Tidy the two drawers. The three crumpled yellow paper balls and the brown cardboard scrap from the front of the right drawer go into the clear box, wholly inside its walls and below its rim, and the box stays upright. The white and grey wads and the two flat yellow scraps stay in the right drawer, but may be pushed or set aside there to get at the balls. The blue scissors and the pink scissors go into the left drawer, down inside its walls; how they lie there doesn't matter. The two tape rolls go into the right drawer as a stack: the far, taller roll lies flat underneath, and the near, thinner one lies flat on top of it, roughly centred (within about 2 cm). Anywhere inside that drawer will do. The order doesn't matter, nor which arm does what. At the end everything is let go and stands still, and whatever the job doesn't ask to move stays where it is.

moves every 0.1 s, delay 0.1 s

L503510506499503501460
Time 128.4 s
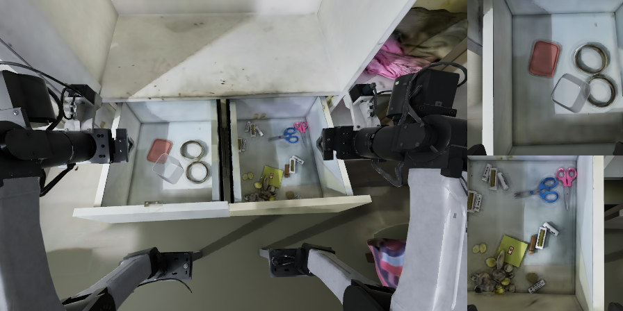C566 R567603308496587549600500507092 L431603305500586551600500501092

L506519511497506502460
L508528518496509502469
L510530524496511504489
L509532528497512504495
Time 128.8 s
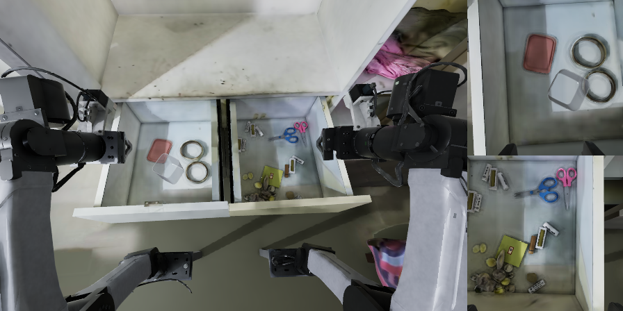C566 R567603308496587549600500507092 L434610307502589546600499497045

L510532528497513504500
L509531528498514504500
L509531528499514504500
L510532528499514504500
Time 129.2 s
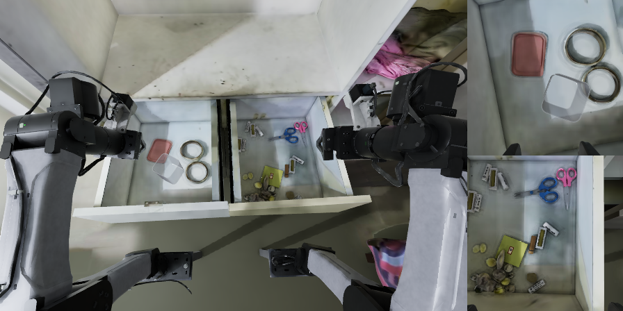C566 R567603308496587549600500507092 L437621314506591540599500484043

L510533528498514504500
L511533529498515504500
L511534528498515503500
L512534527498515502500
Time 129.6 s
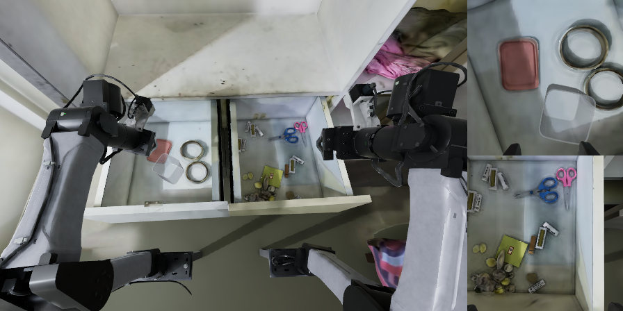C566 R567603308496587549600500507092 L440632321509593534596502472043

L512534526498515502500
L514535526498515501500
L515536525498515500500
L515536525497514500500
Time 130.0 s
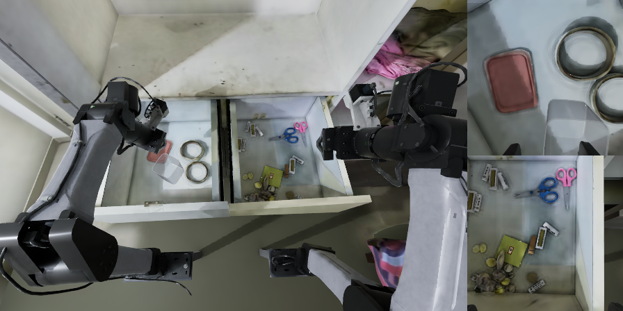C566 R567603309496587549600500507092 L443644329510595529591503460043

L515536525497514499500
L513524518499511498500
L512518518501510498500
L512513518502508498500
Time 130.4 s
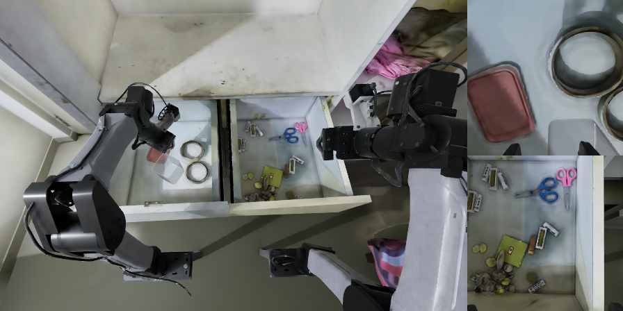C566 R567603309496587549600500507092 L445656334512597523587501451043

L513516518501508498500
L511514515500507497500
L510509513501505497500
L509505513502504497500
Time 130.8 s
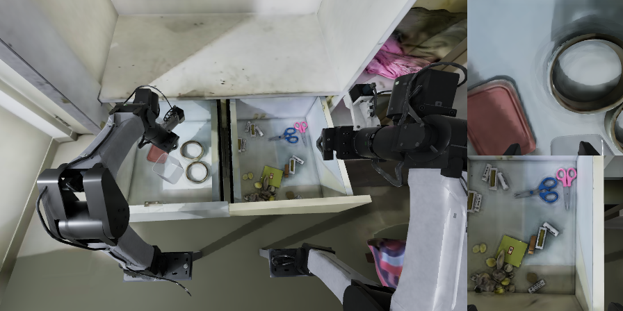C566 R567603309496587549600500507092 L447662337513597521584500446043

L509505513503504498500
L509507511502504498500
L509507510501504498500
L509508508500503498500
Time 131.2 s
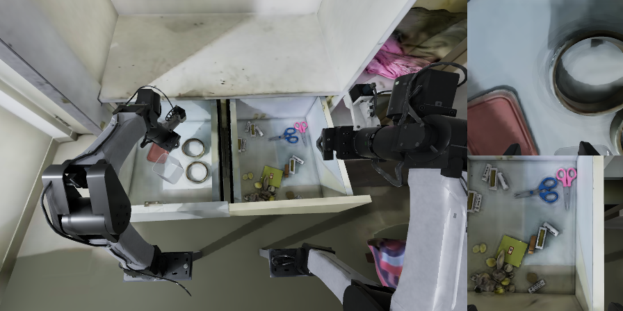C566 R567603309496587549600500507092 L447663339514597522584501445043

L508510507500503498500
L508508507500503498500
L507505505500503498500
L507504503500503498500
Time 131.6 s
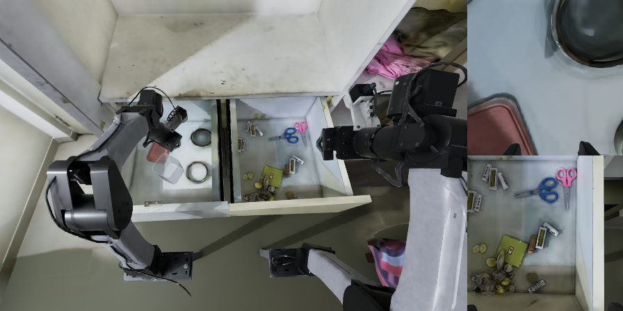C566 R567603309496587549600500507092 L448665340514596522583501445043

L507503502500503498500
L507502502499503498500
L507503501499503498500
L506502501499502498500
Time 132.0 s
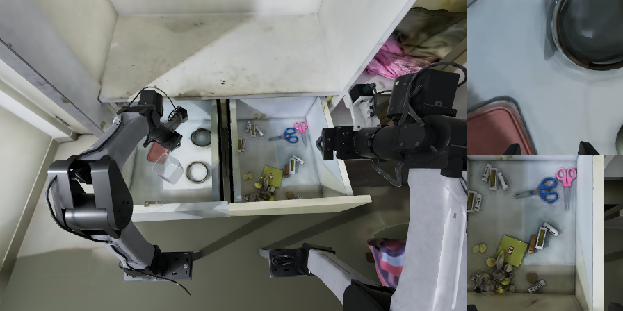C566 R567603309496587549600500507092 L448666341514596523583501444043

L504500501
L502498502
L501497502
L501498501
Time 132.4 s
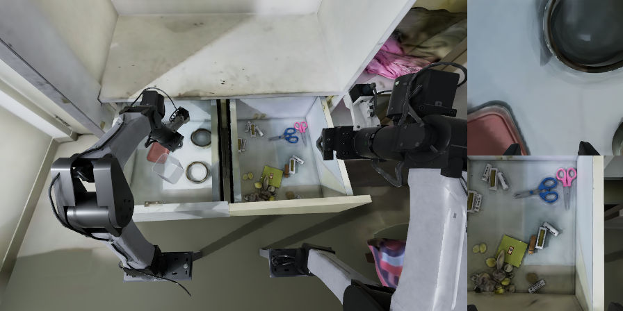C566 R567603309496587549600500507092 L450667341516596522582499443043

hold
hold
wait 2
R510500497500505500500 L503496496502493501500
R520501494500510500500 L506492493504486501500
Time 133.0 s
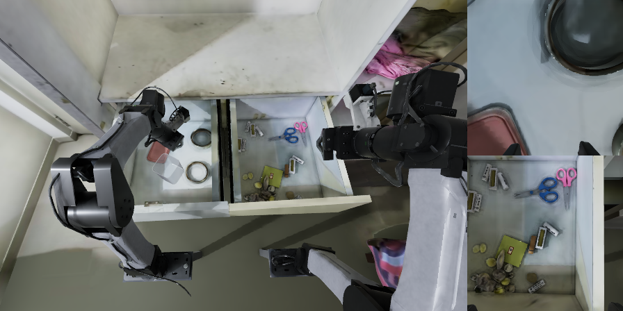C566 R568603308496587549600500507092 L450666341516596522582499443043

R531501490500515499500 L508490491507479502500
R536501487501519499500 L507485492510475503500
R538499485502520499500 L505481500513472503500
R538497485503520499500 L503482506514470502500
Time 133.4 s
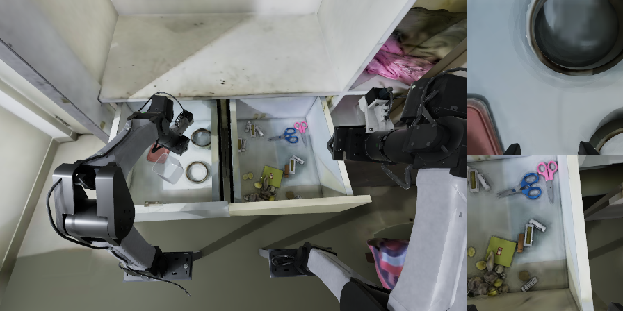C566 R576605306503588548600501493092 L455667337513596525589500454043

R539496486504517498500 L502486509514469501500
R538496487504515498500 L502489510513468501500
R526497491504509498500 L498489509512475501500
R522496492503504498500 L497489510512476500500
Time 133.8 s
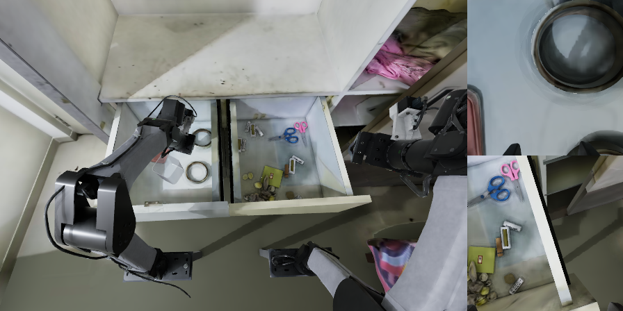C566 R589605302512587547596501473092 L460665338506594534597503475043

R519496493503500498500 L496490510512477500500
R519495494503500498500 L496489509512478500500
R510495498503498499500 L500491509513477499500
R503495503503496500500 L500493508514476499500
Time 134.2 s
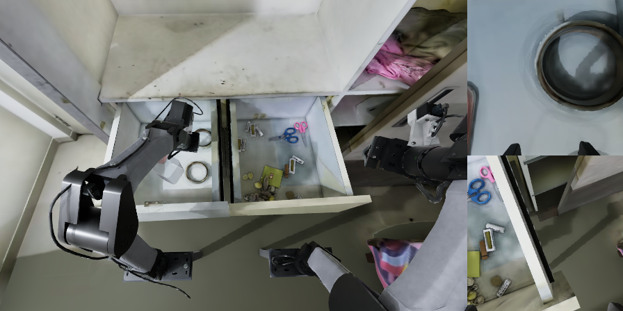C566 R596605298517587546595498468092 L462666339500592539600503492043

R500495504503497500500 L498493507513479499500
R500495504503498500500 L495493508512482500500
R500495504503498501500 L492494509511484500500
R500495504503498501500 L492496509510486500500
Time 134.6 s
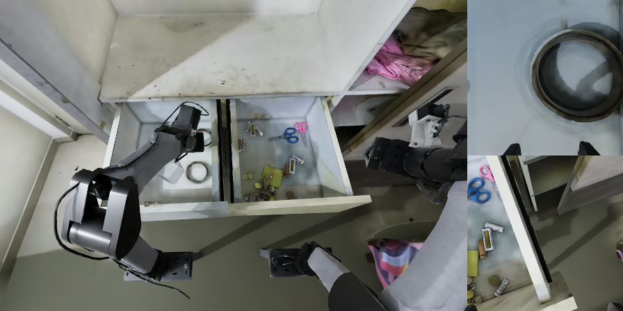C566 R596605298516587546595498470092 L464667340496590544600501507043

R500495504503499500500 L493499508509487500500
R500495503 L494502507509488501500
R500495502 L493503506508489501500
R500496502 L492503504506491502500
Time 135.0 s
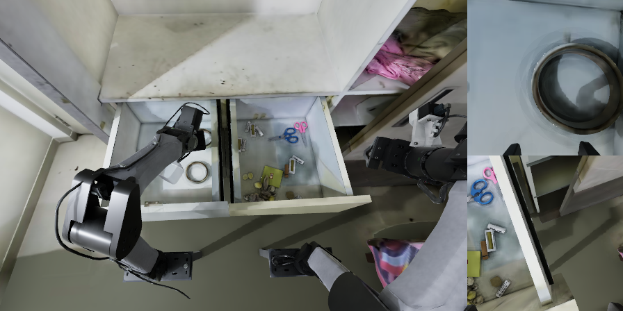C566 R596605299515587548596499471092 L465667342494588548599498515043

R500497501 L491502504505493502500
L490502503504494503500
L491502502503495503500
L491503501503495503500
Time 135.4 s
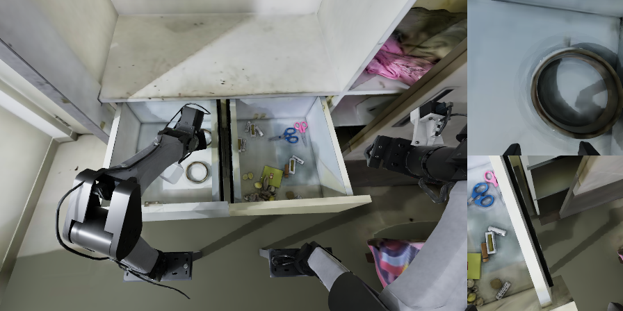C566 R596604299515586549596499471092 L465667342494587550598497518043

L492503501503496503500
L494502501502497502500
L497499502
L499498502
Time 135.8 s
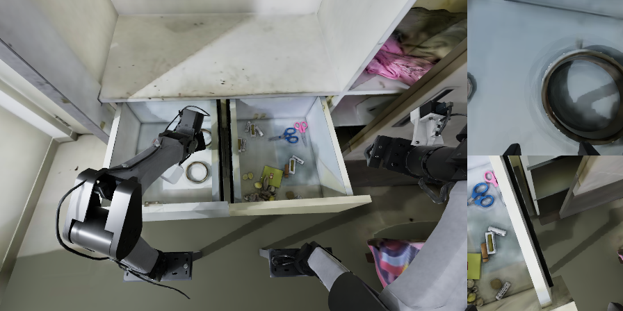C566 R596604299515586549596499471092 L463668342490585551598499521043

hold
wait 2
L498506505
L495513511501501500500
L493522517
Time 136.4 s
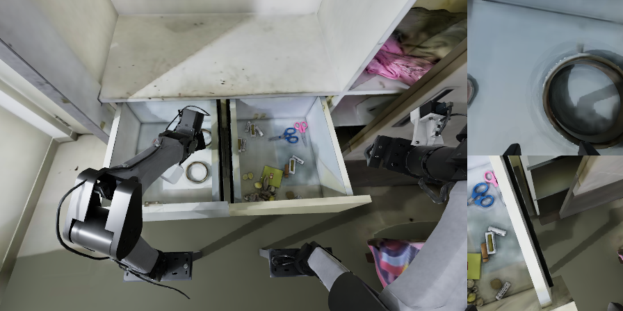C566 R596604299515586549596499471092 L463668343489585552598499522043

L493526520502501500500
L492523519
L495517518
L497508515502502500500
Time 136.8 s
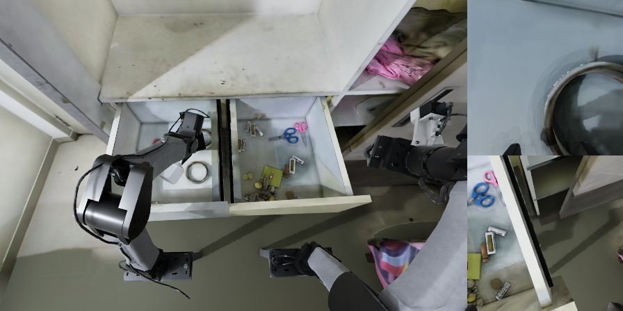C566 R596604299516586549596499471092 L461677347488585551597500523043

L499504512502502499500
L499500510
L499497509
L499496508501502499494
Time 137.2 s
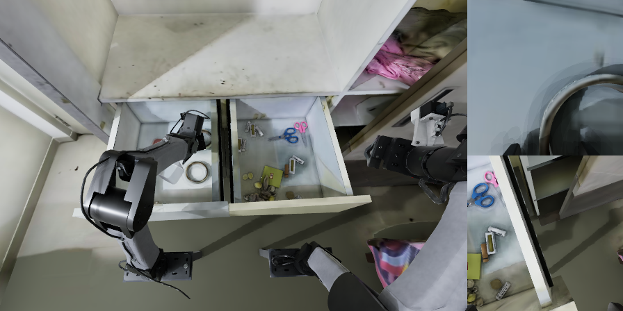C566 R596604299516586549596499471092 L461680349488585552597500523043

L499496507501502499494
L499496507501502499488
L499497507501502499488
L500497506501502499488
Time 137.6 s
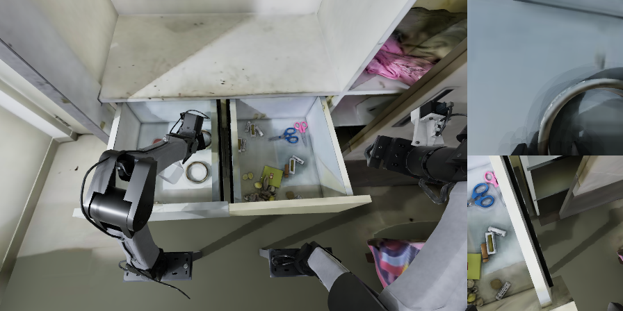C566 R596604299516586549596499471092 L460680349488584552597500523030

L502497505501502499488
L503498503501502499488
L503499502500501499490
L501499501500500500492
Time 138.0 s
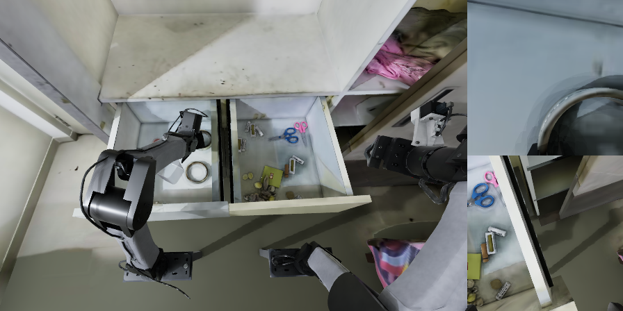C566 R596604299516586549596499471092 L460679350489584553598499521012

L500500500500500500494
L500500499500500500495
L500500499500500500495
L498497498500500500504
L496493497
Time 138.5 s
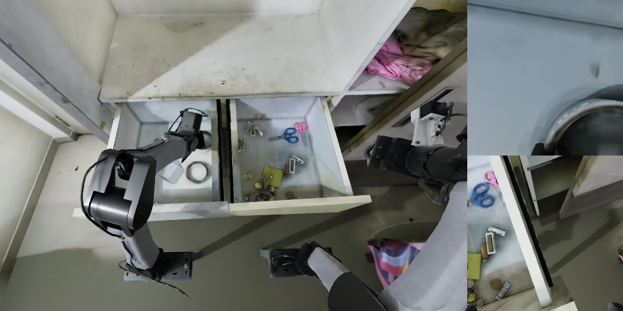C566 R596604299516586549596499471092 L461679351489584553598499521009

L495486494
L495480492
L496474489
L497467488
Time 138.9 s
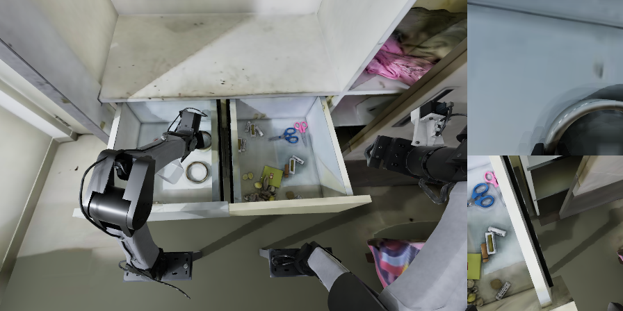C566 R596604299516586549596499471092 L460678350489584553598499521009

L498472489
L498480491
L498488492
L499490493
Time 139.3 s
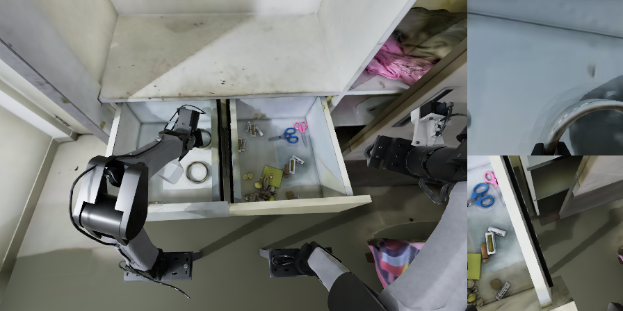C566 R596604299516586549596499471092 L460673349490584554598499521009

L499489494
L499489494
L499489496
L500491497
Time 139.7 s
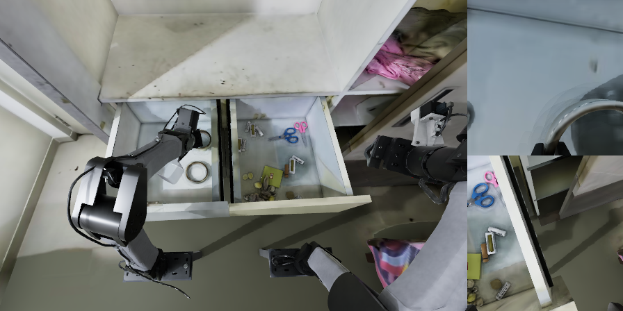C566 R596604299516586549596499471092 L459672348489584553598499521010

L500497498
L500502498
L500503498
L500502499
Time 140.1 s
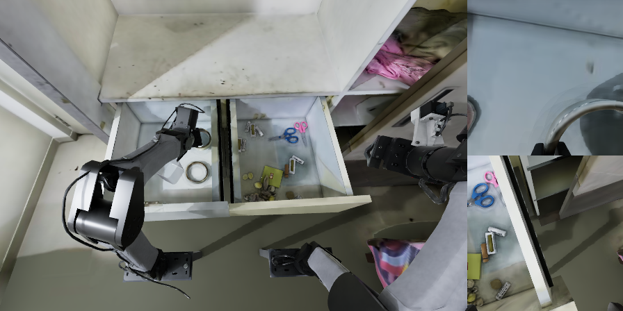C566 R596604299516586549596499471092 L459670348490584554598499521010

L500502499
L500502499
L500502499
L500502499
L500502499
L500502499
L500502499
L500502499
L500502499
L500502499
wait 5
L498490497
L497479494
L493467490
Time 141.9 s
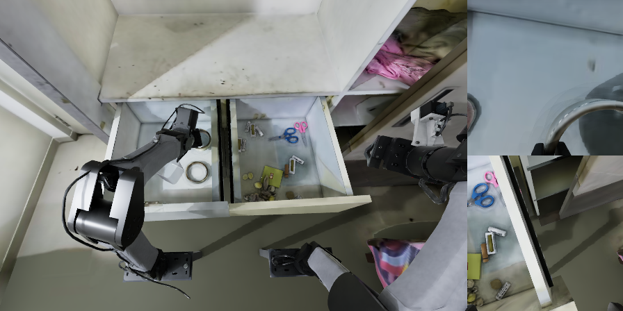C566 R596604299516586549596499471092 L459670347489584553598499521010

L489457488501499499500
L485452488502499498500
L482450488
L488445488501499497500
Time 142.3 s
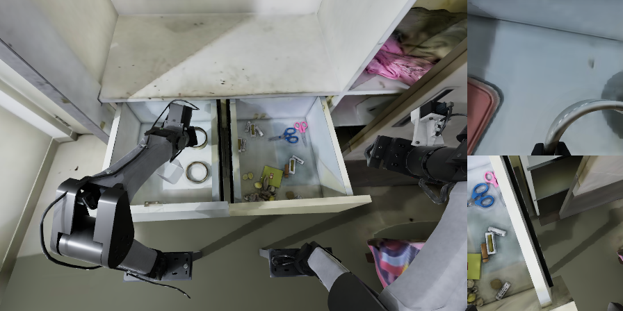C566 R596604299516586549596499471092 L456660343489584554597498522010

L496439489501500497500
L509441490501500496500
L518447490500500497500
L527460490
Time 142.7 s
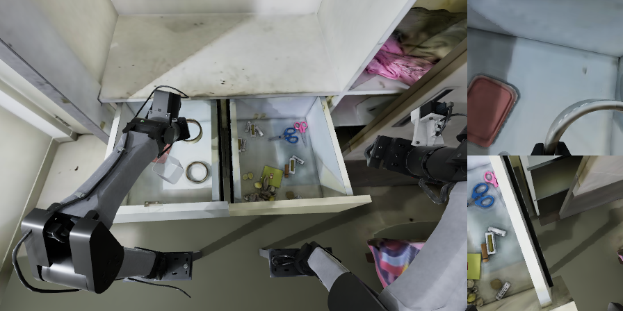C566 R596604299516586549596499471092 L454643341491582556597495523010

L534469490
L536476492
L534481495498496500500
L534488498498495501500
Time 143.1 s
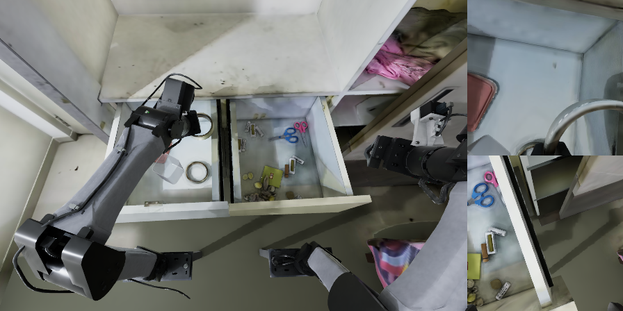C566 R596604299516586549596499471092 L467632339496582557598492519010

L534495499497495502500
L535499500497495503500
L535499501498495503500
L535500502499495503500
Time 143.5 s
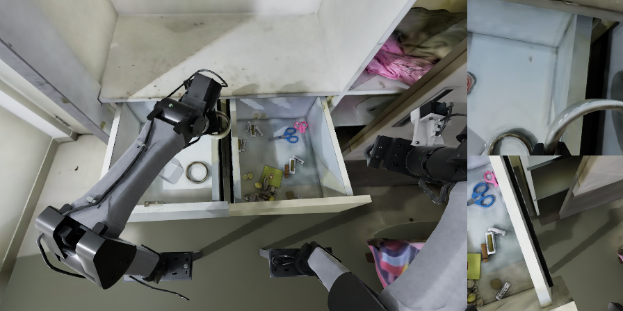C566 R596604299516586549596499471092 L480630338496583555598492519010

L535502501499495504500
L535505502499495504500
L535507502500495504500
L533511502500495504500
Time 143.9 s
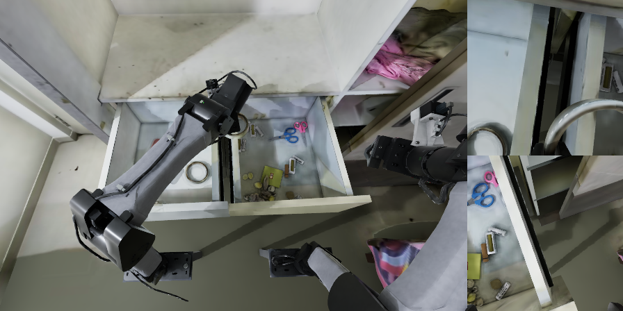C566 R596604299516586549596499471092 L494630338496584555598493519010

L533513502500495505500
L532516503500495505500
L532519504500496505500
L529524503500496505500
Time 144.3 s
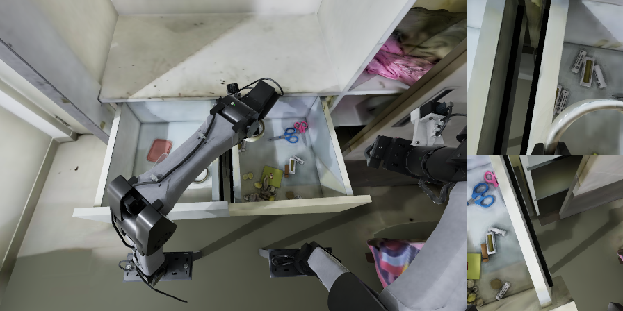C566 R596604299516586549596499471092 L507634338495584554598494519010

L527526503500496505500
L524530503500496505500
L522533504500497504500
L518537504501497504500
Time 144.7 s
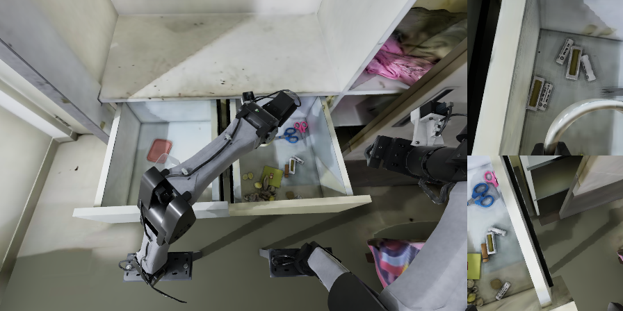C566 R596604299516586549596499471092 L517643338492585552598497519010

L517538507502497503500
L514541508503498502500
L511548507503498502500
L507553506502498502500
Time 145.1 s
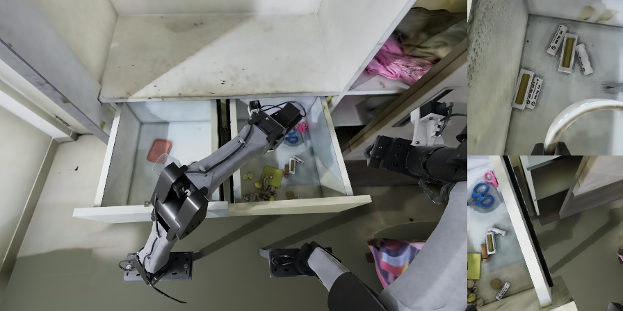C566 R596604299516586549596499471092 L521652338491585552598498519010

L507552507503498501500
L506549508503498501500
L505543507503499500500
L505536507504499500500
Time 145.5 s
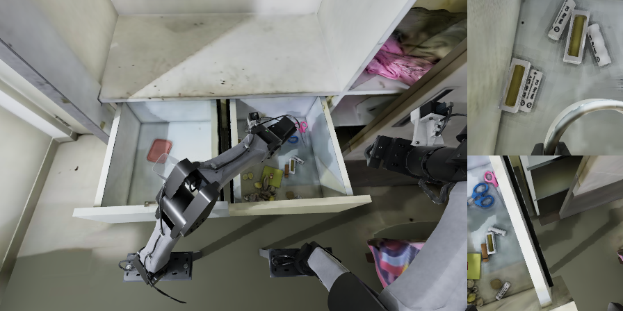C566 R596604299516586549596499471092 L522666338491586551598500519010

L504532506503499501500
L504528506503499501500
L503527505502499502500
L501525503502499502500
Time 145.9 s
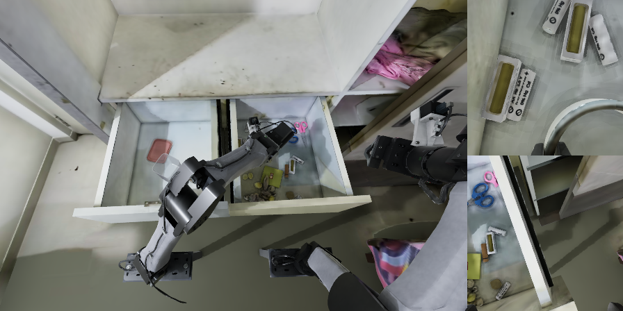C566 R596604299516586549596499471092 L523673339492585552598498519010

L500523503501499503500
L499523502501499503500
L500523502501499503500
L499524501501499503500
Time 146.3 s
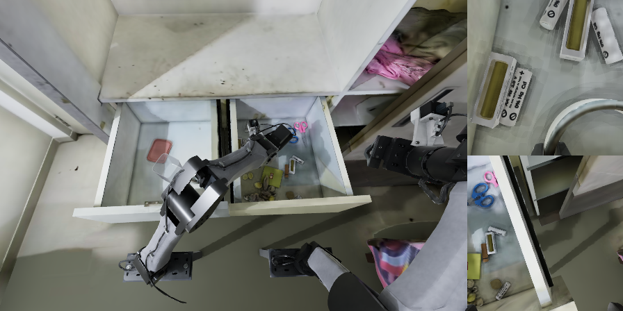C566 R596604299516586549596499471092 L523676339493585552598497519010

L499522501501499503500
L498519500501499503500
L499516501501499503500
L498514501501499503515
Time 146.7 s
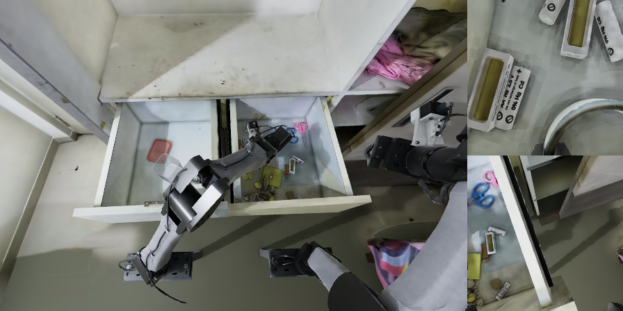C566 R596604299516586549596499471092 L523679339493585553598497519010

L498513501500499504515
L498514500500499504510
L498512500500499504500
L499506500
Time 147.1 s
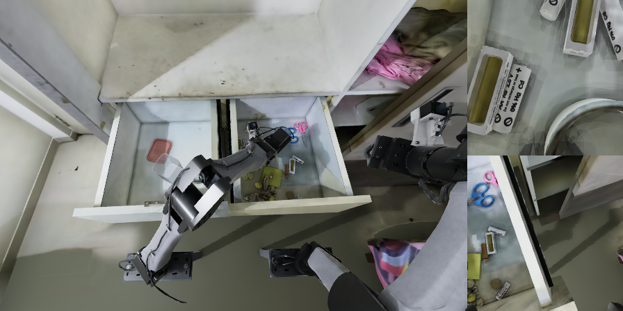C566 R596604299516586549596499471092 L523681339491585552598499519024

hold
L501497502
L501497502
L501498502
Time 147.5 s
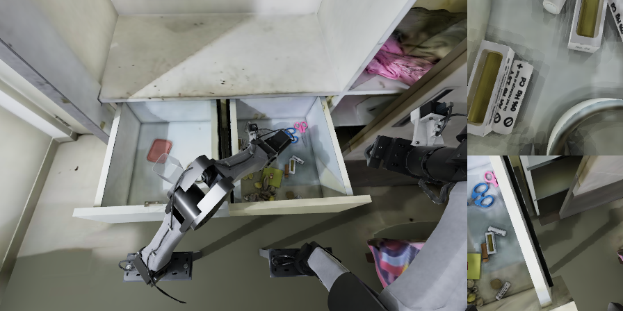C566 R596604299516586549596499471092 L522683339489584553598500519024

L501498501
L501498501
hold
hold
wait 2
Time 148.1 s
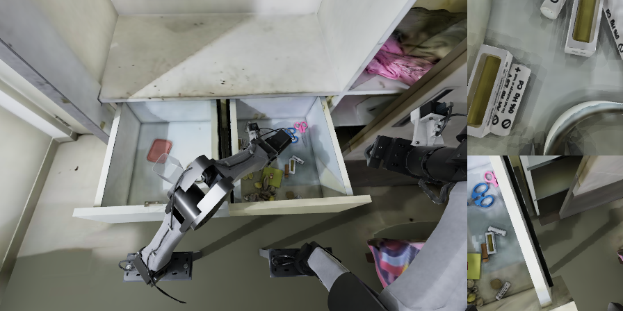C566 R596604299516586549596499471092 L523682339490584553598499520024

hold
L499490499
L499479499
R494509500496497499460 L499468498
R488518500493495498460 L498459497
R482527500489492497475 L496451493
R480529499488491496495 L495443490
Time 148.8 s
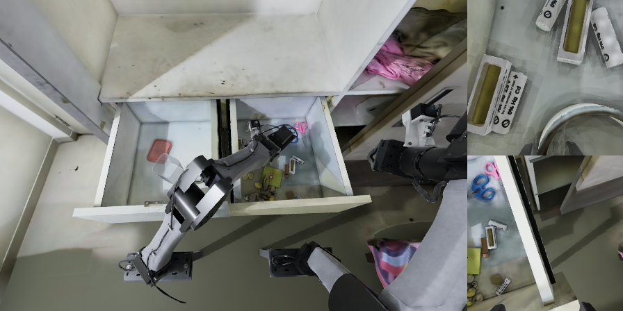C566 R593608299513588545597498474052 L524677340489584553598500520024

R481529499488491495500 L494437486500501500500
R482529499487491494500 L494433484
R483528500488492494500 L491433482501501500500
R484527500488492494500 L486435480500501501500
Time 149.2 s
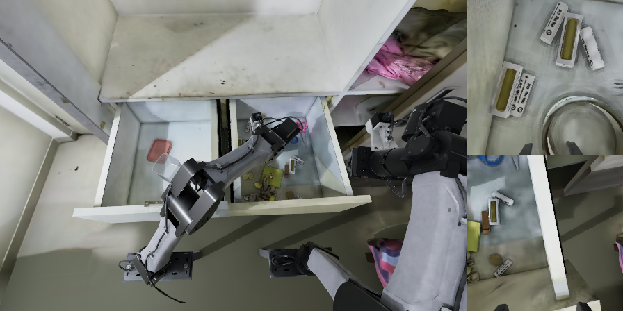C566 R585619299511594533599493487049 L524664338489584553598500519024

R491521500491495496500 L486448482
R490523501490495496500 L481450481500501501500
R488527501489494497500 L477450479500502501500
R489524502490495498500 L480457482
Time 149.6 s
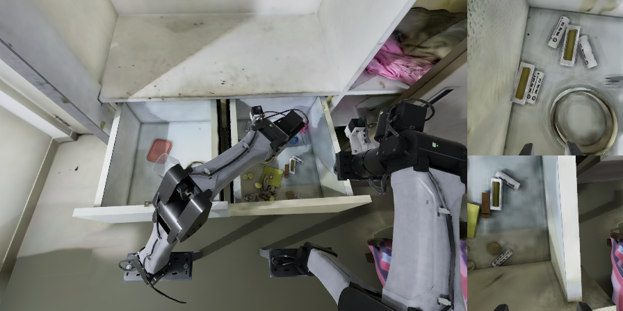C566 R580625299512596525599489497049 L522652335489584553598501519024

R488527501488494498500 L476457481
R487528501488494498500 L471461479499503502500
R482535500485491498500 L464463477498503503500
R480538499484491499500 L459464475498504503500
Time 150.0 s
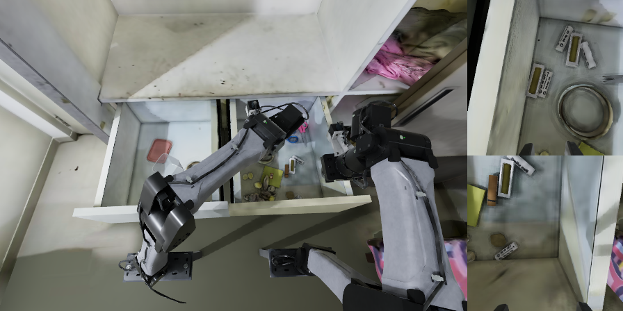C566 R575633299511598515599488507049 L518641331491584554598499518024

R481538500484491499500 L456467475498504502500
R481537499484491499500 L452470477498503502500
R481537498485491499500 L452474478498503501500
R481537497485490500500 L454477478498504501500
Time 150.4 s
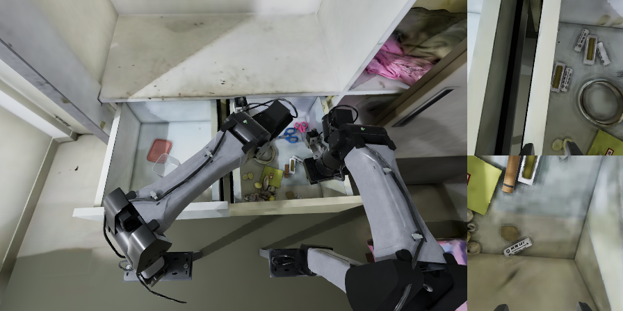C566 R567645300510600502598490520049 L507632326490583555599501517024

R481538496485490500500 L455480477497505501500
R482538496485490501500 L455482477497505500500
R483540494485491501500 L455484477497505500500
R484540493486491502500 L455485476497506500500
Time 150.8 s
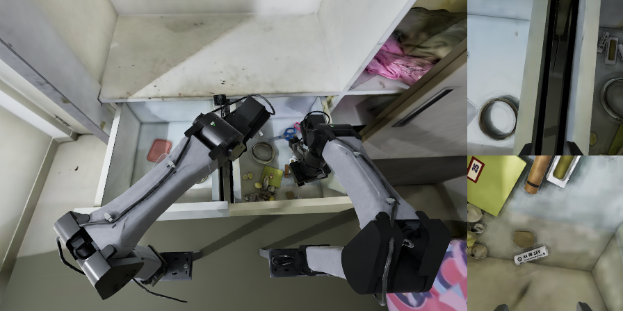C566 R561656300510599490595493530049 L493626322490583555599502516024

R488541491488493502500 L457486476497506500500
R491540489491494502500 L457488476497506499500
R494528491493496502500 L458489476497506499500
R495516494495496502500 L458491475497507500500
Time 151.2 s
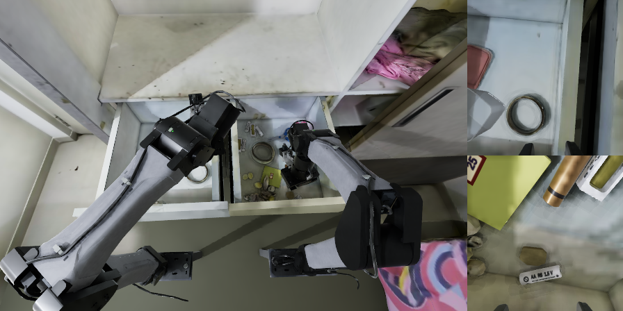C566 R559668299511598482593496535049 L480621318490583555599501515024

R495507496496497502500 L459491475497507500500
R496505494495497502500 L460493475497507500500
R496505491494497502500 L460493475497507499500
R496505490494498502500 L462494475497508499500
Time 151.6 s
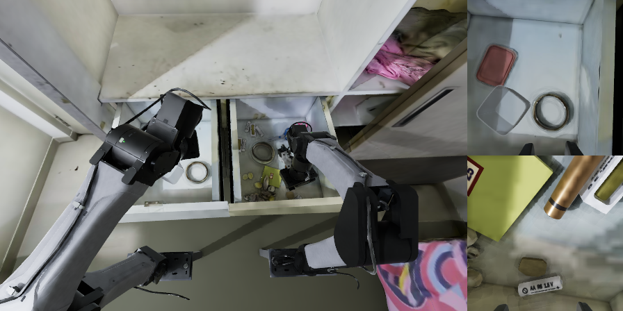C566 R559670300511598484593496536049 L466617314490582556599501515024

R496504490494498502500 L463495475497509499500
R497503491495499501500 L465496475497509499500
R498501493496499501500 L467497475497510499500
R500499493497500500500 L468497475497510498500
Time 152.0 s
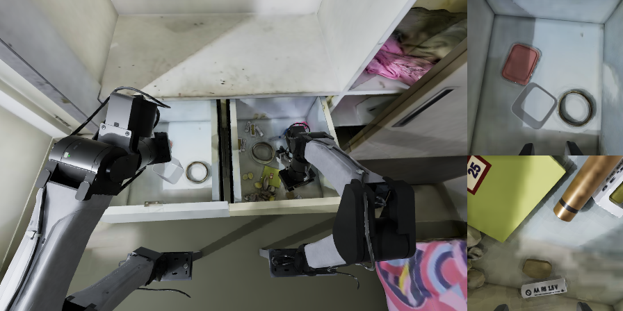C566 R558671299510598481592498538049 L451613310490583555599502515024

R500499494 L469497475498511498500
R501499495 L471496476498511498500
R501499497 L473496477499512498500
L476494478500513497500
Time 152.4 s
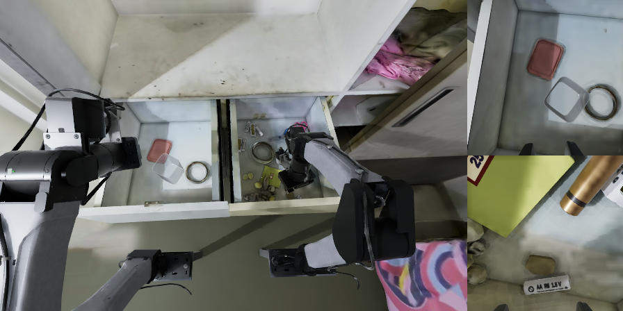C566 R558671298510597479592499538049 L436612305489584553599503516024

L476491479502513497500
L478487480503513498500
L492486487505513498500
L496488490505513498500
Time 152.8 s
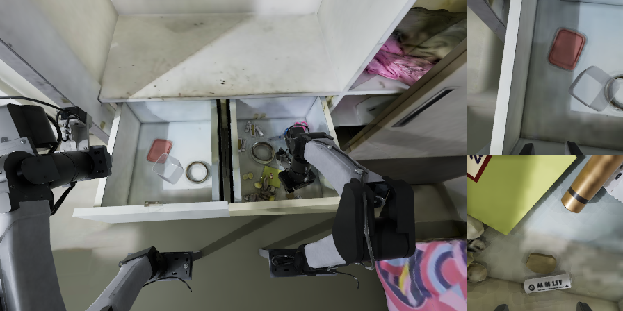C566 R558671297510597479592499538049 L422611299490586551599503516024

L496491491504512497500
L492491491503510497500
L497492494504509497500
L502494496504510497500
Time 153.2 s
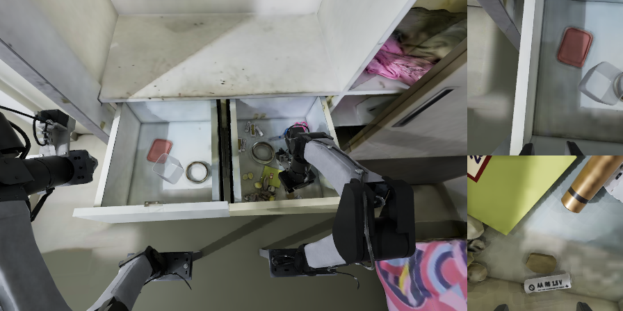C566 R558671297510597479592499538049 L416609296492586551599503512024

L503494495504509497500
L502493496504508498500
L502493497504507498500
L503493497505507498500
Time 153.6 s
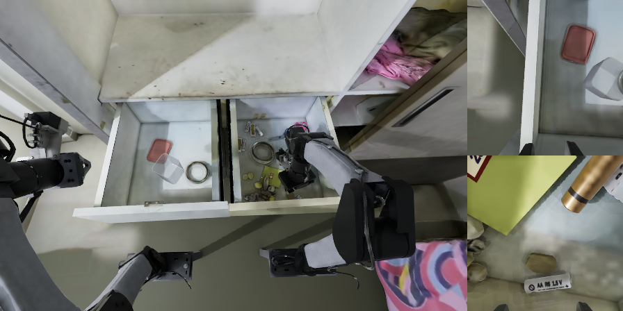C566 R558671297510597479592499538049 L413609295493586551600502509024

L503493497505506497500
L503493497505506497500
L505493498505506497500
L508494499505506497500
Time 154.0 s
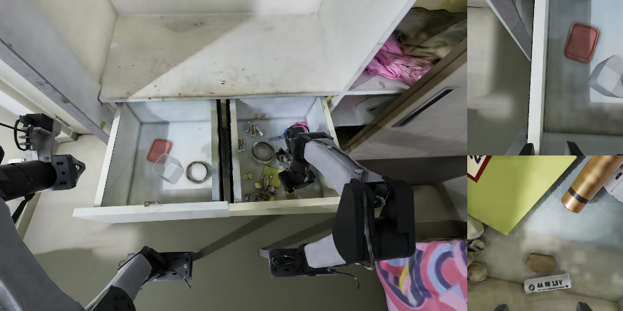C566 R558671297510597479592499538049 L410609293493586551600502509024

L510494500505506497500
L511494501505506498500
L511493501505505498500
L511494501505504497500
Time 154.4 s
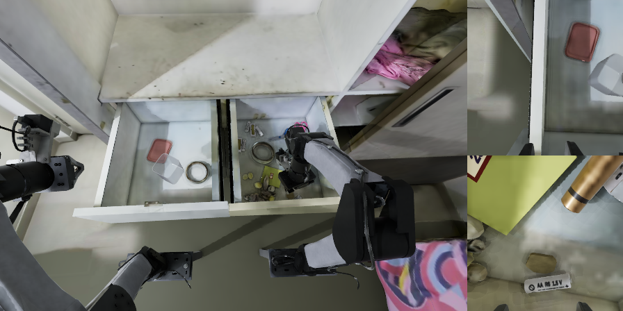C566 R558671297510597479592499538049 L410609293494586551600502508024

L511494501505504497500
L510494500504504498500
L508495500503503499500
L505495499502502499500
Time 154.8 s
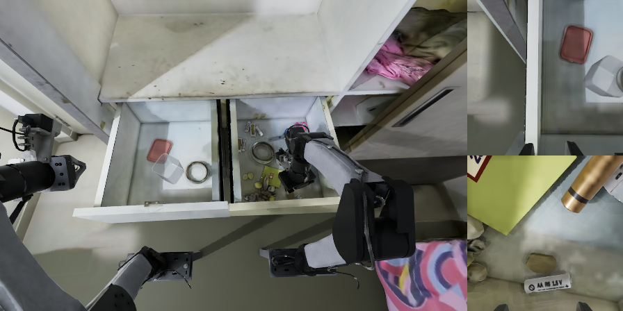C566 R558671297510597479592499538049 L411609294497585553600500505024

L503496499
L501497499
hold
hold
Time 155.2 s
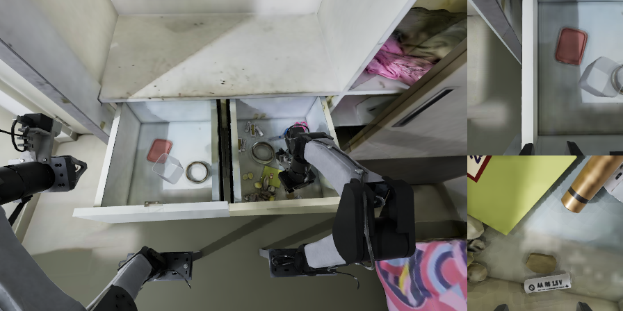C566 R558671297510597479592499538049 L413608293499584554600499503024

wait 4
R500507499
R501515497
R501522497
R501522501
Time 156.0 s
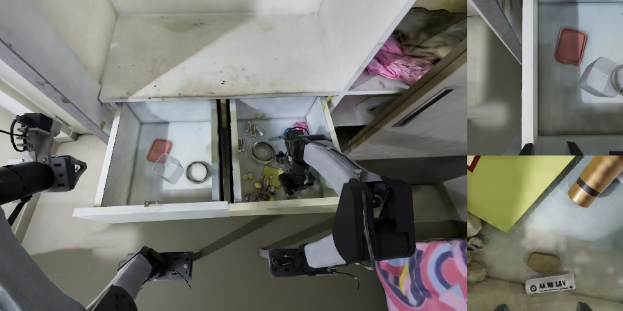C566 R558673295510597477592500538049 L413607293499584554600499503024

R500521505
R501520506
R501520505
R501521503
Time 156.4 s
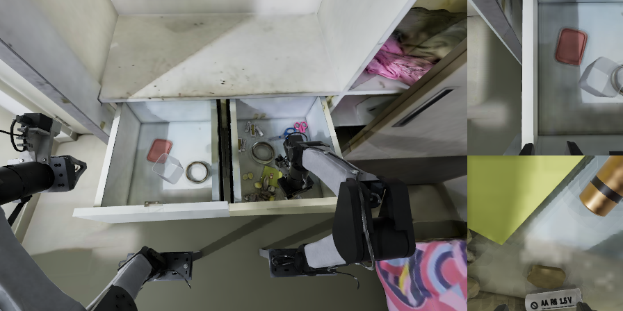C566 R558677294510597478592499538049 L413607293499584554600499503024

R502522503
R502520503
R502519503
R502517503
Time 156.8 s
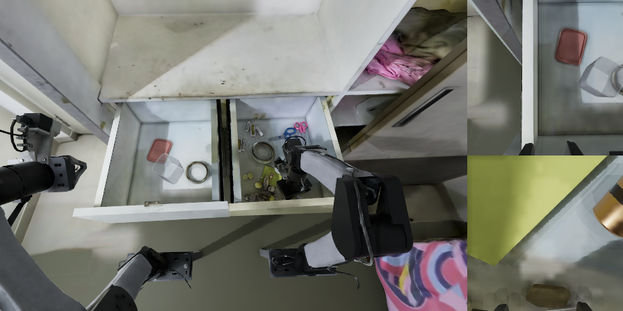C566 R558681293510597479592499538049 L413607293499584554600499503024

R503516503
R502512503
R502511504
R502509504
R502508504500500501495
R502506505500500501495
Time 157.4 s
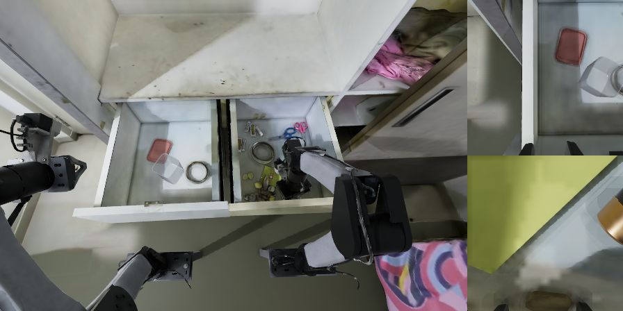C566 R558682293510597479592499538048 L413607293499584554600499503024

R502507504499500501494
R501506504499499501494
R500506504499499501494
R500506504499499501494
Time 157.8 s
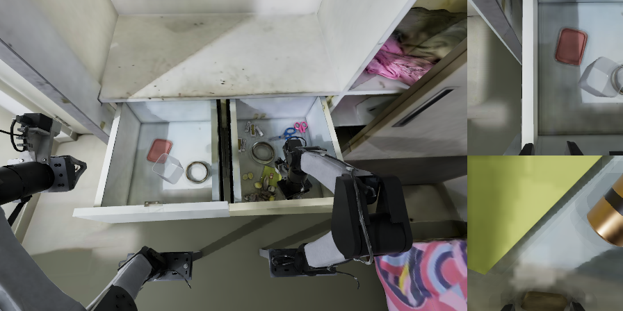C566 R559682293510597479593498538039 L413607293499584554600499503024

R500506504499499501494
R500506504499499501494
R499506503499499501494
R498506503500499501494
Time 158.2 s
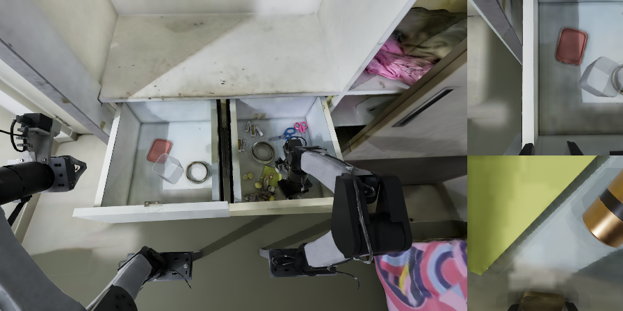C566 R559682294511597479592498538031 L413607293499584554600499503024

R498506503500500502494
R497506503500500502495
R497506502500500502495
R497506503500500502507
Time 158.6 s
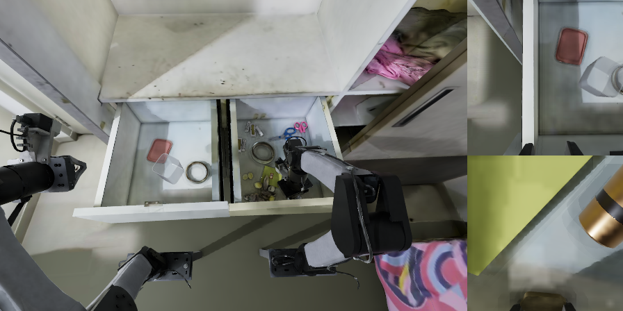C566 R559682294511597479592497538029 L413607293499584554600499503024

R497506503
R497506503
R497505503
R500500500500500500500
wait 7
R500489500
R500479500
R500465500
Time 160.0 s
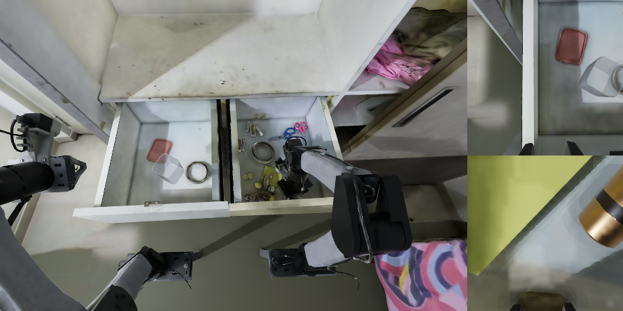C566 R559682293511597479592498538029 L413607293499584554600499503024

R500453501
R500450501
R500453496
R500468493
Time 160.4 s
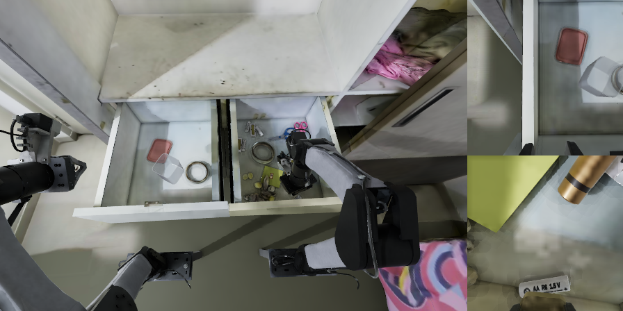C566 R559672295511598481592497538029 L413607293499584554600499503024

R500479492
R500487494
R500489497
R499489500
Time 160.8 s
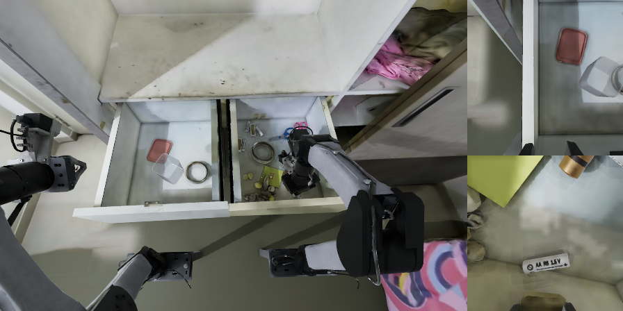C566 R559668293511597478592498539029 L413607293499584554600499503024

R499489501
R499491502
R499494501
R499497500
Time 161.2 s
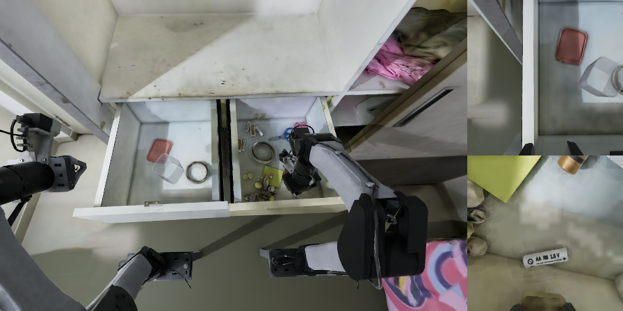C566 R559665294511597479592498539029 L413607293499584554600499503024

hold
hold
hold
hold
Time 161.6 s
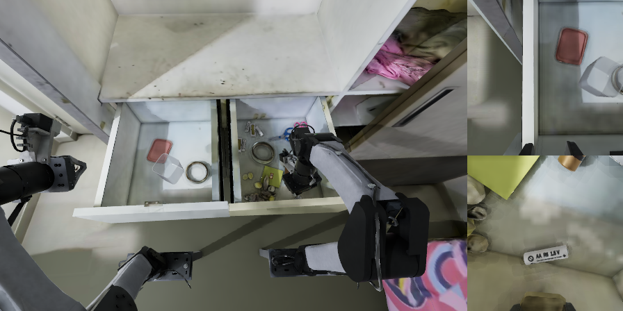C566 R559665293511597479592498539029 L413607293499584554600499503024

R497490502
R494480503501499501500
R486472506502498503500
R478469505502497504500
R471471504502496505500
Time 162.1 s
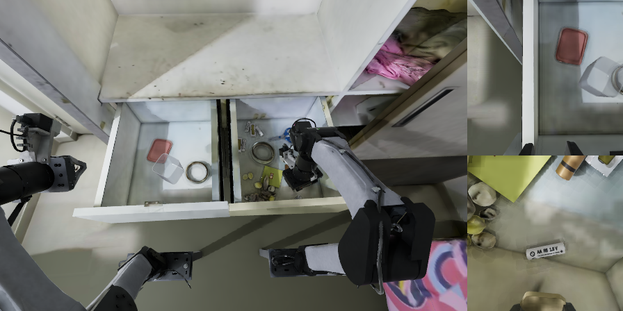C566 R557658296510598482592498540029 L413607293499584554600499503024

R468474503501495506500
R466476503501495506500
R466477504502496507500
R464479504502496507500
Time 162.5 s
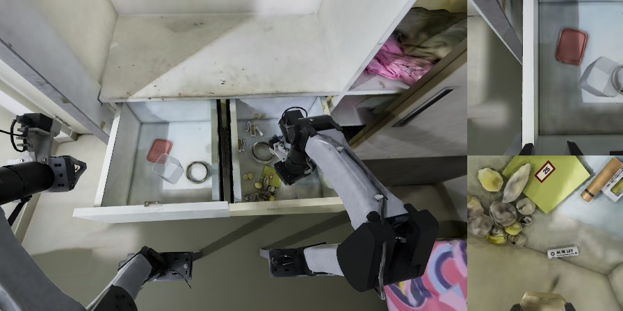C566 R547649299506599488589501546029 L413607293499584554600499503024

R464481505502496506500
R462482505502495506500
R462484506502495506500
R461488506501495506500
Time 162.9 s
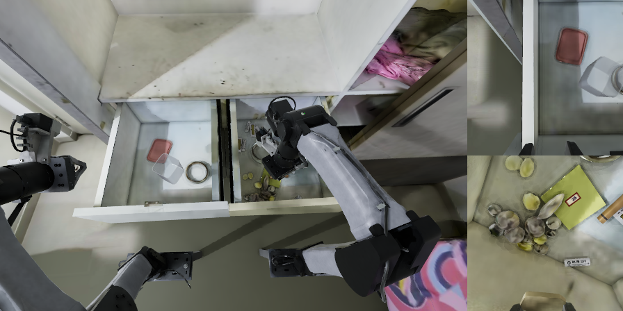C566 R536640302499600495585504553029 L413607293499584554600499503024

R461491506501495505500
R459493507501495505500
R458494507501495505500
R457495509502495504500
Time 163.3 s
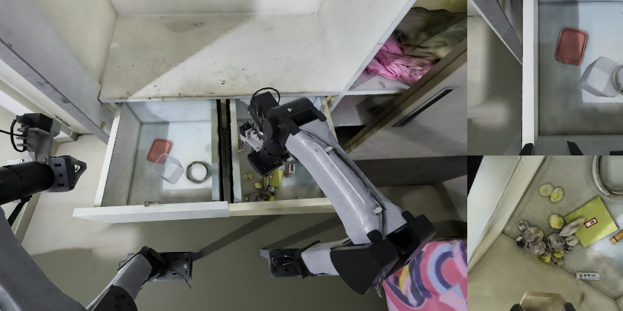C566 R524633303493600499580506559029 L413607293499584554600499503024

R457496509502495504500
R456498509502495504500
R455500509502495504500
R454503510502494504500
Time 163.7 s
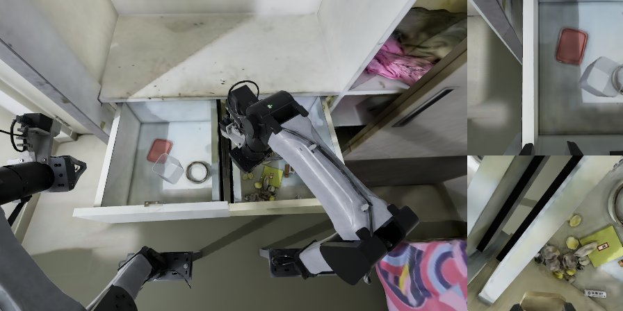C566 R511629305488599504575507566029 L413607293499584554600499503024

R453505510502494503500
R452508511503494503500
R451510511503494503500
R451513512504494504500
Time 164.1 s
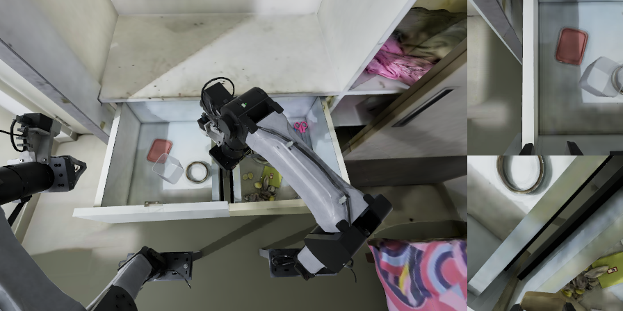C566 R498627305484599506569507572029 L413607293499584554600499503024

R450514514505494504500
R449517515505494504500
R446517517506494505500
R445520518507494505500
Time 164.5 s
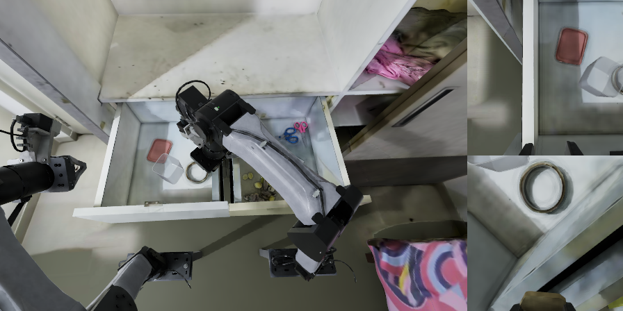C566 R486628306482598506563507577029 L413607293499584554600499503024

R446522518507494505500
R446524518507494504500
R447526519508494504500
R447528519508494504500
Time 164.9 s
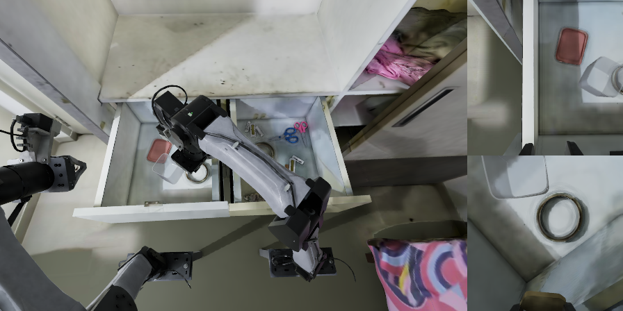C566 R473632307478597507557506582029 L413607293499584554600499503024

R448529518508494504500
R448530519508494504500
R449532519509494504500
R452535519509494503500
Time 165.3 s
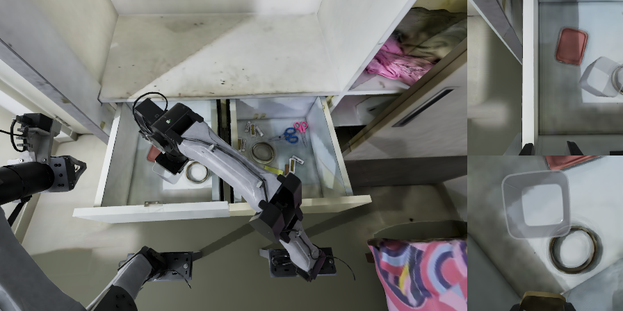C566 R460638308475596509552506585029 L413607293499584554600499503024

R454538519509495502500
R460542520508496502500
R466545520507497502500
R473546519506498502500
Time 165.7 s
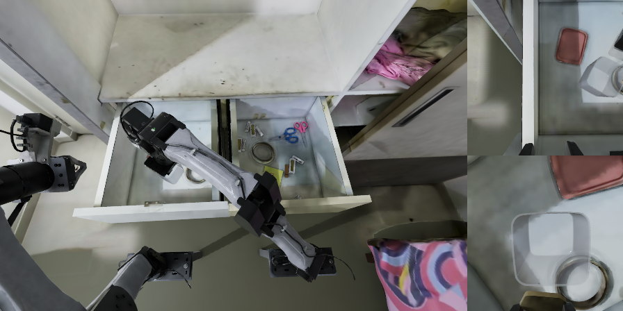C566 R450646310473596510548504588029 L413607293499584554600499503024

R476544518506498502500
R480542515505498501500
R482542514505499500500
R484541512504499499500
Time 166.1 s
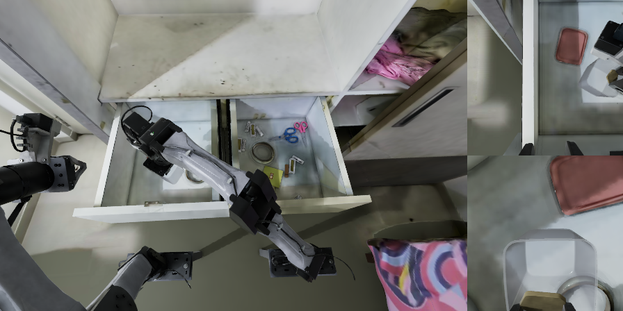C566 R446652313471595512547504588029 L413607293499584554600499503024

R485540511504499499500
R486538510504499499500
R487536509504499499500
R488535509504499499500
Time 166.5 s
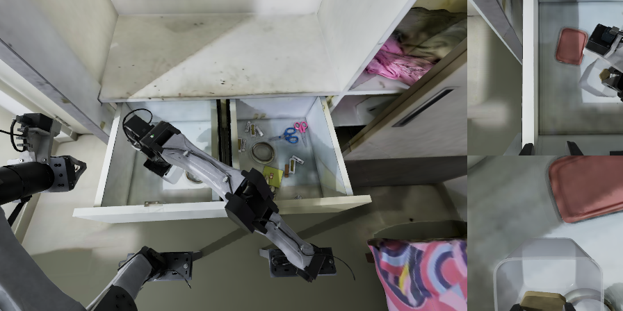C566 R444656314471595512547503588029 L413607293499584554600499503024

R488536508503499498500
R489538508503499498500
R490535508503499498500
R490528508504499499500
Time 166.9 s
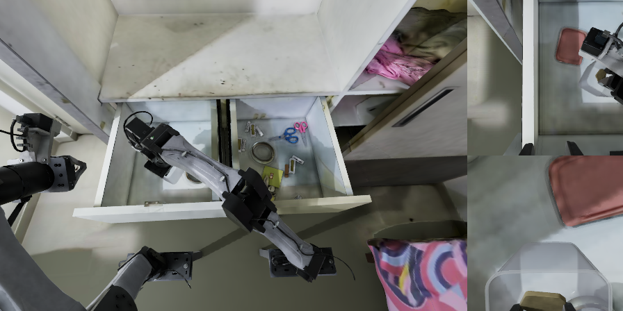C566 R444660314471595512547503588029 L413607293499584554600499503024

R490524507504499500500
R491524507504499499514
R491525507504499499505
R492525506504499499500
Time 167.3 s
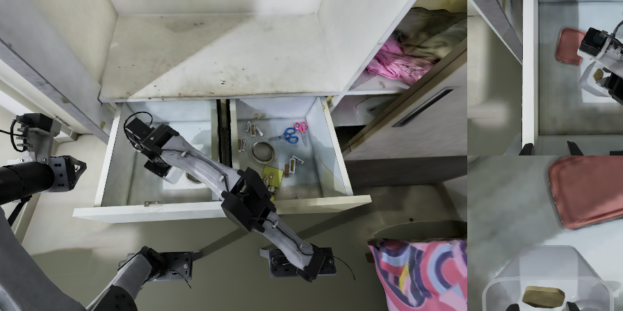C566 R443660315471595512547503588036 L413607293499584554600499503024

R493523505503499499495
R495516504
R495506505
R497499504
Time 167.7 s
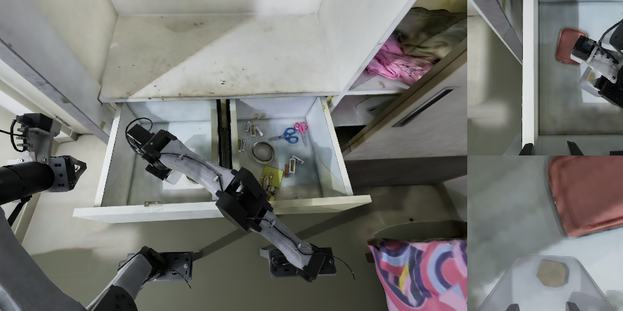C566 R442667315473595514547501588034 L413607293499584554600499503024

R498497502
R500498500
R501498500
R501498499
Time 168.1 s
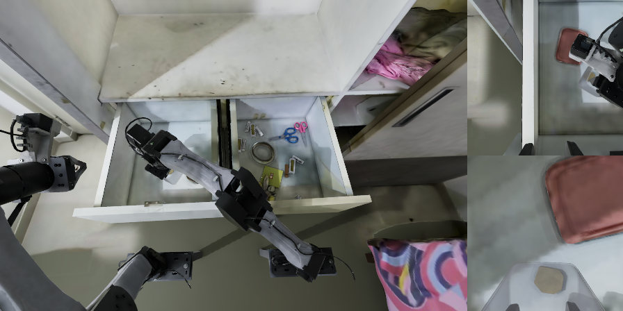C566 R441667316472595515546500589034 L413607293499584554600499503024

R501498499
R501498499
R501498499
R501498499
R501498499
R501498499
R501498500
R501498500
R501498500
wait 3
R500498500
R499498501
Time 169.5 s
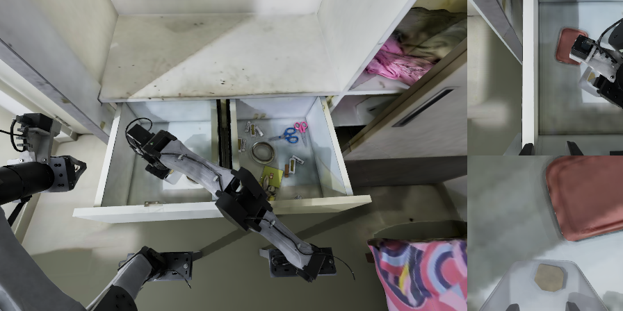C566 R441667316472595515546500589034 L413607293499584554600499503024

R499498501
R499498501
R499498501
R499498501
R499498501
R499498501
R499498501
R502488499
R505478497
R508467495
R510457494
R512448494
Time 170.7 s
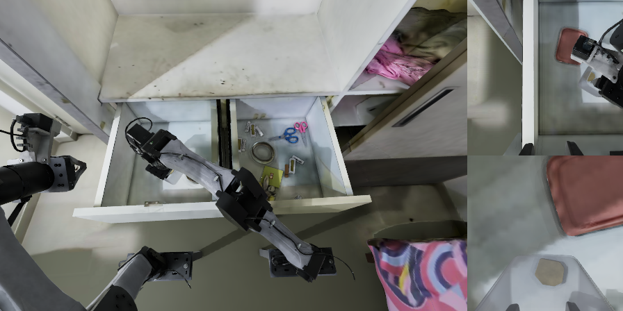C566 R442666315474596514546500589034 L413607293499584554600499503024

R513442493
R520443492500501502500
R526447490499503501500
R536455490497506499500
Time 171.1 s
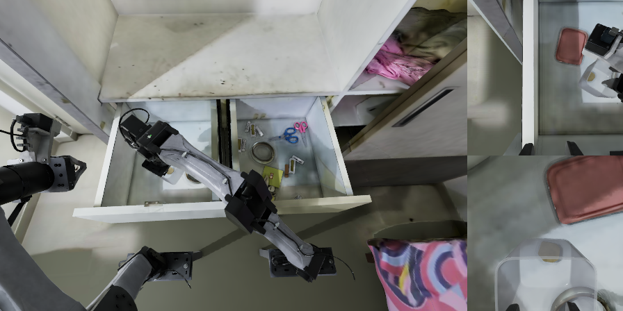C566 R445653313472595515546500589034 L413607293499584554600499503024

R542461491495508499500
R549471491492511498500
R551479491491512497500
R550483489490513497500
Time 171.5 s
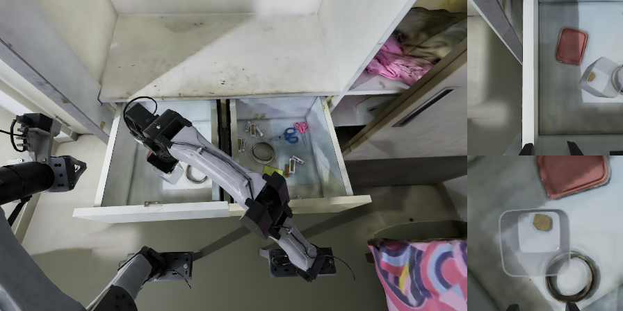C566 R456641312473595515552501586034 L413607293499584554600499503024

R548485487490513498500
R548485486490513498500
R549485486490514499500
R549487486490514499500
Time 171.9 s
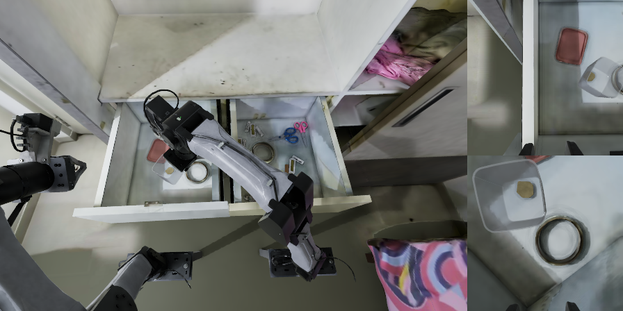C566 R469636311477597511561505579034 L413607293499584554600499503024

R549489485489514498500
R549492484489514498500
R549494484489514497500
R550497482489515496500
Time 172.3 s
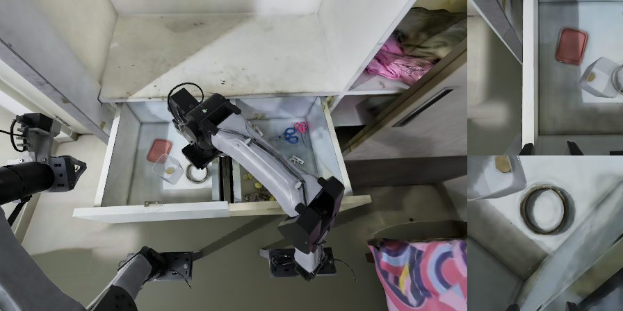C566 R483633309480598508571509569034 L413607293499584554600499503024

R550498482489515497500
R550501481489515497500
R550503481489515496500
R548506481489515496500
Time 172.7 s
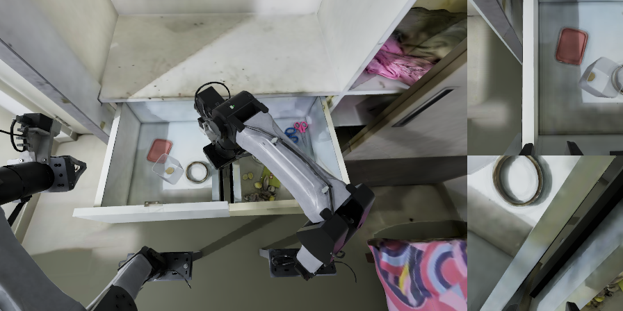C566 R498633307484599503581511558034 L413607293499584554600499503024

R547510481489515496500
R546514480489515496500
R545517480490515495500
R541520480490515495500
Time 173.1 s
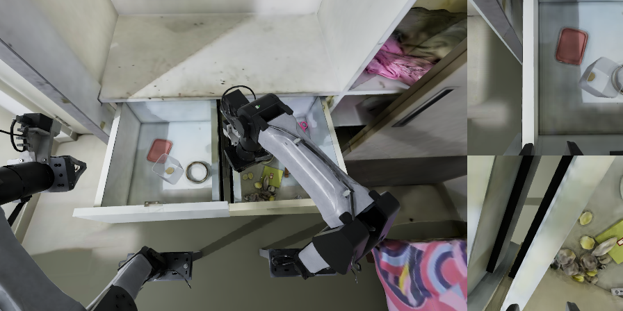C566 R512636305489599497589511545034 L413607293499584554600499503024

R539523481491515495500
R536526484493515496500
R534529487495515496500
R531531489496514495500
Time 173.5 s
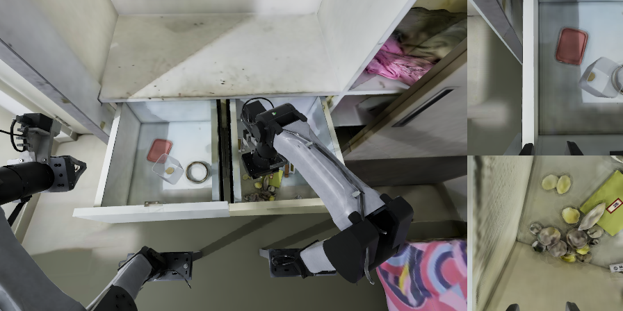C566 R524644300494599489595509531034 L413607293499584554600499503024

R529533491497514495500
R528535492497513495500
R528536492498513494500
R521524495500509495500
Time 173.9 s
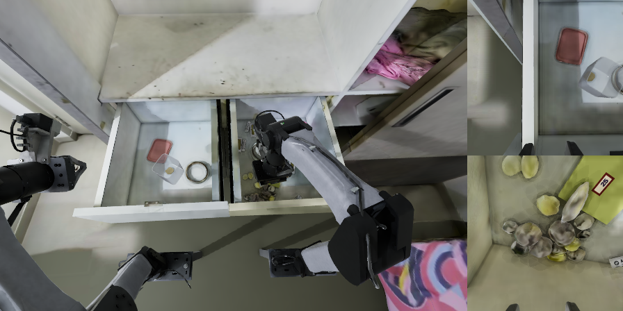C566 R532654297496598483598507518034 L413607293499584554600499503024

R518523495500508495500
R516522495500507496500
R517525492499507495500
R515519492499506496500
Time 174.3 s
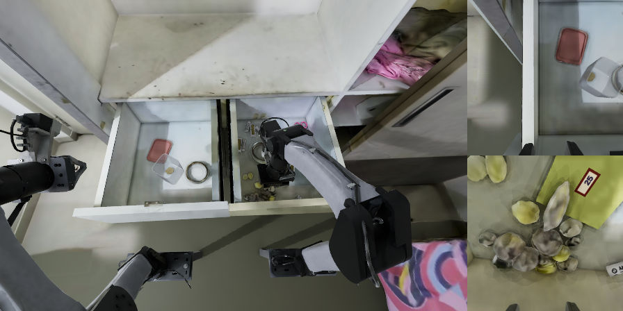C566 R536661297497599483599505512034 L413607293499584554600499503024

R512517493499505496500
R511517493499504497500
R510517491498504496500
R510517490497504496500
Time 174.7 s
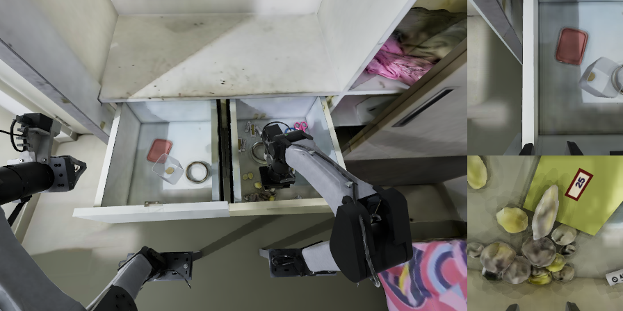C566 R537665297498599484600504509034 L413607293499584554600499503024

R510516490497504496500
R510517490497503496500
R510517489496503496500
R510516489496503496500
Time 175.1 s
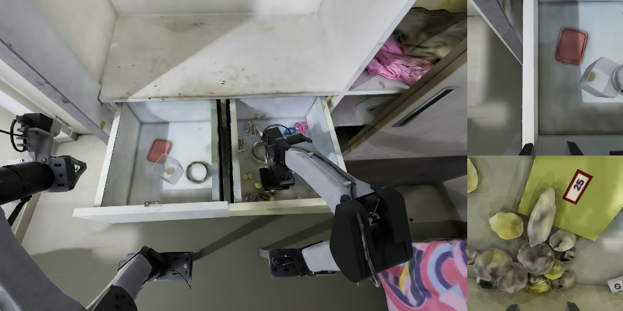C566 R538668296498599485600503508034 L413607293499584554600499503024

R510514489496503496500
R510512489495503496500
R510510489495503496500
R510510489495503496500
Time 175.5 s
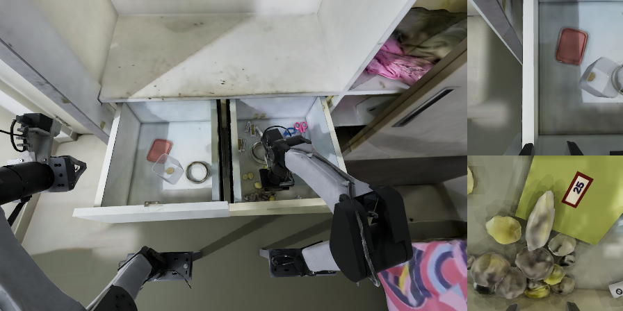C566 R538669297498599486600503508034 L413607293499584554600499503024

R509509489495503497500
R509509489495503497500
R508508490496502497500
R505505493497501498500
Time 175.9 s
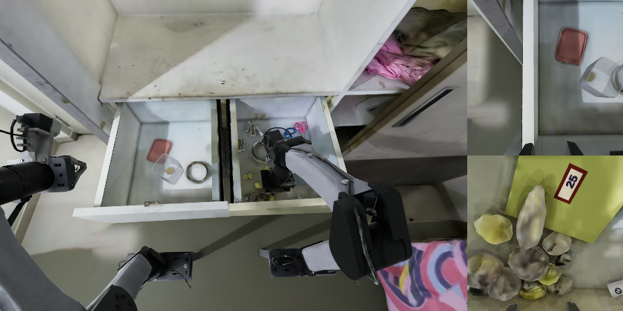C566 R539671295499599483600502506034 L413607293499584554600499503024

R502502497
hold
hold
hold
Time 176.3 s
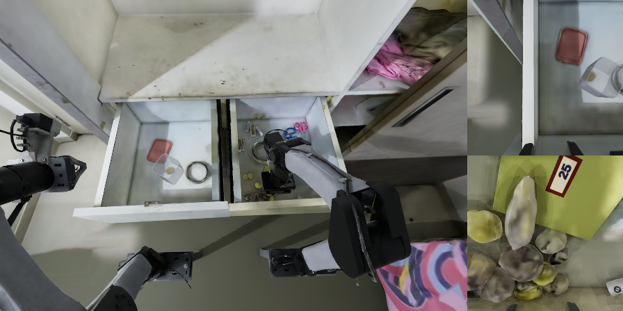C566 R540672294500598482600501505034 L413607293499584554600499503024

hold
R502506498
R504513496
R504522494
R503526496
R500523500
R499519504504499501500
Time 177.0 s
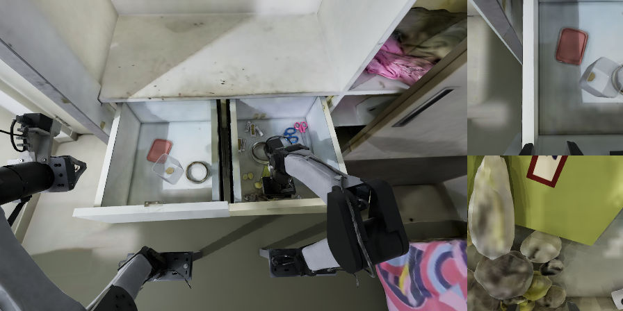C566 R542678291501598478600500504034 L413607293499584554600499503024

R498513506504499501500
R498509506503498501500
R498506505503498501500
R498503504
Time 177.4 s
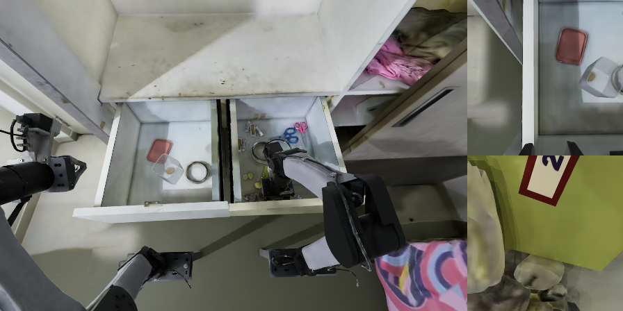C566 R542682291501598480600500504034 L413607293499584554600499503024

R499502503502498500495
R499501503502498500495
R499501503501498500494
R498501501501499501494
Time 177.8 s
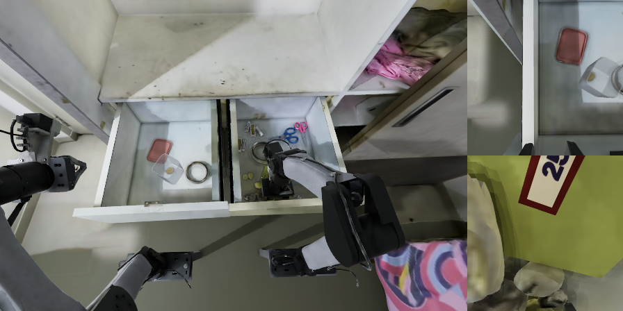C566 R542682291501598481600500504028 L413607293499584554600499503024

R498500500500499501494
R498500500500499501494
R498500500500499501494
R497500500500499501494
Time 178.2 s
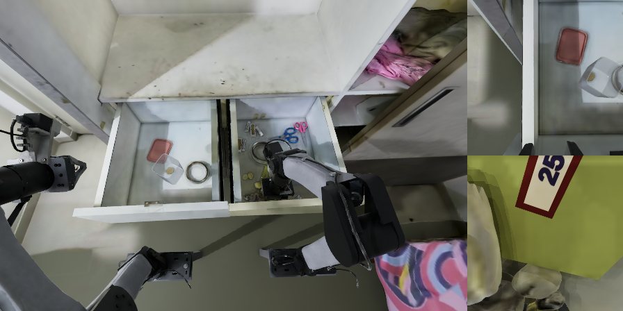C566 R542683292502598482600499504020 L413607293499584554600499503024

R497500500500500501494
R498500500500500501494
R498500500500500501495
R497500500500500502495
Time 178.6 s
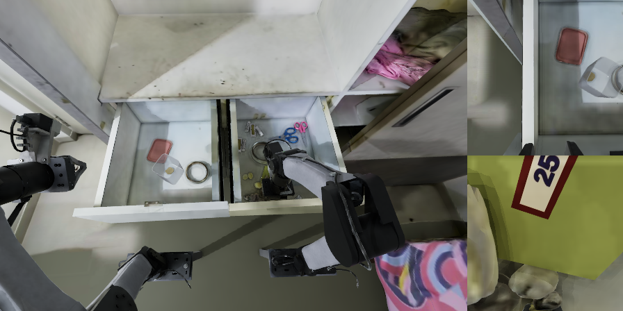C566 R543683292502598482600498504013 L413607293499584554600499503024

R497500500500500502495
R497500500500500502495
R497497500500500502507
R497493500
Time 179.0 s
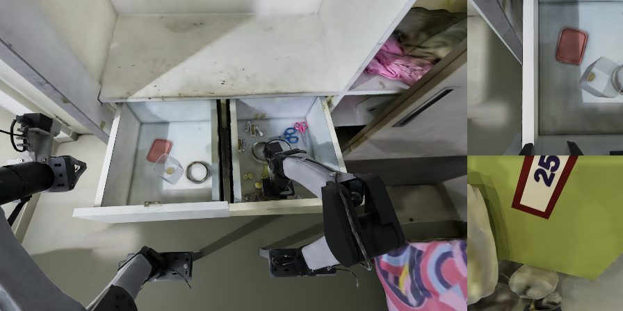C566 R543683292502598482600498505012 L413607293499584554600499503024

R497486500
R497479500
R498472500
R499465501
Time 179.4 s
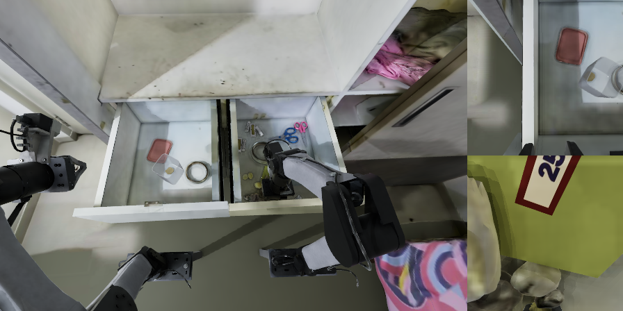C566 R542682291502598481600499505012 L413607293499584554600499503024

R499470501
R500477499
R501484497
R501486498
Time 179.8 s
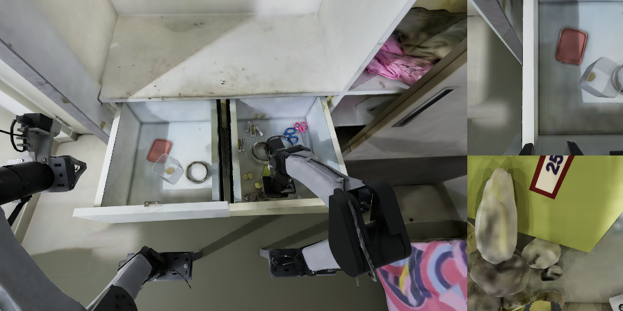C566 R542677292501598482600500505012 L413607293499584554600499503024

R500486499
R500486500
R500488501
R500492501
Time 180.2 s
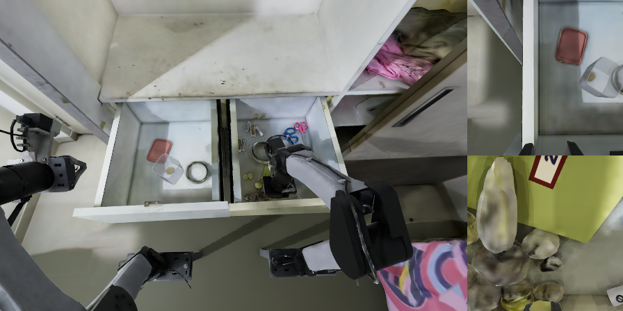C566 R542675292501598482600500505012 L413607293499584554600499503024

R500497499
hold
hold
hold
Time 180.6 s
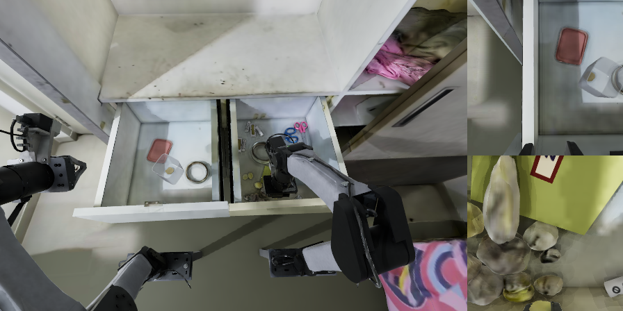C566 R542674291501598481600500505012 L413607293499584554600499503024

hold
R498489502
R496478503501499501500
R491467507502497502500
R487463507502495503500
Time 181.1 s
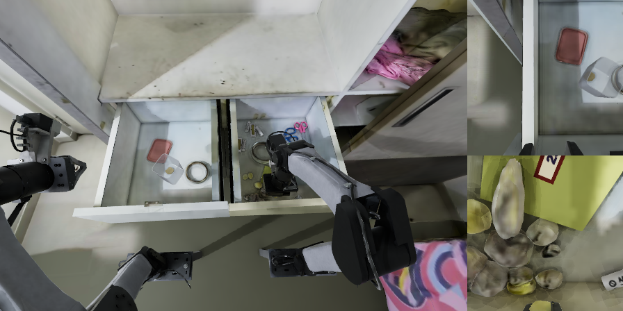C566 R542670293500599483600501505012 L413607293499584554600499503024

R482463506500492503500
R480465504499491503500
R475463505500488504500
R472462506500487505500
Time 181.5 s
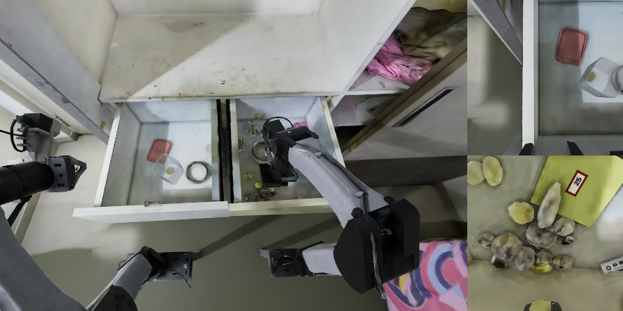C566 R535657298497599488599504512012 L413607293499584554600499503024

R468463506501486505500
R467467505500485505500
R467476503499485503500
R467482503499486503500
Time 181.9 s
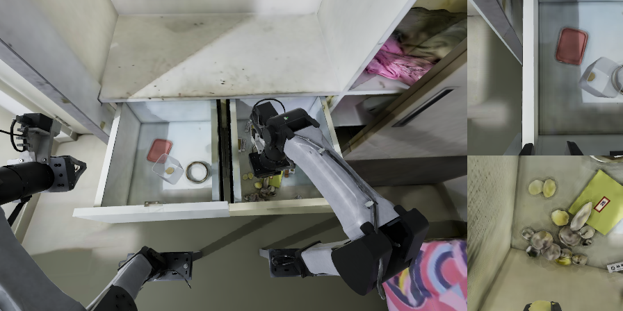C566 R525641302491599495596510526012 L413607293499584554600499503024

R466487504500486502500
R464488505501486503500
R461492507502486503500
R460495508503486503500
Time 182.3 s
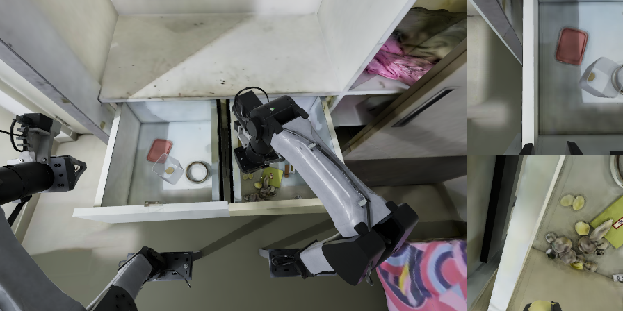C566 R514633303487599498591512540012 L413607293499584554600499503024

R458499509503486503500
R456502509504486503500
R454506510504486502500
R453509511505486502500
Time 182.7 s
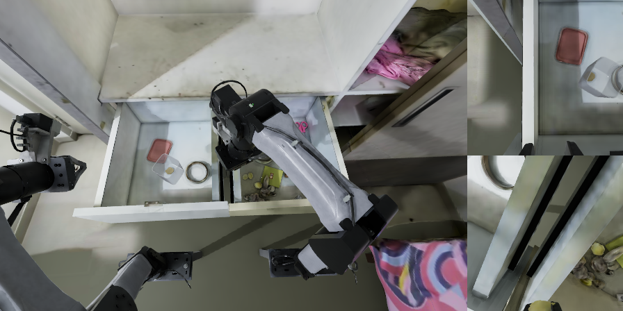C566 R502629304484599501584513553012 L413607293499584554600499503024

R452512513506487503500
R452514514507487503500
R450516516508487503500
R447517519509487504500
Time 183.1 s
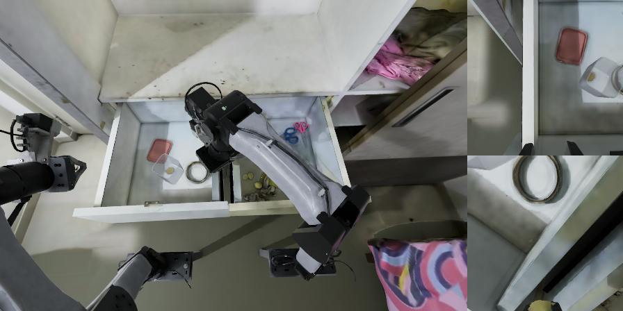C566 R490630304482598501576513564012 L413607293499584554600499503024

R447519520510488503500
R448521520510488503500
R448522520511488503500
R448524521512488503500
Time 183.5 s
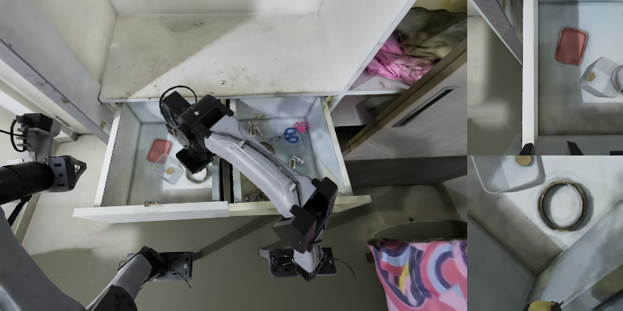C566 R476633305478598503566513574012 L413607293499584554600499503024

R449525522512489503500
R448526522512489503500
R449528522512489503500
R449530521512490502500
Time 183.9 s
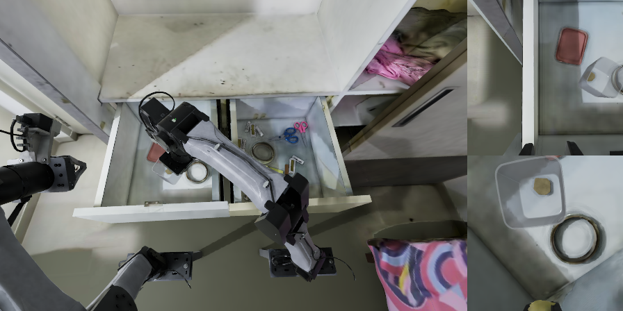C566 R463637307475597506557509582012 L413607293499584554600499503024

R452535520511491502500
R454538520511492502500
R462542520509494501500
R467544521508496502500
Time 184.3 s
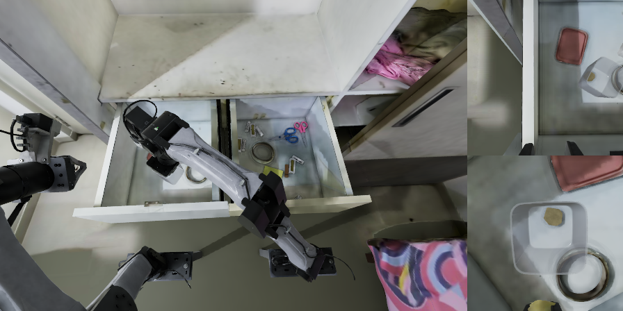C566 R452645309474596509549505587012 L413607293499584554600499503024

R472543521507498502500
R476541519507499502500
R480539516506499501500
R483541513505499500500
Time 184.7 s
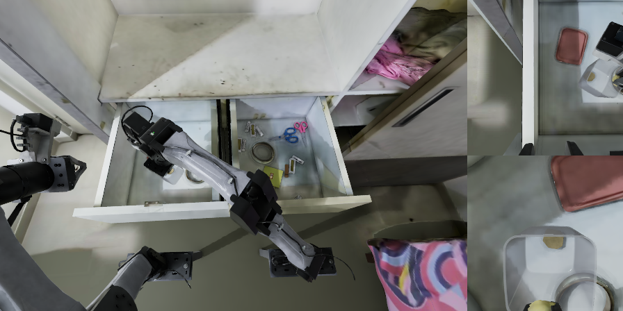C566 R447652312472595511547504588012 L412607293499584554600499503024

R484540512504499500500
R485539511504499499500
R486537510504500499500
R488536509504500499500
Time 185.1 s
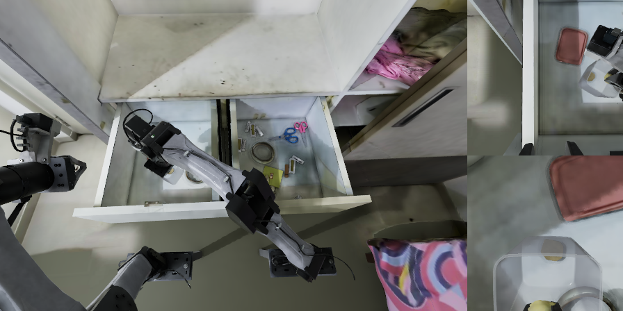C566 R445656314471595512547503588012 L412607293499584554600499503024

R488534509504500499500
R489534509504500499500
R488534509504500499500
R490533508503500499500
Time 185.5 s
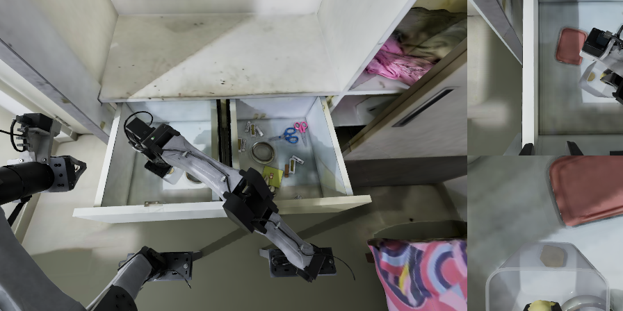C566 R444659314470595512547503588012 L412607293499584554600499503024

R491531507503500498500
R492529506503500498500
R492528506503500498514
R492526506503500499512
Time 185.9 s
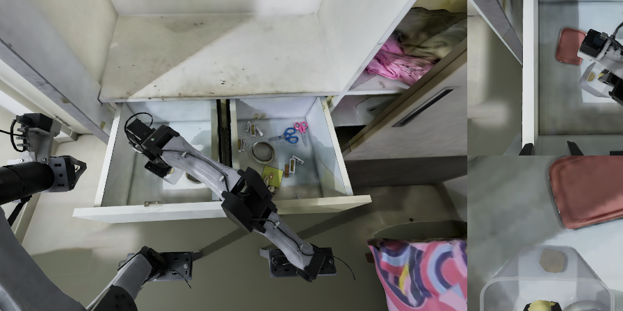C566 R443661314471595512547503588015 L412607293499584554600499503024

R492525507503500499506
R494523506503500499500
R495515505
R497505504
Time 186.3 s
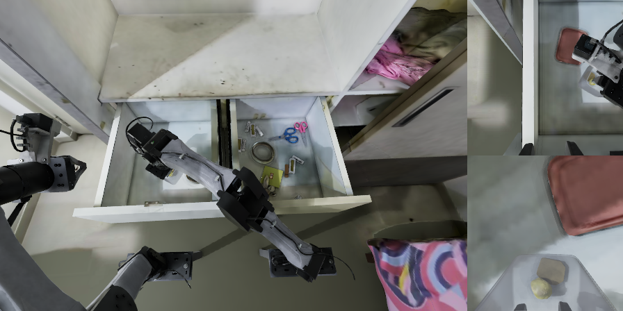C566 R442667315473595513547501588024 L412607293499584554600499503024

R496497503
R498496502
R500497500
R501497499
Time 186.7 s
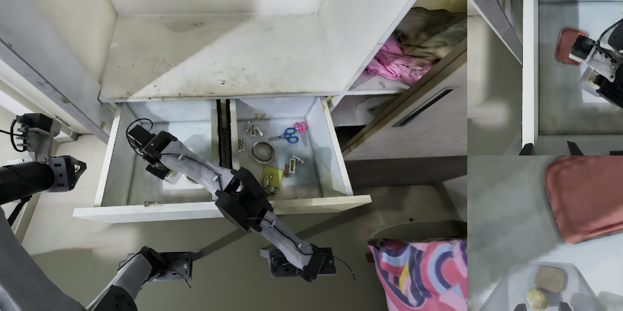C566 R441668316472595515547500588024 L412607293499584554600499504024

R501498499
R501498499
R501498499
R501497499
R500496499
R500496500
R500496500
R500496500
R500496500
R500496500
R500496500
R500496500
R500496500
R500496500
R500496500
R500496500
R500496500
R500496500
R500497500
R500497500
R500497500
R503487498
R506476497
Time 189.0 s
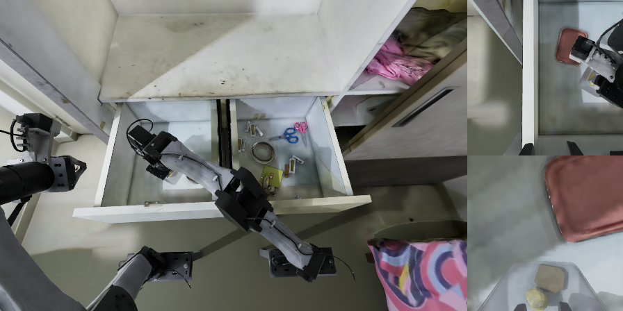C566 R442668316472595515547500588024 L412607293499584554600499504024

R509467495
R510462495
R510461495
R511462496
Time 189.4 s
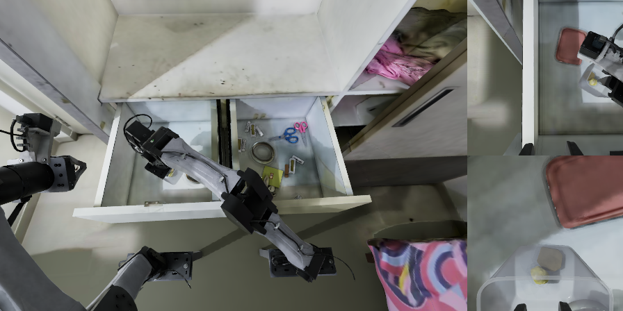C566 R444659314472595515547500588024 L412607293499584554600499504024

R517463494499501499500
R523463493497502499500
R531467492496505498500
R536470493495507499500
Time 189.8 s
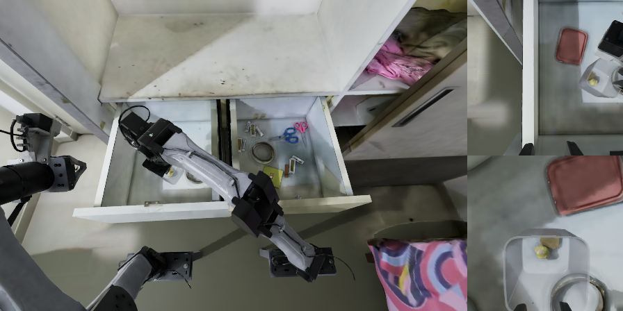C566 R448647312472595515546500589024 L412607293499584554600499504024

R542477494493510499509
R546487493490512498509
R545494493489513498505
R544498492488513498500
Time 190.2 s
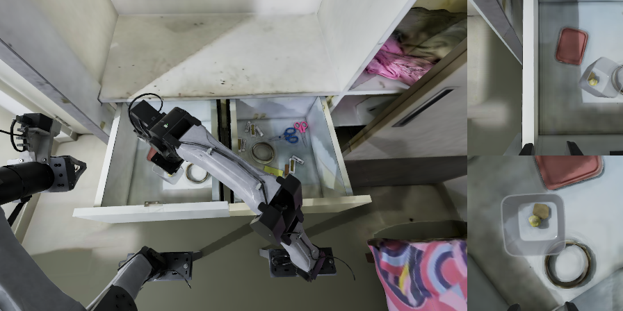C566 R460636310472595515552502585032 L412607293499584554600499504024

R543499491488513498500
R543497490488514498500
R544498490488514498500
R544500489488514498500
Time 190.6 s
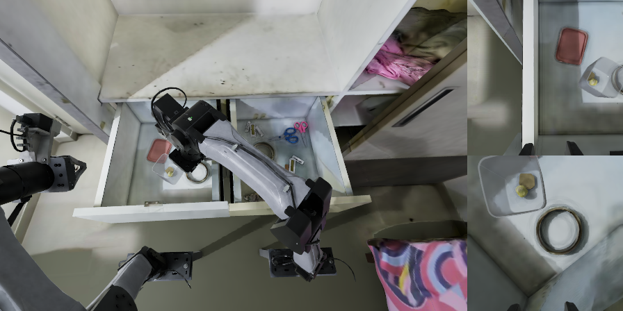C566 R473633308475596511562507578032 L412607293499584554600499504024

R545502489487514497500
R545504488487515497500
R545506488486515497500
R545508486486515497500
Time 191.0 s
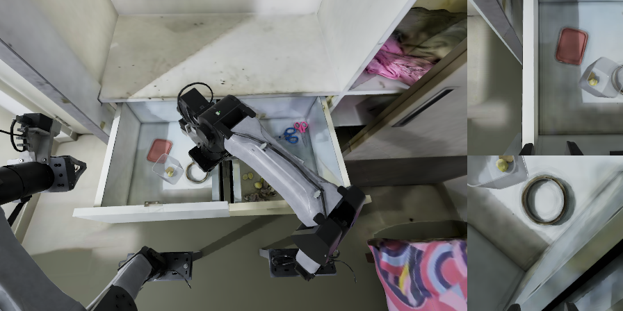C566 R487630306477597507571511569032 L412607293499584554600499504024

R545510487486515496500
R544512486486515496500
R543516485485515495500
R543518484484516495500
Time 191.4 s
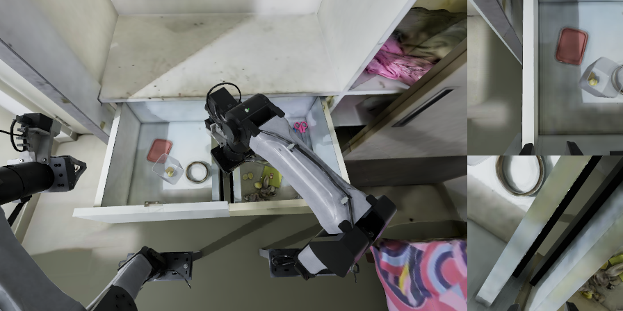C566 R502631304481598502580515558032 L412607293499584554600499504024

R542522484484516495500
R541524483484516494500
R538528483484516493500
R536530483484516493500
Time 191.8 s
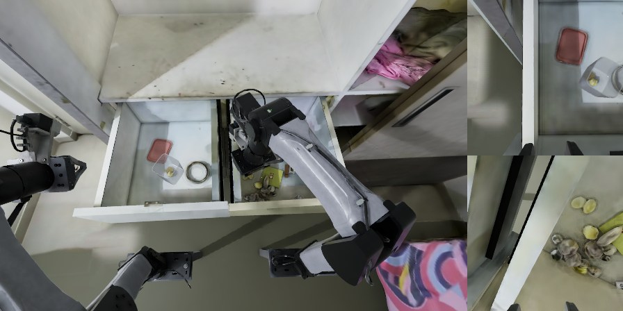C566 R515636301486599494589516544032 L412607293499584554600499504024

R533534483484516492500
R531537483484516492500
R526539485486516491500
R524541487487516491500
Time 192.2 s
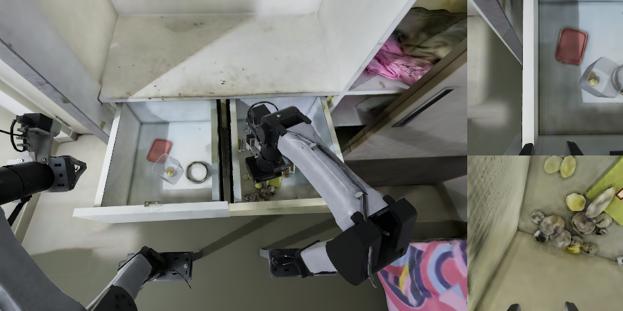C566 R525645296491598482595514529032 L412607293499584554600499504024

R522543489489515490500
R521545489489515490500
R516536493491511491500
R514536493491510491500
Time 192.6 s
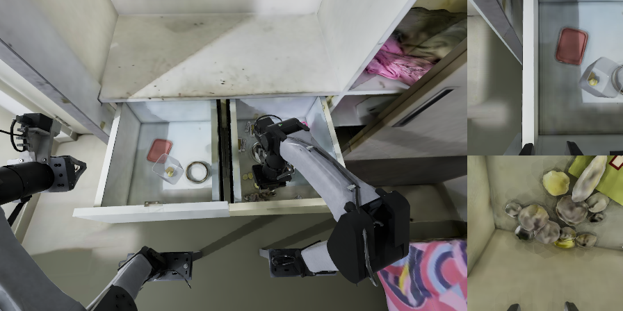C566 R531655292494596474598510516032 L412607293499584554600499504024

R512535493492508492500
R514536490491508491500
R513531491491507492500
R511528493492506493500
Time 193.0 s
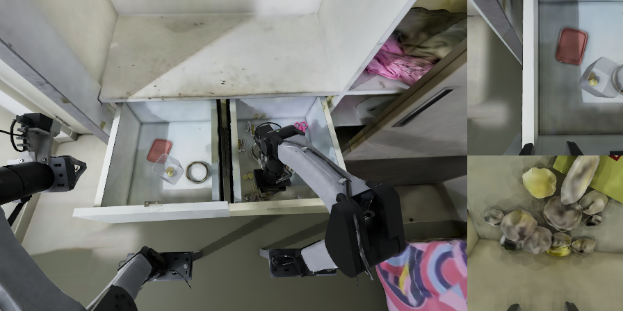C566 R533662291497596471599507511032 L412607293499584554600499504024

R510526492493505494500
R510525490493505494500
R510523490493505494500
R510522490493505494500
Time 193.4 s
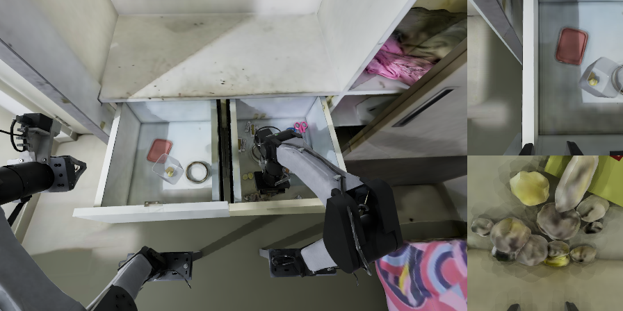C566 R533666290497596471599506509032 L412607293499584554600499504024

R510522490492504494500
R510522489492504494500
R510520490492504494500
R509517490493504494500
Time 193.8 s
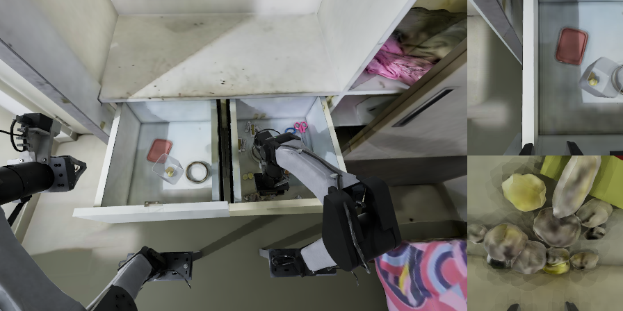C566 R533669290498595470600505508032 L412607293499584554600499504024

R509515491493503495500
R509514491492503495500
R509513490492503495500
R509513490492503495500
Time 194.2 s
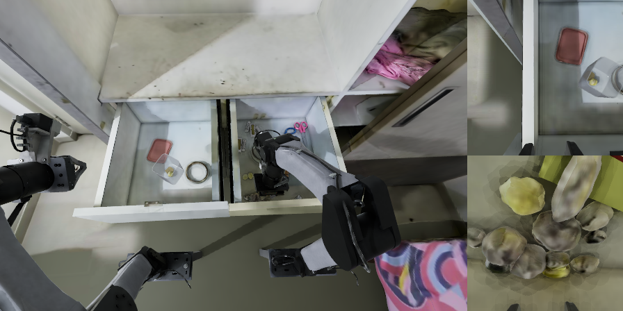C566 R534670290498595470600505507032 L412607293499584554600499504024

R508511491493503495500
R506506494496502497500
R503502497
R502500498
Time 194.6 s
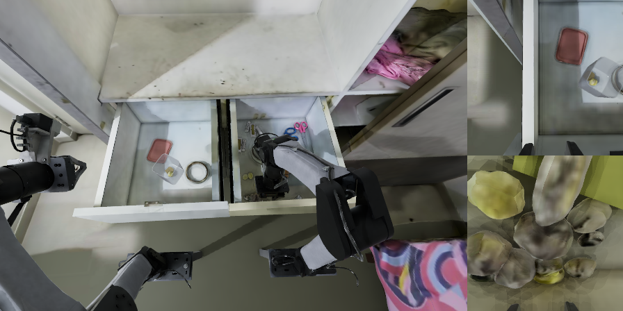C566 R535673288500594465600501504032 L412607293499584554600499504024

hold
hold
R501506496
R502513493
R502520492
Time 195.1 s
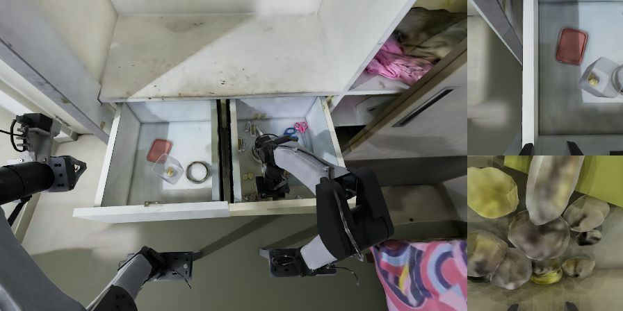C566 R536674287501593464600501504032 L412607293499584554600499504024

R501524494
R499523497
R499520495
R499513495
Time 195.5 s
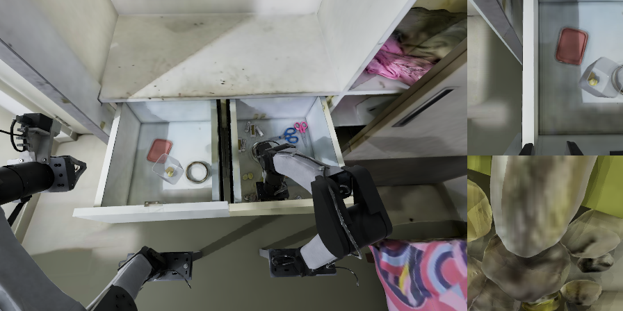C566 R537680285501594465600500504032 L412607293499584554600499504024

R499509494
R499505494
R499503494
R498502494498499500495
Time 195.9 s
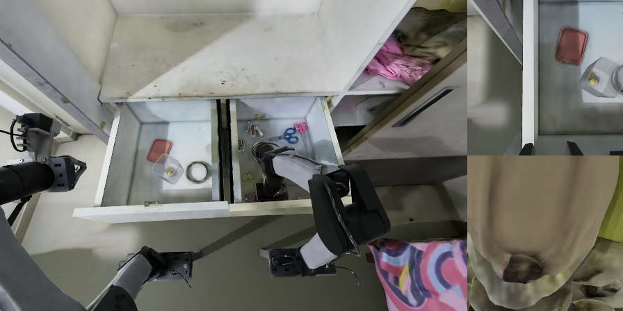C566 R537683285501594466600500503032 L412607293499584554600499504024

R498502494498499500495
R498502494498499500494
R498502495498499501494
R497502495498499501494
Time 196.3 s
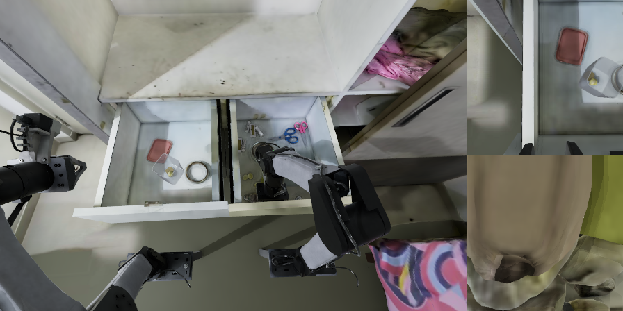C566 R538683285502594467600499503025 L412607293499584554600499504024

R497502495
R496502496
R496502496498499502500
R496502496498499502500
R496502496498499502500
R496502496498499502500
R496498497498499502500
R496495499498499502500
R496488501498499502500
R496482504498499502500
R496475506
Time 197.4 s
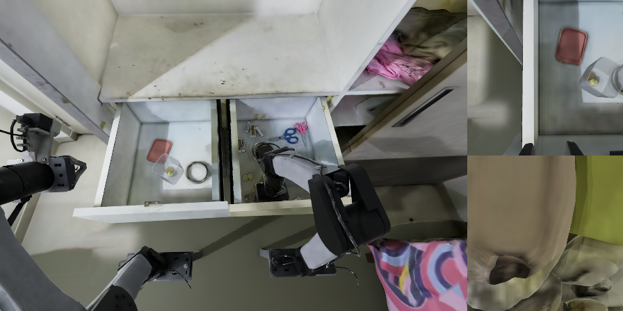C566 R538682285503594466600498503021 L412607293499584554600499504024

R496470508
R496475507
R496481505
R496485504
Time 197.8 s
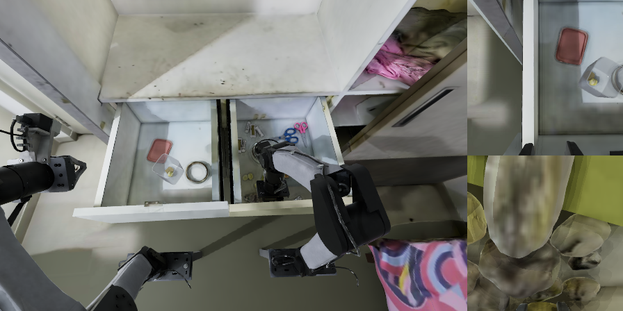C566 R538678286504593464600497503021 L412607293499584554600499504024

R496486506501499503500
R495487507502499503500
R495487508502499503500
R496490506502499503500
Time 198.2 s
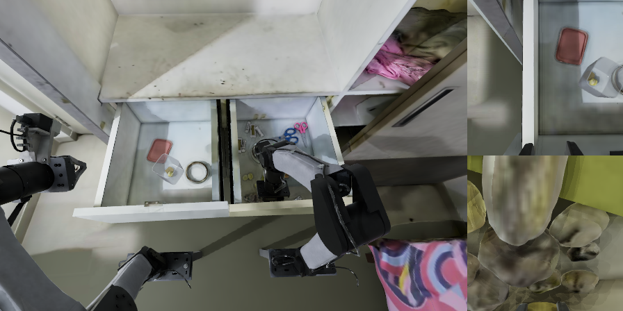C566 R538677286504593463600498504021 L412607293499584554600499504024

R497492503502500502500
R499495501
R499496502
R500499502
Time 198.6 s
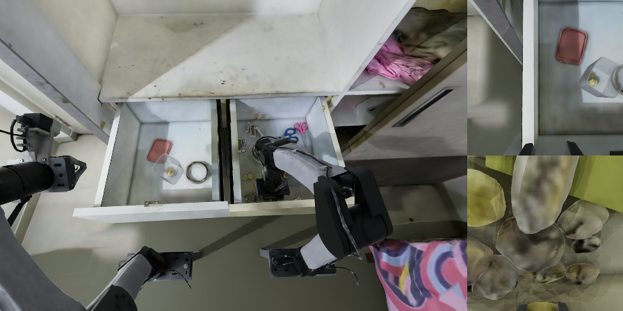C566 R537675286502593464600499504021 L412607293499584554600499504024

hold
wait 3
R499490505501499501495
R497480509502499502495
R494469512503497503494
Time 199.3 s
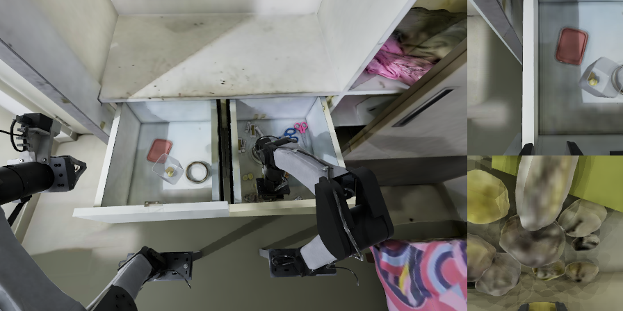C566 R536674287502594465600500504018 L412607293499584554600499504024

R491463510504495504494
R489460506504493505495
R486460504503491506495
R481459503504488507507
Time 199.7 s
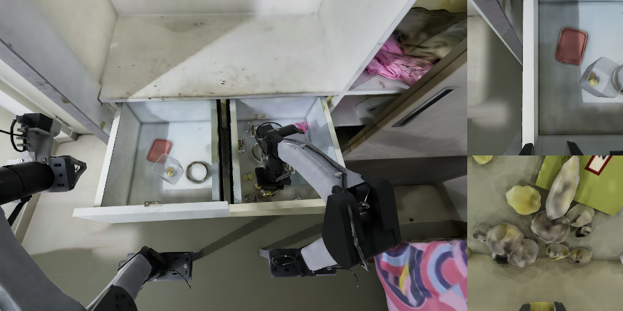C566 R534662294498596472600505507017 L412607293499584554600499504024

R476458504506486508500
R472458503507484509500
R470458504508484509500
R468463504508484509500
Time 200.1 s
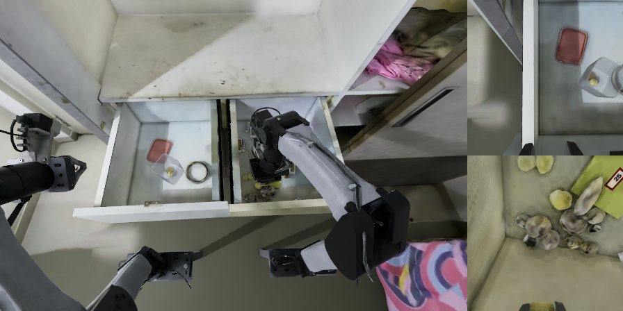C566 R527648297492598481597512520017 L412607293499584554600499504024

R467468504508485508500
R464474503508485507500
R462478505508485506500
R459485507508485506500
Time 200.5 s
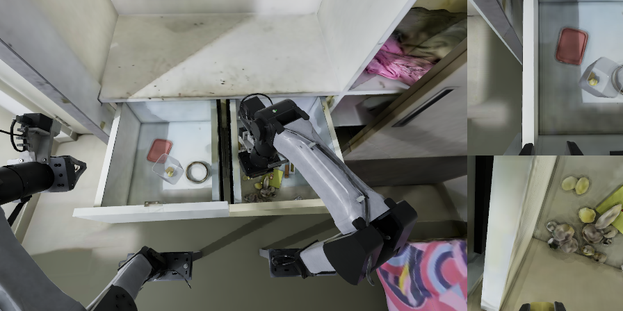C566 R517636299486599490592516536017 L412607293499584554600499504024

R457491509508485505500
R455500510507486504500
R452504512507486503500
R451506515508486503500
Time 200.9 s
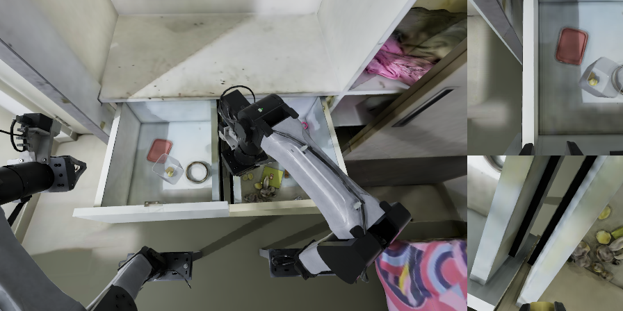C566 R506630300482598496585518550017 L412607293499584554600499504024

R448507519509487504500
R448510520510487504500
R447512521511487504500
R447515521512487503500
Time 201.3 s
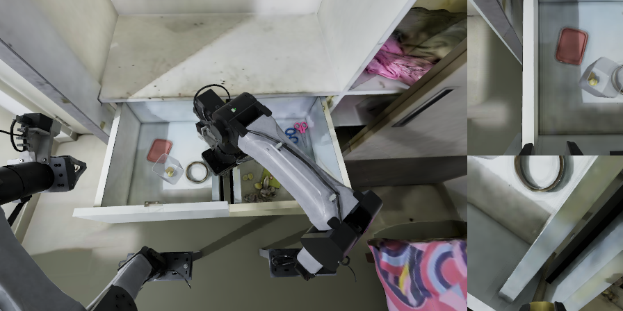C566 R493630301480598497577518562017 L412607293499584554600499504024

R446516522512488503500
R446518523513488503500
R446519523513488503500
R447521523513488503500
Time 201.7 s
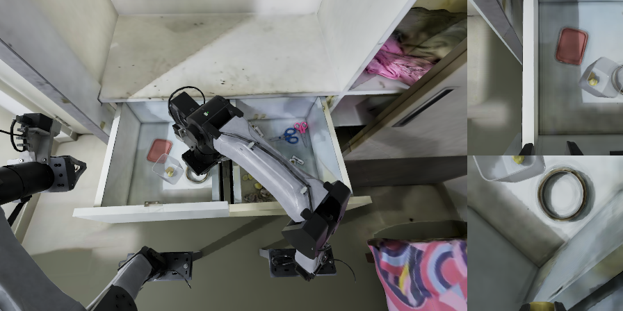C566 R480632304477597501568516572017 L412607293499584554600499504024

R446522522513489503500
R446524522513489502500
R446525521513489502500
R447527521513489502500
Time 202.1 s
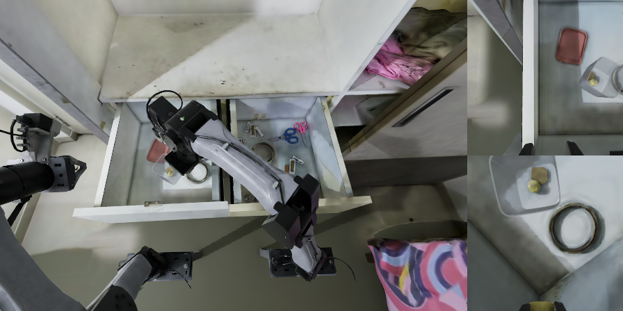C566 R467636307475597505560511580017 L412607293499584554600499504024

R448529520512489502500
R450532520512490502500
R451535520512491502500
R458540518510493502500
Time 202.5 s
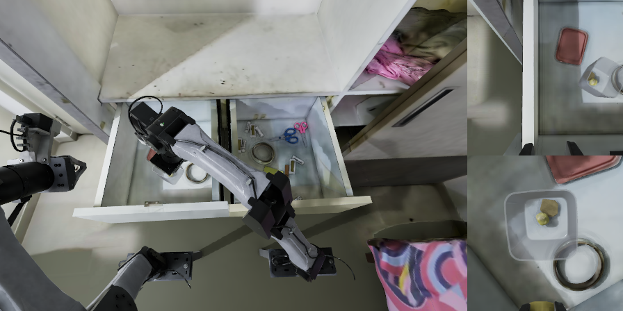C566 R455642310474596508551506586017 L412607293499584554600499504024

R463542517509495502500
R468542517508497502500
R472541516507499502500
R476538513506499502500
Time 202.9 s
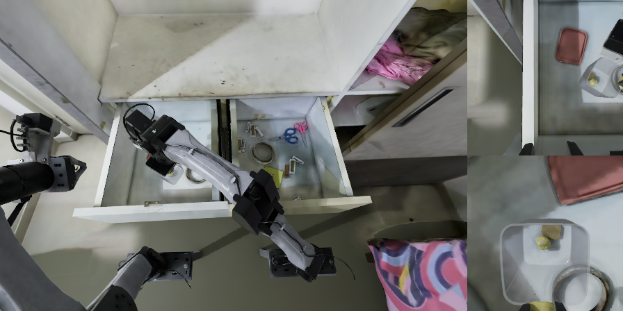C566 R449650312473596511547504588017 L412607293499584554600499504024

R478538510505499501500
R480537508505499500500
R481537508504499500500
R482536506504499500500
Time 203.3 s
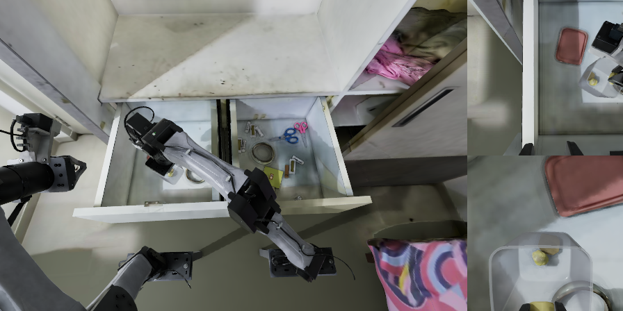C566 R446655314472595512547503588017 L412607293499584554600499504024

R484534506504499500500
R484533506504499500500
R484533505504499500500
R484535505504499499500
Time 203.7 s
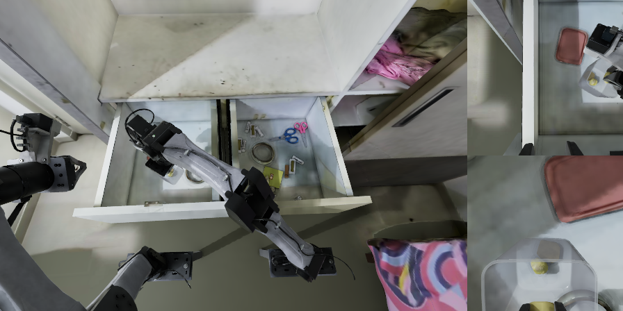C566 R445658315471595512547503588017 L412607293499584554600499504024

R486533504503499499500
R487530504503499499500
R487526504504499500500
R487523504504499500514
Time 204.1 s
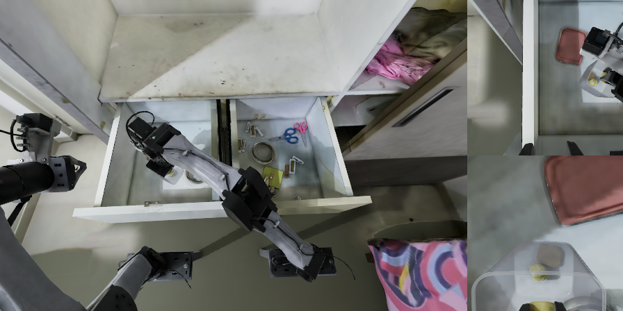C566 R445660315472595512547503588017 L412607293499584554600499504024

R487523504504499500511
R488522503504499500506
R490521503503499500500
R492514503
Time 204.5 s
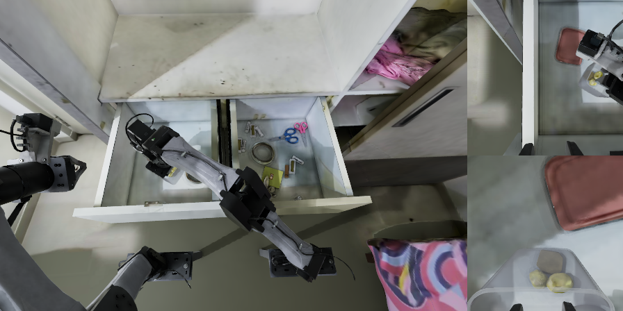C566 R443664315472595513547502588029 L412607293499584554600499504024

R494505504
R496499504
R498496503
R500497501
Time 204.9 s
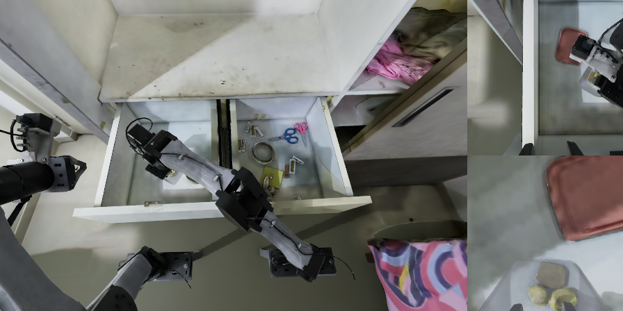C566 R441667316472595515546500589029 L412607293499584554600499504024

R501498499
R501498500
R501498499
R501498500
R501498499
R501498499
R501498500
R501498500
R501498499
R501498499
R501498499
R501498499
R501498499
R501498500
R501498499
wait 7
R503488499
R506478497
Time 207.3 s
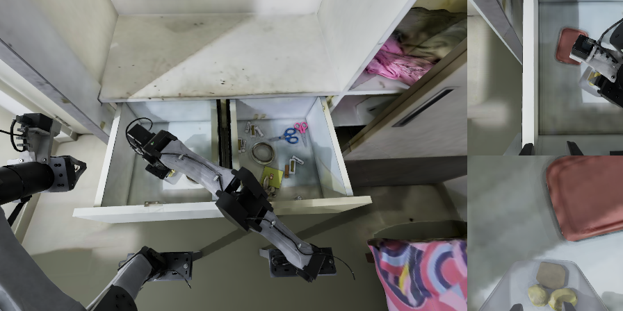C566 R441667316472595515546500589029 L412607293499584554600499504024

R509467496
R509456496
R509449496502500502500
R508446496503500503500
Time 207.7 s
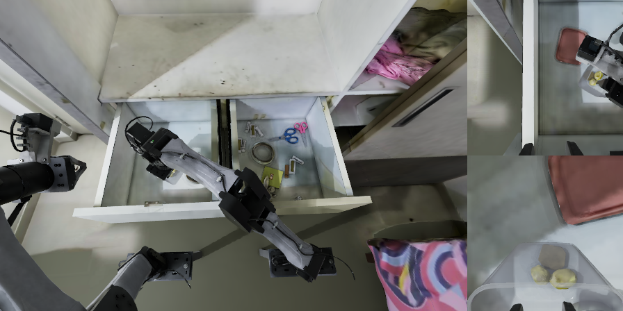C566 R444662314474596513546501589029 L412607293499584554600499504024

R514446496501504503500
R521446496499508503500
R529450498496514503506
R534454502494520503506
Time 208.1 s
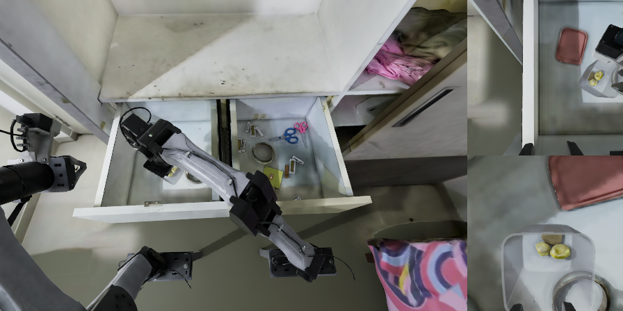C566 R448650311474596513548501588030 L412607293499584554600499504024

R539460505493526503500
R541467504491528502500
R541474500490529502500
R541479498489529502500
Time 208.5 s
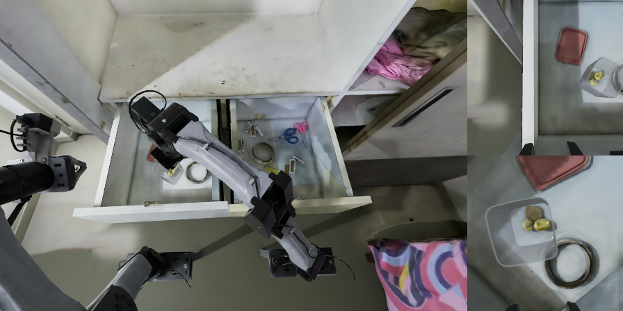C566 R460638313475596515566506575034 L412607293499584554600499504024

R541482497489529502500
R539482498489530502500
R538484498490530502500
R538486497490530502500
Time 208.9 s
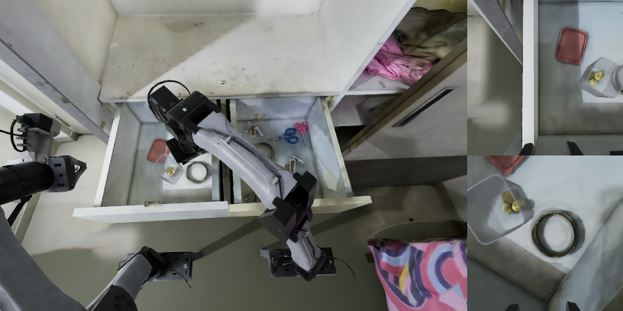C566 R472632314479597513584512553034 L412607293499584554600499504024

R539489495490530502500
R538490496490530502500
R537492496491530502500
R537494495491530502500
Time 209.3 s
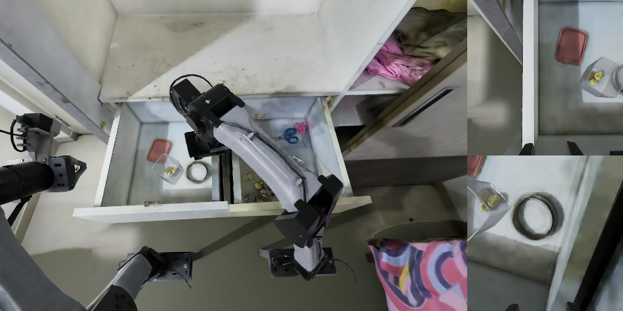C566 R485629313482598511595515527034 L412607293499584554600499504024

R537498494491530501500
R536499494491530501500
R535501494492531501500
R535504494492531501500
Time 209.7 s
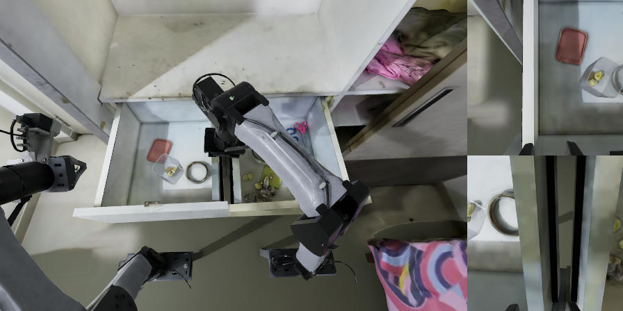C566 R497629312485598508599515498034 L412607293499584554600499504024

R534507494493531501500
R532508495494530502500
R529512497495530502500
R526514499496530502500
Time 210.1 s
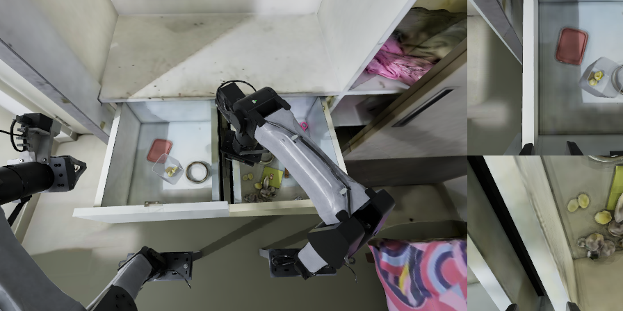C566 R509633309490599503594511469034 L412607293499584554600499504024

R523518500497531502500
R522520500498531502500
R520524500498531501500
R519526502499531501500
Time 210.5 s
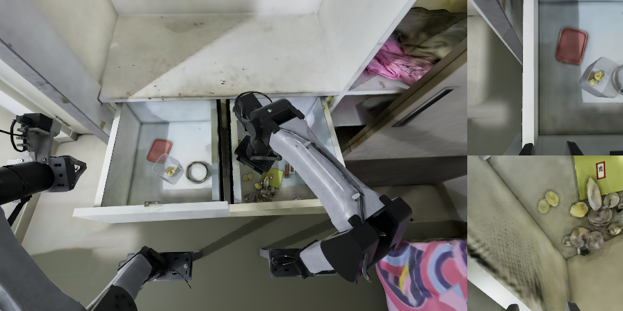C566 R519639306492600501582507443034 L412607293499584554600499504024

R517530503499531501500
R516533503500531500500
R513535504500531500500
R511536504501530499500
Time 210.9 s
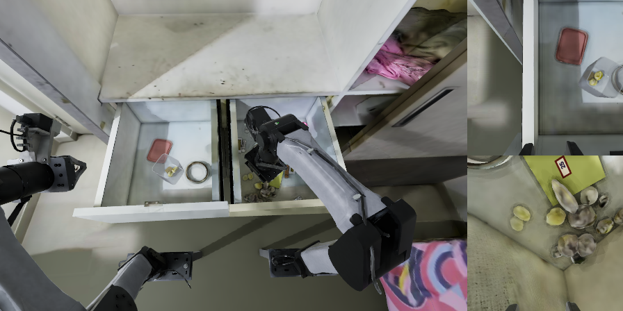C566 R525650303494600497563502422034 L412607293499584554600499504024

R507524507503522500500
R506522508503519500500
R505520510504517500500
R507522507503516499500
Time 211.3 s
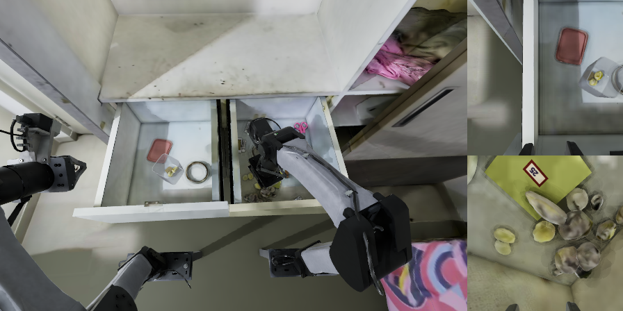C566 R527660302494600497546500411034 L412607293499584554600499504024

R506517507502513499500
R504514508502510499500
R504514508502508498500
R505516505501507498500
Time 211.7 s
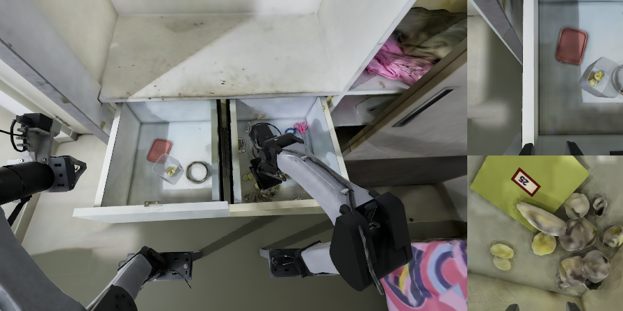C566 R528664302493600499538502407034 L412607293499584554600499504024

R505517504500506497500
R505516504500505497500
R505516504499505497500
R506518502499505497500
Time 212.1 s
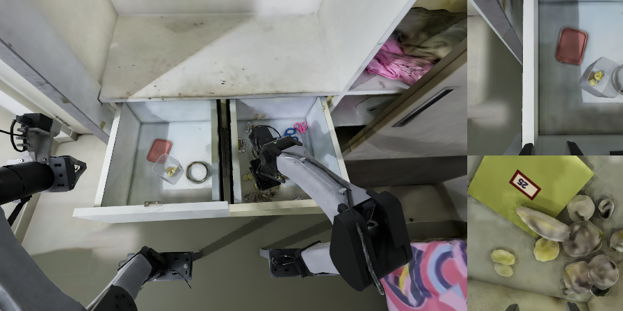C566 R528667302492600501535503406034 L412607293499584554600499504024

R506518502498505497500
R506515502498504497500
R506512503498504497500
R506510502498503497500
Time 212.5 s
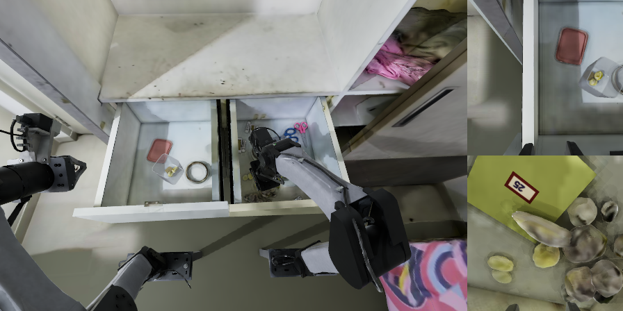C566 R528669302492600501533503406034 L412607293499584554600499504024

R506510501498503497500
R506510501498503496500
R506510501498503496500
R506508501498503497500
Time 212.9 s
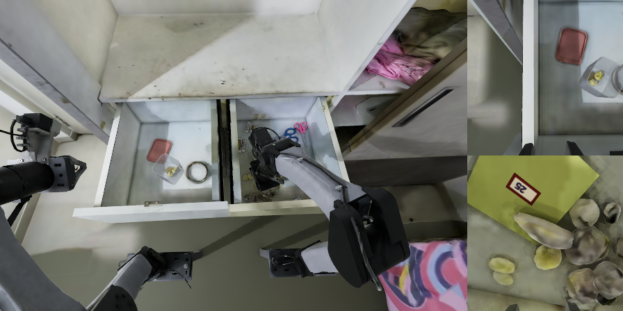C566 R528670303493600501533503406034 L412607293499584554600499504024

R505505501499502498500
R503502501
hold
hold
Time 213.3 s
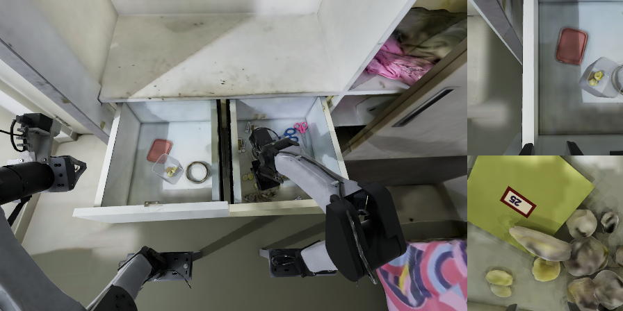C566 R529671303495600500531501405034 L412607293499584554600499504024

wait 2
R500507499
R500514499
R500522499
R499525501
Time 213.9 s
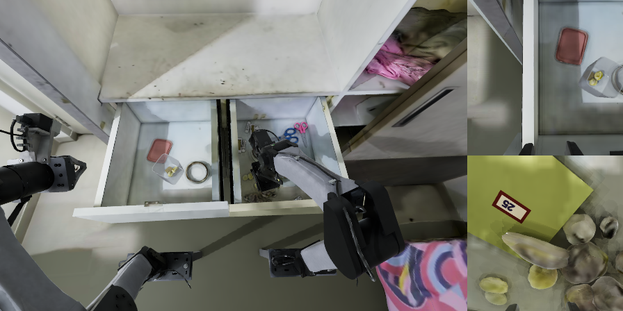C566 R530674302496600498530500405034 L412607293499584554600499504024

R498521504
R497517506503500501500
R496510507503500501500
R497507505
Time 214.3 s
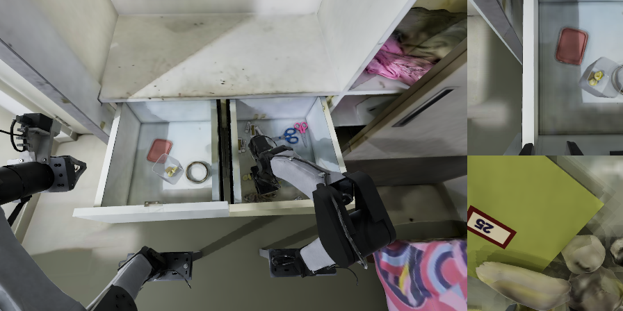C566 R530681302496600498530499405034 L412607293499584554600499504024

R497503504
R498501502
R498500501501499501495
R498501501501499501495
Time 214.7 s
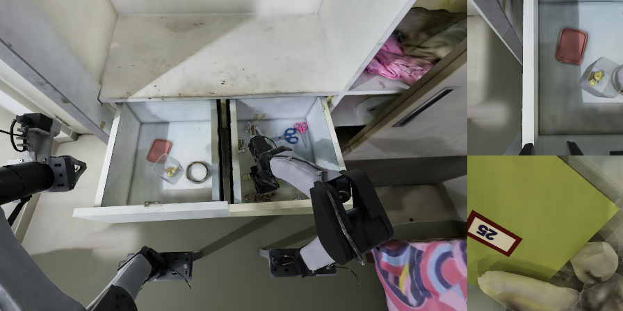C566 R530683303496600499530500405033 L412607293499584554600499504024

R499500500501499501494
R499500499500499500494
R499500499500499500494
R499500499500499500494
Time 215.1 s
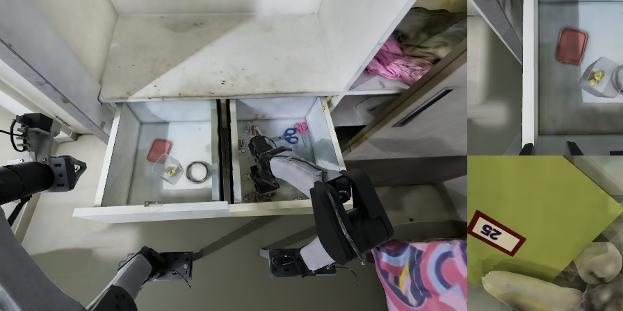C566 R529683303496600500530501405025 L412607293499584554600499504024

R499500500500499500494
R499500500500499500494
R499500500500500501494
R499500501501500501494
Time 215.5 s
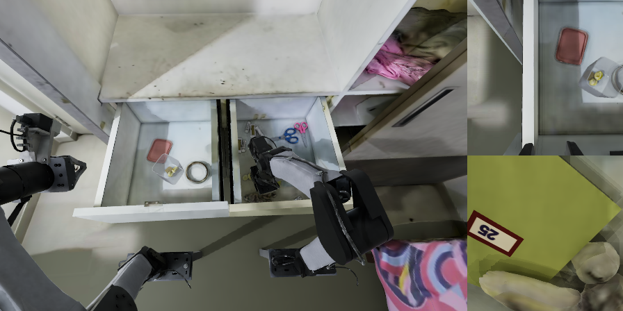C566 R530683303496600499530500405017 L412607293499584554600499504024

R499500501501500501494
R498500502501499501495
R498500502501499501495
R498500502501500501495
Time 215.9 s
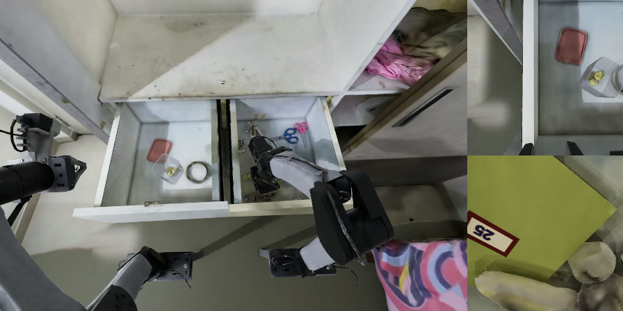C566 R530683302496600499530500405011 L412607293499584554600499504024

R498500502501500501495
R498497502501500501507
R498493502
R499486502
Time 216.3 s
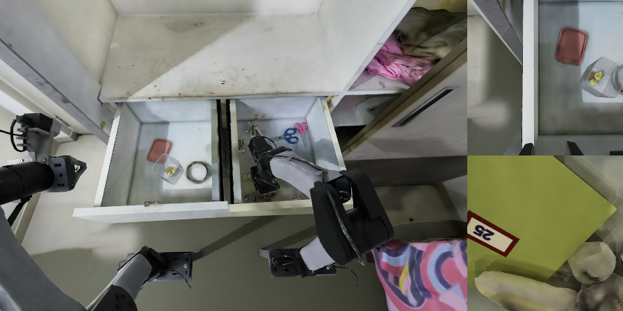C566 R530683302496600499530500405011 L412607293499584554600499504024

R499479502
R499472502
R498465502
R497467504
R498474503
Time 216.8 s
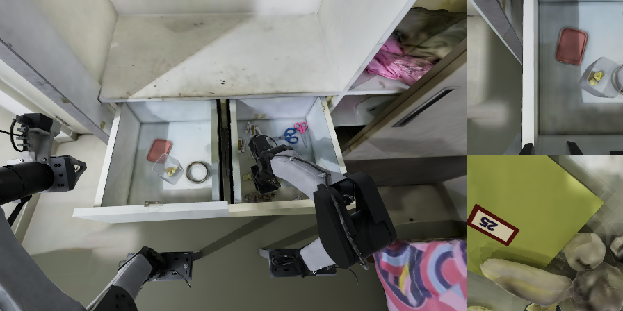C566 R530679302496600499530500405011 L412607293499584554600499504024

R499482501
R499484501
R498484502
R498484503
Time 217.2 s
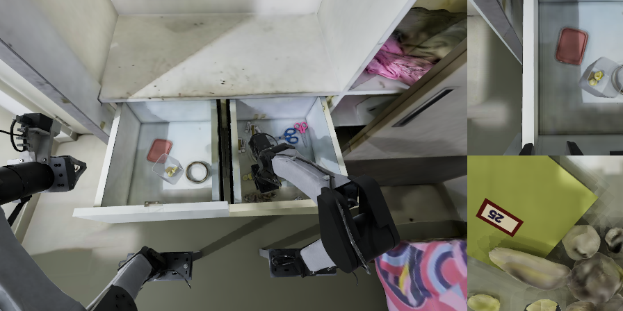C566 R530677302496600498530499405011 L412607293499584554600499504024

R498486503
R499490502
R499496499
hold
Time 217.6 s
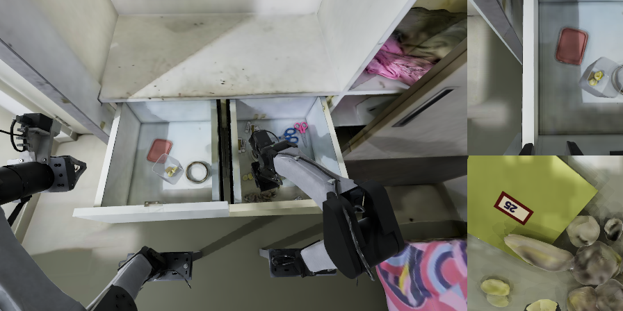C566 R529674303495600500530501405011 L412607293499584554600499504024

hold
hold
hold
R498489501501498500500
R497477502501496501500
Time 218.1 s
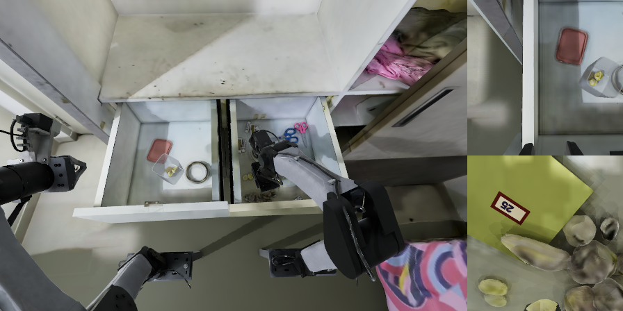C566 R530674302496600499530500405011 L412607293499584554600499504024

R495462504502490501500
R492454503502484501500
R490454499501478501500
R489458496499474500500
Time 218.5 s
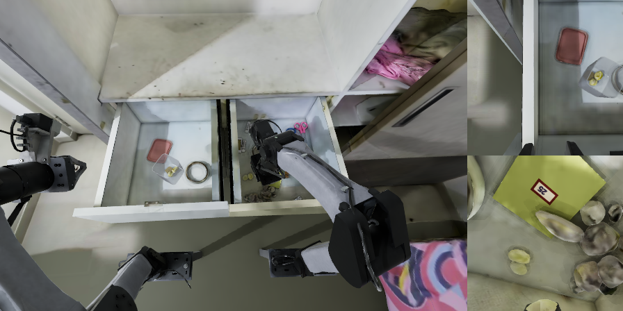C566 R528661306494600504538506408011 L412607293499584554600499504024

R488462494498471500500
R486464495499470500500
R483469495499469500500
R481473495499469500500
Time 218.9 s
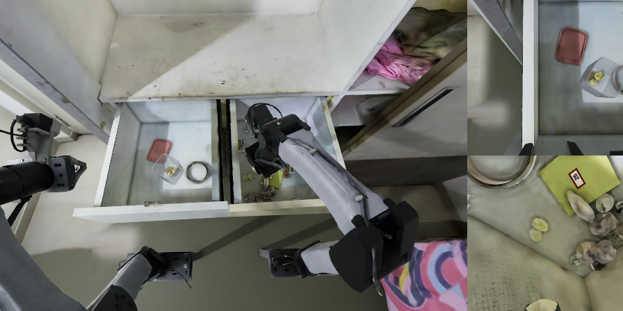C566 R524647308492599507560510420011 L412607293499584554600499504024

R478479497498470500500
R476484499498470499500
R473490500498470499500
R471493500498470499500
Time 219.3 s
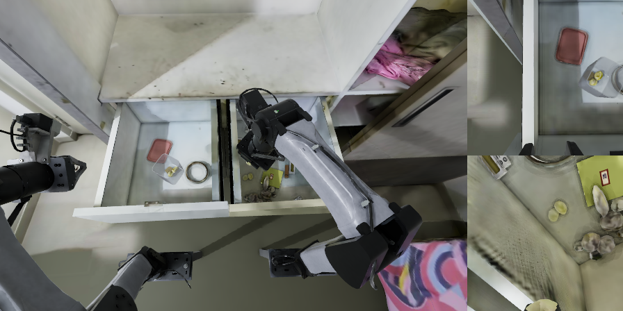C566 R517635309489599509579514441011 L412607293499584554600499504024

R469495501499470499500
R467496502500470499500
R465500502500470499500
R463502503501470500500
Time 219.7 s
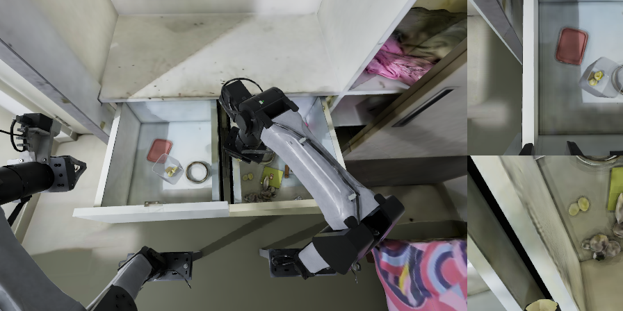C566 R508630310487599509593515466011 L412607293499584554600499504024

R462505504501471500500
R461507504502471500500
R459509504503471500500
R458511504503471500500
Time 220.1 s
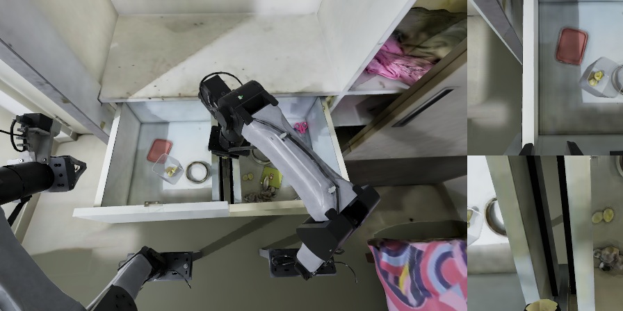C566 R497627312484598509598516494011 L412607293499584554600499504024

R457513504503471499500
R457515505504471499500
R457519504505471499500
R457521504505471499500
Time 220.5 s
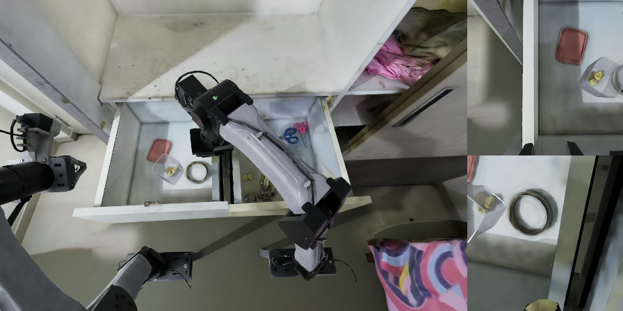C566 R485627312482598510596516522011 L412607293499584554600499504024

R456522505506471500500
R454523507507471501500
R454526506508471501500
R451527507509471501500
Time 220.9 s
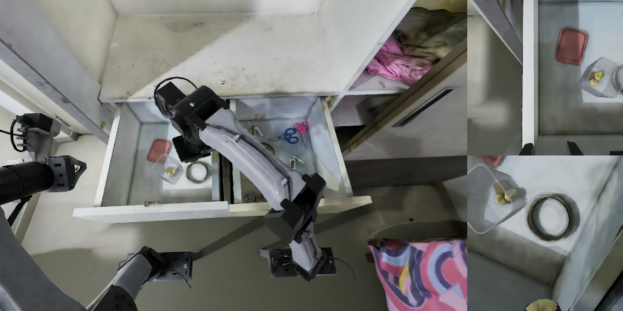C566 R475631311480598509587513548011 L412607293499584554600499504024

R449529509510472502500
R447530510511472503500
R449533510512473502500
R449534511513473503500
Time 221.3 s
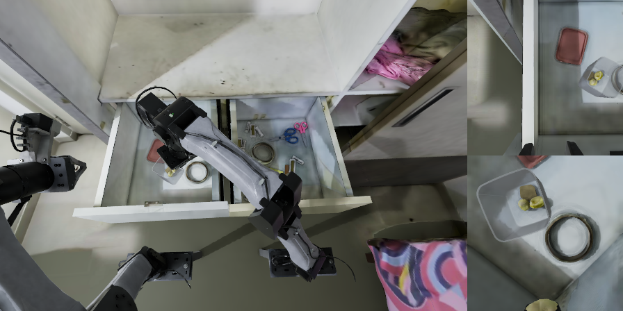C566 R463636310478597509571510570011 L412607293499584554600499504024

R450537513513476503500
R452540514512478503500
R458544516510484503500
R464546517508489503500
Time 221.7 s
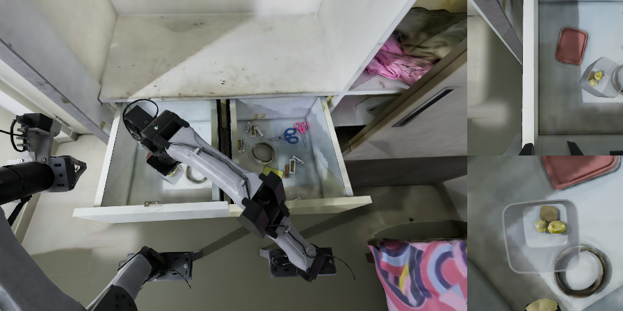C566 R453644310475596511553504585011 L412607293499584554600499504024

R470545517506494503500
R475547514505497501500
R480545511503498500500
R482544509502498500500
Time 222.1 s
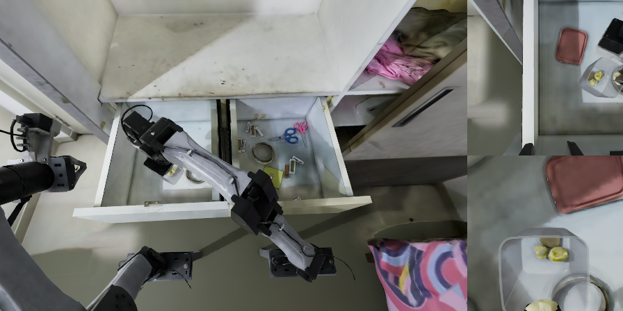C566 R447651313472595513548502588011 L412607293499584554600499504024

R484540508
R485538507
R486537506
R486536506
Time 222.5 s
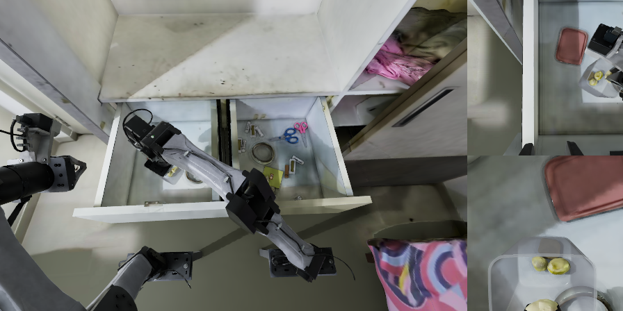C566 R445656314471595514548501588011 L412607293499584554600499504024

R487536505
R488536505
R488535505
R489533504
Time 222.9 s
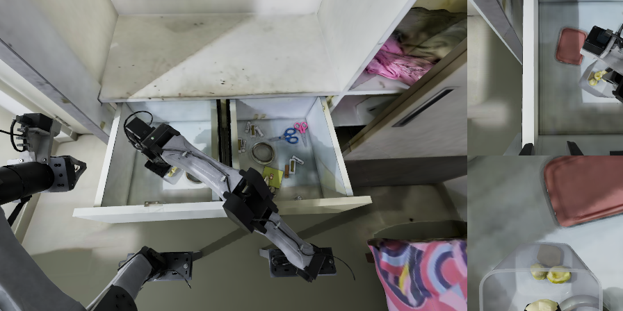C566 R444659315471595514548501588011 L412607293499584554600499504024

R490532503
R491530502
R491529502501499499514
R491529502501499499513
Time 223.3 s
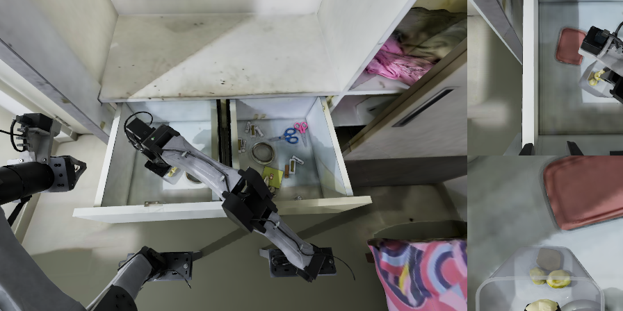C566 R443660315471595514548501588013 L412607293499584554600499504024

R492529502501499499507
R493525502
R495515502
R495502504
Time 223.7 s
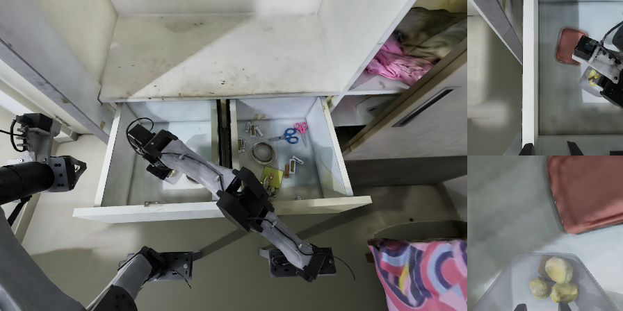C566 R442667315473595513547501588023 L412607293499584554600499504024

R497495504
R498494502
R500495501
R501496500
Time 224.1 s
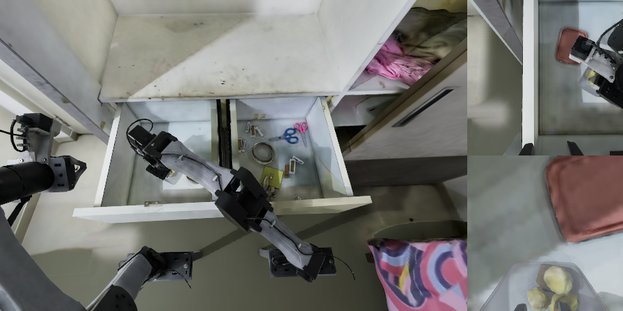C566 R441668316472595515547500588023 L412607293499584554600499504024

R501496500
R501496500
R500496500
R500496500
R500496500
R500496500
R500496500
R500496500
R500496500
R500496500
R500496500
R500496500
R500496500
R500497500
R500498500
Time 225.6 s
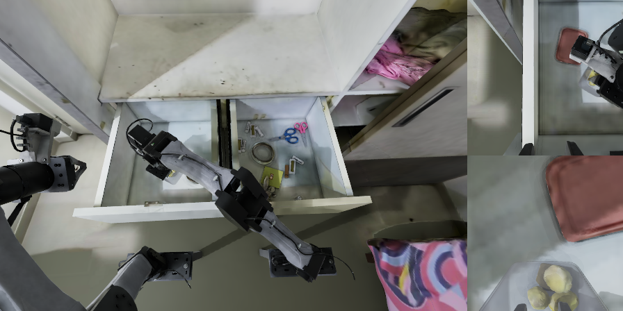C566 R441668316472595515547500588023 L412607293499584554600499504024

R500498500
R500498500
R500498500
R500498500
R500498500
hold
R503488498
R506478497
R509468495
R510461495
R510458496
R511460495
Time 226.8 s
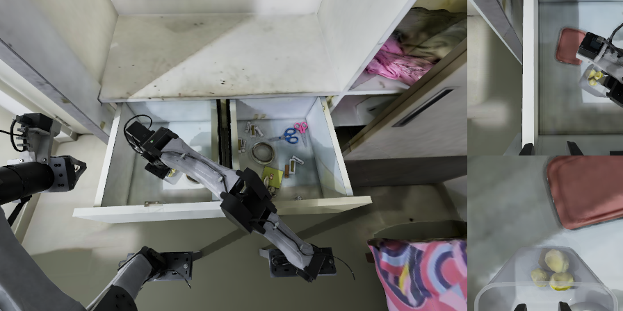C566 R443660314472595515547500588023 L412607293499584554600499504024

R517463496499502499500
R523464496498504497500
R531468499498509496500
R538471503497514496500
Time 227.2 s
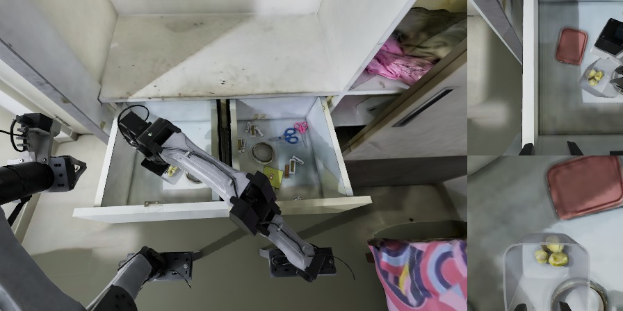C566 R446648313471594515547500588023 L412607293499584554600499504024

R545476509497520495517
R549483513496523494517
R550492514496525493509
R551498512495526492500
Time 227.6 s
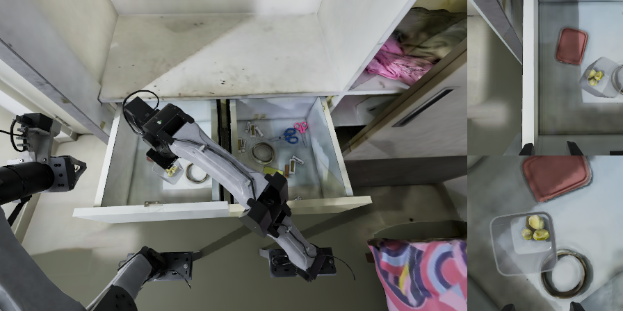C566 R457637315474595519560500580040 L412607293499584554600499504024

R550499512496526492500
R550497512497526493500
R551497513498527494500
R551497513498528494500
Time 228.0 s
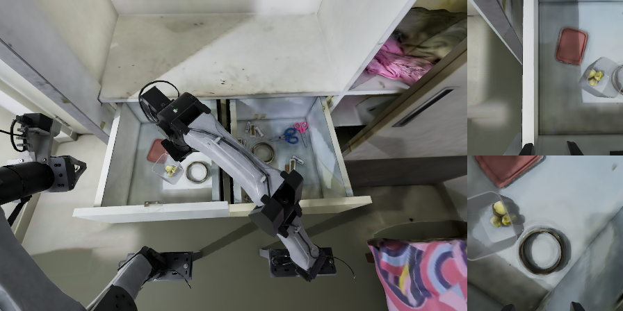C566 R469634319483596522577499564040 L412607293499584554600499504024

R551498514499528494500
R550500514499528494500
R551503513499528493500
R551503514500529493500
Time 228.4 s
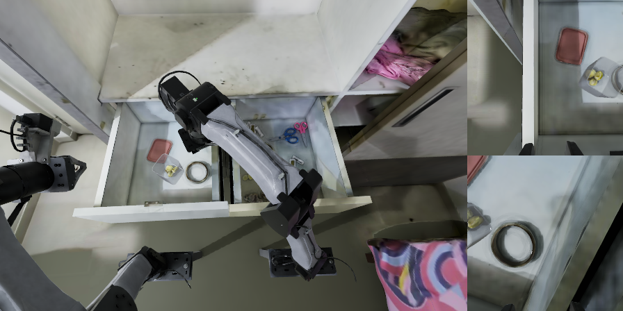C566 R482631323492596526590496543040 L412607293499584554600499504024

R551505514501529494500
R552506514502529494500
R552507514503529494500
R550508516504529494500
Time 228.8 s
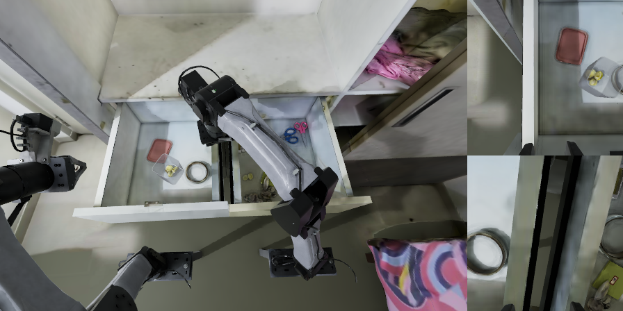C566 R496630327502596527598492518040 L412607293499584554600499504024

R548511517505529495500
R547514519506530495500
R545517520508529496500
R544519522510529496500
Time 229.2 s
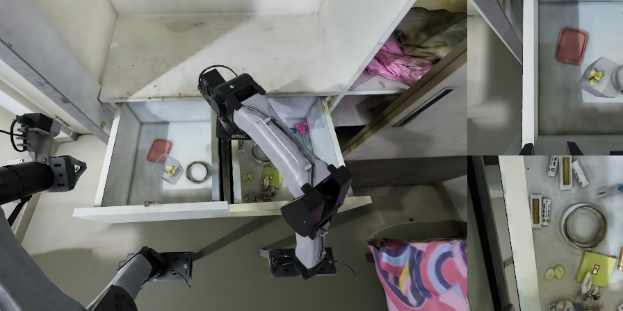C566 R510633331514595527599488492040 L412607293499584554600499504024

R542521522511528496500
R540522523512528496500
R538525523513527496500
R537527523513527497500
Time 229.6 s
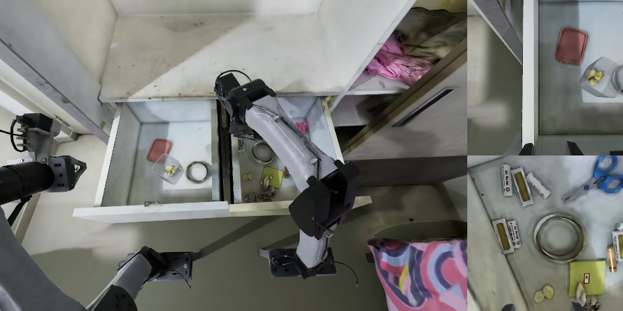C566 R521639335525592529593486467040 L412607293499584554600499504024

R536529522514526497500
R536529523515525497500
R535531522515524496500
R534531522515523496500
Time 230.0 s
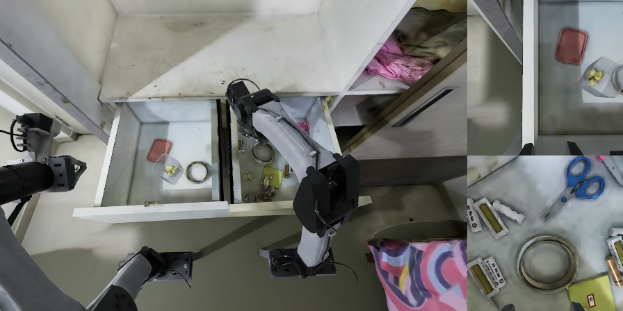C566 R531648340534589531583488445040 L412607293499584554600499504024

R533533522514522496500
R533537521513521496500
R526532516509516496500
R524537513507514496500
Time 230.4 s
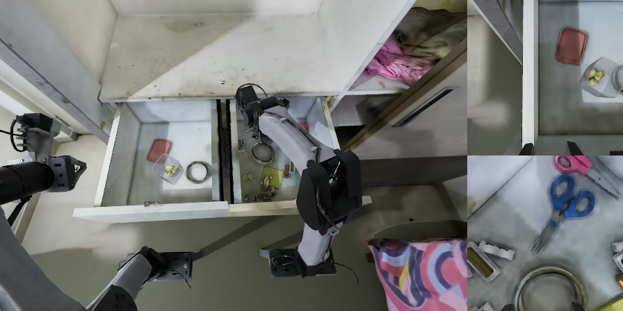C566 R538653345540584536571496430040 L412607293499584554600499504024

R522539511505512496500
R523542509503511495500
R521537507501509495500
R519534505501508495500
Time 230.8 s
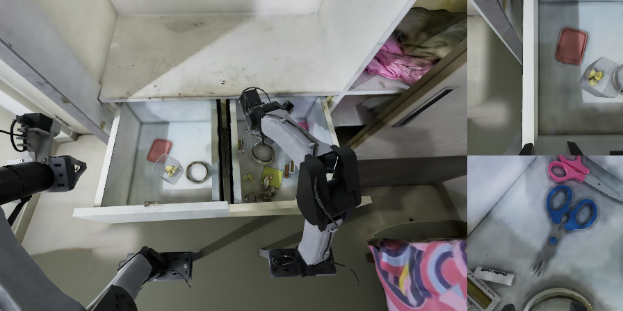C566 R542658348543582538564502424040 L412607293499584554600499504024

R518531504500507495500
R518532502499506495500
R518533501498505495500
R518533500497505495500
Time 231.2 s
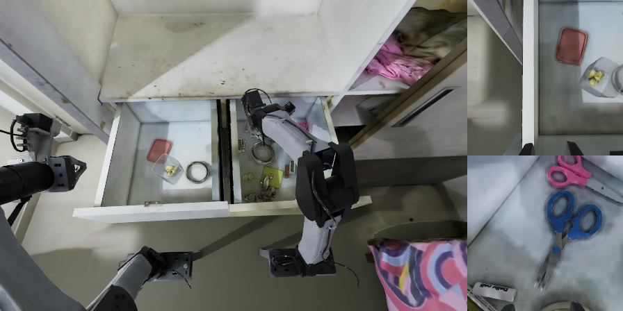C566 R544661351544581539562504422040 L412607293499584554600499504024

R518532500497505495500
R518532500497505495500
R517530498497504495500
R515528497497504495500
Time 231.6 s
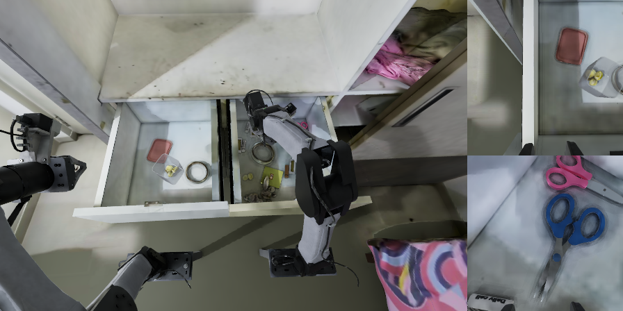C566 R545663352545580539560505420040 L412607293499584554600499504024

R513526495496503495500
R513525495496503495500
R513525495496503495500
R513525494496503495500
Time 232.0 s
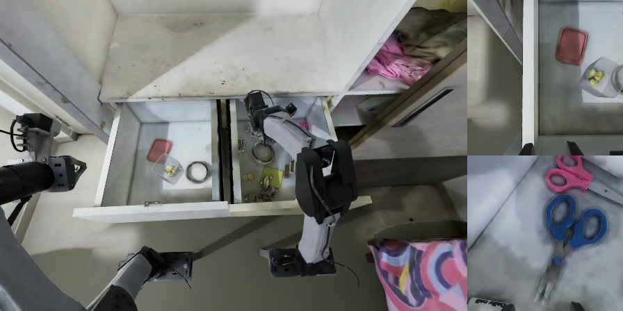C566 R546664352545580540560506420040 L412607293499584554600499504024

R511522494496503496500
R507512497498502497500
R503502500
R501498501
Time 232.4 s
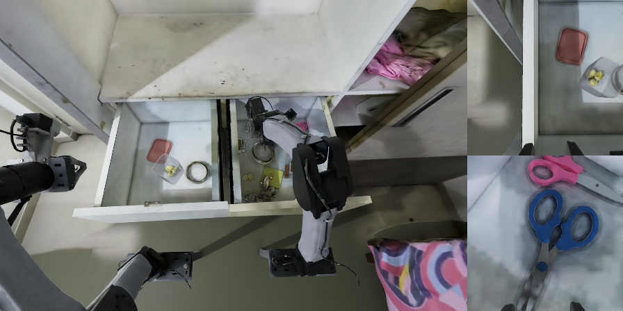C566 R549670351549580535558500419040 L412607293499584554600499504024

hold
hold
hold
R504507502
R508514505499499500500
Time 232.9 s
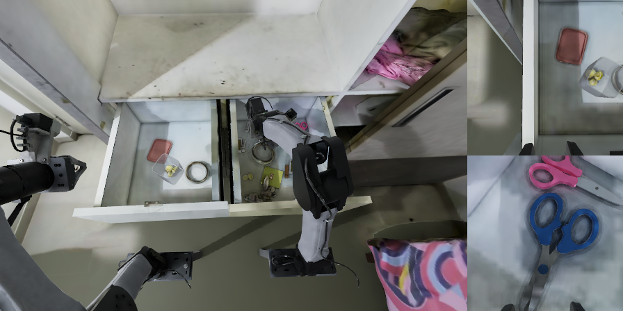C566 R549670351550579536558500418040 L412607293499584554600499504024

R512522509
R515528511
R509522509499497500500
R505517508499496501500
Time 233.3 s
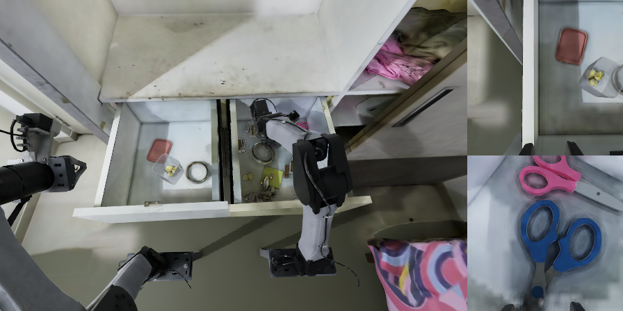C566 R554676353551579535556500417040 L412607293499584554600499504024

R501513509500495501500
R500512509500496502500
R500513506498496501500
R499510503498497502500
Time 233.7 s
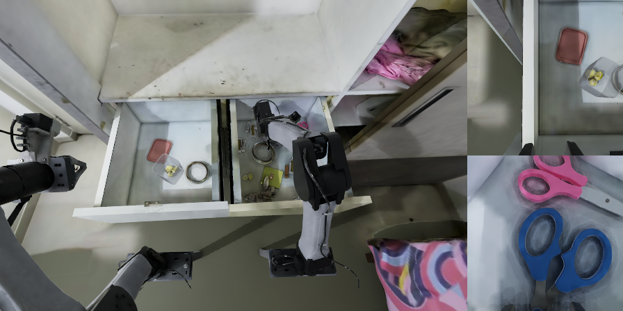C566 R556679355551578536557501418040 L412607293499584554600499504024

R497507502498497502500
R496505502498497502500
R496505501498497502500
R496505501498497502492
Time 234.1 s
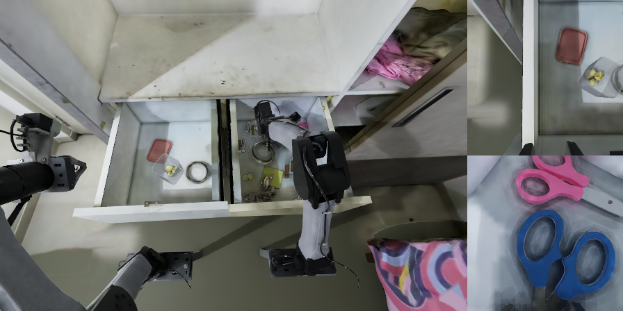C566 R556680355551578536557501418040 L412607293499584554600499504024

R495505501498497502492
R496505501498497502484
R496504501499498502484
R497503500498498501484
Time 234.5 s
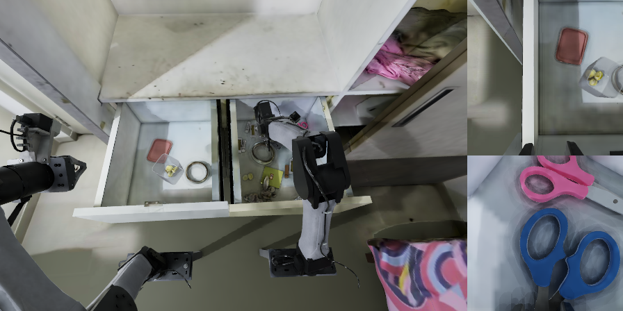C566 R556680356550578537558501419023 L412607293499584554600499504024

R498503499498499501488
R499503498498499501489
R499503499499500501489
R499503499499500501493
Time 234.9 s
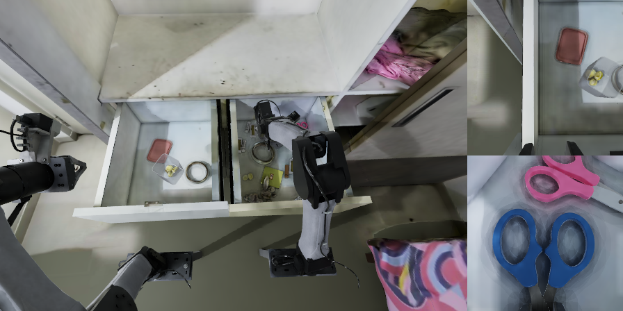C566 R556680356550578537559501419016 L412607293499584554600499504024

R499503499499500501493
R500500499499500501493
R502498500
R504493500
R507488501
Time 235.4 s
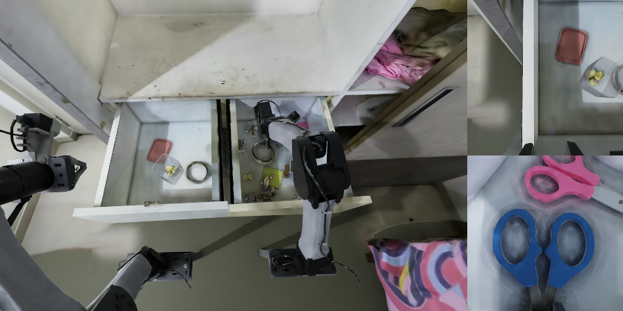C566 R556680356549579537559501419016 L412607293499584554600499504024

R509483502
R510479502
R508479501
R505480501
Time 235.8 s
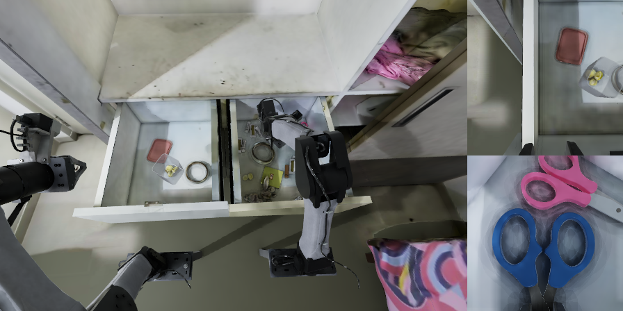C566 R558680357548580535559500419016 L412607293499584554600499504024

R502480502
R502480502
R502480502
R502480502
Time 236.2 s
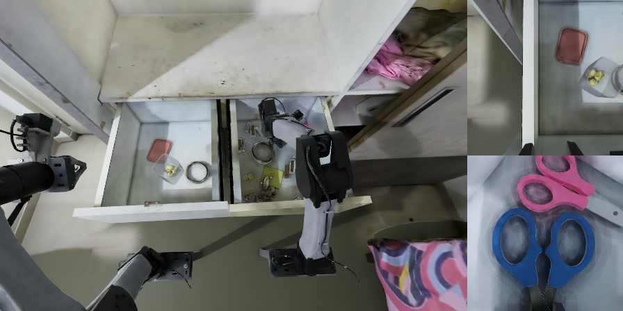C566 R558680356548580535559499419016 L412607293499584554600499504024

R501481503503500499490
R501482503504500499490
R501482506505501499490
R501486506505501499490
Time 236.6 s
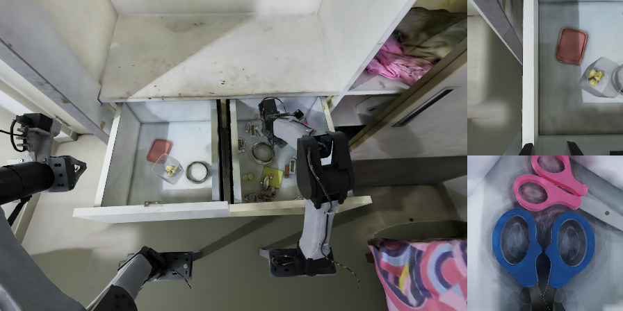C566 R559678356548581534560498420016 L412607293499584554600499504024

R501492505503501499490
R501497503
R501499503
R501500502
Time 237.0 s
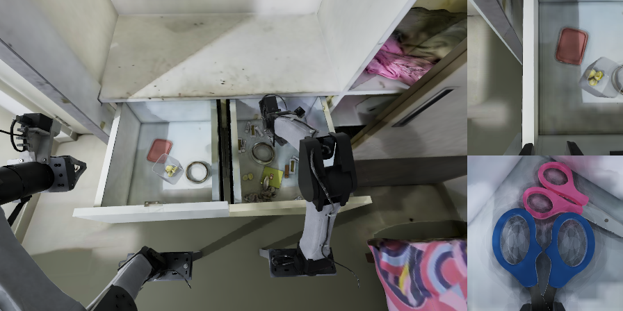C566 R558675357548580536560500420016 L412607293499584554600499504024

R502501501
R501501500
hold
hold
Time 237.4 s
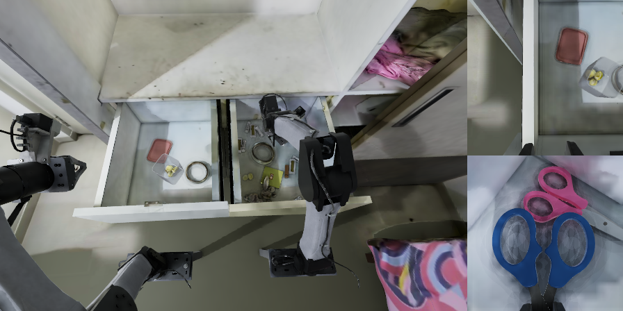C566 R559675357549579536559500419016 L412607293499584554600499504024

R500502500
R499502500
R499503500
R499502500
R500503499
R500503499
R499503499
R497493495
R494483491500498500490
R488472488500497501490
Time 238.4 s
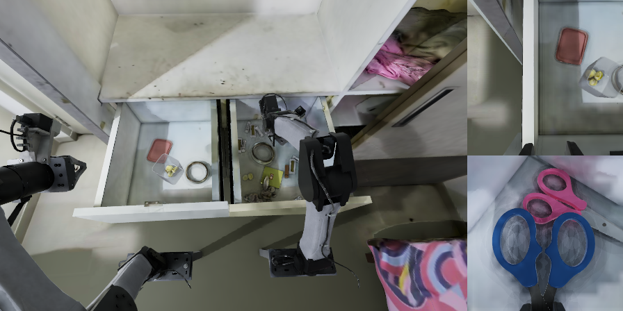C566 R559674357549579536559500419016 L412607293499584554600499504024

R483462484501495501490
R475457481501494501490
R472460478501493501490
R470466475499492501490
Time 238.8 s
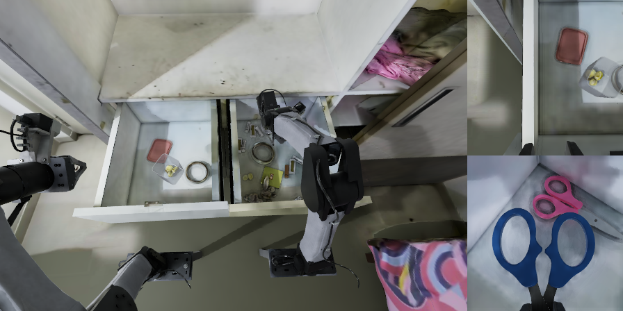C566 R554664354547579540562503421016 L412607293499584554600499504024

R471469474498492501490
R471471474498492501490
R470471475498492501490
R469471477499492501490
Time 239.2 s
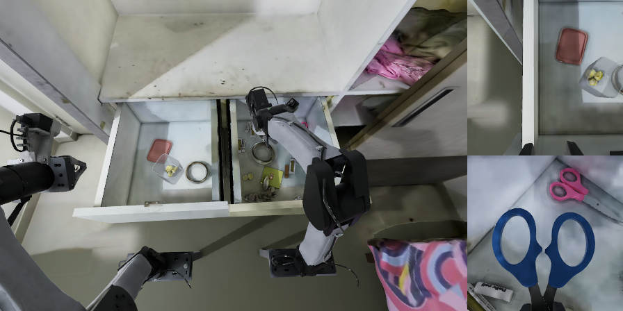C566 R544655349543579544568503427016 L412607293499584554600499504024

R468469480499492501490
R467467482500492501490
R467466483501492501490
R466468483501492501490
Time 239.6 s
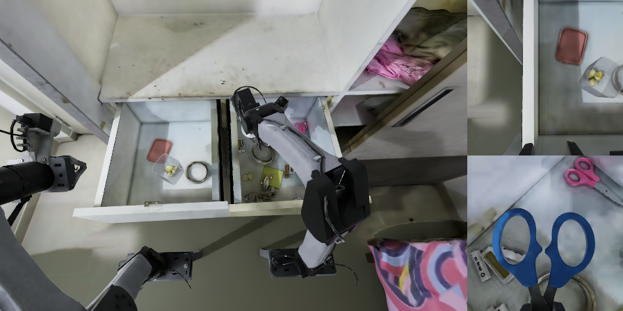C566 R534647344539579547574503433016 L412607293499584554600499504024

R467469483501492500490
R466471484501492500490
R466474483500492499490
R465478484500493499490
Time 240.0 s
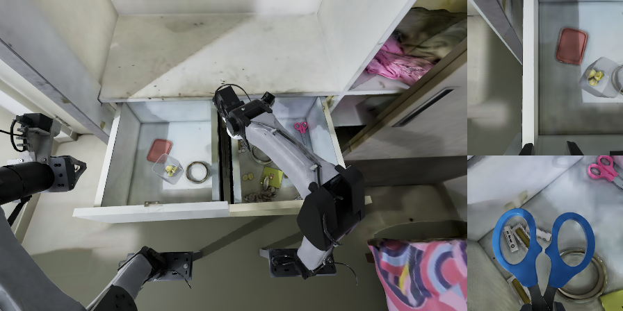C566 R522639341533579552580505441016 L412607293499584554600499504024

R465482485500493498490
R464490486499493497490
R464498487498492495490
R463504488497492495490
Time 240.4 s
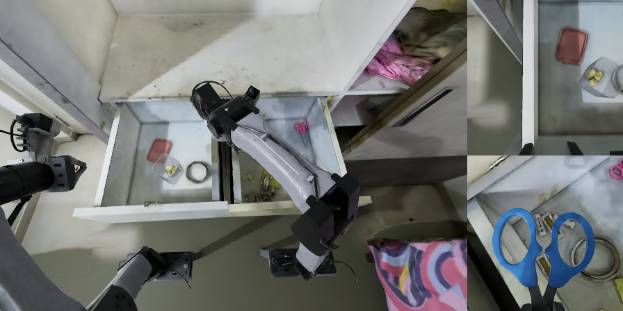C566 R509630338527577558585510448016 L412607293499584554600499504024

R462505489497492495490
R461505490498493495490
R460506491499493495490
R461510491499493494490
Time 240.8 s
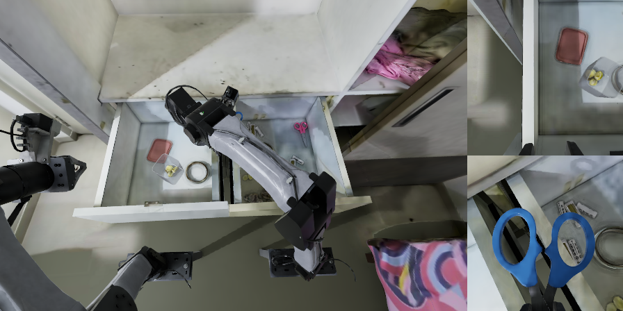C566 R495628335523576561589509456016 L412607293499584554600499504024

R461512492499493494490
R462515493499493494490
R462517494499493494490
R463522496498492494490
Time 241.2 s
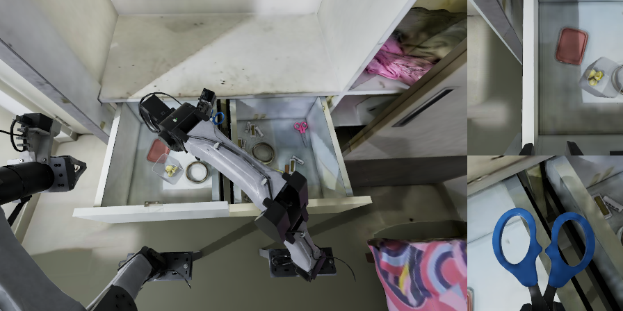C566 R481629334519575564592508463016 L412607293499584554600499504024

R463526498498492494490
R467532500498492494490
R470537502498492493490
R475542506497492493490
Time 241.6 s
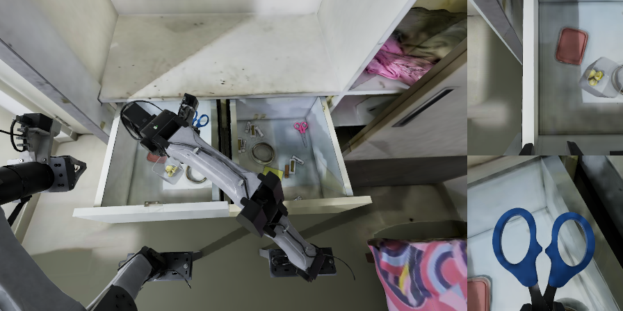C566 R470635334516574565595507468016 L412607293499584554600499504024

R478543511497493495490
R484545516497493497490
R489545520497494499490
R494547522496494500490
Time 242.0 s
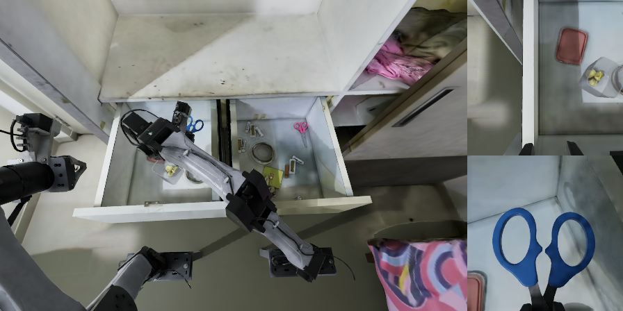C566 R465645337516575565596502473016 L412607293499584554600499504024

R501553525495495499490
R505558525494495499490
R505560523493495500490
R503557519493495500490
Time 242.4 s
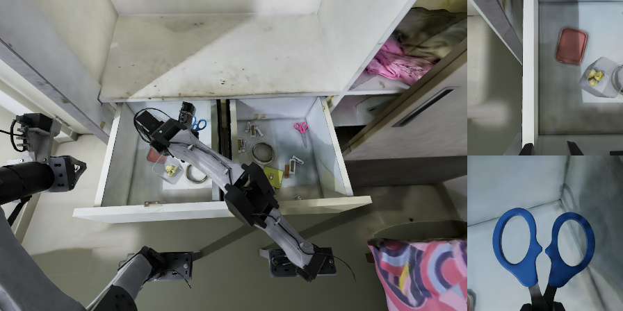C566 R467655344516575564597501474016 L412607293499584554600499504024

R500552516494495501490
R499546511495495501490
R497543506495495501490
R497540503496496501490
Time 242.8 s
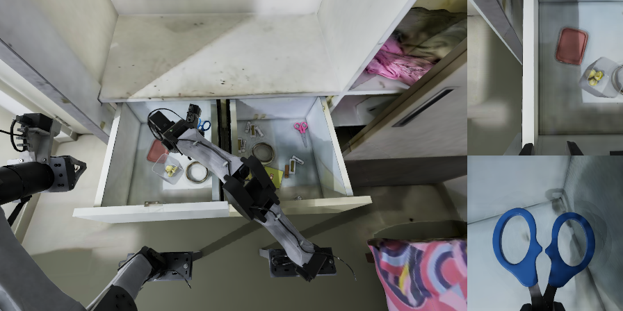C566 R469664349515577562597500475016 L412607293499584554600499504024

R496538502496496501490
R498537501495497500490
R499534501495497500490
R500534500495497499490
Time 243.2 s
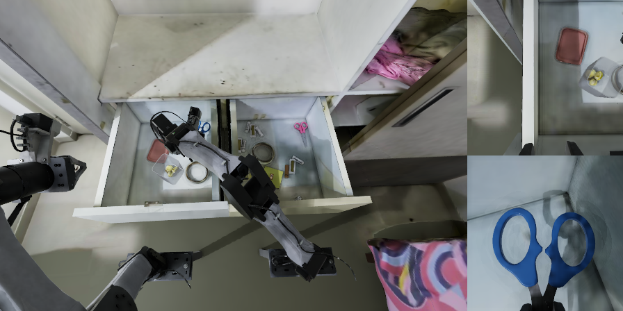C566 R469669350514577562597501476016 L412607293499584554600499504024

R500532499496497499490
R500533498496497499490
R501533498495497499490
R501530498495497499490
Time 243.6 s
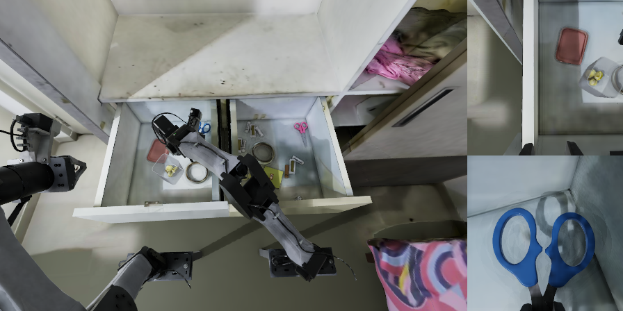C566 R469671350514577562597502476016 L412607293499584554600499504024

R500527498495497499490
R501526498495497499514
R501526497495497499512
R501526497495497499509
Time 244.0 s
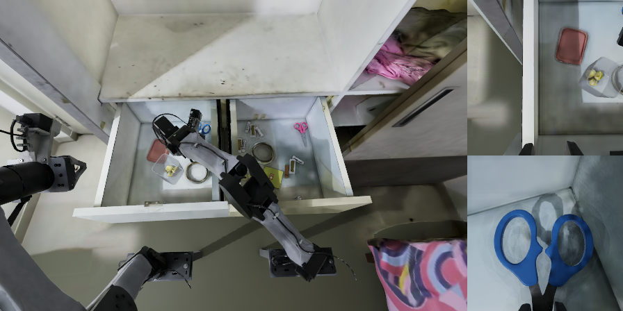C566 R468672350513577562597502477023 L412607293499584554600499504024

R502524497495498499500
R501517498497499499500
R500507499
hold
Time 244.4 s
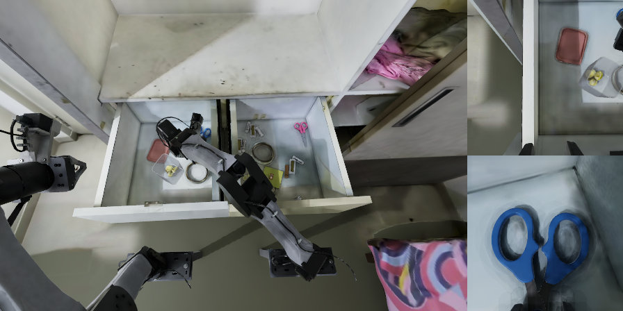C566 R469679350514579559598500478028 L412607293499584554600499504024

R499497500
R499497499
R500497499
R500496499
R500497499
R499496500
R499496500
R499496500
R499496500
R500497500
R500496500
R500496500
R500497500
R500497500
R500497500
R500497500
R500497500
R501497500
R501497501
R501497500
R500497500
R500497500
R501497500
R501497501
R501486500
R500474500
R498463495499497499500
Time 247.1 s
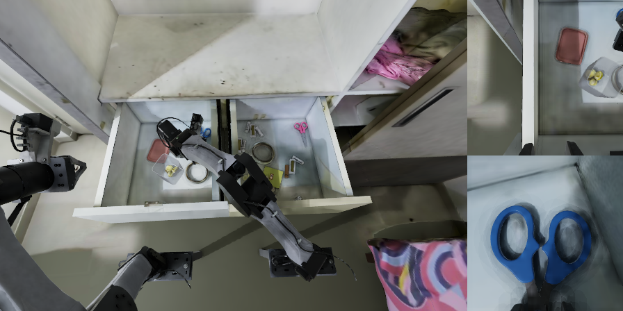C566 R469679349514580559598499478028 L412607293499584554600499504024

R495453491499494498500
R493451483498489495511
R491454474496485492511
R489462466493480489506
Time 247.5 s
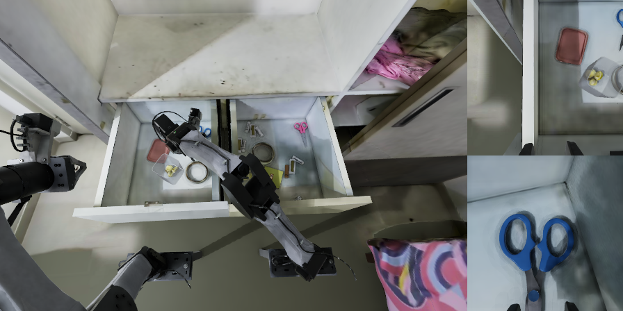C566 R470668347514580558598496482035 L412607293499584554600499504024

R489468464491477487500
R492473466489476486500
R494475470488475487500
R495478473487475488500
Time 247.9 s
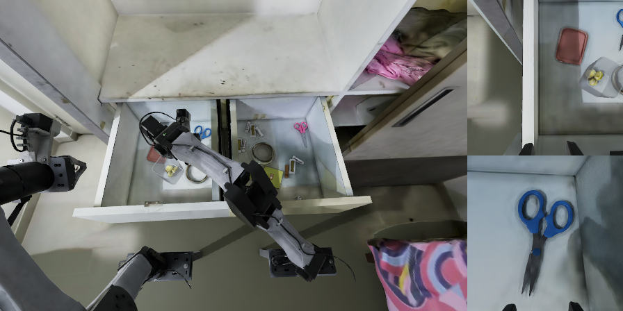C566 R467659338513582556598482503038 L412607293499584554600499504024

R495480473487474488500
R494483475487473489500
R494485475486473489500
R495487476486472490500
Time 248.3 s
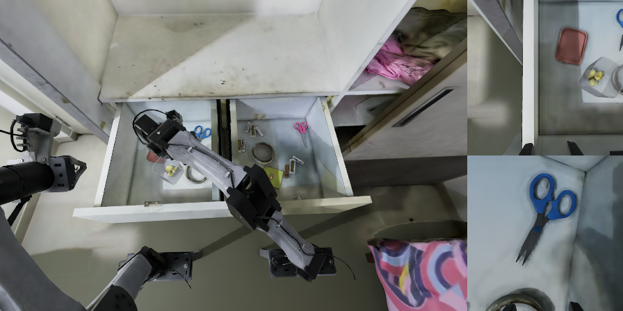C566 R467654332513586550592471526038 L412607293499584554600499504024

R495489477486472491500
R496496476485472490500
R495496476485471491500
R493496477485471492500
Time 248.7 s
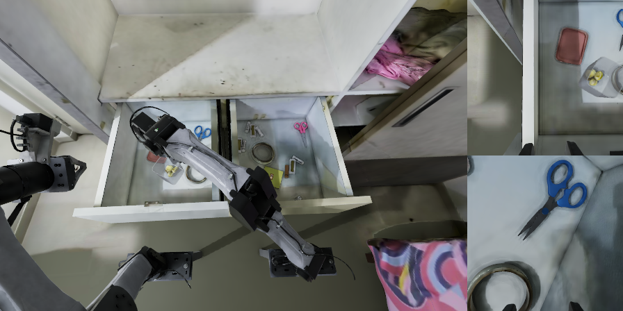C566 R467650328511589543579466550038 L412607293499584554600499504024

R495502476485470492500
R495504476484470492500
R495507475484470493500
R495507475484470494500
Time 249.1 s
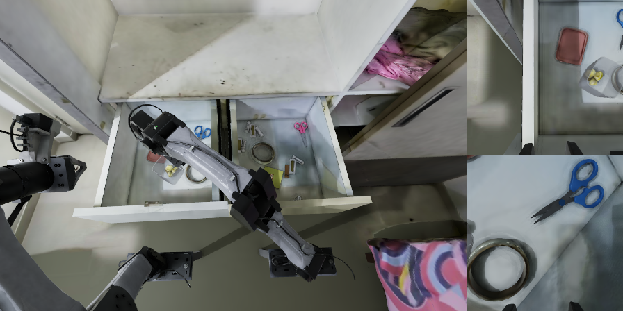C566 R467649324509593536561466572038 L412607293499584554600499504024

R494507476485470495500
R495507475485470495500
R497507474485470495500
R498508472485470496500
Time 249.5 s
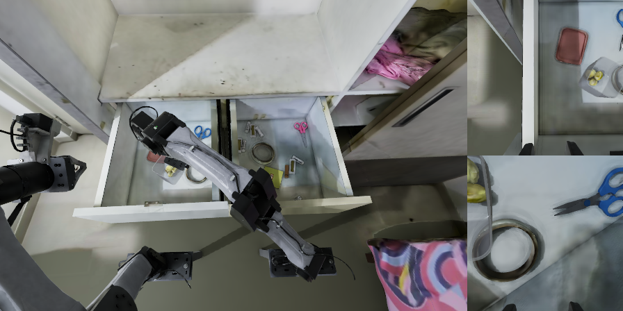C566 R467651320508596528537471588038 L412607293499584554600499504024

R498508472485469497500
R498508472485469499500
R495508474485469500500
R495510476486469502500
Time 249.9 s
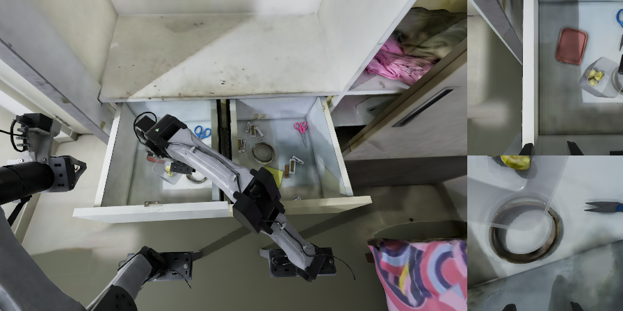C566 R470653315509598519510480597038 L412607293499584554600499504024

R494512478486469503500
R496516477487470504500
R495515481488472506500
R493512485490478507500
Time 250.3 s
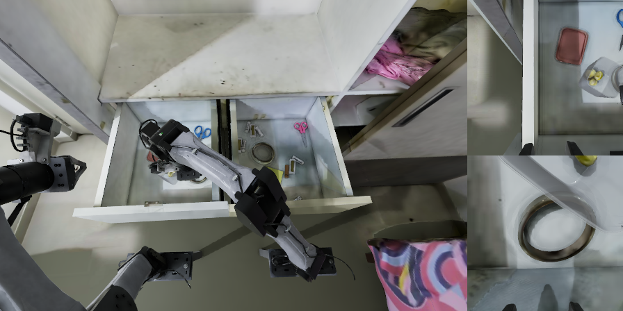C566 R472657309509599510483492598038 L412607293499584554600499504024

R489511490492484508500
R489511493494489507500
R491511494494492506500
R492511494495494506500
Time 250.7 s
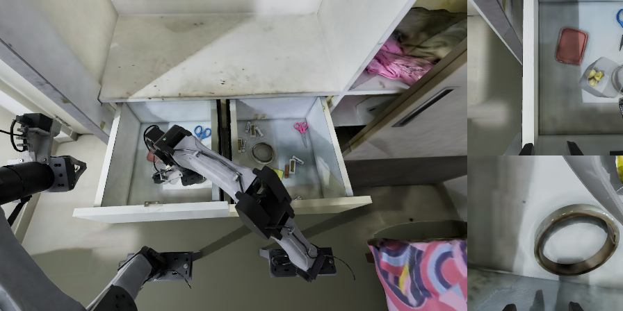C566 R472661306507600506468496595038 L412607293499584554600499504024

R493510495495495506500
R494510494495495506500
R493509495495495506500
R493506496495497506500
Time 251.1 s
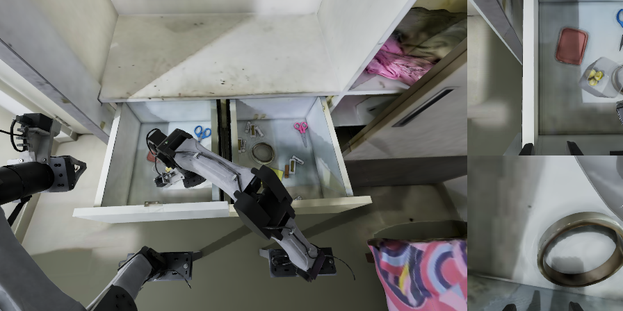C566 R472664306506600506464497593038 L412607293499584554600499504024

R493503497495498506500
R493501496495499505500
R494501496495499505500
R495501496495499505500
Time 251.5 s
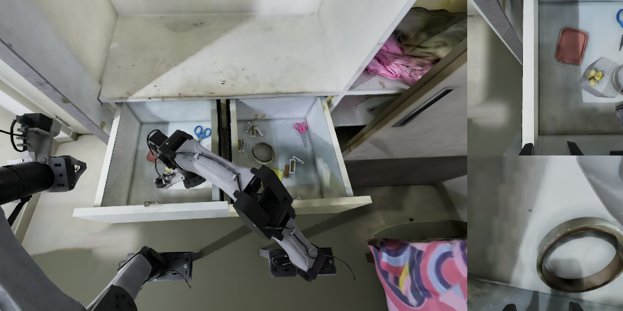C566 R472665306505600506462497592038 L412607293499584554600499504024

R495501496495499505500
R496501496496500504500
R497501497497500503500
R498500497
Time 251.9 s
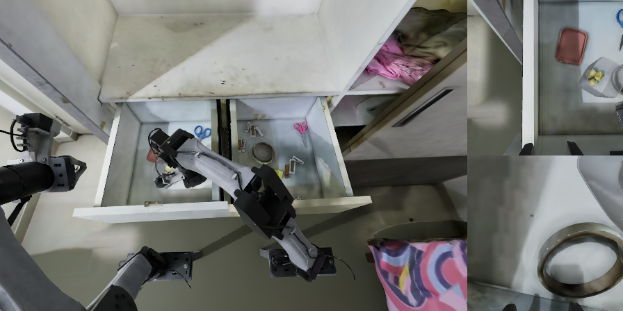C566 R471666305502600502462499592038 L412607293499584554600499504024

R499499498
hold
hold
hold
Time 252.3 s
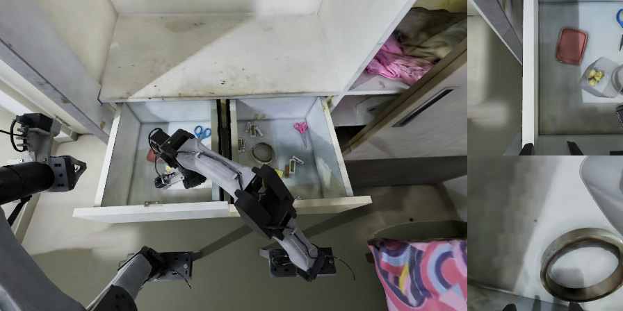C566 R470665304500600501461499592038 L412607293499584554600499504024

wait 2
R502510501
R503518502
R503528503
R501531505
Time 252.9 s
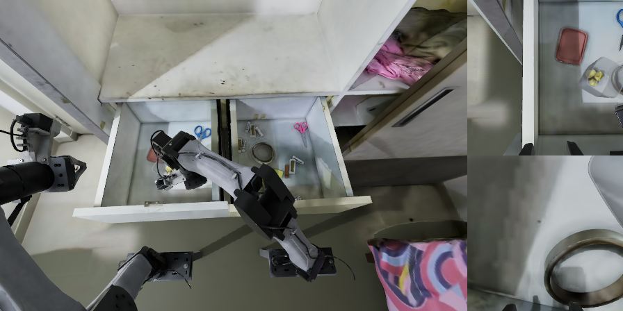C566 R472669304501600500462500592038 L412607293499584554600499504024

R498529505
R497526505
R496521504
R498519503
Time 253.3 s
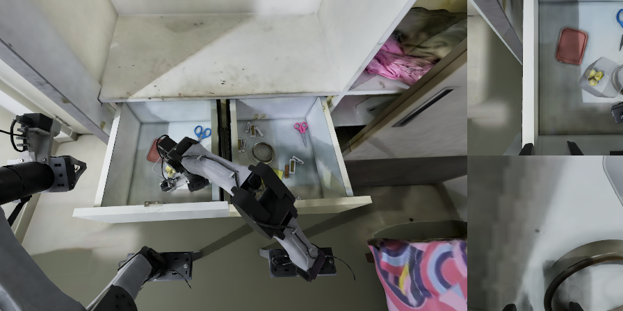C566 R472675304500600501462499592038 L412607293499584554600499504024

R499516502
R501515501
R501514501499500497495
R502514500499500497495
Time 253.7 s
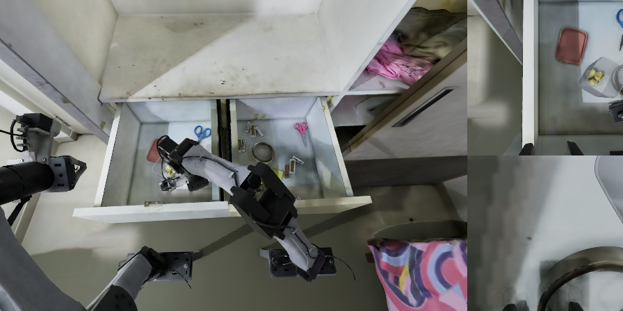C566 R471676305498600503462497592037 L412607293499584554600499504024

R502514500499500497490
R502514500499500497490
R502514500499500497490
R503513499499500497490
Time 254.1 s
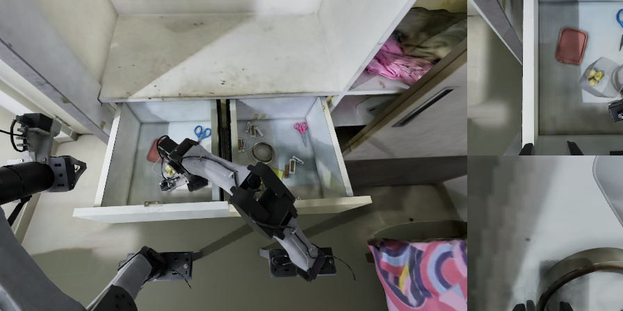C566 R471676305498600503462497592024 L412607293499584554600499504024

R502509500499500497490
R502504500500500499491
R501500501500500499493
R500498501501500500495
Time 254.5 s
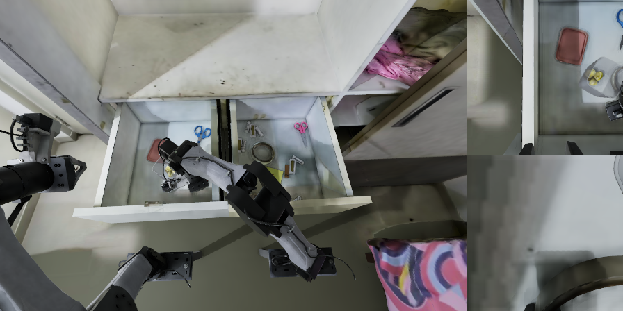C566 R471680305501600501462499592010 L412607293499584554600499504024

R500498501500500500495
R500498501500500500495
R500498501500500500495
R502494498500500500505
R503491495
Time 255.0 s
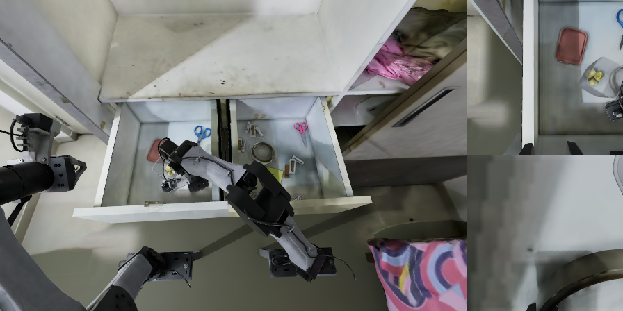C566 R471680305501600501462499592008 L412607293499584554600499504024

R504484493
R505477491
R506470490
R506463490
R503465492
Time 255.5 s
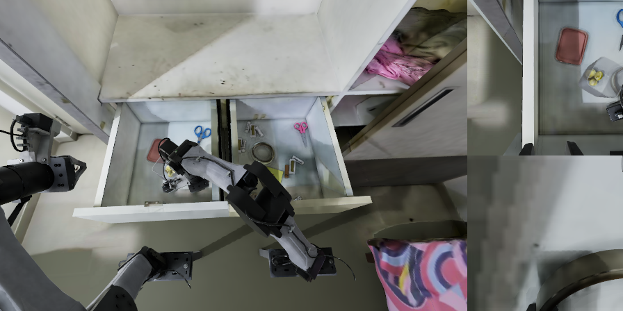C566 R473679304502600500462501592008 L412607293499584554600499504024

R500469494
R498473496502500502500
R497475498502500503500
R496475499503500503500
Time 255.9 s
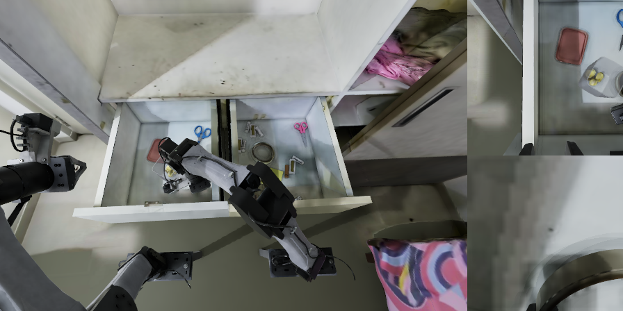C566 R474676303504600499462503592008 L412607293499584554600499504024

R496478499503500503500
R497485499
R499495498
R500502498
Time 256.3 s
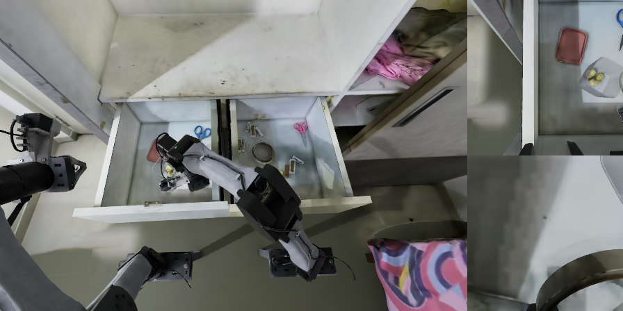C566 R473669303500600501462499592008 L412607293499584554600499504024

R500504498
R500504499
R500504500
R500504500
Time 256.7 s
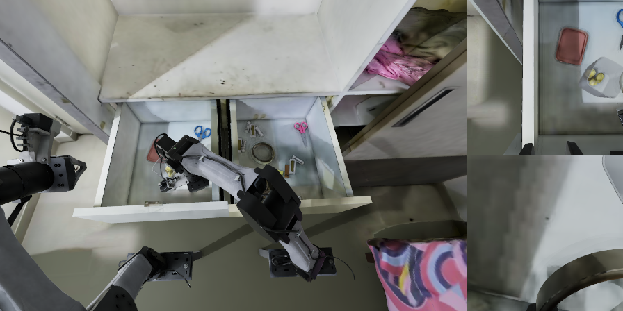C566 R473669303501600502462499592008 L412607293499584554600499504024

R500504500
R500504500
R500504500
R500504500
R500504500
R500504500
R500504500
R500504500
R500503500
R500503500
R500503500
R500503500
R500493500
R500482499
R500470499501500501500
R502463498502500501500
R505458495502500501500
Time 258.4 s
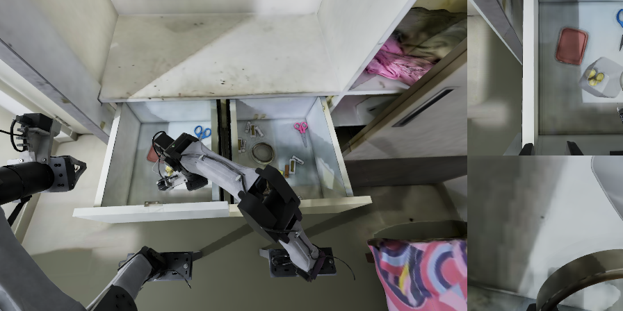C566 R472666303500600502462498592008 L412607293499584554600499504024

R506450495503500502500
R506441496505500504500
R507434496506500505500
R510430496507500506500
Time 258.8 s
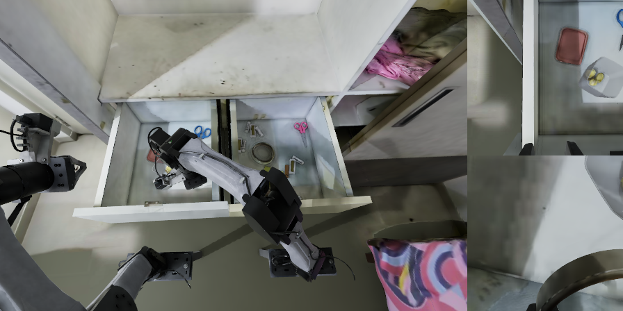C566 R472659303500600503461497592008 L412607293499584554600499504024

R513429497507500506500
R520434498507499505500
R525438500507498505500
R535446503506497504500
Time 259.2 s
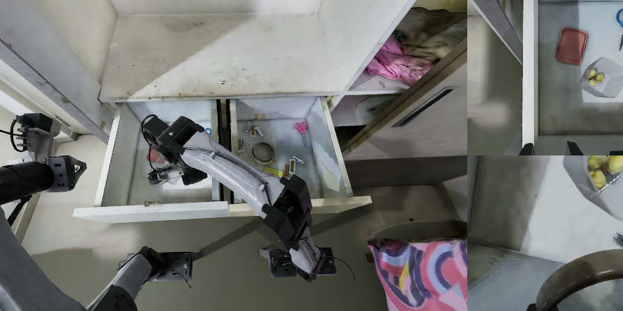C566 R474643303495599509462490592008 L412607293499584554600499504024

R540451507505497505500
R547460512505497504500
R550470512503496503500
R550480509501495501500
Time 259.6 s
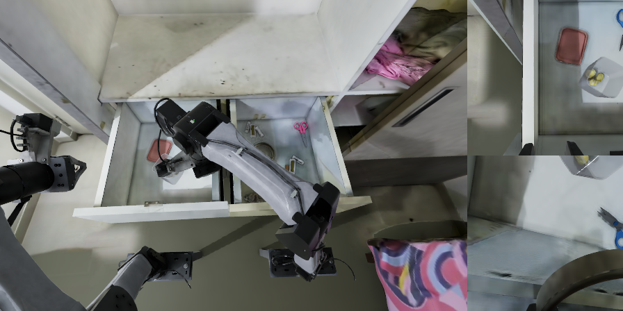C566 R484632306491599514462484591008 L412607293499584554600499504024

R548486508501494501500
R546489507500494502500
R544490507500493503500
R541490508501493504500
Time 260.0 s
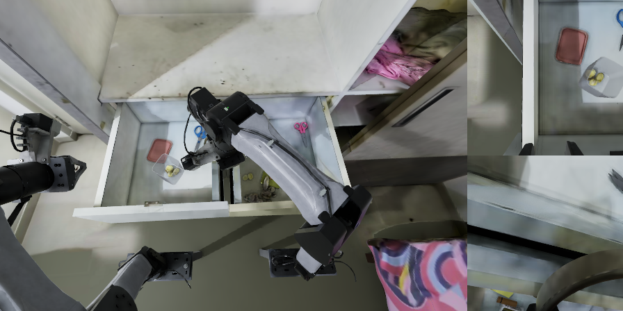C566 R499631310495599513460486591008 L412607293499584554600499504024

R539493508501493505500
R537495509501493505500
R535497511501493505500
R534500512501493505500
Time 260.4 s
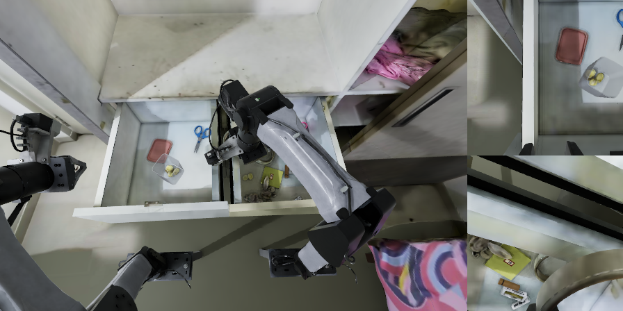C566 R513633314496599510458489590008 L412607293499584554600499504024

R533502511501492504500
R532505511501492504500
R530507511501492504500
R527512512501492503500
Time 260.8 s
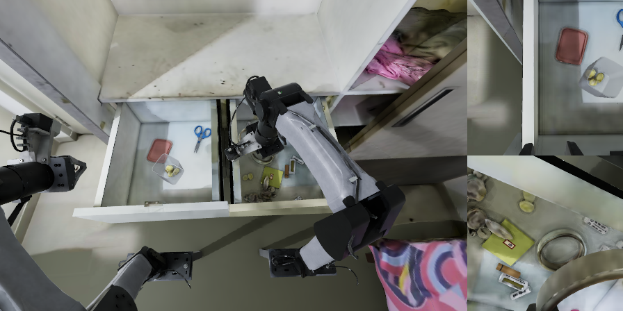C566 R525637319498600507455493589008 L412607293499584554600499504024

R525516513501493503500
R521523514500493502500
R519529515499493501500
R515536515498494500500
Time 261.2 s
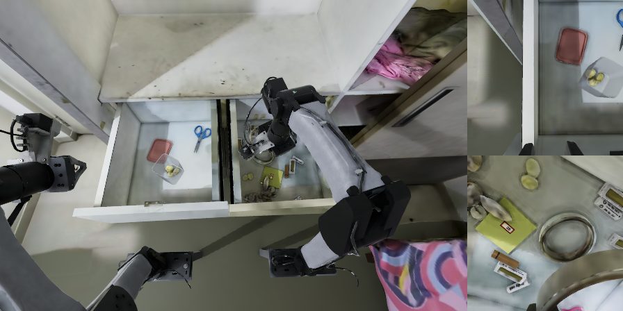C566 R534643323498600506452494587008 L412607293499584554600499504024

R513539515498494499500
R509527511499496500500
R508523510501496500500
R508521509501497499500
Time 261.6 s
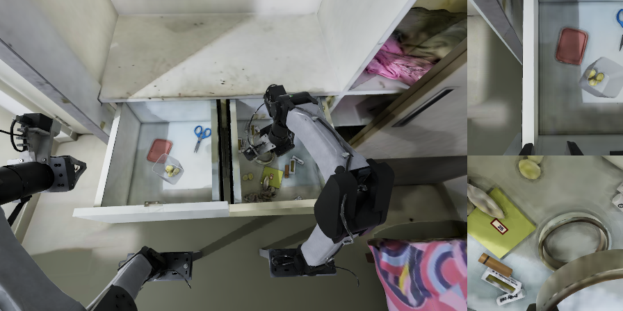C566 R537653326500600502448498586008 L412607293499584554600499504024

R508523507
R508520506
R508517504
R507514503
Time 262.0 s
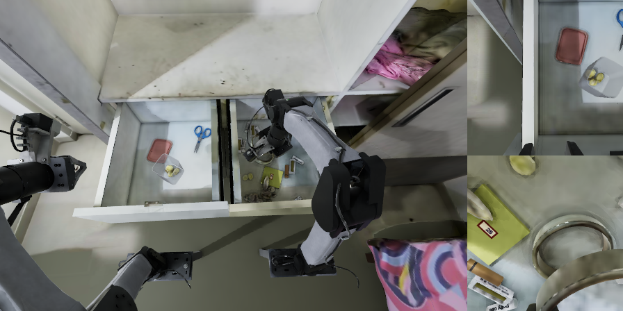C566 R537660328500600502447498585008 L412607293499584554600499504024

R507514502
R507514501499499499500
R507513501
R507512501
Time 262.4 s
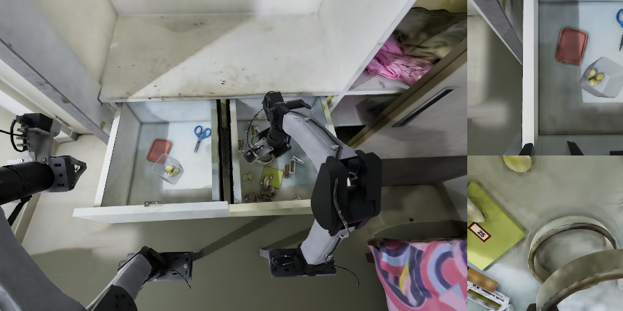C566 R538663329500600502447498585008 L412607293499584554600499504024

R507512500
R507510499
R507508499
R507505499
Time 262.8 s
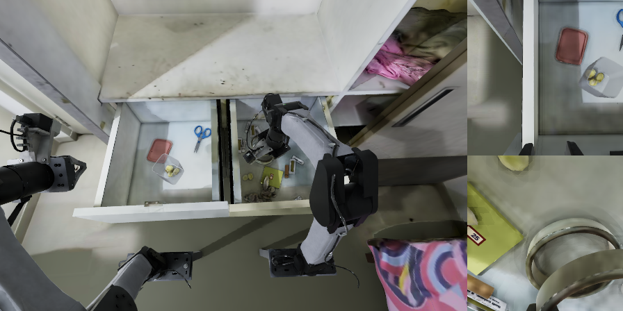C566 R538665330501600502446498584008 L412607293499584554600499504024

R507504498
R507504498
R507504497
R506503498
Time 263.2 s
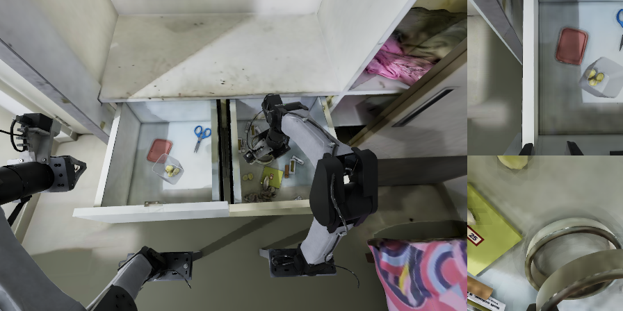C566 R538666330501600502446499584008 L412607293499584554600499504024

R503501499
hold
hold
hold
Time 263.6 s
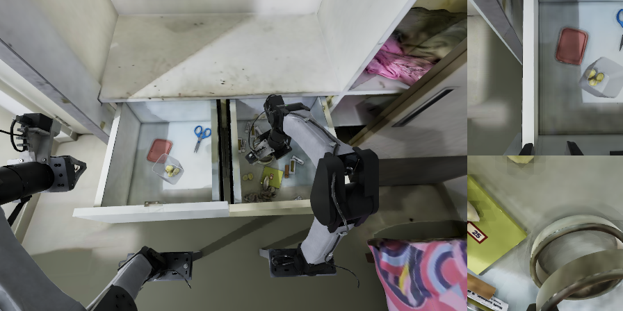C566 R539667329501600502446499584008 L412607293499584554600499504024

R502505497
R503511495
R503509496
R502507500
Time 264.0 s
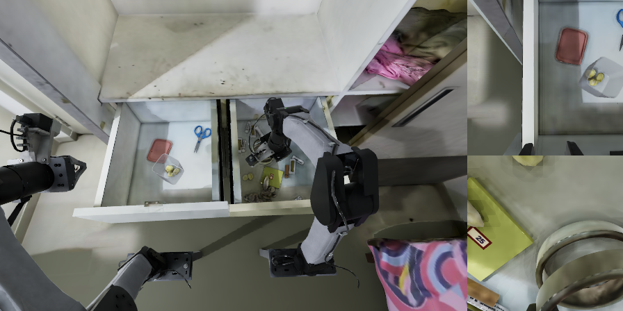C566 R540670328501600500446501584008 L412607293499584554600499504024

R500505504
R501507503
R500506502
R500507502
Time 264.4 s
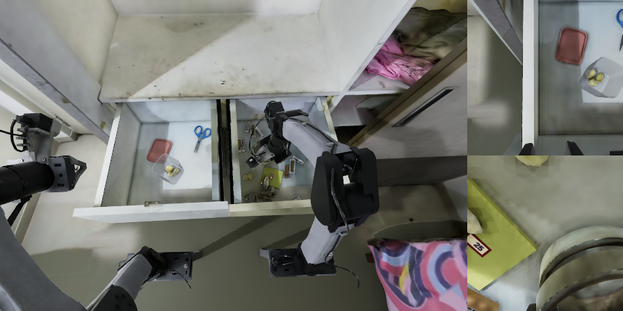C566 R540672327501600501446500584008 L412607293499584554600499504024

R500508502
R500507502
R500506502
R500505502
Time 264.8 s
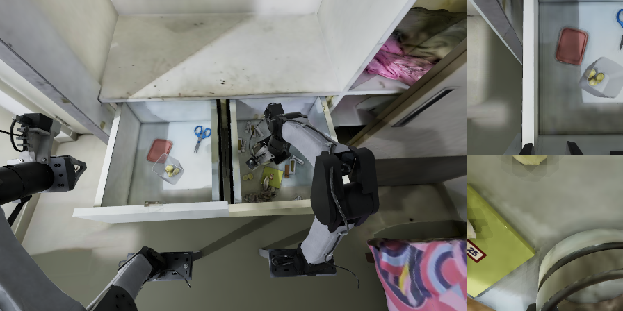C566 R540674328501600502446499584008 L412607293499584554600499504024

R500504501
R500503500
R500503500500500500515
R501502500499500500515
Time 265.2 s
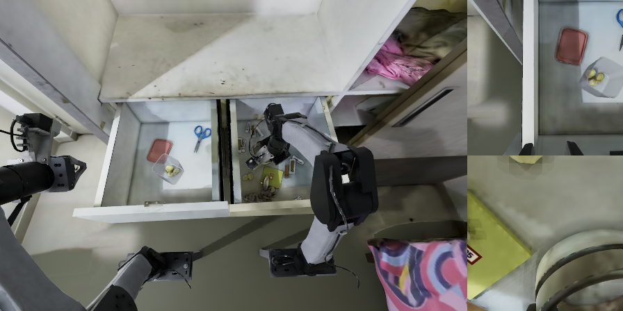C566 R540675328501600502446499584010 L412607293499584554600499504024

R501502500499500500510
hold
hold
hold
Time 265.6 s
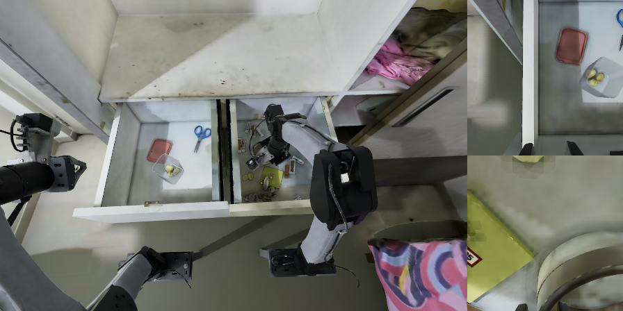C566 R541676328501600501446499584022 L412607293499584554600499504024

hold
hold
hold
hold
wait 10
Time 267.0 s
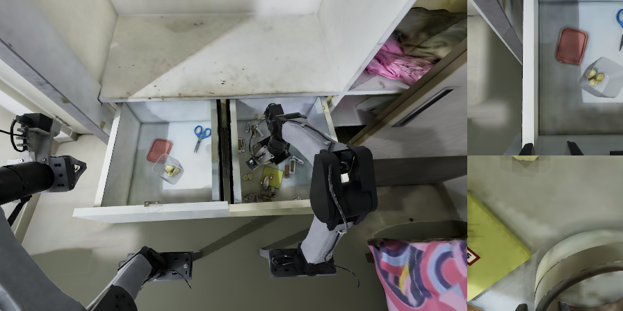C566 R541675328501600502446499584022 L412607293499584554600499504024

hold
R500489499
R500478499
R501467500501502500500
R502460498502503500500
R507460498504511499500
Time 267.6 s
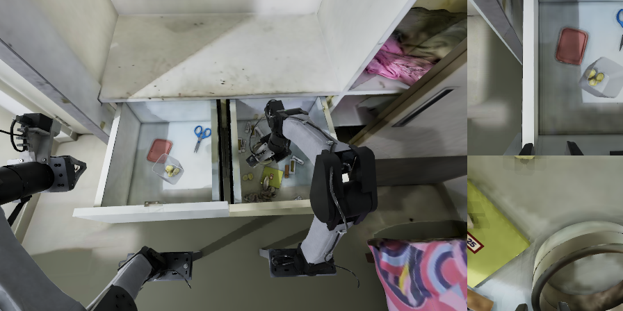C566 R541671329501600501446500584022 L412607293499584554600499504024

R512460500508518499500
R515467503510524499540
R516473505511527500540
R515480506512528500538
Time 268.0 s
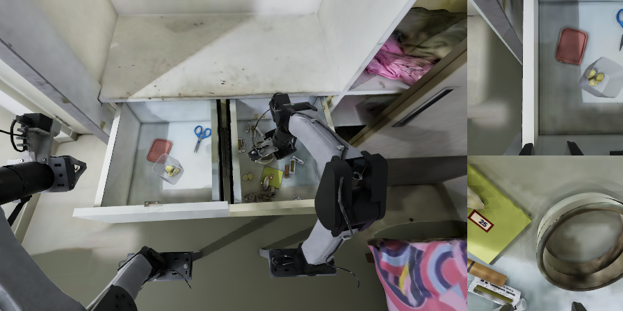C566 R544663329503600504458497591052 L412607293499584554600499504024

R514484507513529501519
R513487507514529501510
R512489510516530501500
R511489512517530502500
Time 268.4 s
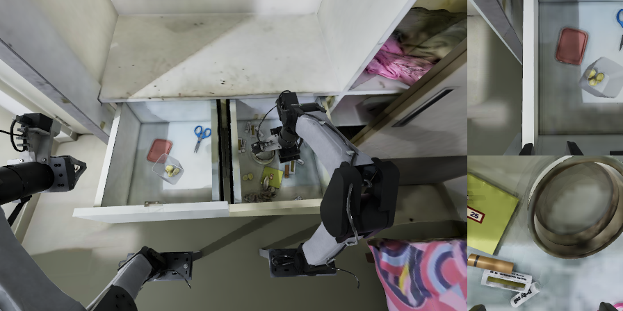C566 R548661330505599510482491598080 L412607293499584554600499504024

R511489514518530503500
R511488515519530503500
R511488515519530504500
R509488516520530504500
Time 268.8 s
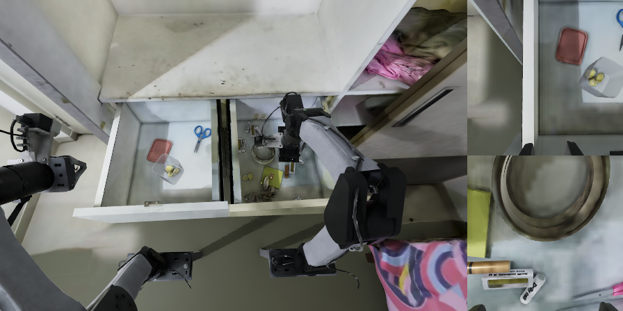C566 R552661331509598517509483598080 L412607293499584554600499504024

R509488516520529505500
R509488517521529505500
R510488517521529506500
R509487518522529506500
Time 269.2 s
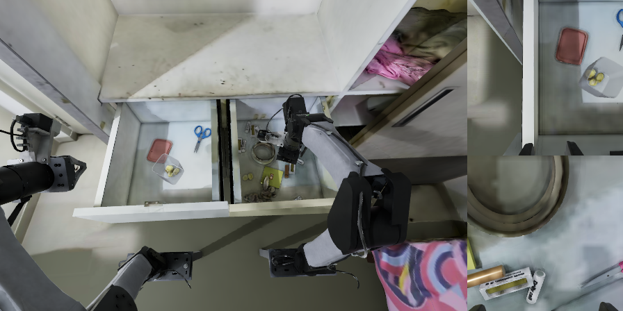C566 R554662333511596524533474591080 L412607293499584554600499504024

R509486518522529507500
R509486519523529507500
R509486519524529508500
R509486519524529508500
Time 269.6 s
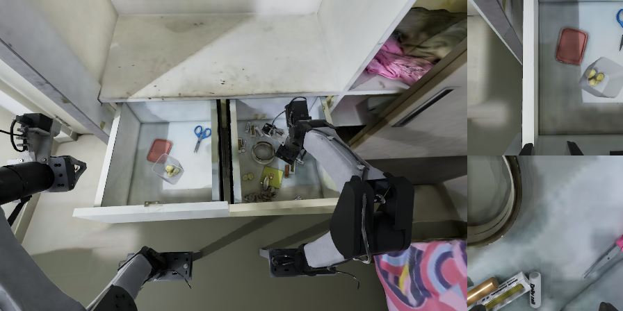C566 R557662334514594531556466576080 L412607293499584554600499504024

R509485520524529509500
R509484521525528509500
R510484520526528510500
R510484520526527510500
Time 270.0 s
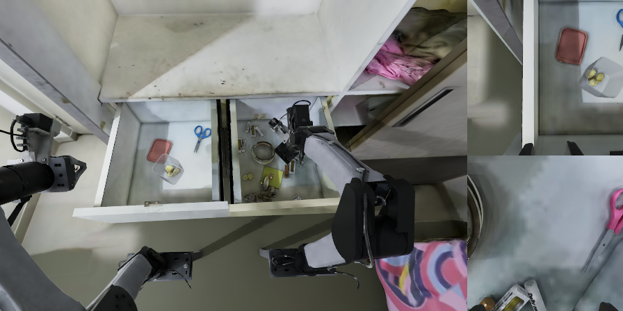C566 R559664336518591538574462555080 L412607293499584554600499504024

R509483521527527511500
R509483522528527511500
R509483521528527512500
R509483522528526512500
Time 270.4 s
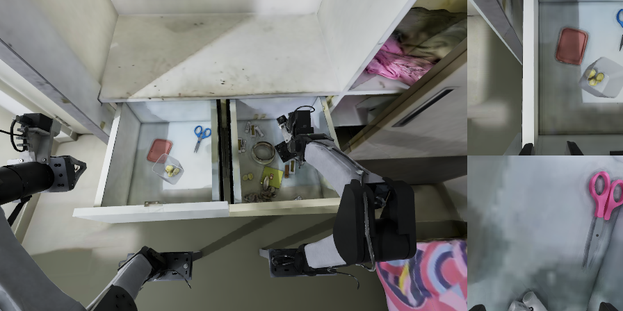C566 R562666338520587545588463531080 L412607293499584554600499504024

R510482522529526513500
R510483522529526513500
R510484522529526513500
R510485523530525514500
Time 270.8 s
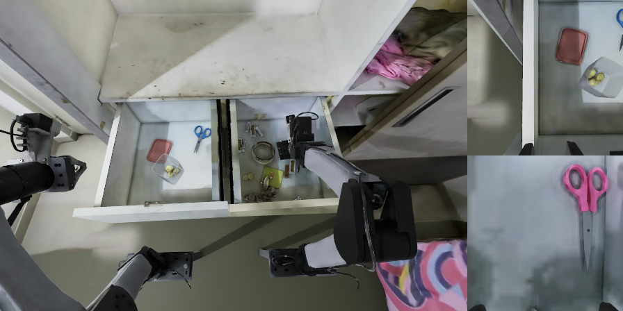C566 R564668339523582552595470506080 L412607293499584554600499504024

R511487523530525514500
R512493523529524514500
R512497525528523514500
R510497522523518511500
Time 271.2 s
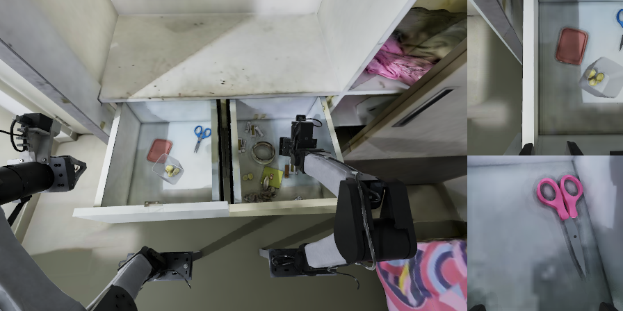C566 R567669342526575561596482481080 L412607293499584554600499504024

R509495520520513508500
R508490520518510506500
R507492519516508504500
R506494516514507503500
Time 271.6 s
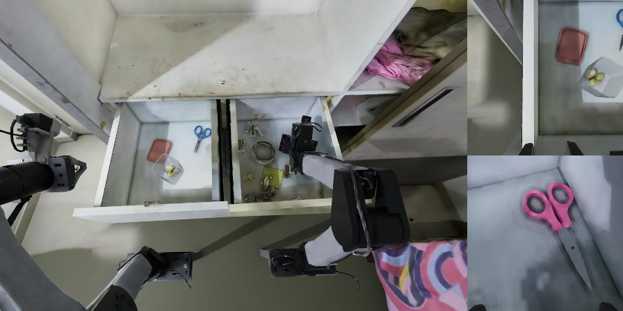C566 R569672346528571565595492469080 L412607293499584554600499504024

R505494515513506503500
R506492516513505503500
R506491516513505503500
R505490515512505502500
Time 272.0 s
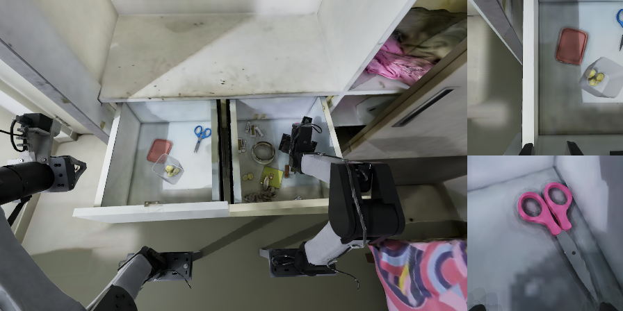C566 R570675347529570566594494465080 L412607293499584554600499504024

R503487514512504502500
R502485514512503502500
R501483513512503501500
R501484513511503501500
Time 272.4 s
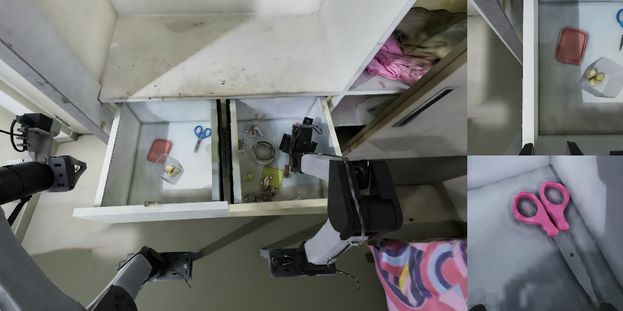C566 R571676348529570566593495464080 L412607293499584554600499504024

R501484512511502501500
R501485512511502501500
R501486511510502501500
R501489508508502501500
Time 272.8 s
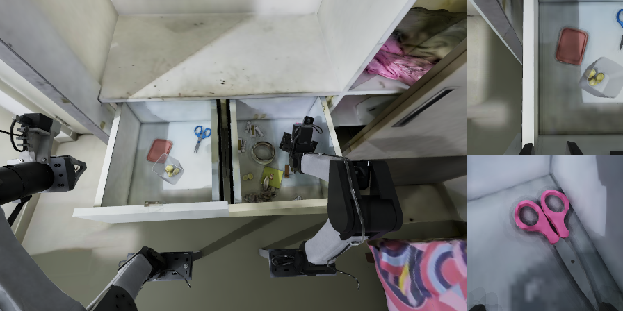C566 R571675350529567568593497463080 L412607293499584554600499504024

R501492505506501500500
R501495502503501500500
R501498500
hold
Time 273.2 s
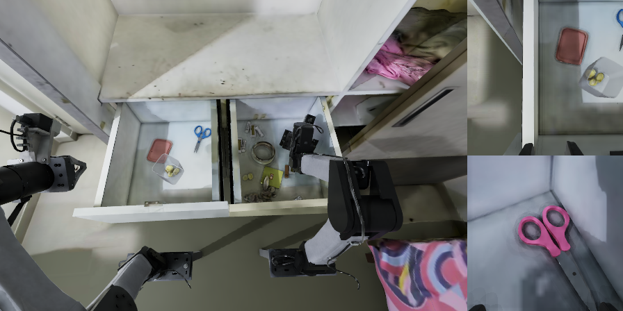C566 R571673351530564571592500462080 L412607293499584554600499504024

hold
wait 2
R502503506
R505507513
R508512521
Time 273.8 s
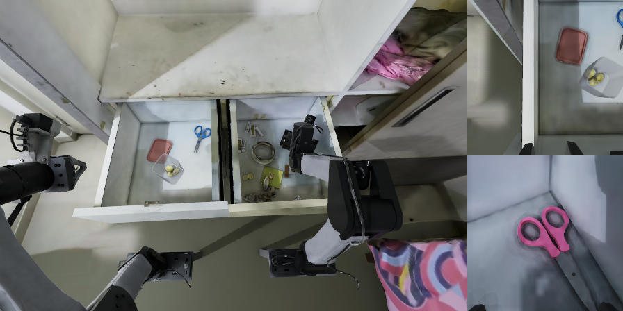C566 R571673351530563571592500461080 L412607293499584554600499504024

R510514528
R507508529
R504503527503497500500
R501500522503496500500
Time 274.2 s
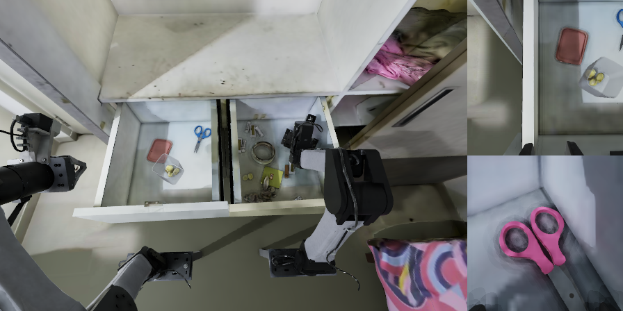C566 R575679356532565569591499458080 L412607293499584554600499504024

R499501518502496500500
R497502514502496500500
R496503513502496500500
R496503511501496500500
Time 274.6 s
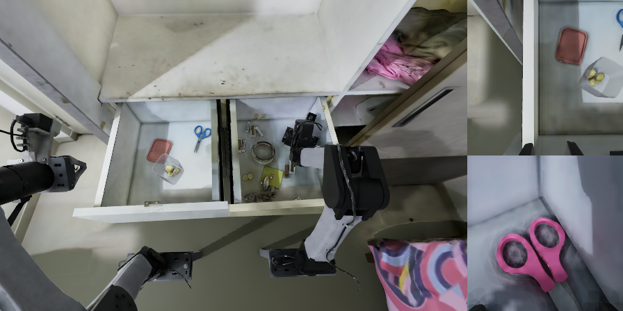C566 R576680358533563570591499458080 L412607293499584554600499504024

R496503510500496500500
R496503508499496501492
R496503508499496501492
R496503508499496501484
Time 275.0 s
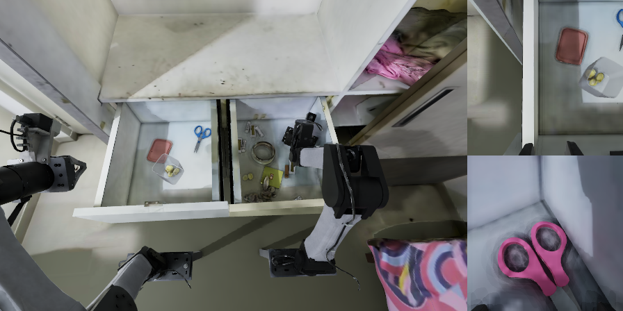C566 R576680359533563571591500458075 L412607293499584554600499504024

R496503508499496500484
R496503506499497500484
R497503502499497500484
R498503500499498501484
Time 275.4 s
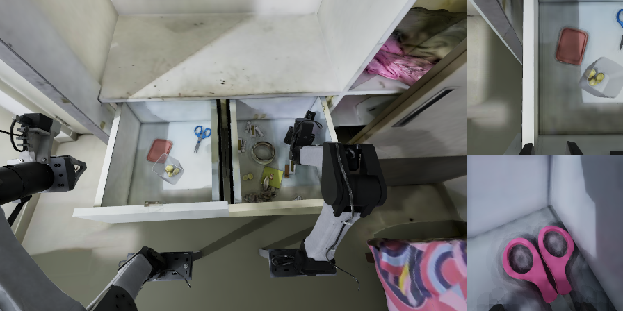C566 R575680361531562572592500460051 L412607293499584554600499504024

R499503499499499500484
R500503498499500500484
R501503498499501500484
R501503498499501500484
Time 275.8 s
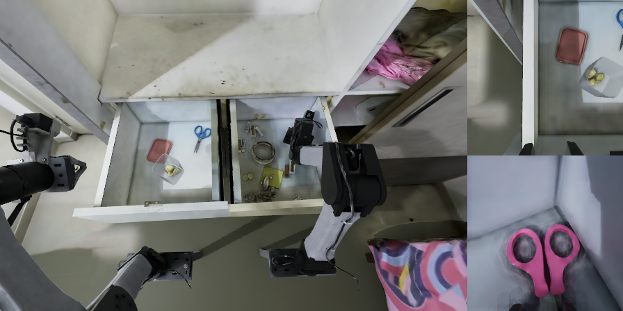C566 R575680361529562573593501462026 L412607293499584554600499504024

R501503498498501500486
R502503498498501500489
R502503497498501500490
R501503497498501500494
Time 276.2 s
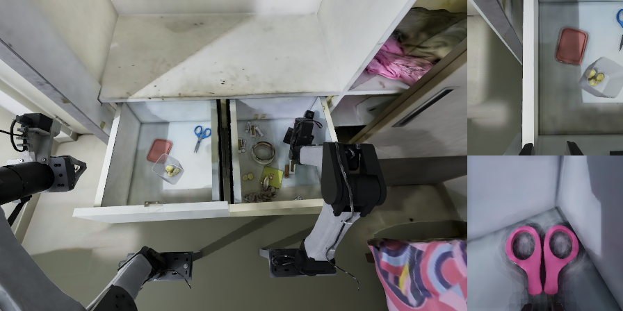C566 R575680362529562573593501462015 L412607293499584554600499504024

R501503497499501500494
R500500496499501500494
R499497495
R498491493
R496486490
R495480488
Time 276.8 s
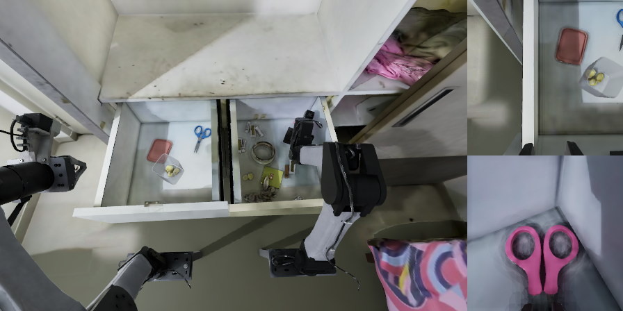C566 R575680361529563572593501462014 L412607293499584554600499504024

R493475487
R494476490
R495477495503501500490
R495478499505501500490
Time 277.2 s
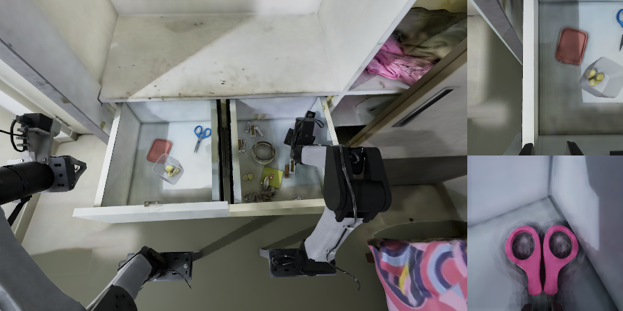C566 R575679358530567568592498462014 L412607293499584554600499504024

R495479501506500500490
R494478502506500500490
R494478502506500499490
R495479502506500500490
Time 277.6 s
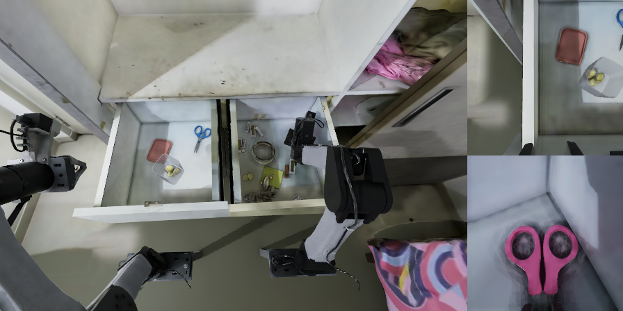C566 R575678357530567568592498461014 L412607293499584554600499504024

R496484503505500500490
R499492502504500500490
R500498502
R500499502
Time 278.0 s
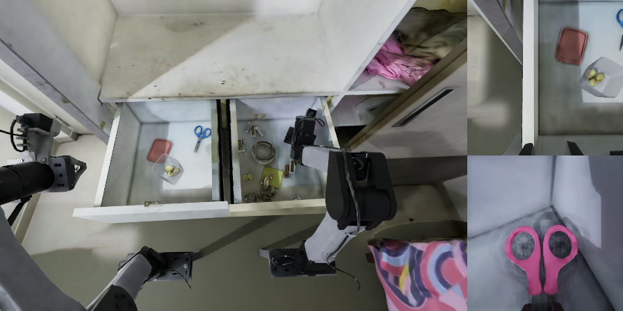C566 R574674357530565570592499461014 L412607293499584554600499504024

R500497504
R499497504
R500499503
hold
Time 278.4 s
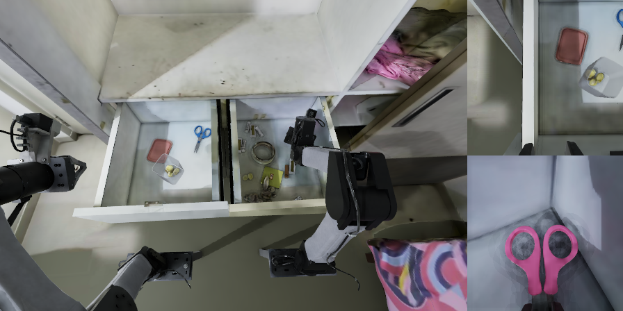C566 R574673358530563571592500461014 L412607293499584554600499504024

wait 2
R500502500
R500502500
R500502500
R500502499
R500502500
R500502500
R500502500
R500502499
R493493496
R486484493498499500490
R478475489498498500490
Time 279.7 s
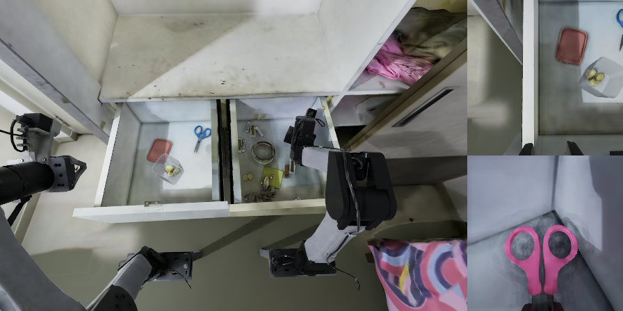C566 R573673358530563572592500462014 L412607293499584554600499504024

R474466485499497500490
R473463483499497500490
R474468480498497500490
R473476476495497500490
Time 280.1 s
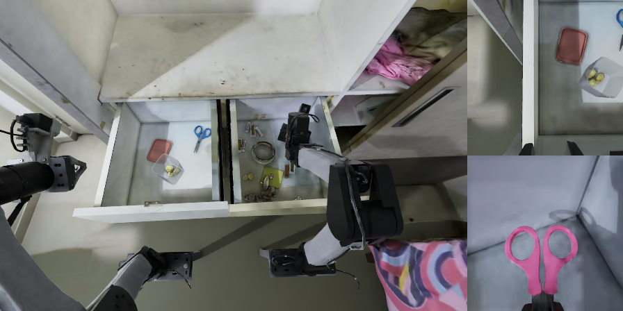C566 R563663356526562575595500467014 L412607293499584554600499504024

R473479475494496500490
R473479475494496500490
R473476477495496500490
R473474480496496500490
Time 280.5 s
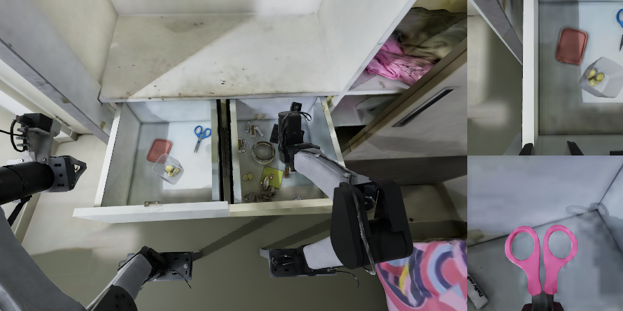C566 R553656350520564574597499474014 L412607293499584554600499504024

R472471482497496500490
R471468486498496500490
R470466487499496500490
R470467487499495499490
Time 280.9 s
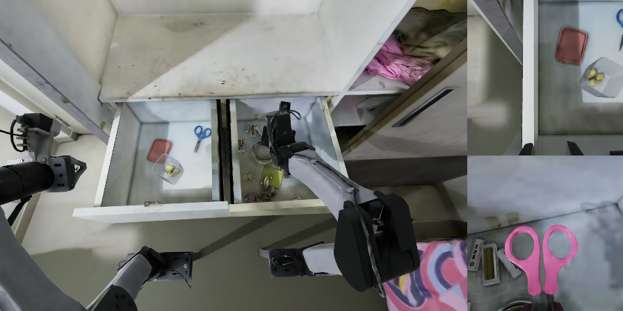C566 R542650346514566574598498482014 L412607293499584554600499504024

R470469487498495499490
R470470487498495499490
R470470488498495499490
R469472488498495499490
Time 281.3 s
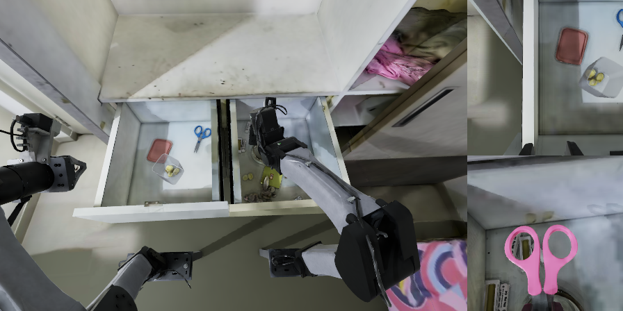C566 R530643343508567574600497491014 L412607293499584554600499504024

R469473489498495499490
R468477490498495499490
R468481491497495498490
R467488493496494497490
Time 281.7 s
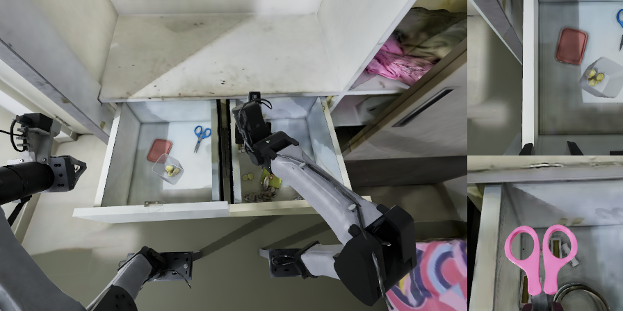C566 R517634341501566575600498501014 L412607293499584554600499504024

R466494494495494496490
R466499494495494496490
R465499494495493496490
R465500496496493496490
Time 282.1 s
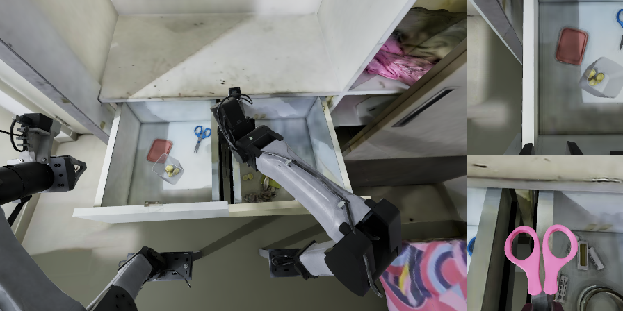C566 R504631340495567574599497510014 L412607293499584554600499504024

R464501497496493497490
R463505498496492496490
R462508498496491496490
R462511499496490496490
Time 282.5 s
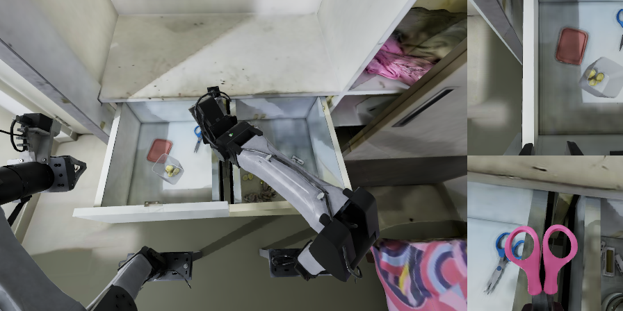C566 R491630340489568572598496519014 L412607293499584554600499504024

R462514499496489496490
R461517500496488497490
R460519500495487498490
R460522502496487499490
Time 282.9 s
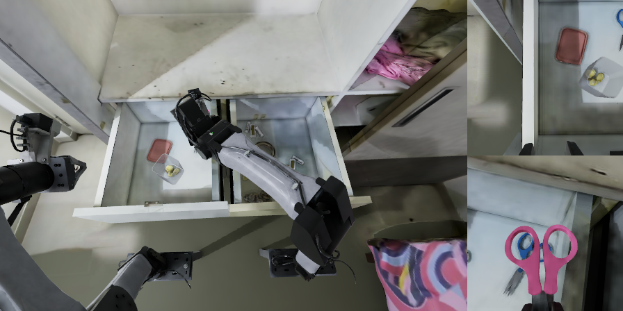C566 R479634340484570570596494528014 L412607293499584554600499504024

R460523504496487499490
R461525506497486500490
R460525509498486502490
R462527510499486503490
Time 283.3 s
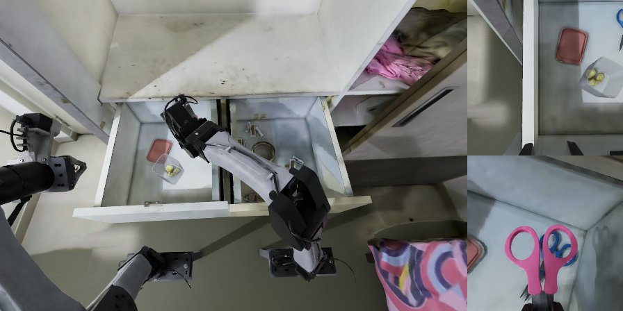C566 R469643342479573565592492538014 L412607293499584554600499504024

R463528512499486504490
R464529514499486505490
R466529515499487505490
R470529517500487506490
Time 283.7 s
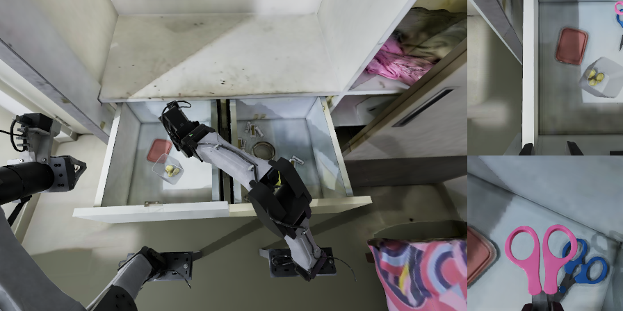C566 R460654345472574561587494548014 L412607293499584554600499504024

R472530517500488506490
R478530517500489506490
R483527518500492505490
R488520516501494505490
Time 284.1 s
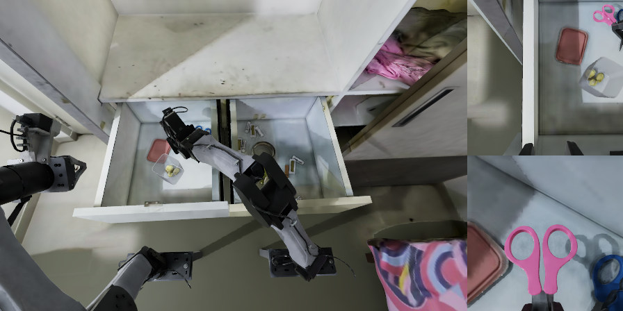C566 R454665347465574557582496556014 L412607293499584554600499504024

R490514514501495505490
R491511511501496505490
R493511510501497504490
R496514509500497503490
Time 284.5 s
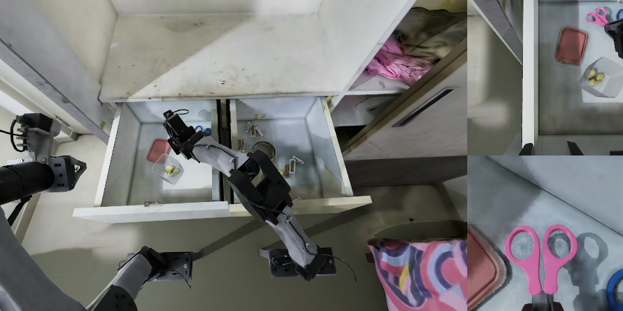C566 R452670349461573556581498559014 L412607293499584554600499504024

R498515507499497502490
R499516506499498502490
R500516506
R501518505
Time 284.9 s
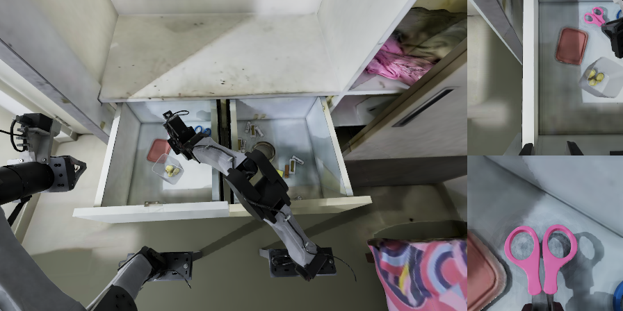C566 R450672350459572557580498560014 L412607293499584554600499504024

R502519503
R503518503497498500490
R503517502497498500490
R504516501497498500514
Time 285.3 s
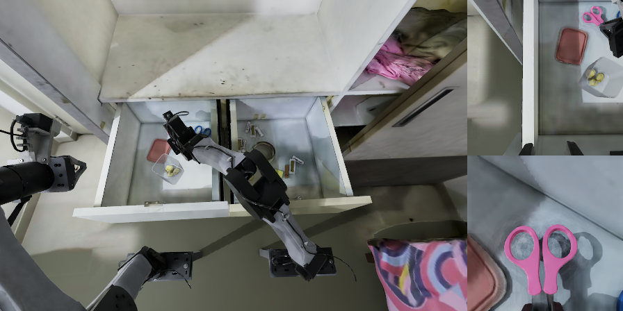C566 R450672351459571557580498560014 L412607293499584554600499504024

R504515502497499500512
R504515502497499500509
R504516501497499499500
R504515501497499499500
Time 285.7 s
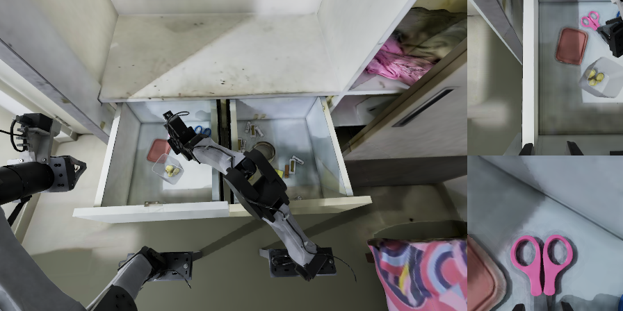C566 R450673351458571557580499560026 L412607293499584554600499504024

R503510499
R501504499
hold
hold
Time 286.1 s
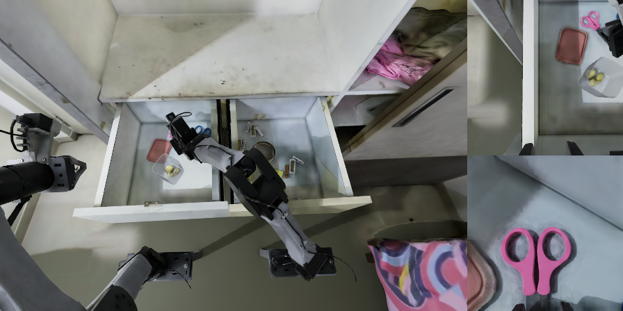C566 R451676352458572555580500560026 L412607293499584554600499504024

hold
hold
R500488499 L500500500500500500540
R500477499 L500500500500500500540
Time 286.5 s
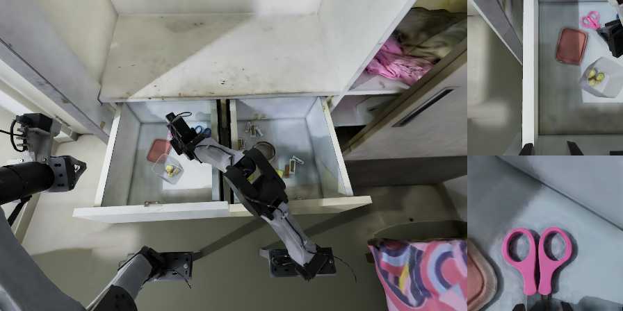C566 R451676352458572555579500561026 L412607293499584554600499504033

R502465495 L500500500500500500540
R503453492500501499500 L500500500500500500529
R505439488500503500500 L500500500501500501519
R506425484501505501500 L500500500500500501505
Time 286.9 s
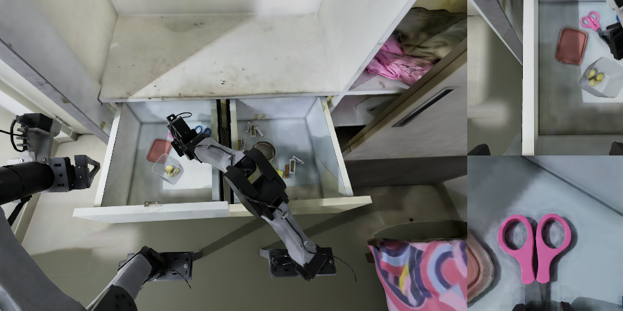C566 R453677350461576552579499561026 L412607293499584554600499504089

R509420480502507501500
R512424476501508500500
R517434471500509499500
R523445469498510497500
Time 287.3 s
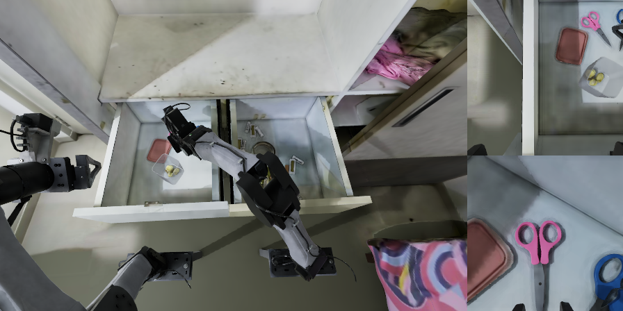C566 R455660345462575553581500558026 L412607293499584554600499504091

R531452469497511496500
R535456470497512496500
R538458470497512497500
R539458471497512497500
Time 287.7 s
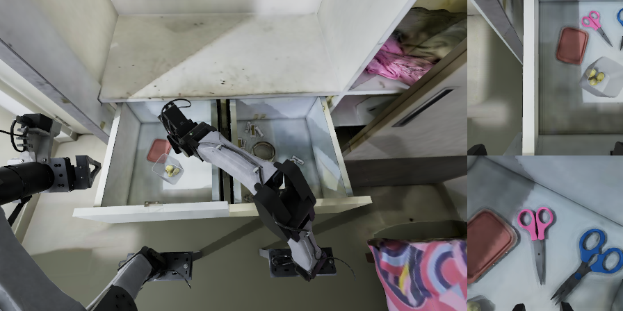C566 R461649338467578553585500552026 L412608293498584554600500504091

R541459471497512497500
R542460472497512497500
R545463472497512497500
R547465473498512497500
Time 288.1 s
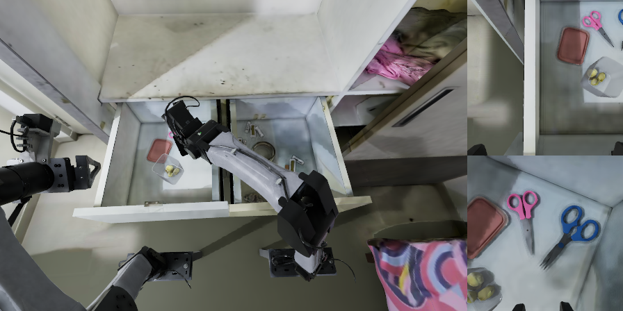C566 R470640332472581552589501545026 L412607293498584554600500504091

R550468474498512497500
R551469476498513497500
R553470478498513497500
R555471479498514497500
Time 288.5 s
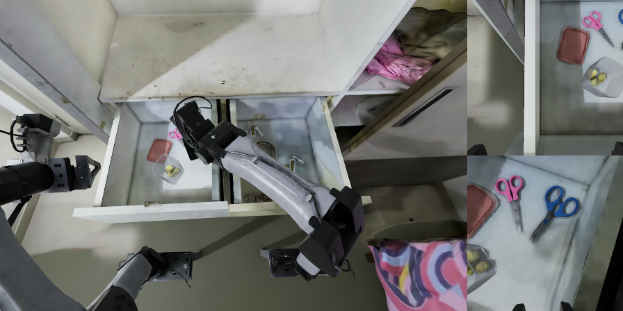C566 R480634325477583551592502539026 L412607293498584554600500504091

R556474478498513497500
R556475477498513497500
R556476477498513497500
R556476476498513497500
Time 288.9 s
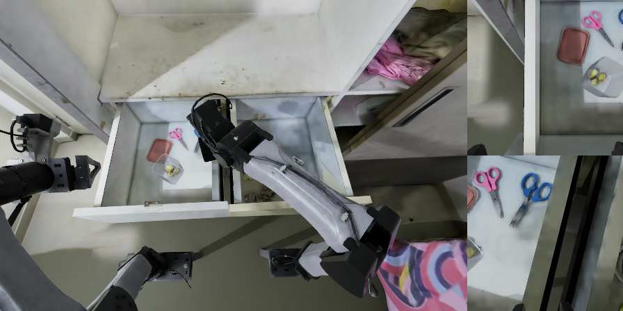C566 R493628320481584550595503530026 L412607293498584554600500504091

R556478476498512497540
R557479475498512496540
R556480474498512496540
R555481473498511496528
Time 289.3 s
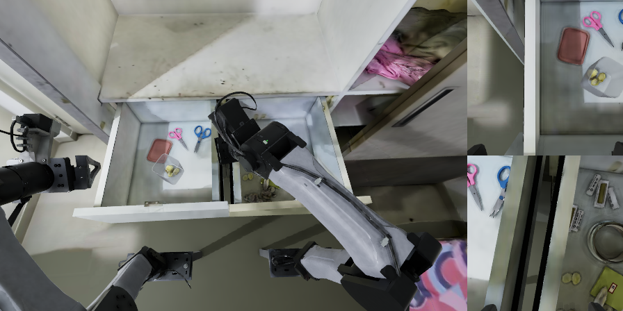C566 R506623315486585550598504521070 L412607293498584554600500504091

R556483473498511496518
R556484472498511496500
R542488477498508496500
R537489477498507496500
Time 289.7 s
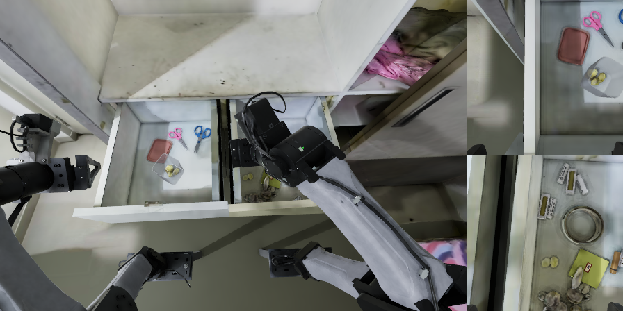C566 R519618311491586550599503512092 L412607293498584554600500504091

R534492478498506496500
R536491478498506497500
R530491479499504497500
R526491480499503498500
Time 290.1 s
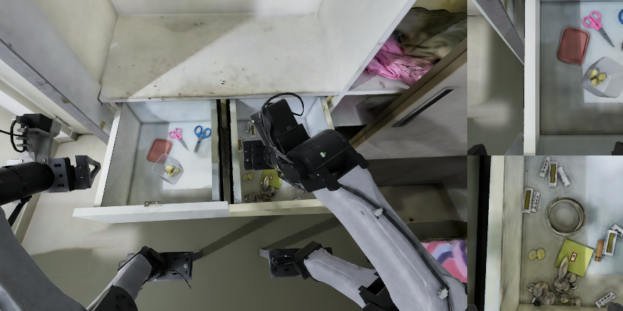C566 R527616308495587550600502507092 L412607293498584554600500504091

R522494480499501497500
R522496481498501497500
R519495481
R518495481
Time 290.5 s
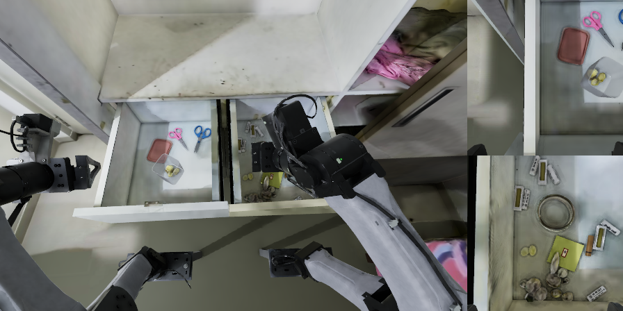C566 R531615306496587550600502505092 L412607293498584554600500504091

R517495481
R517495481
R516495483
R513496484
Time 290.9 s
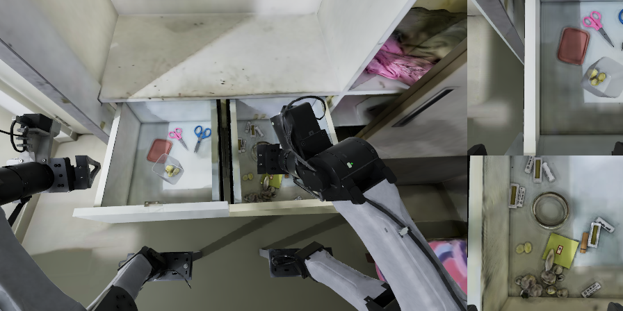C566 R534615304497587550600501505092 L412607293498584554600500504091

R510497485
R509497486
R509497486
R509497486
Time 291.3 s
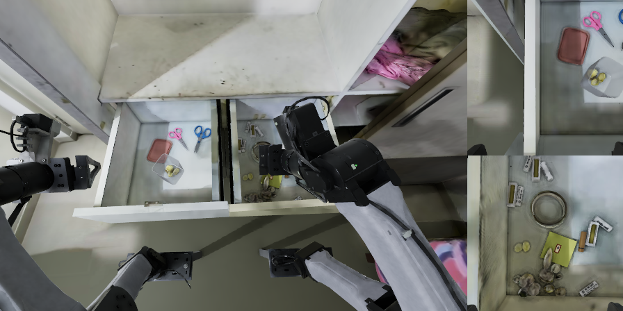C566 R535615304497587549600501505092 L412607293498584554600500504091

R507497488
R505498493
R503500497
hold
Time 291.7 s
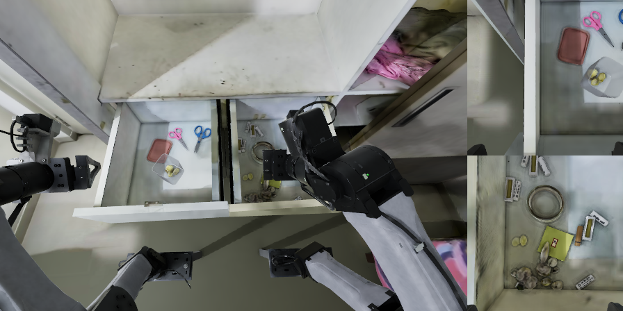C566 R537614300497587549600501505092 L412607293498584554600500504091

hold
hold
R500499502
R500499502
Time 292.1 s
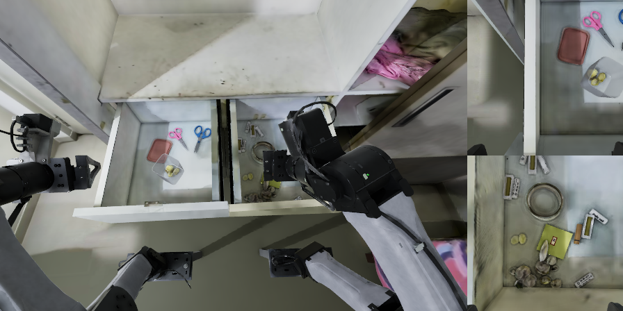C566 R537614300497588548600500505092 L412607293498584554600500504091

R500499502
R500499502
hold
hold
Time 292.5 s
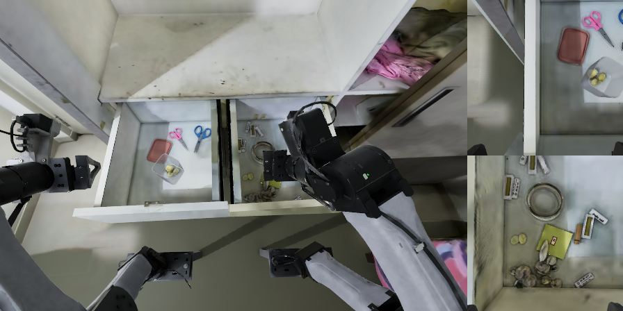C566 R537614300497588548600500505092 L412607293498584554600500504091

hold
hold
hold
hold
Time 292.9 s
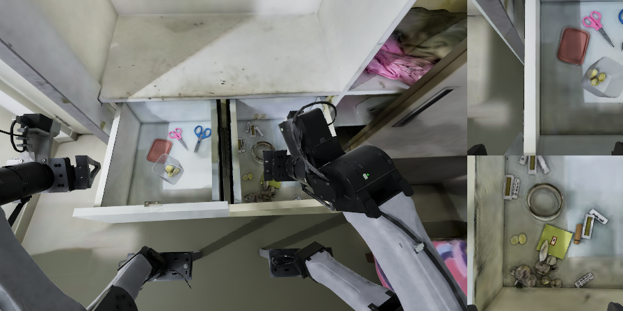C566 R537614300497588548600500505092 L412607293498584554600500504091

hold
hold
hold
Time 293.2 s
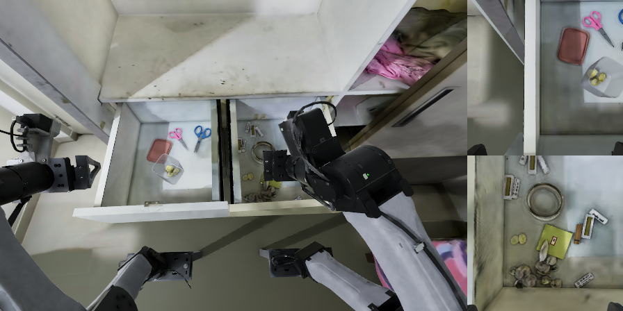C566 R537614300497588548600500505092 L412607293498584554600500504091

hold
hold
hold
hold
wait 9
done
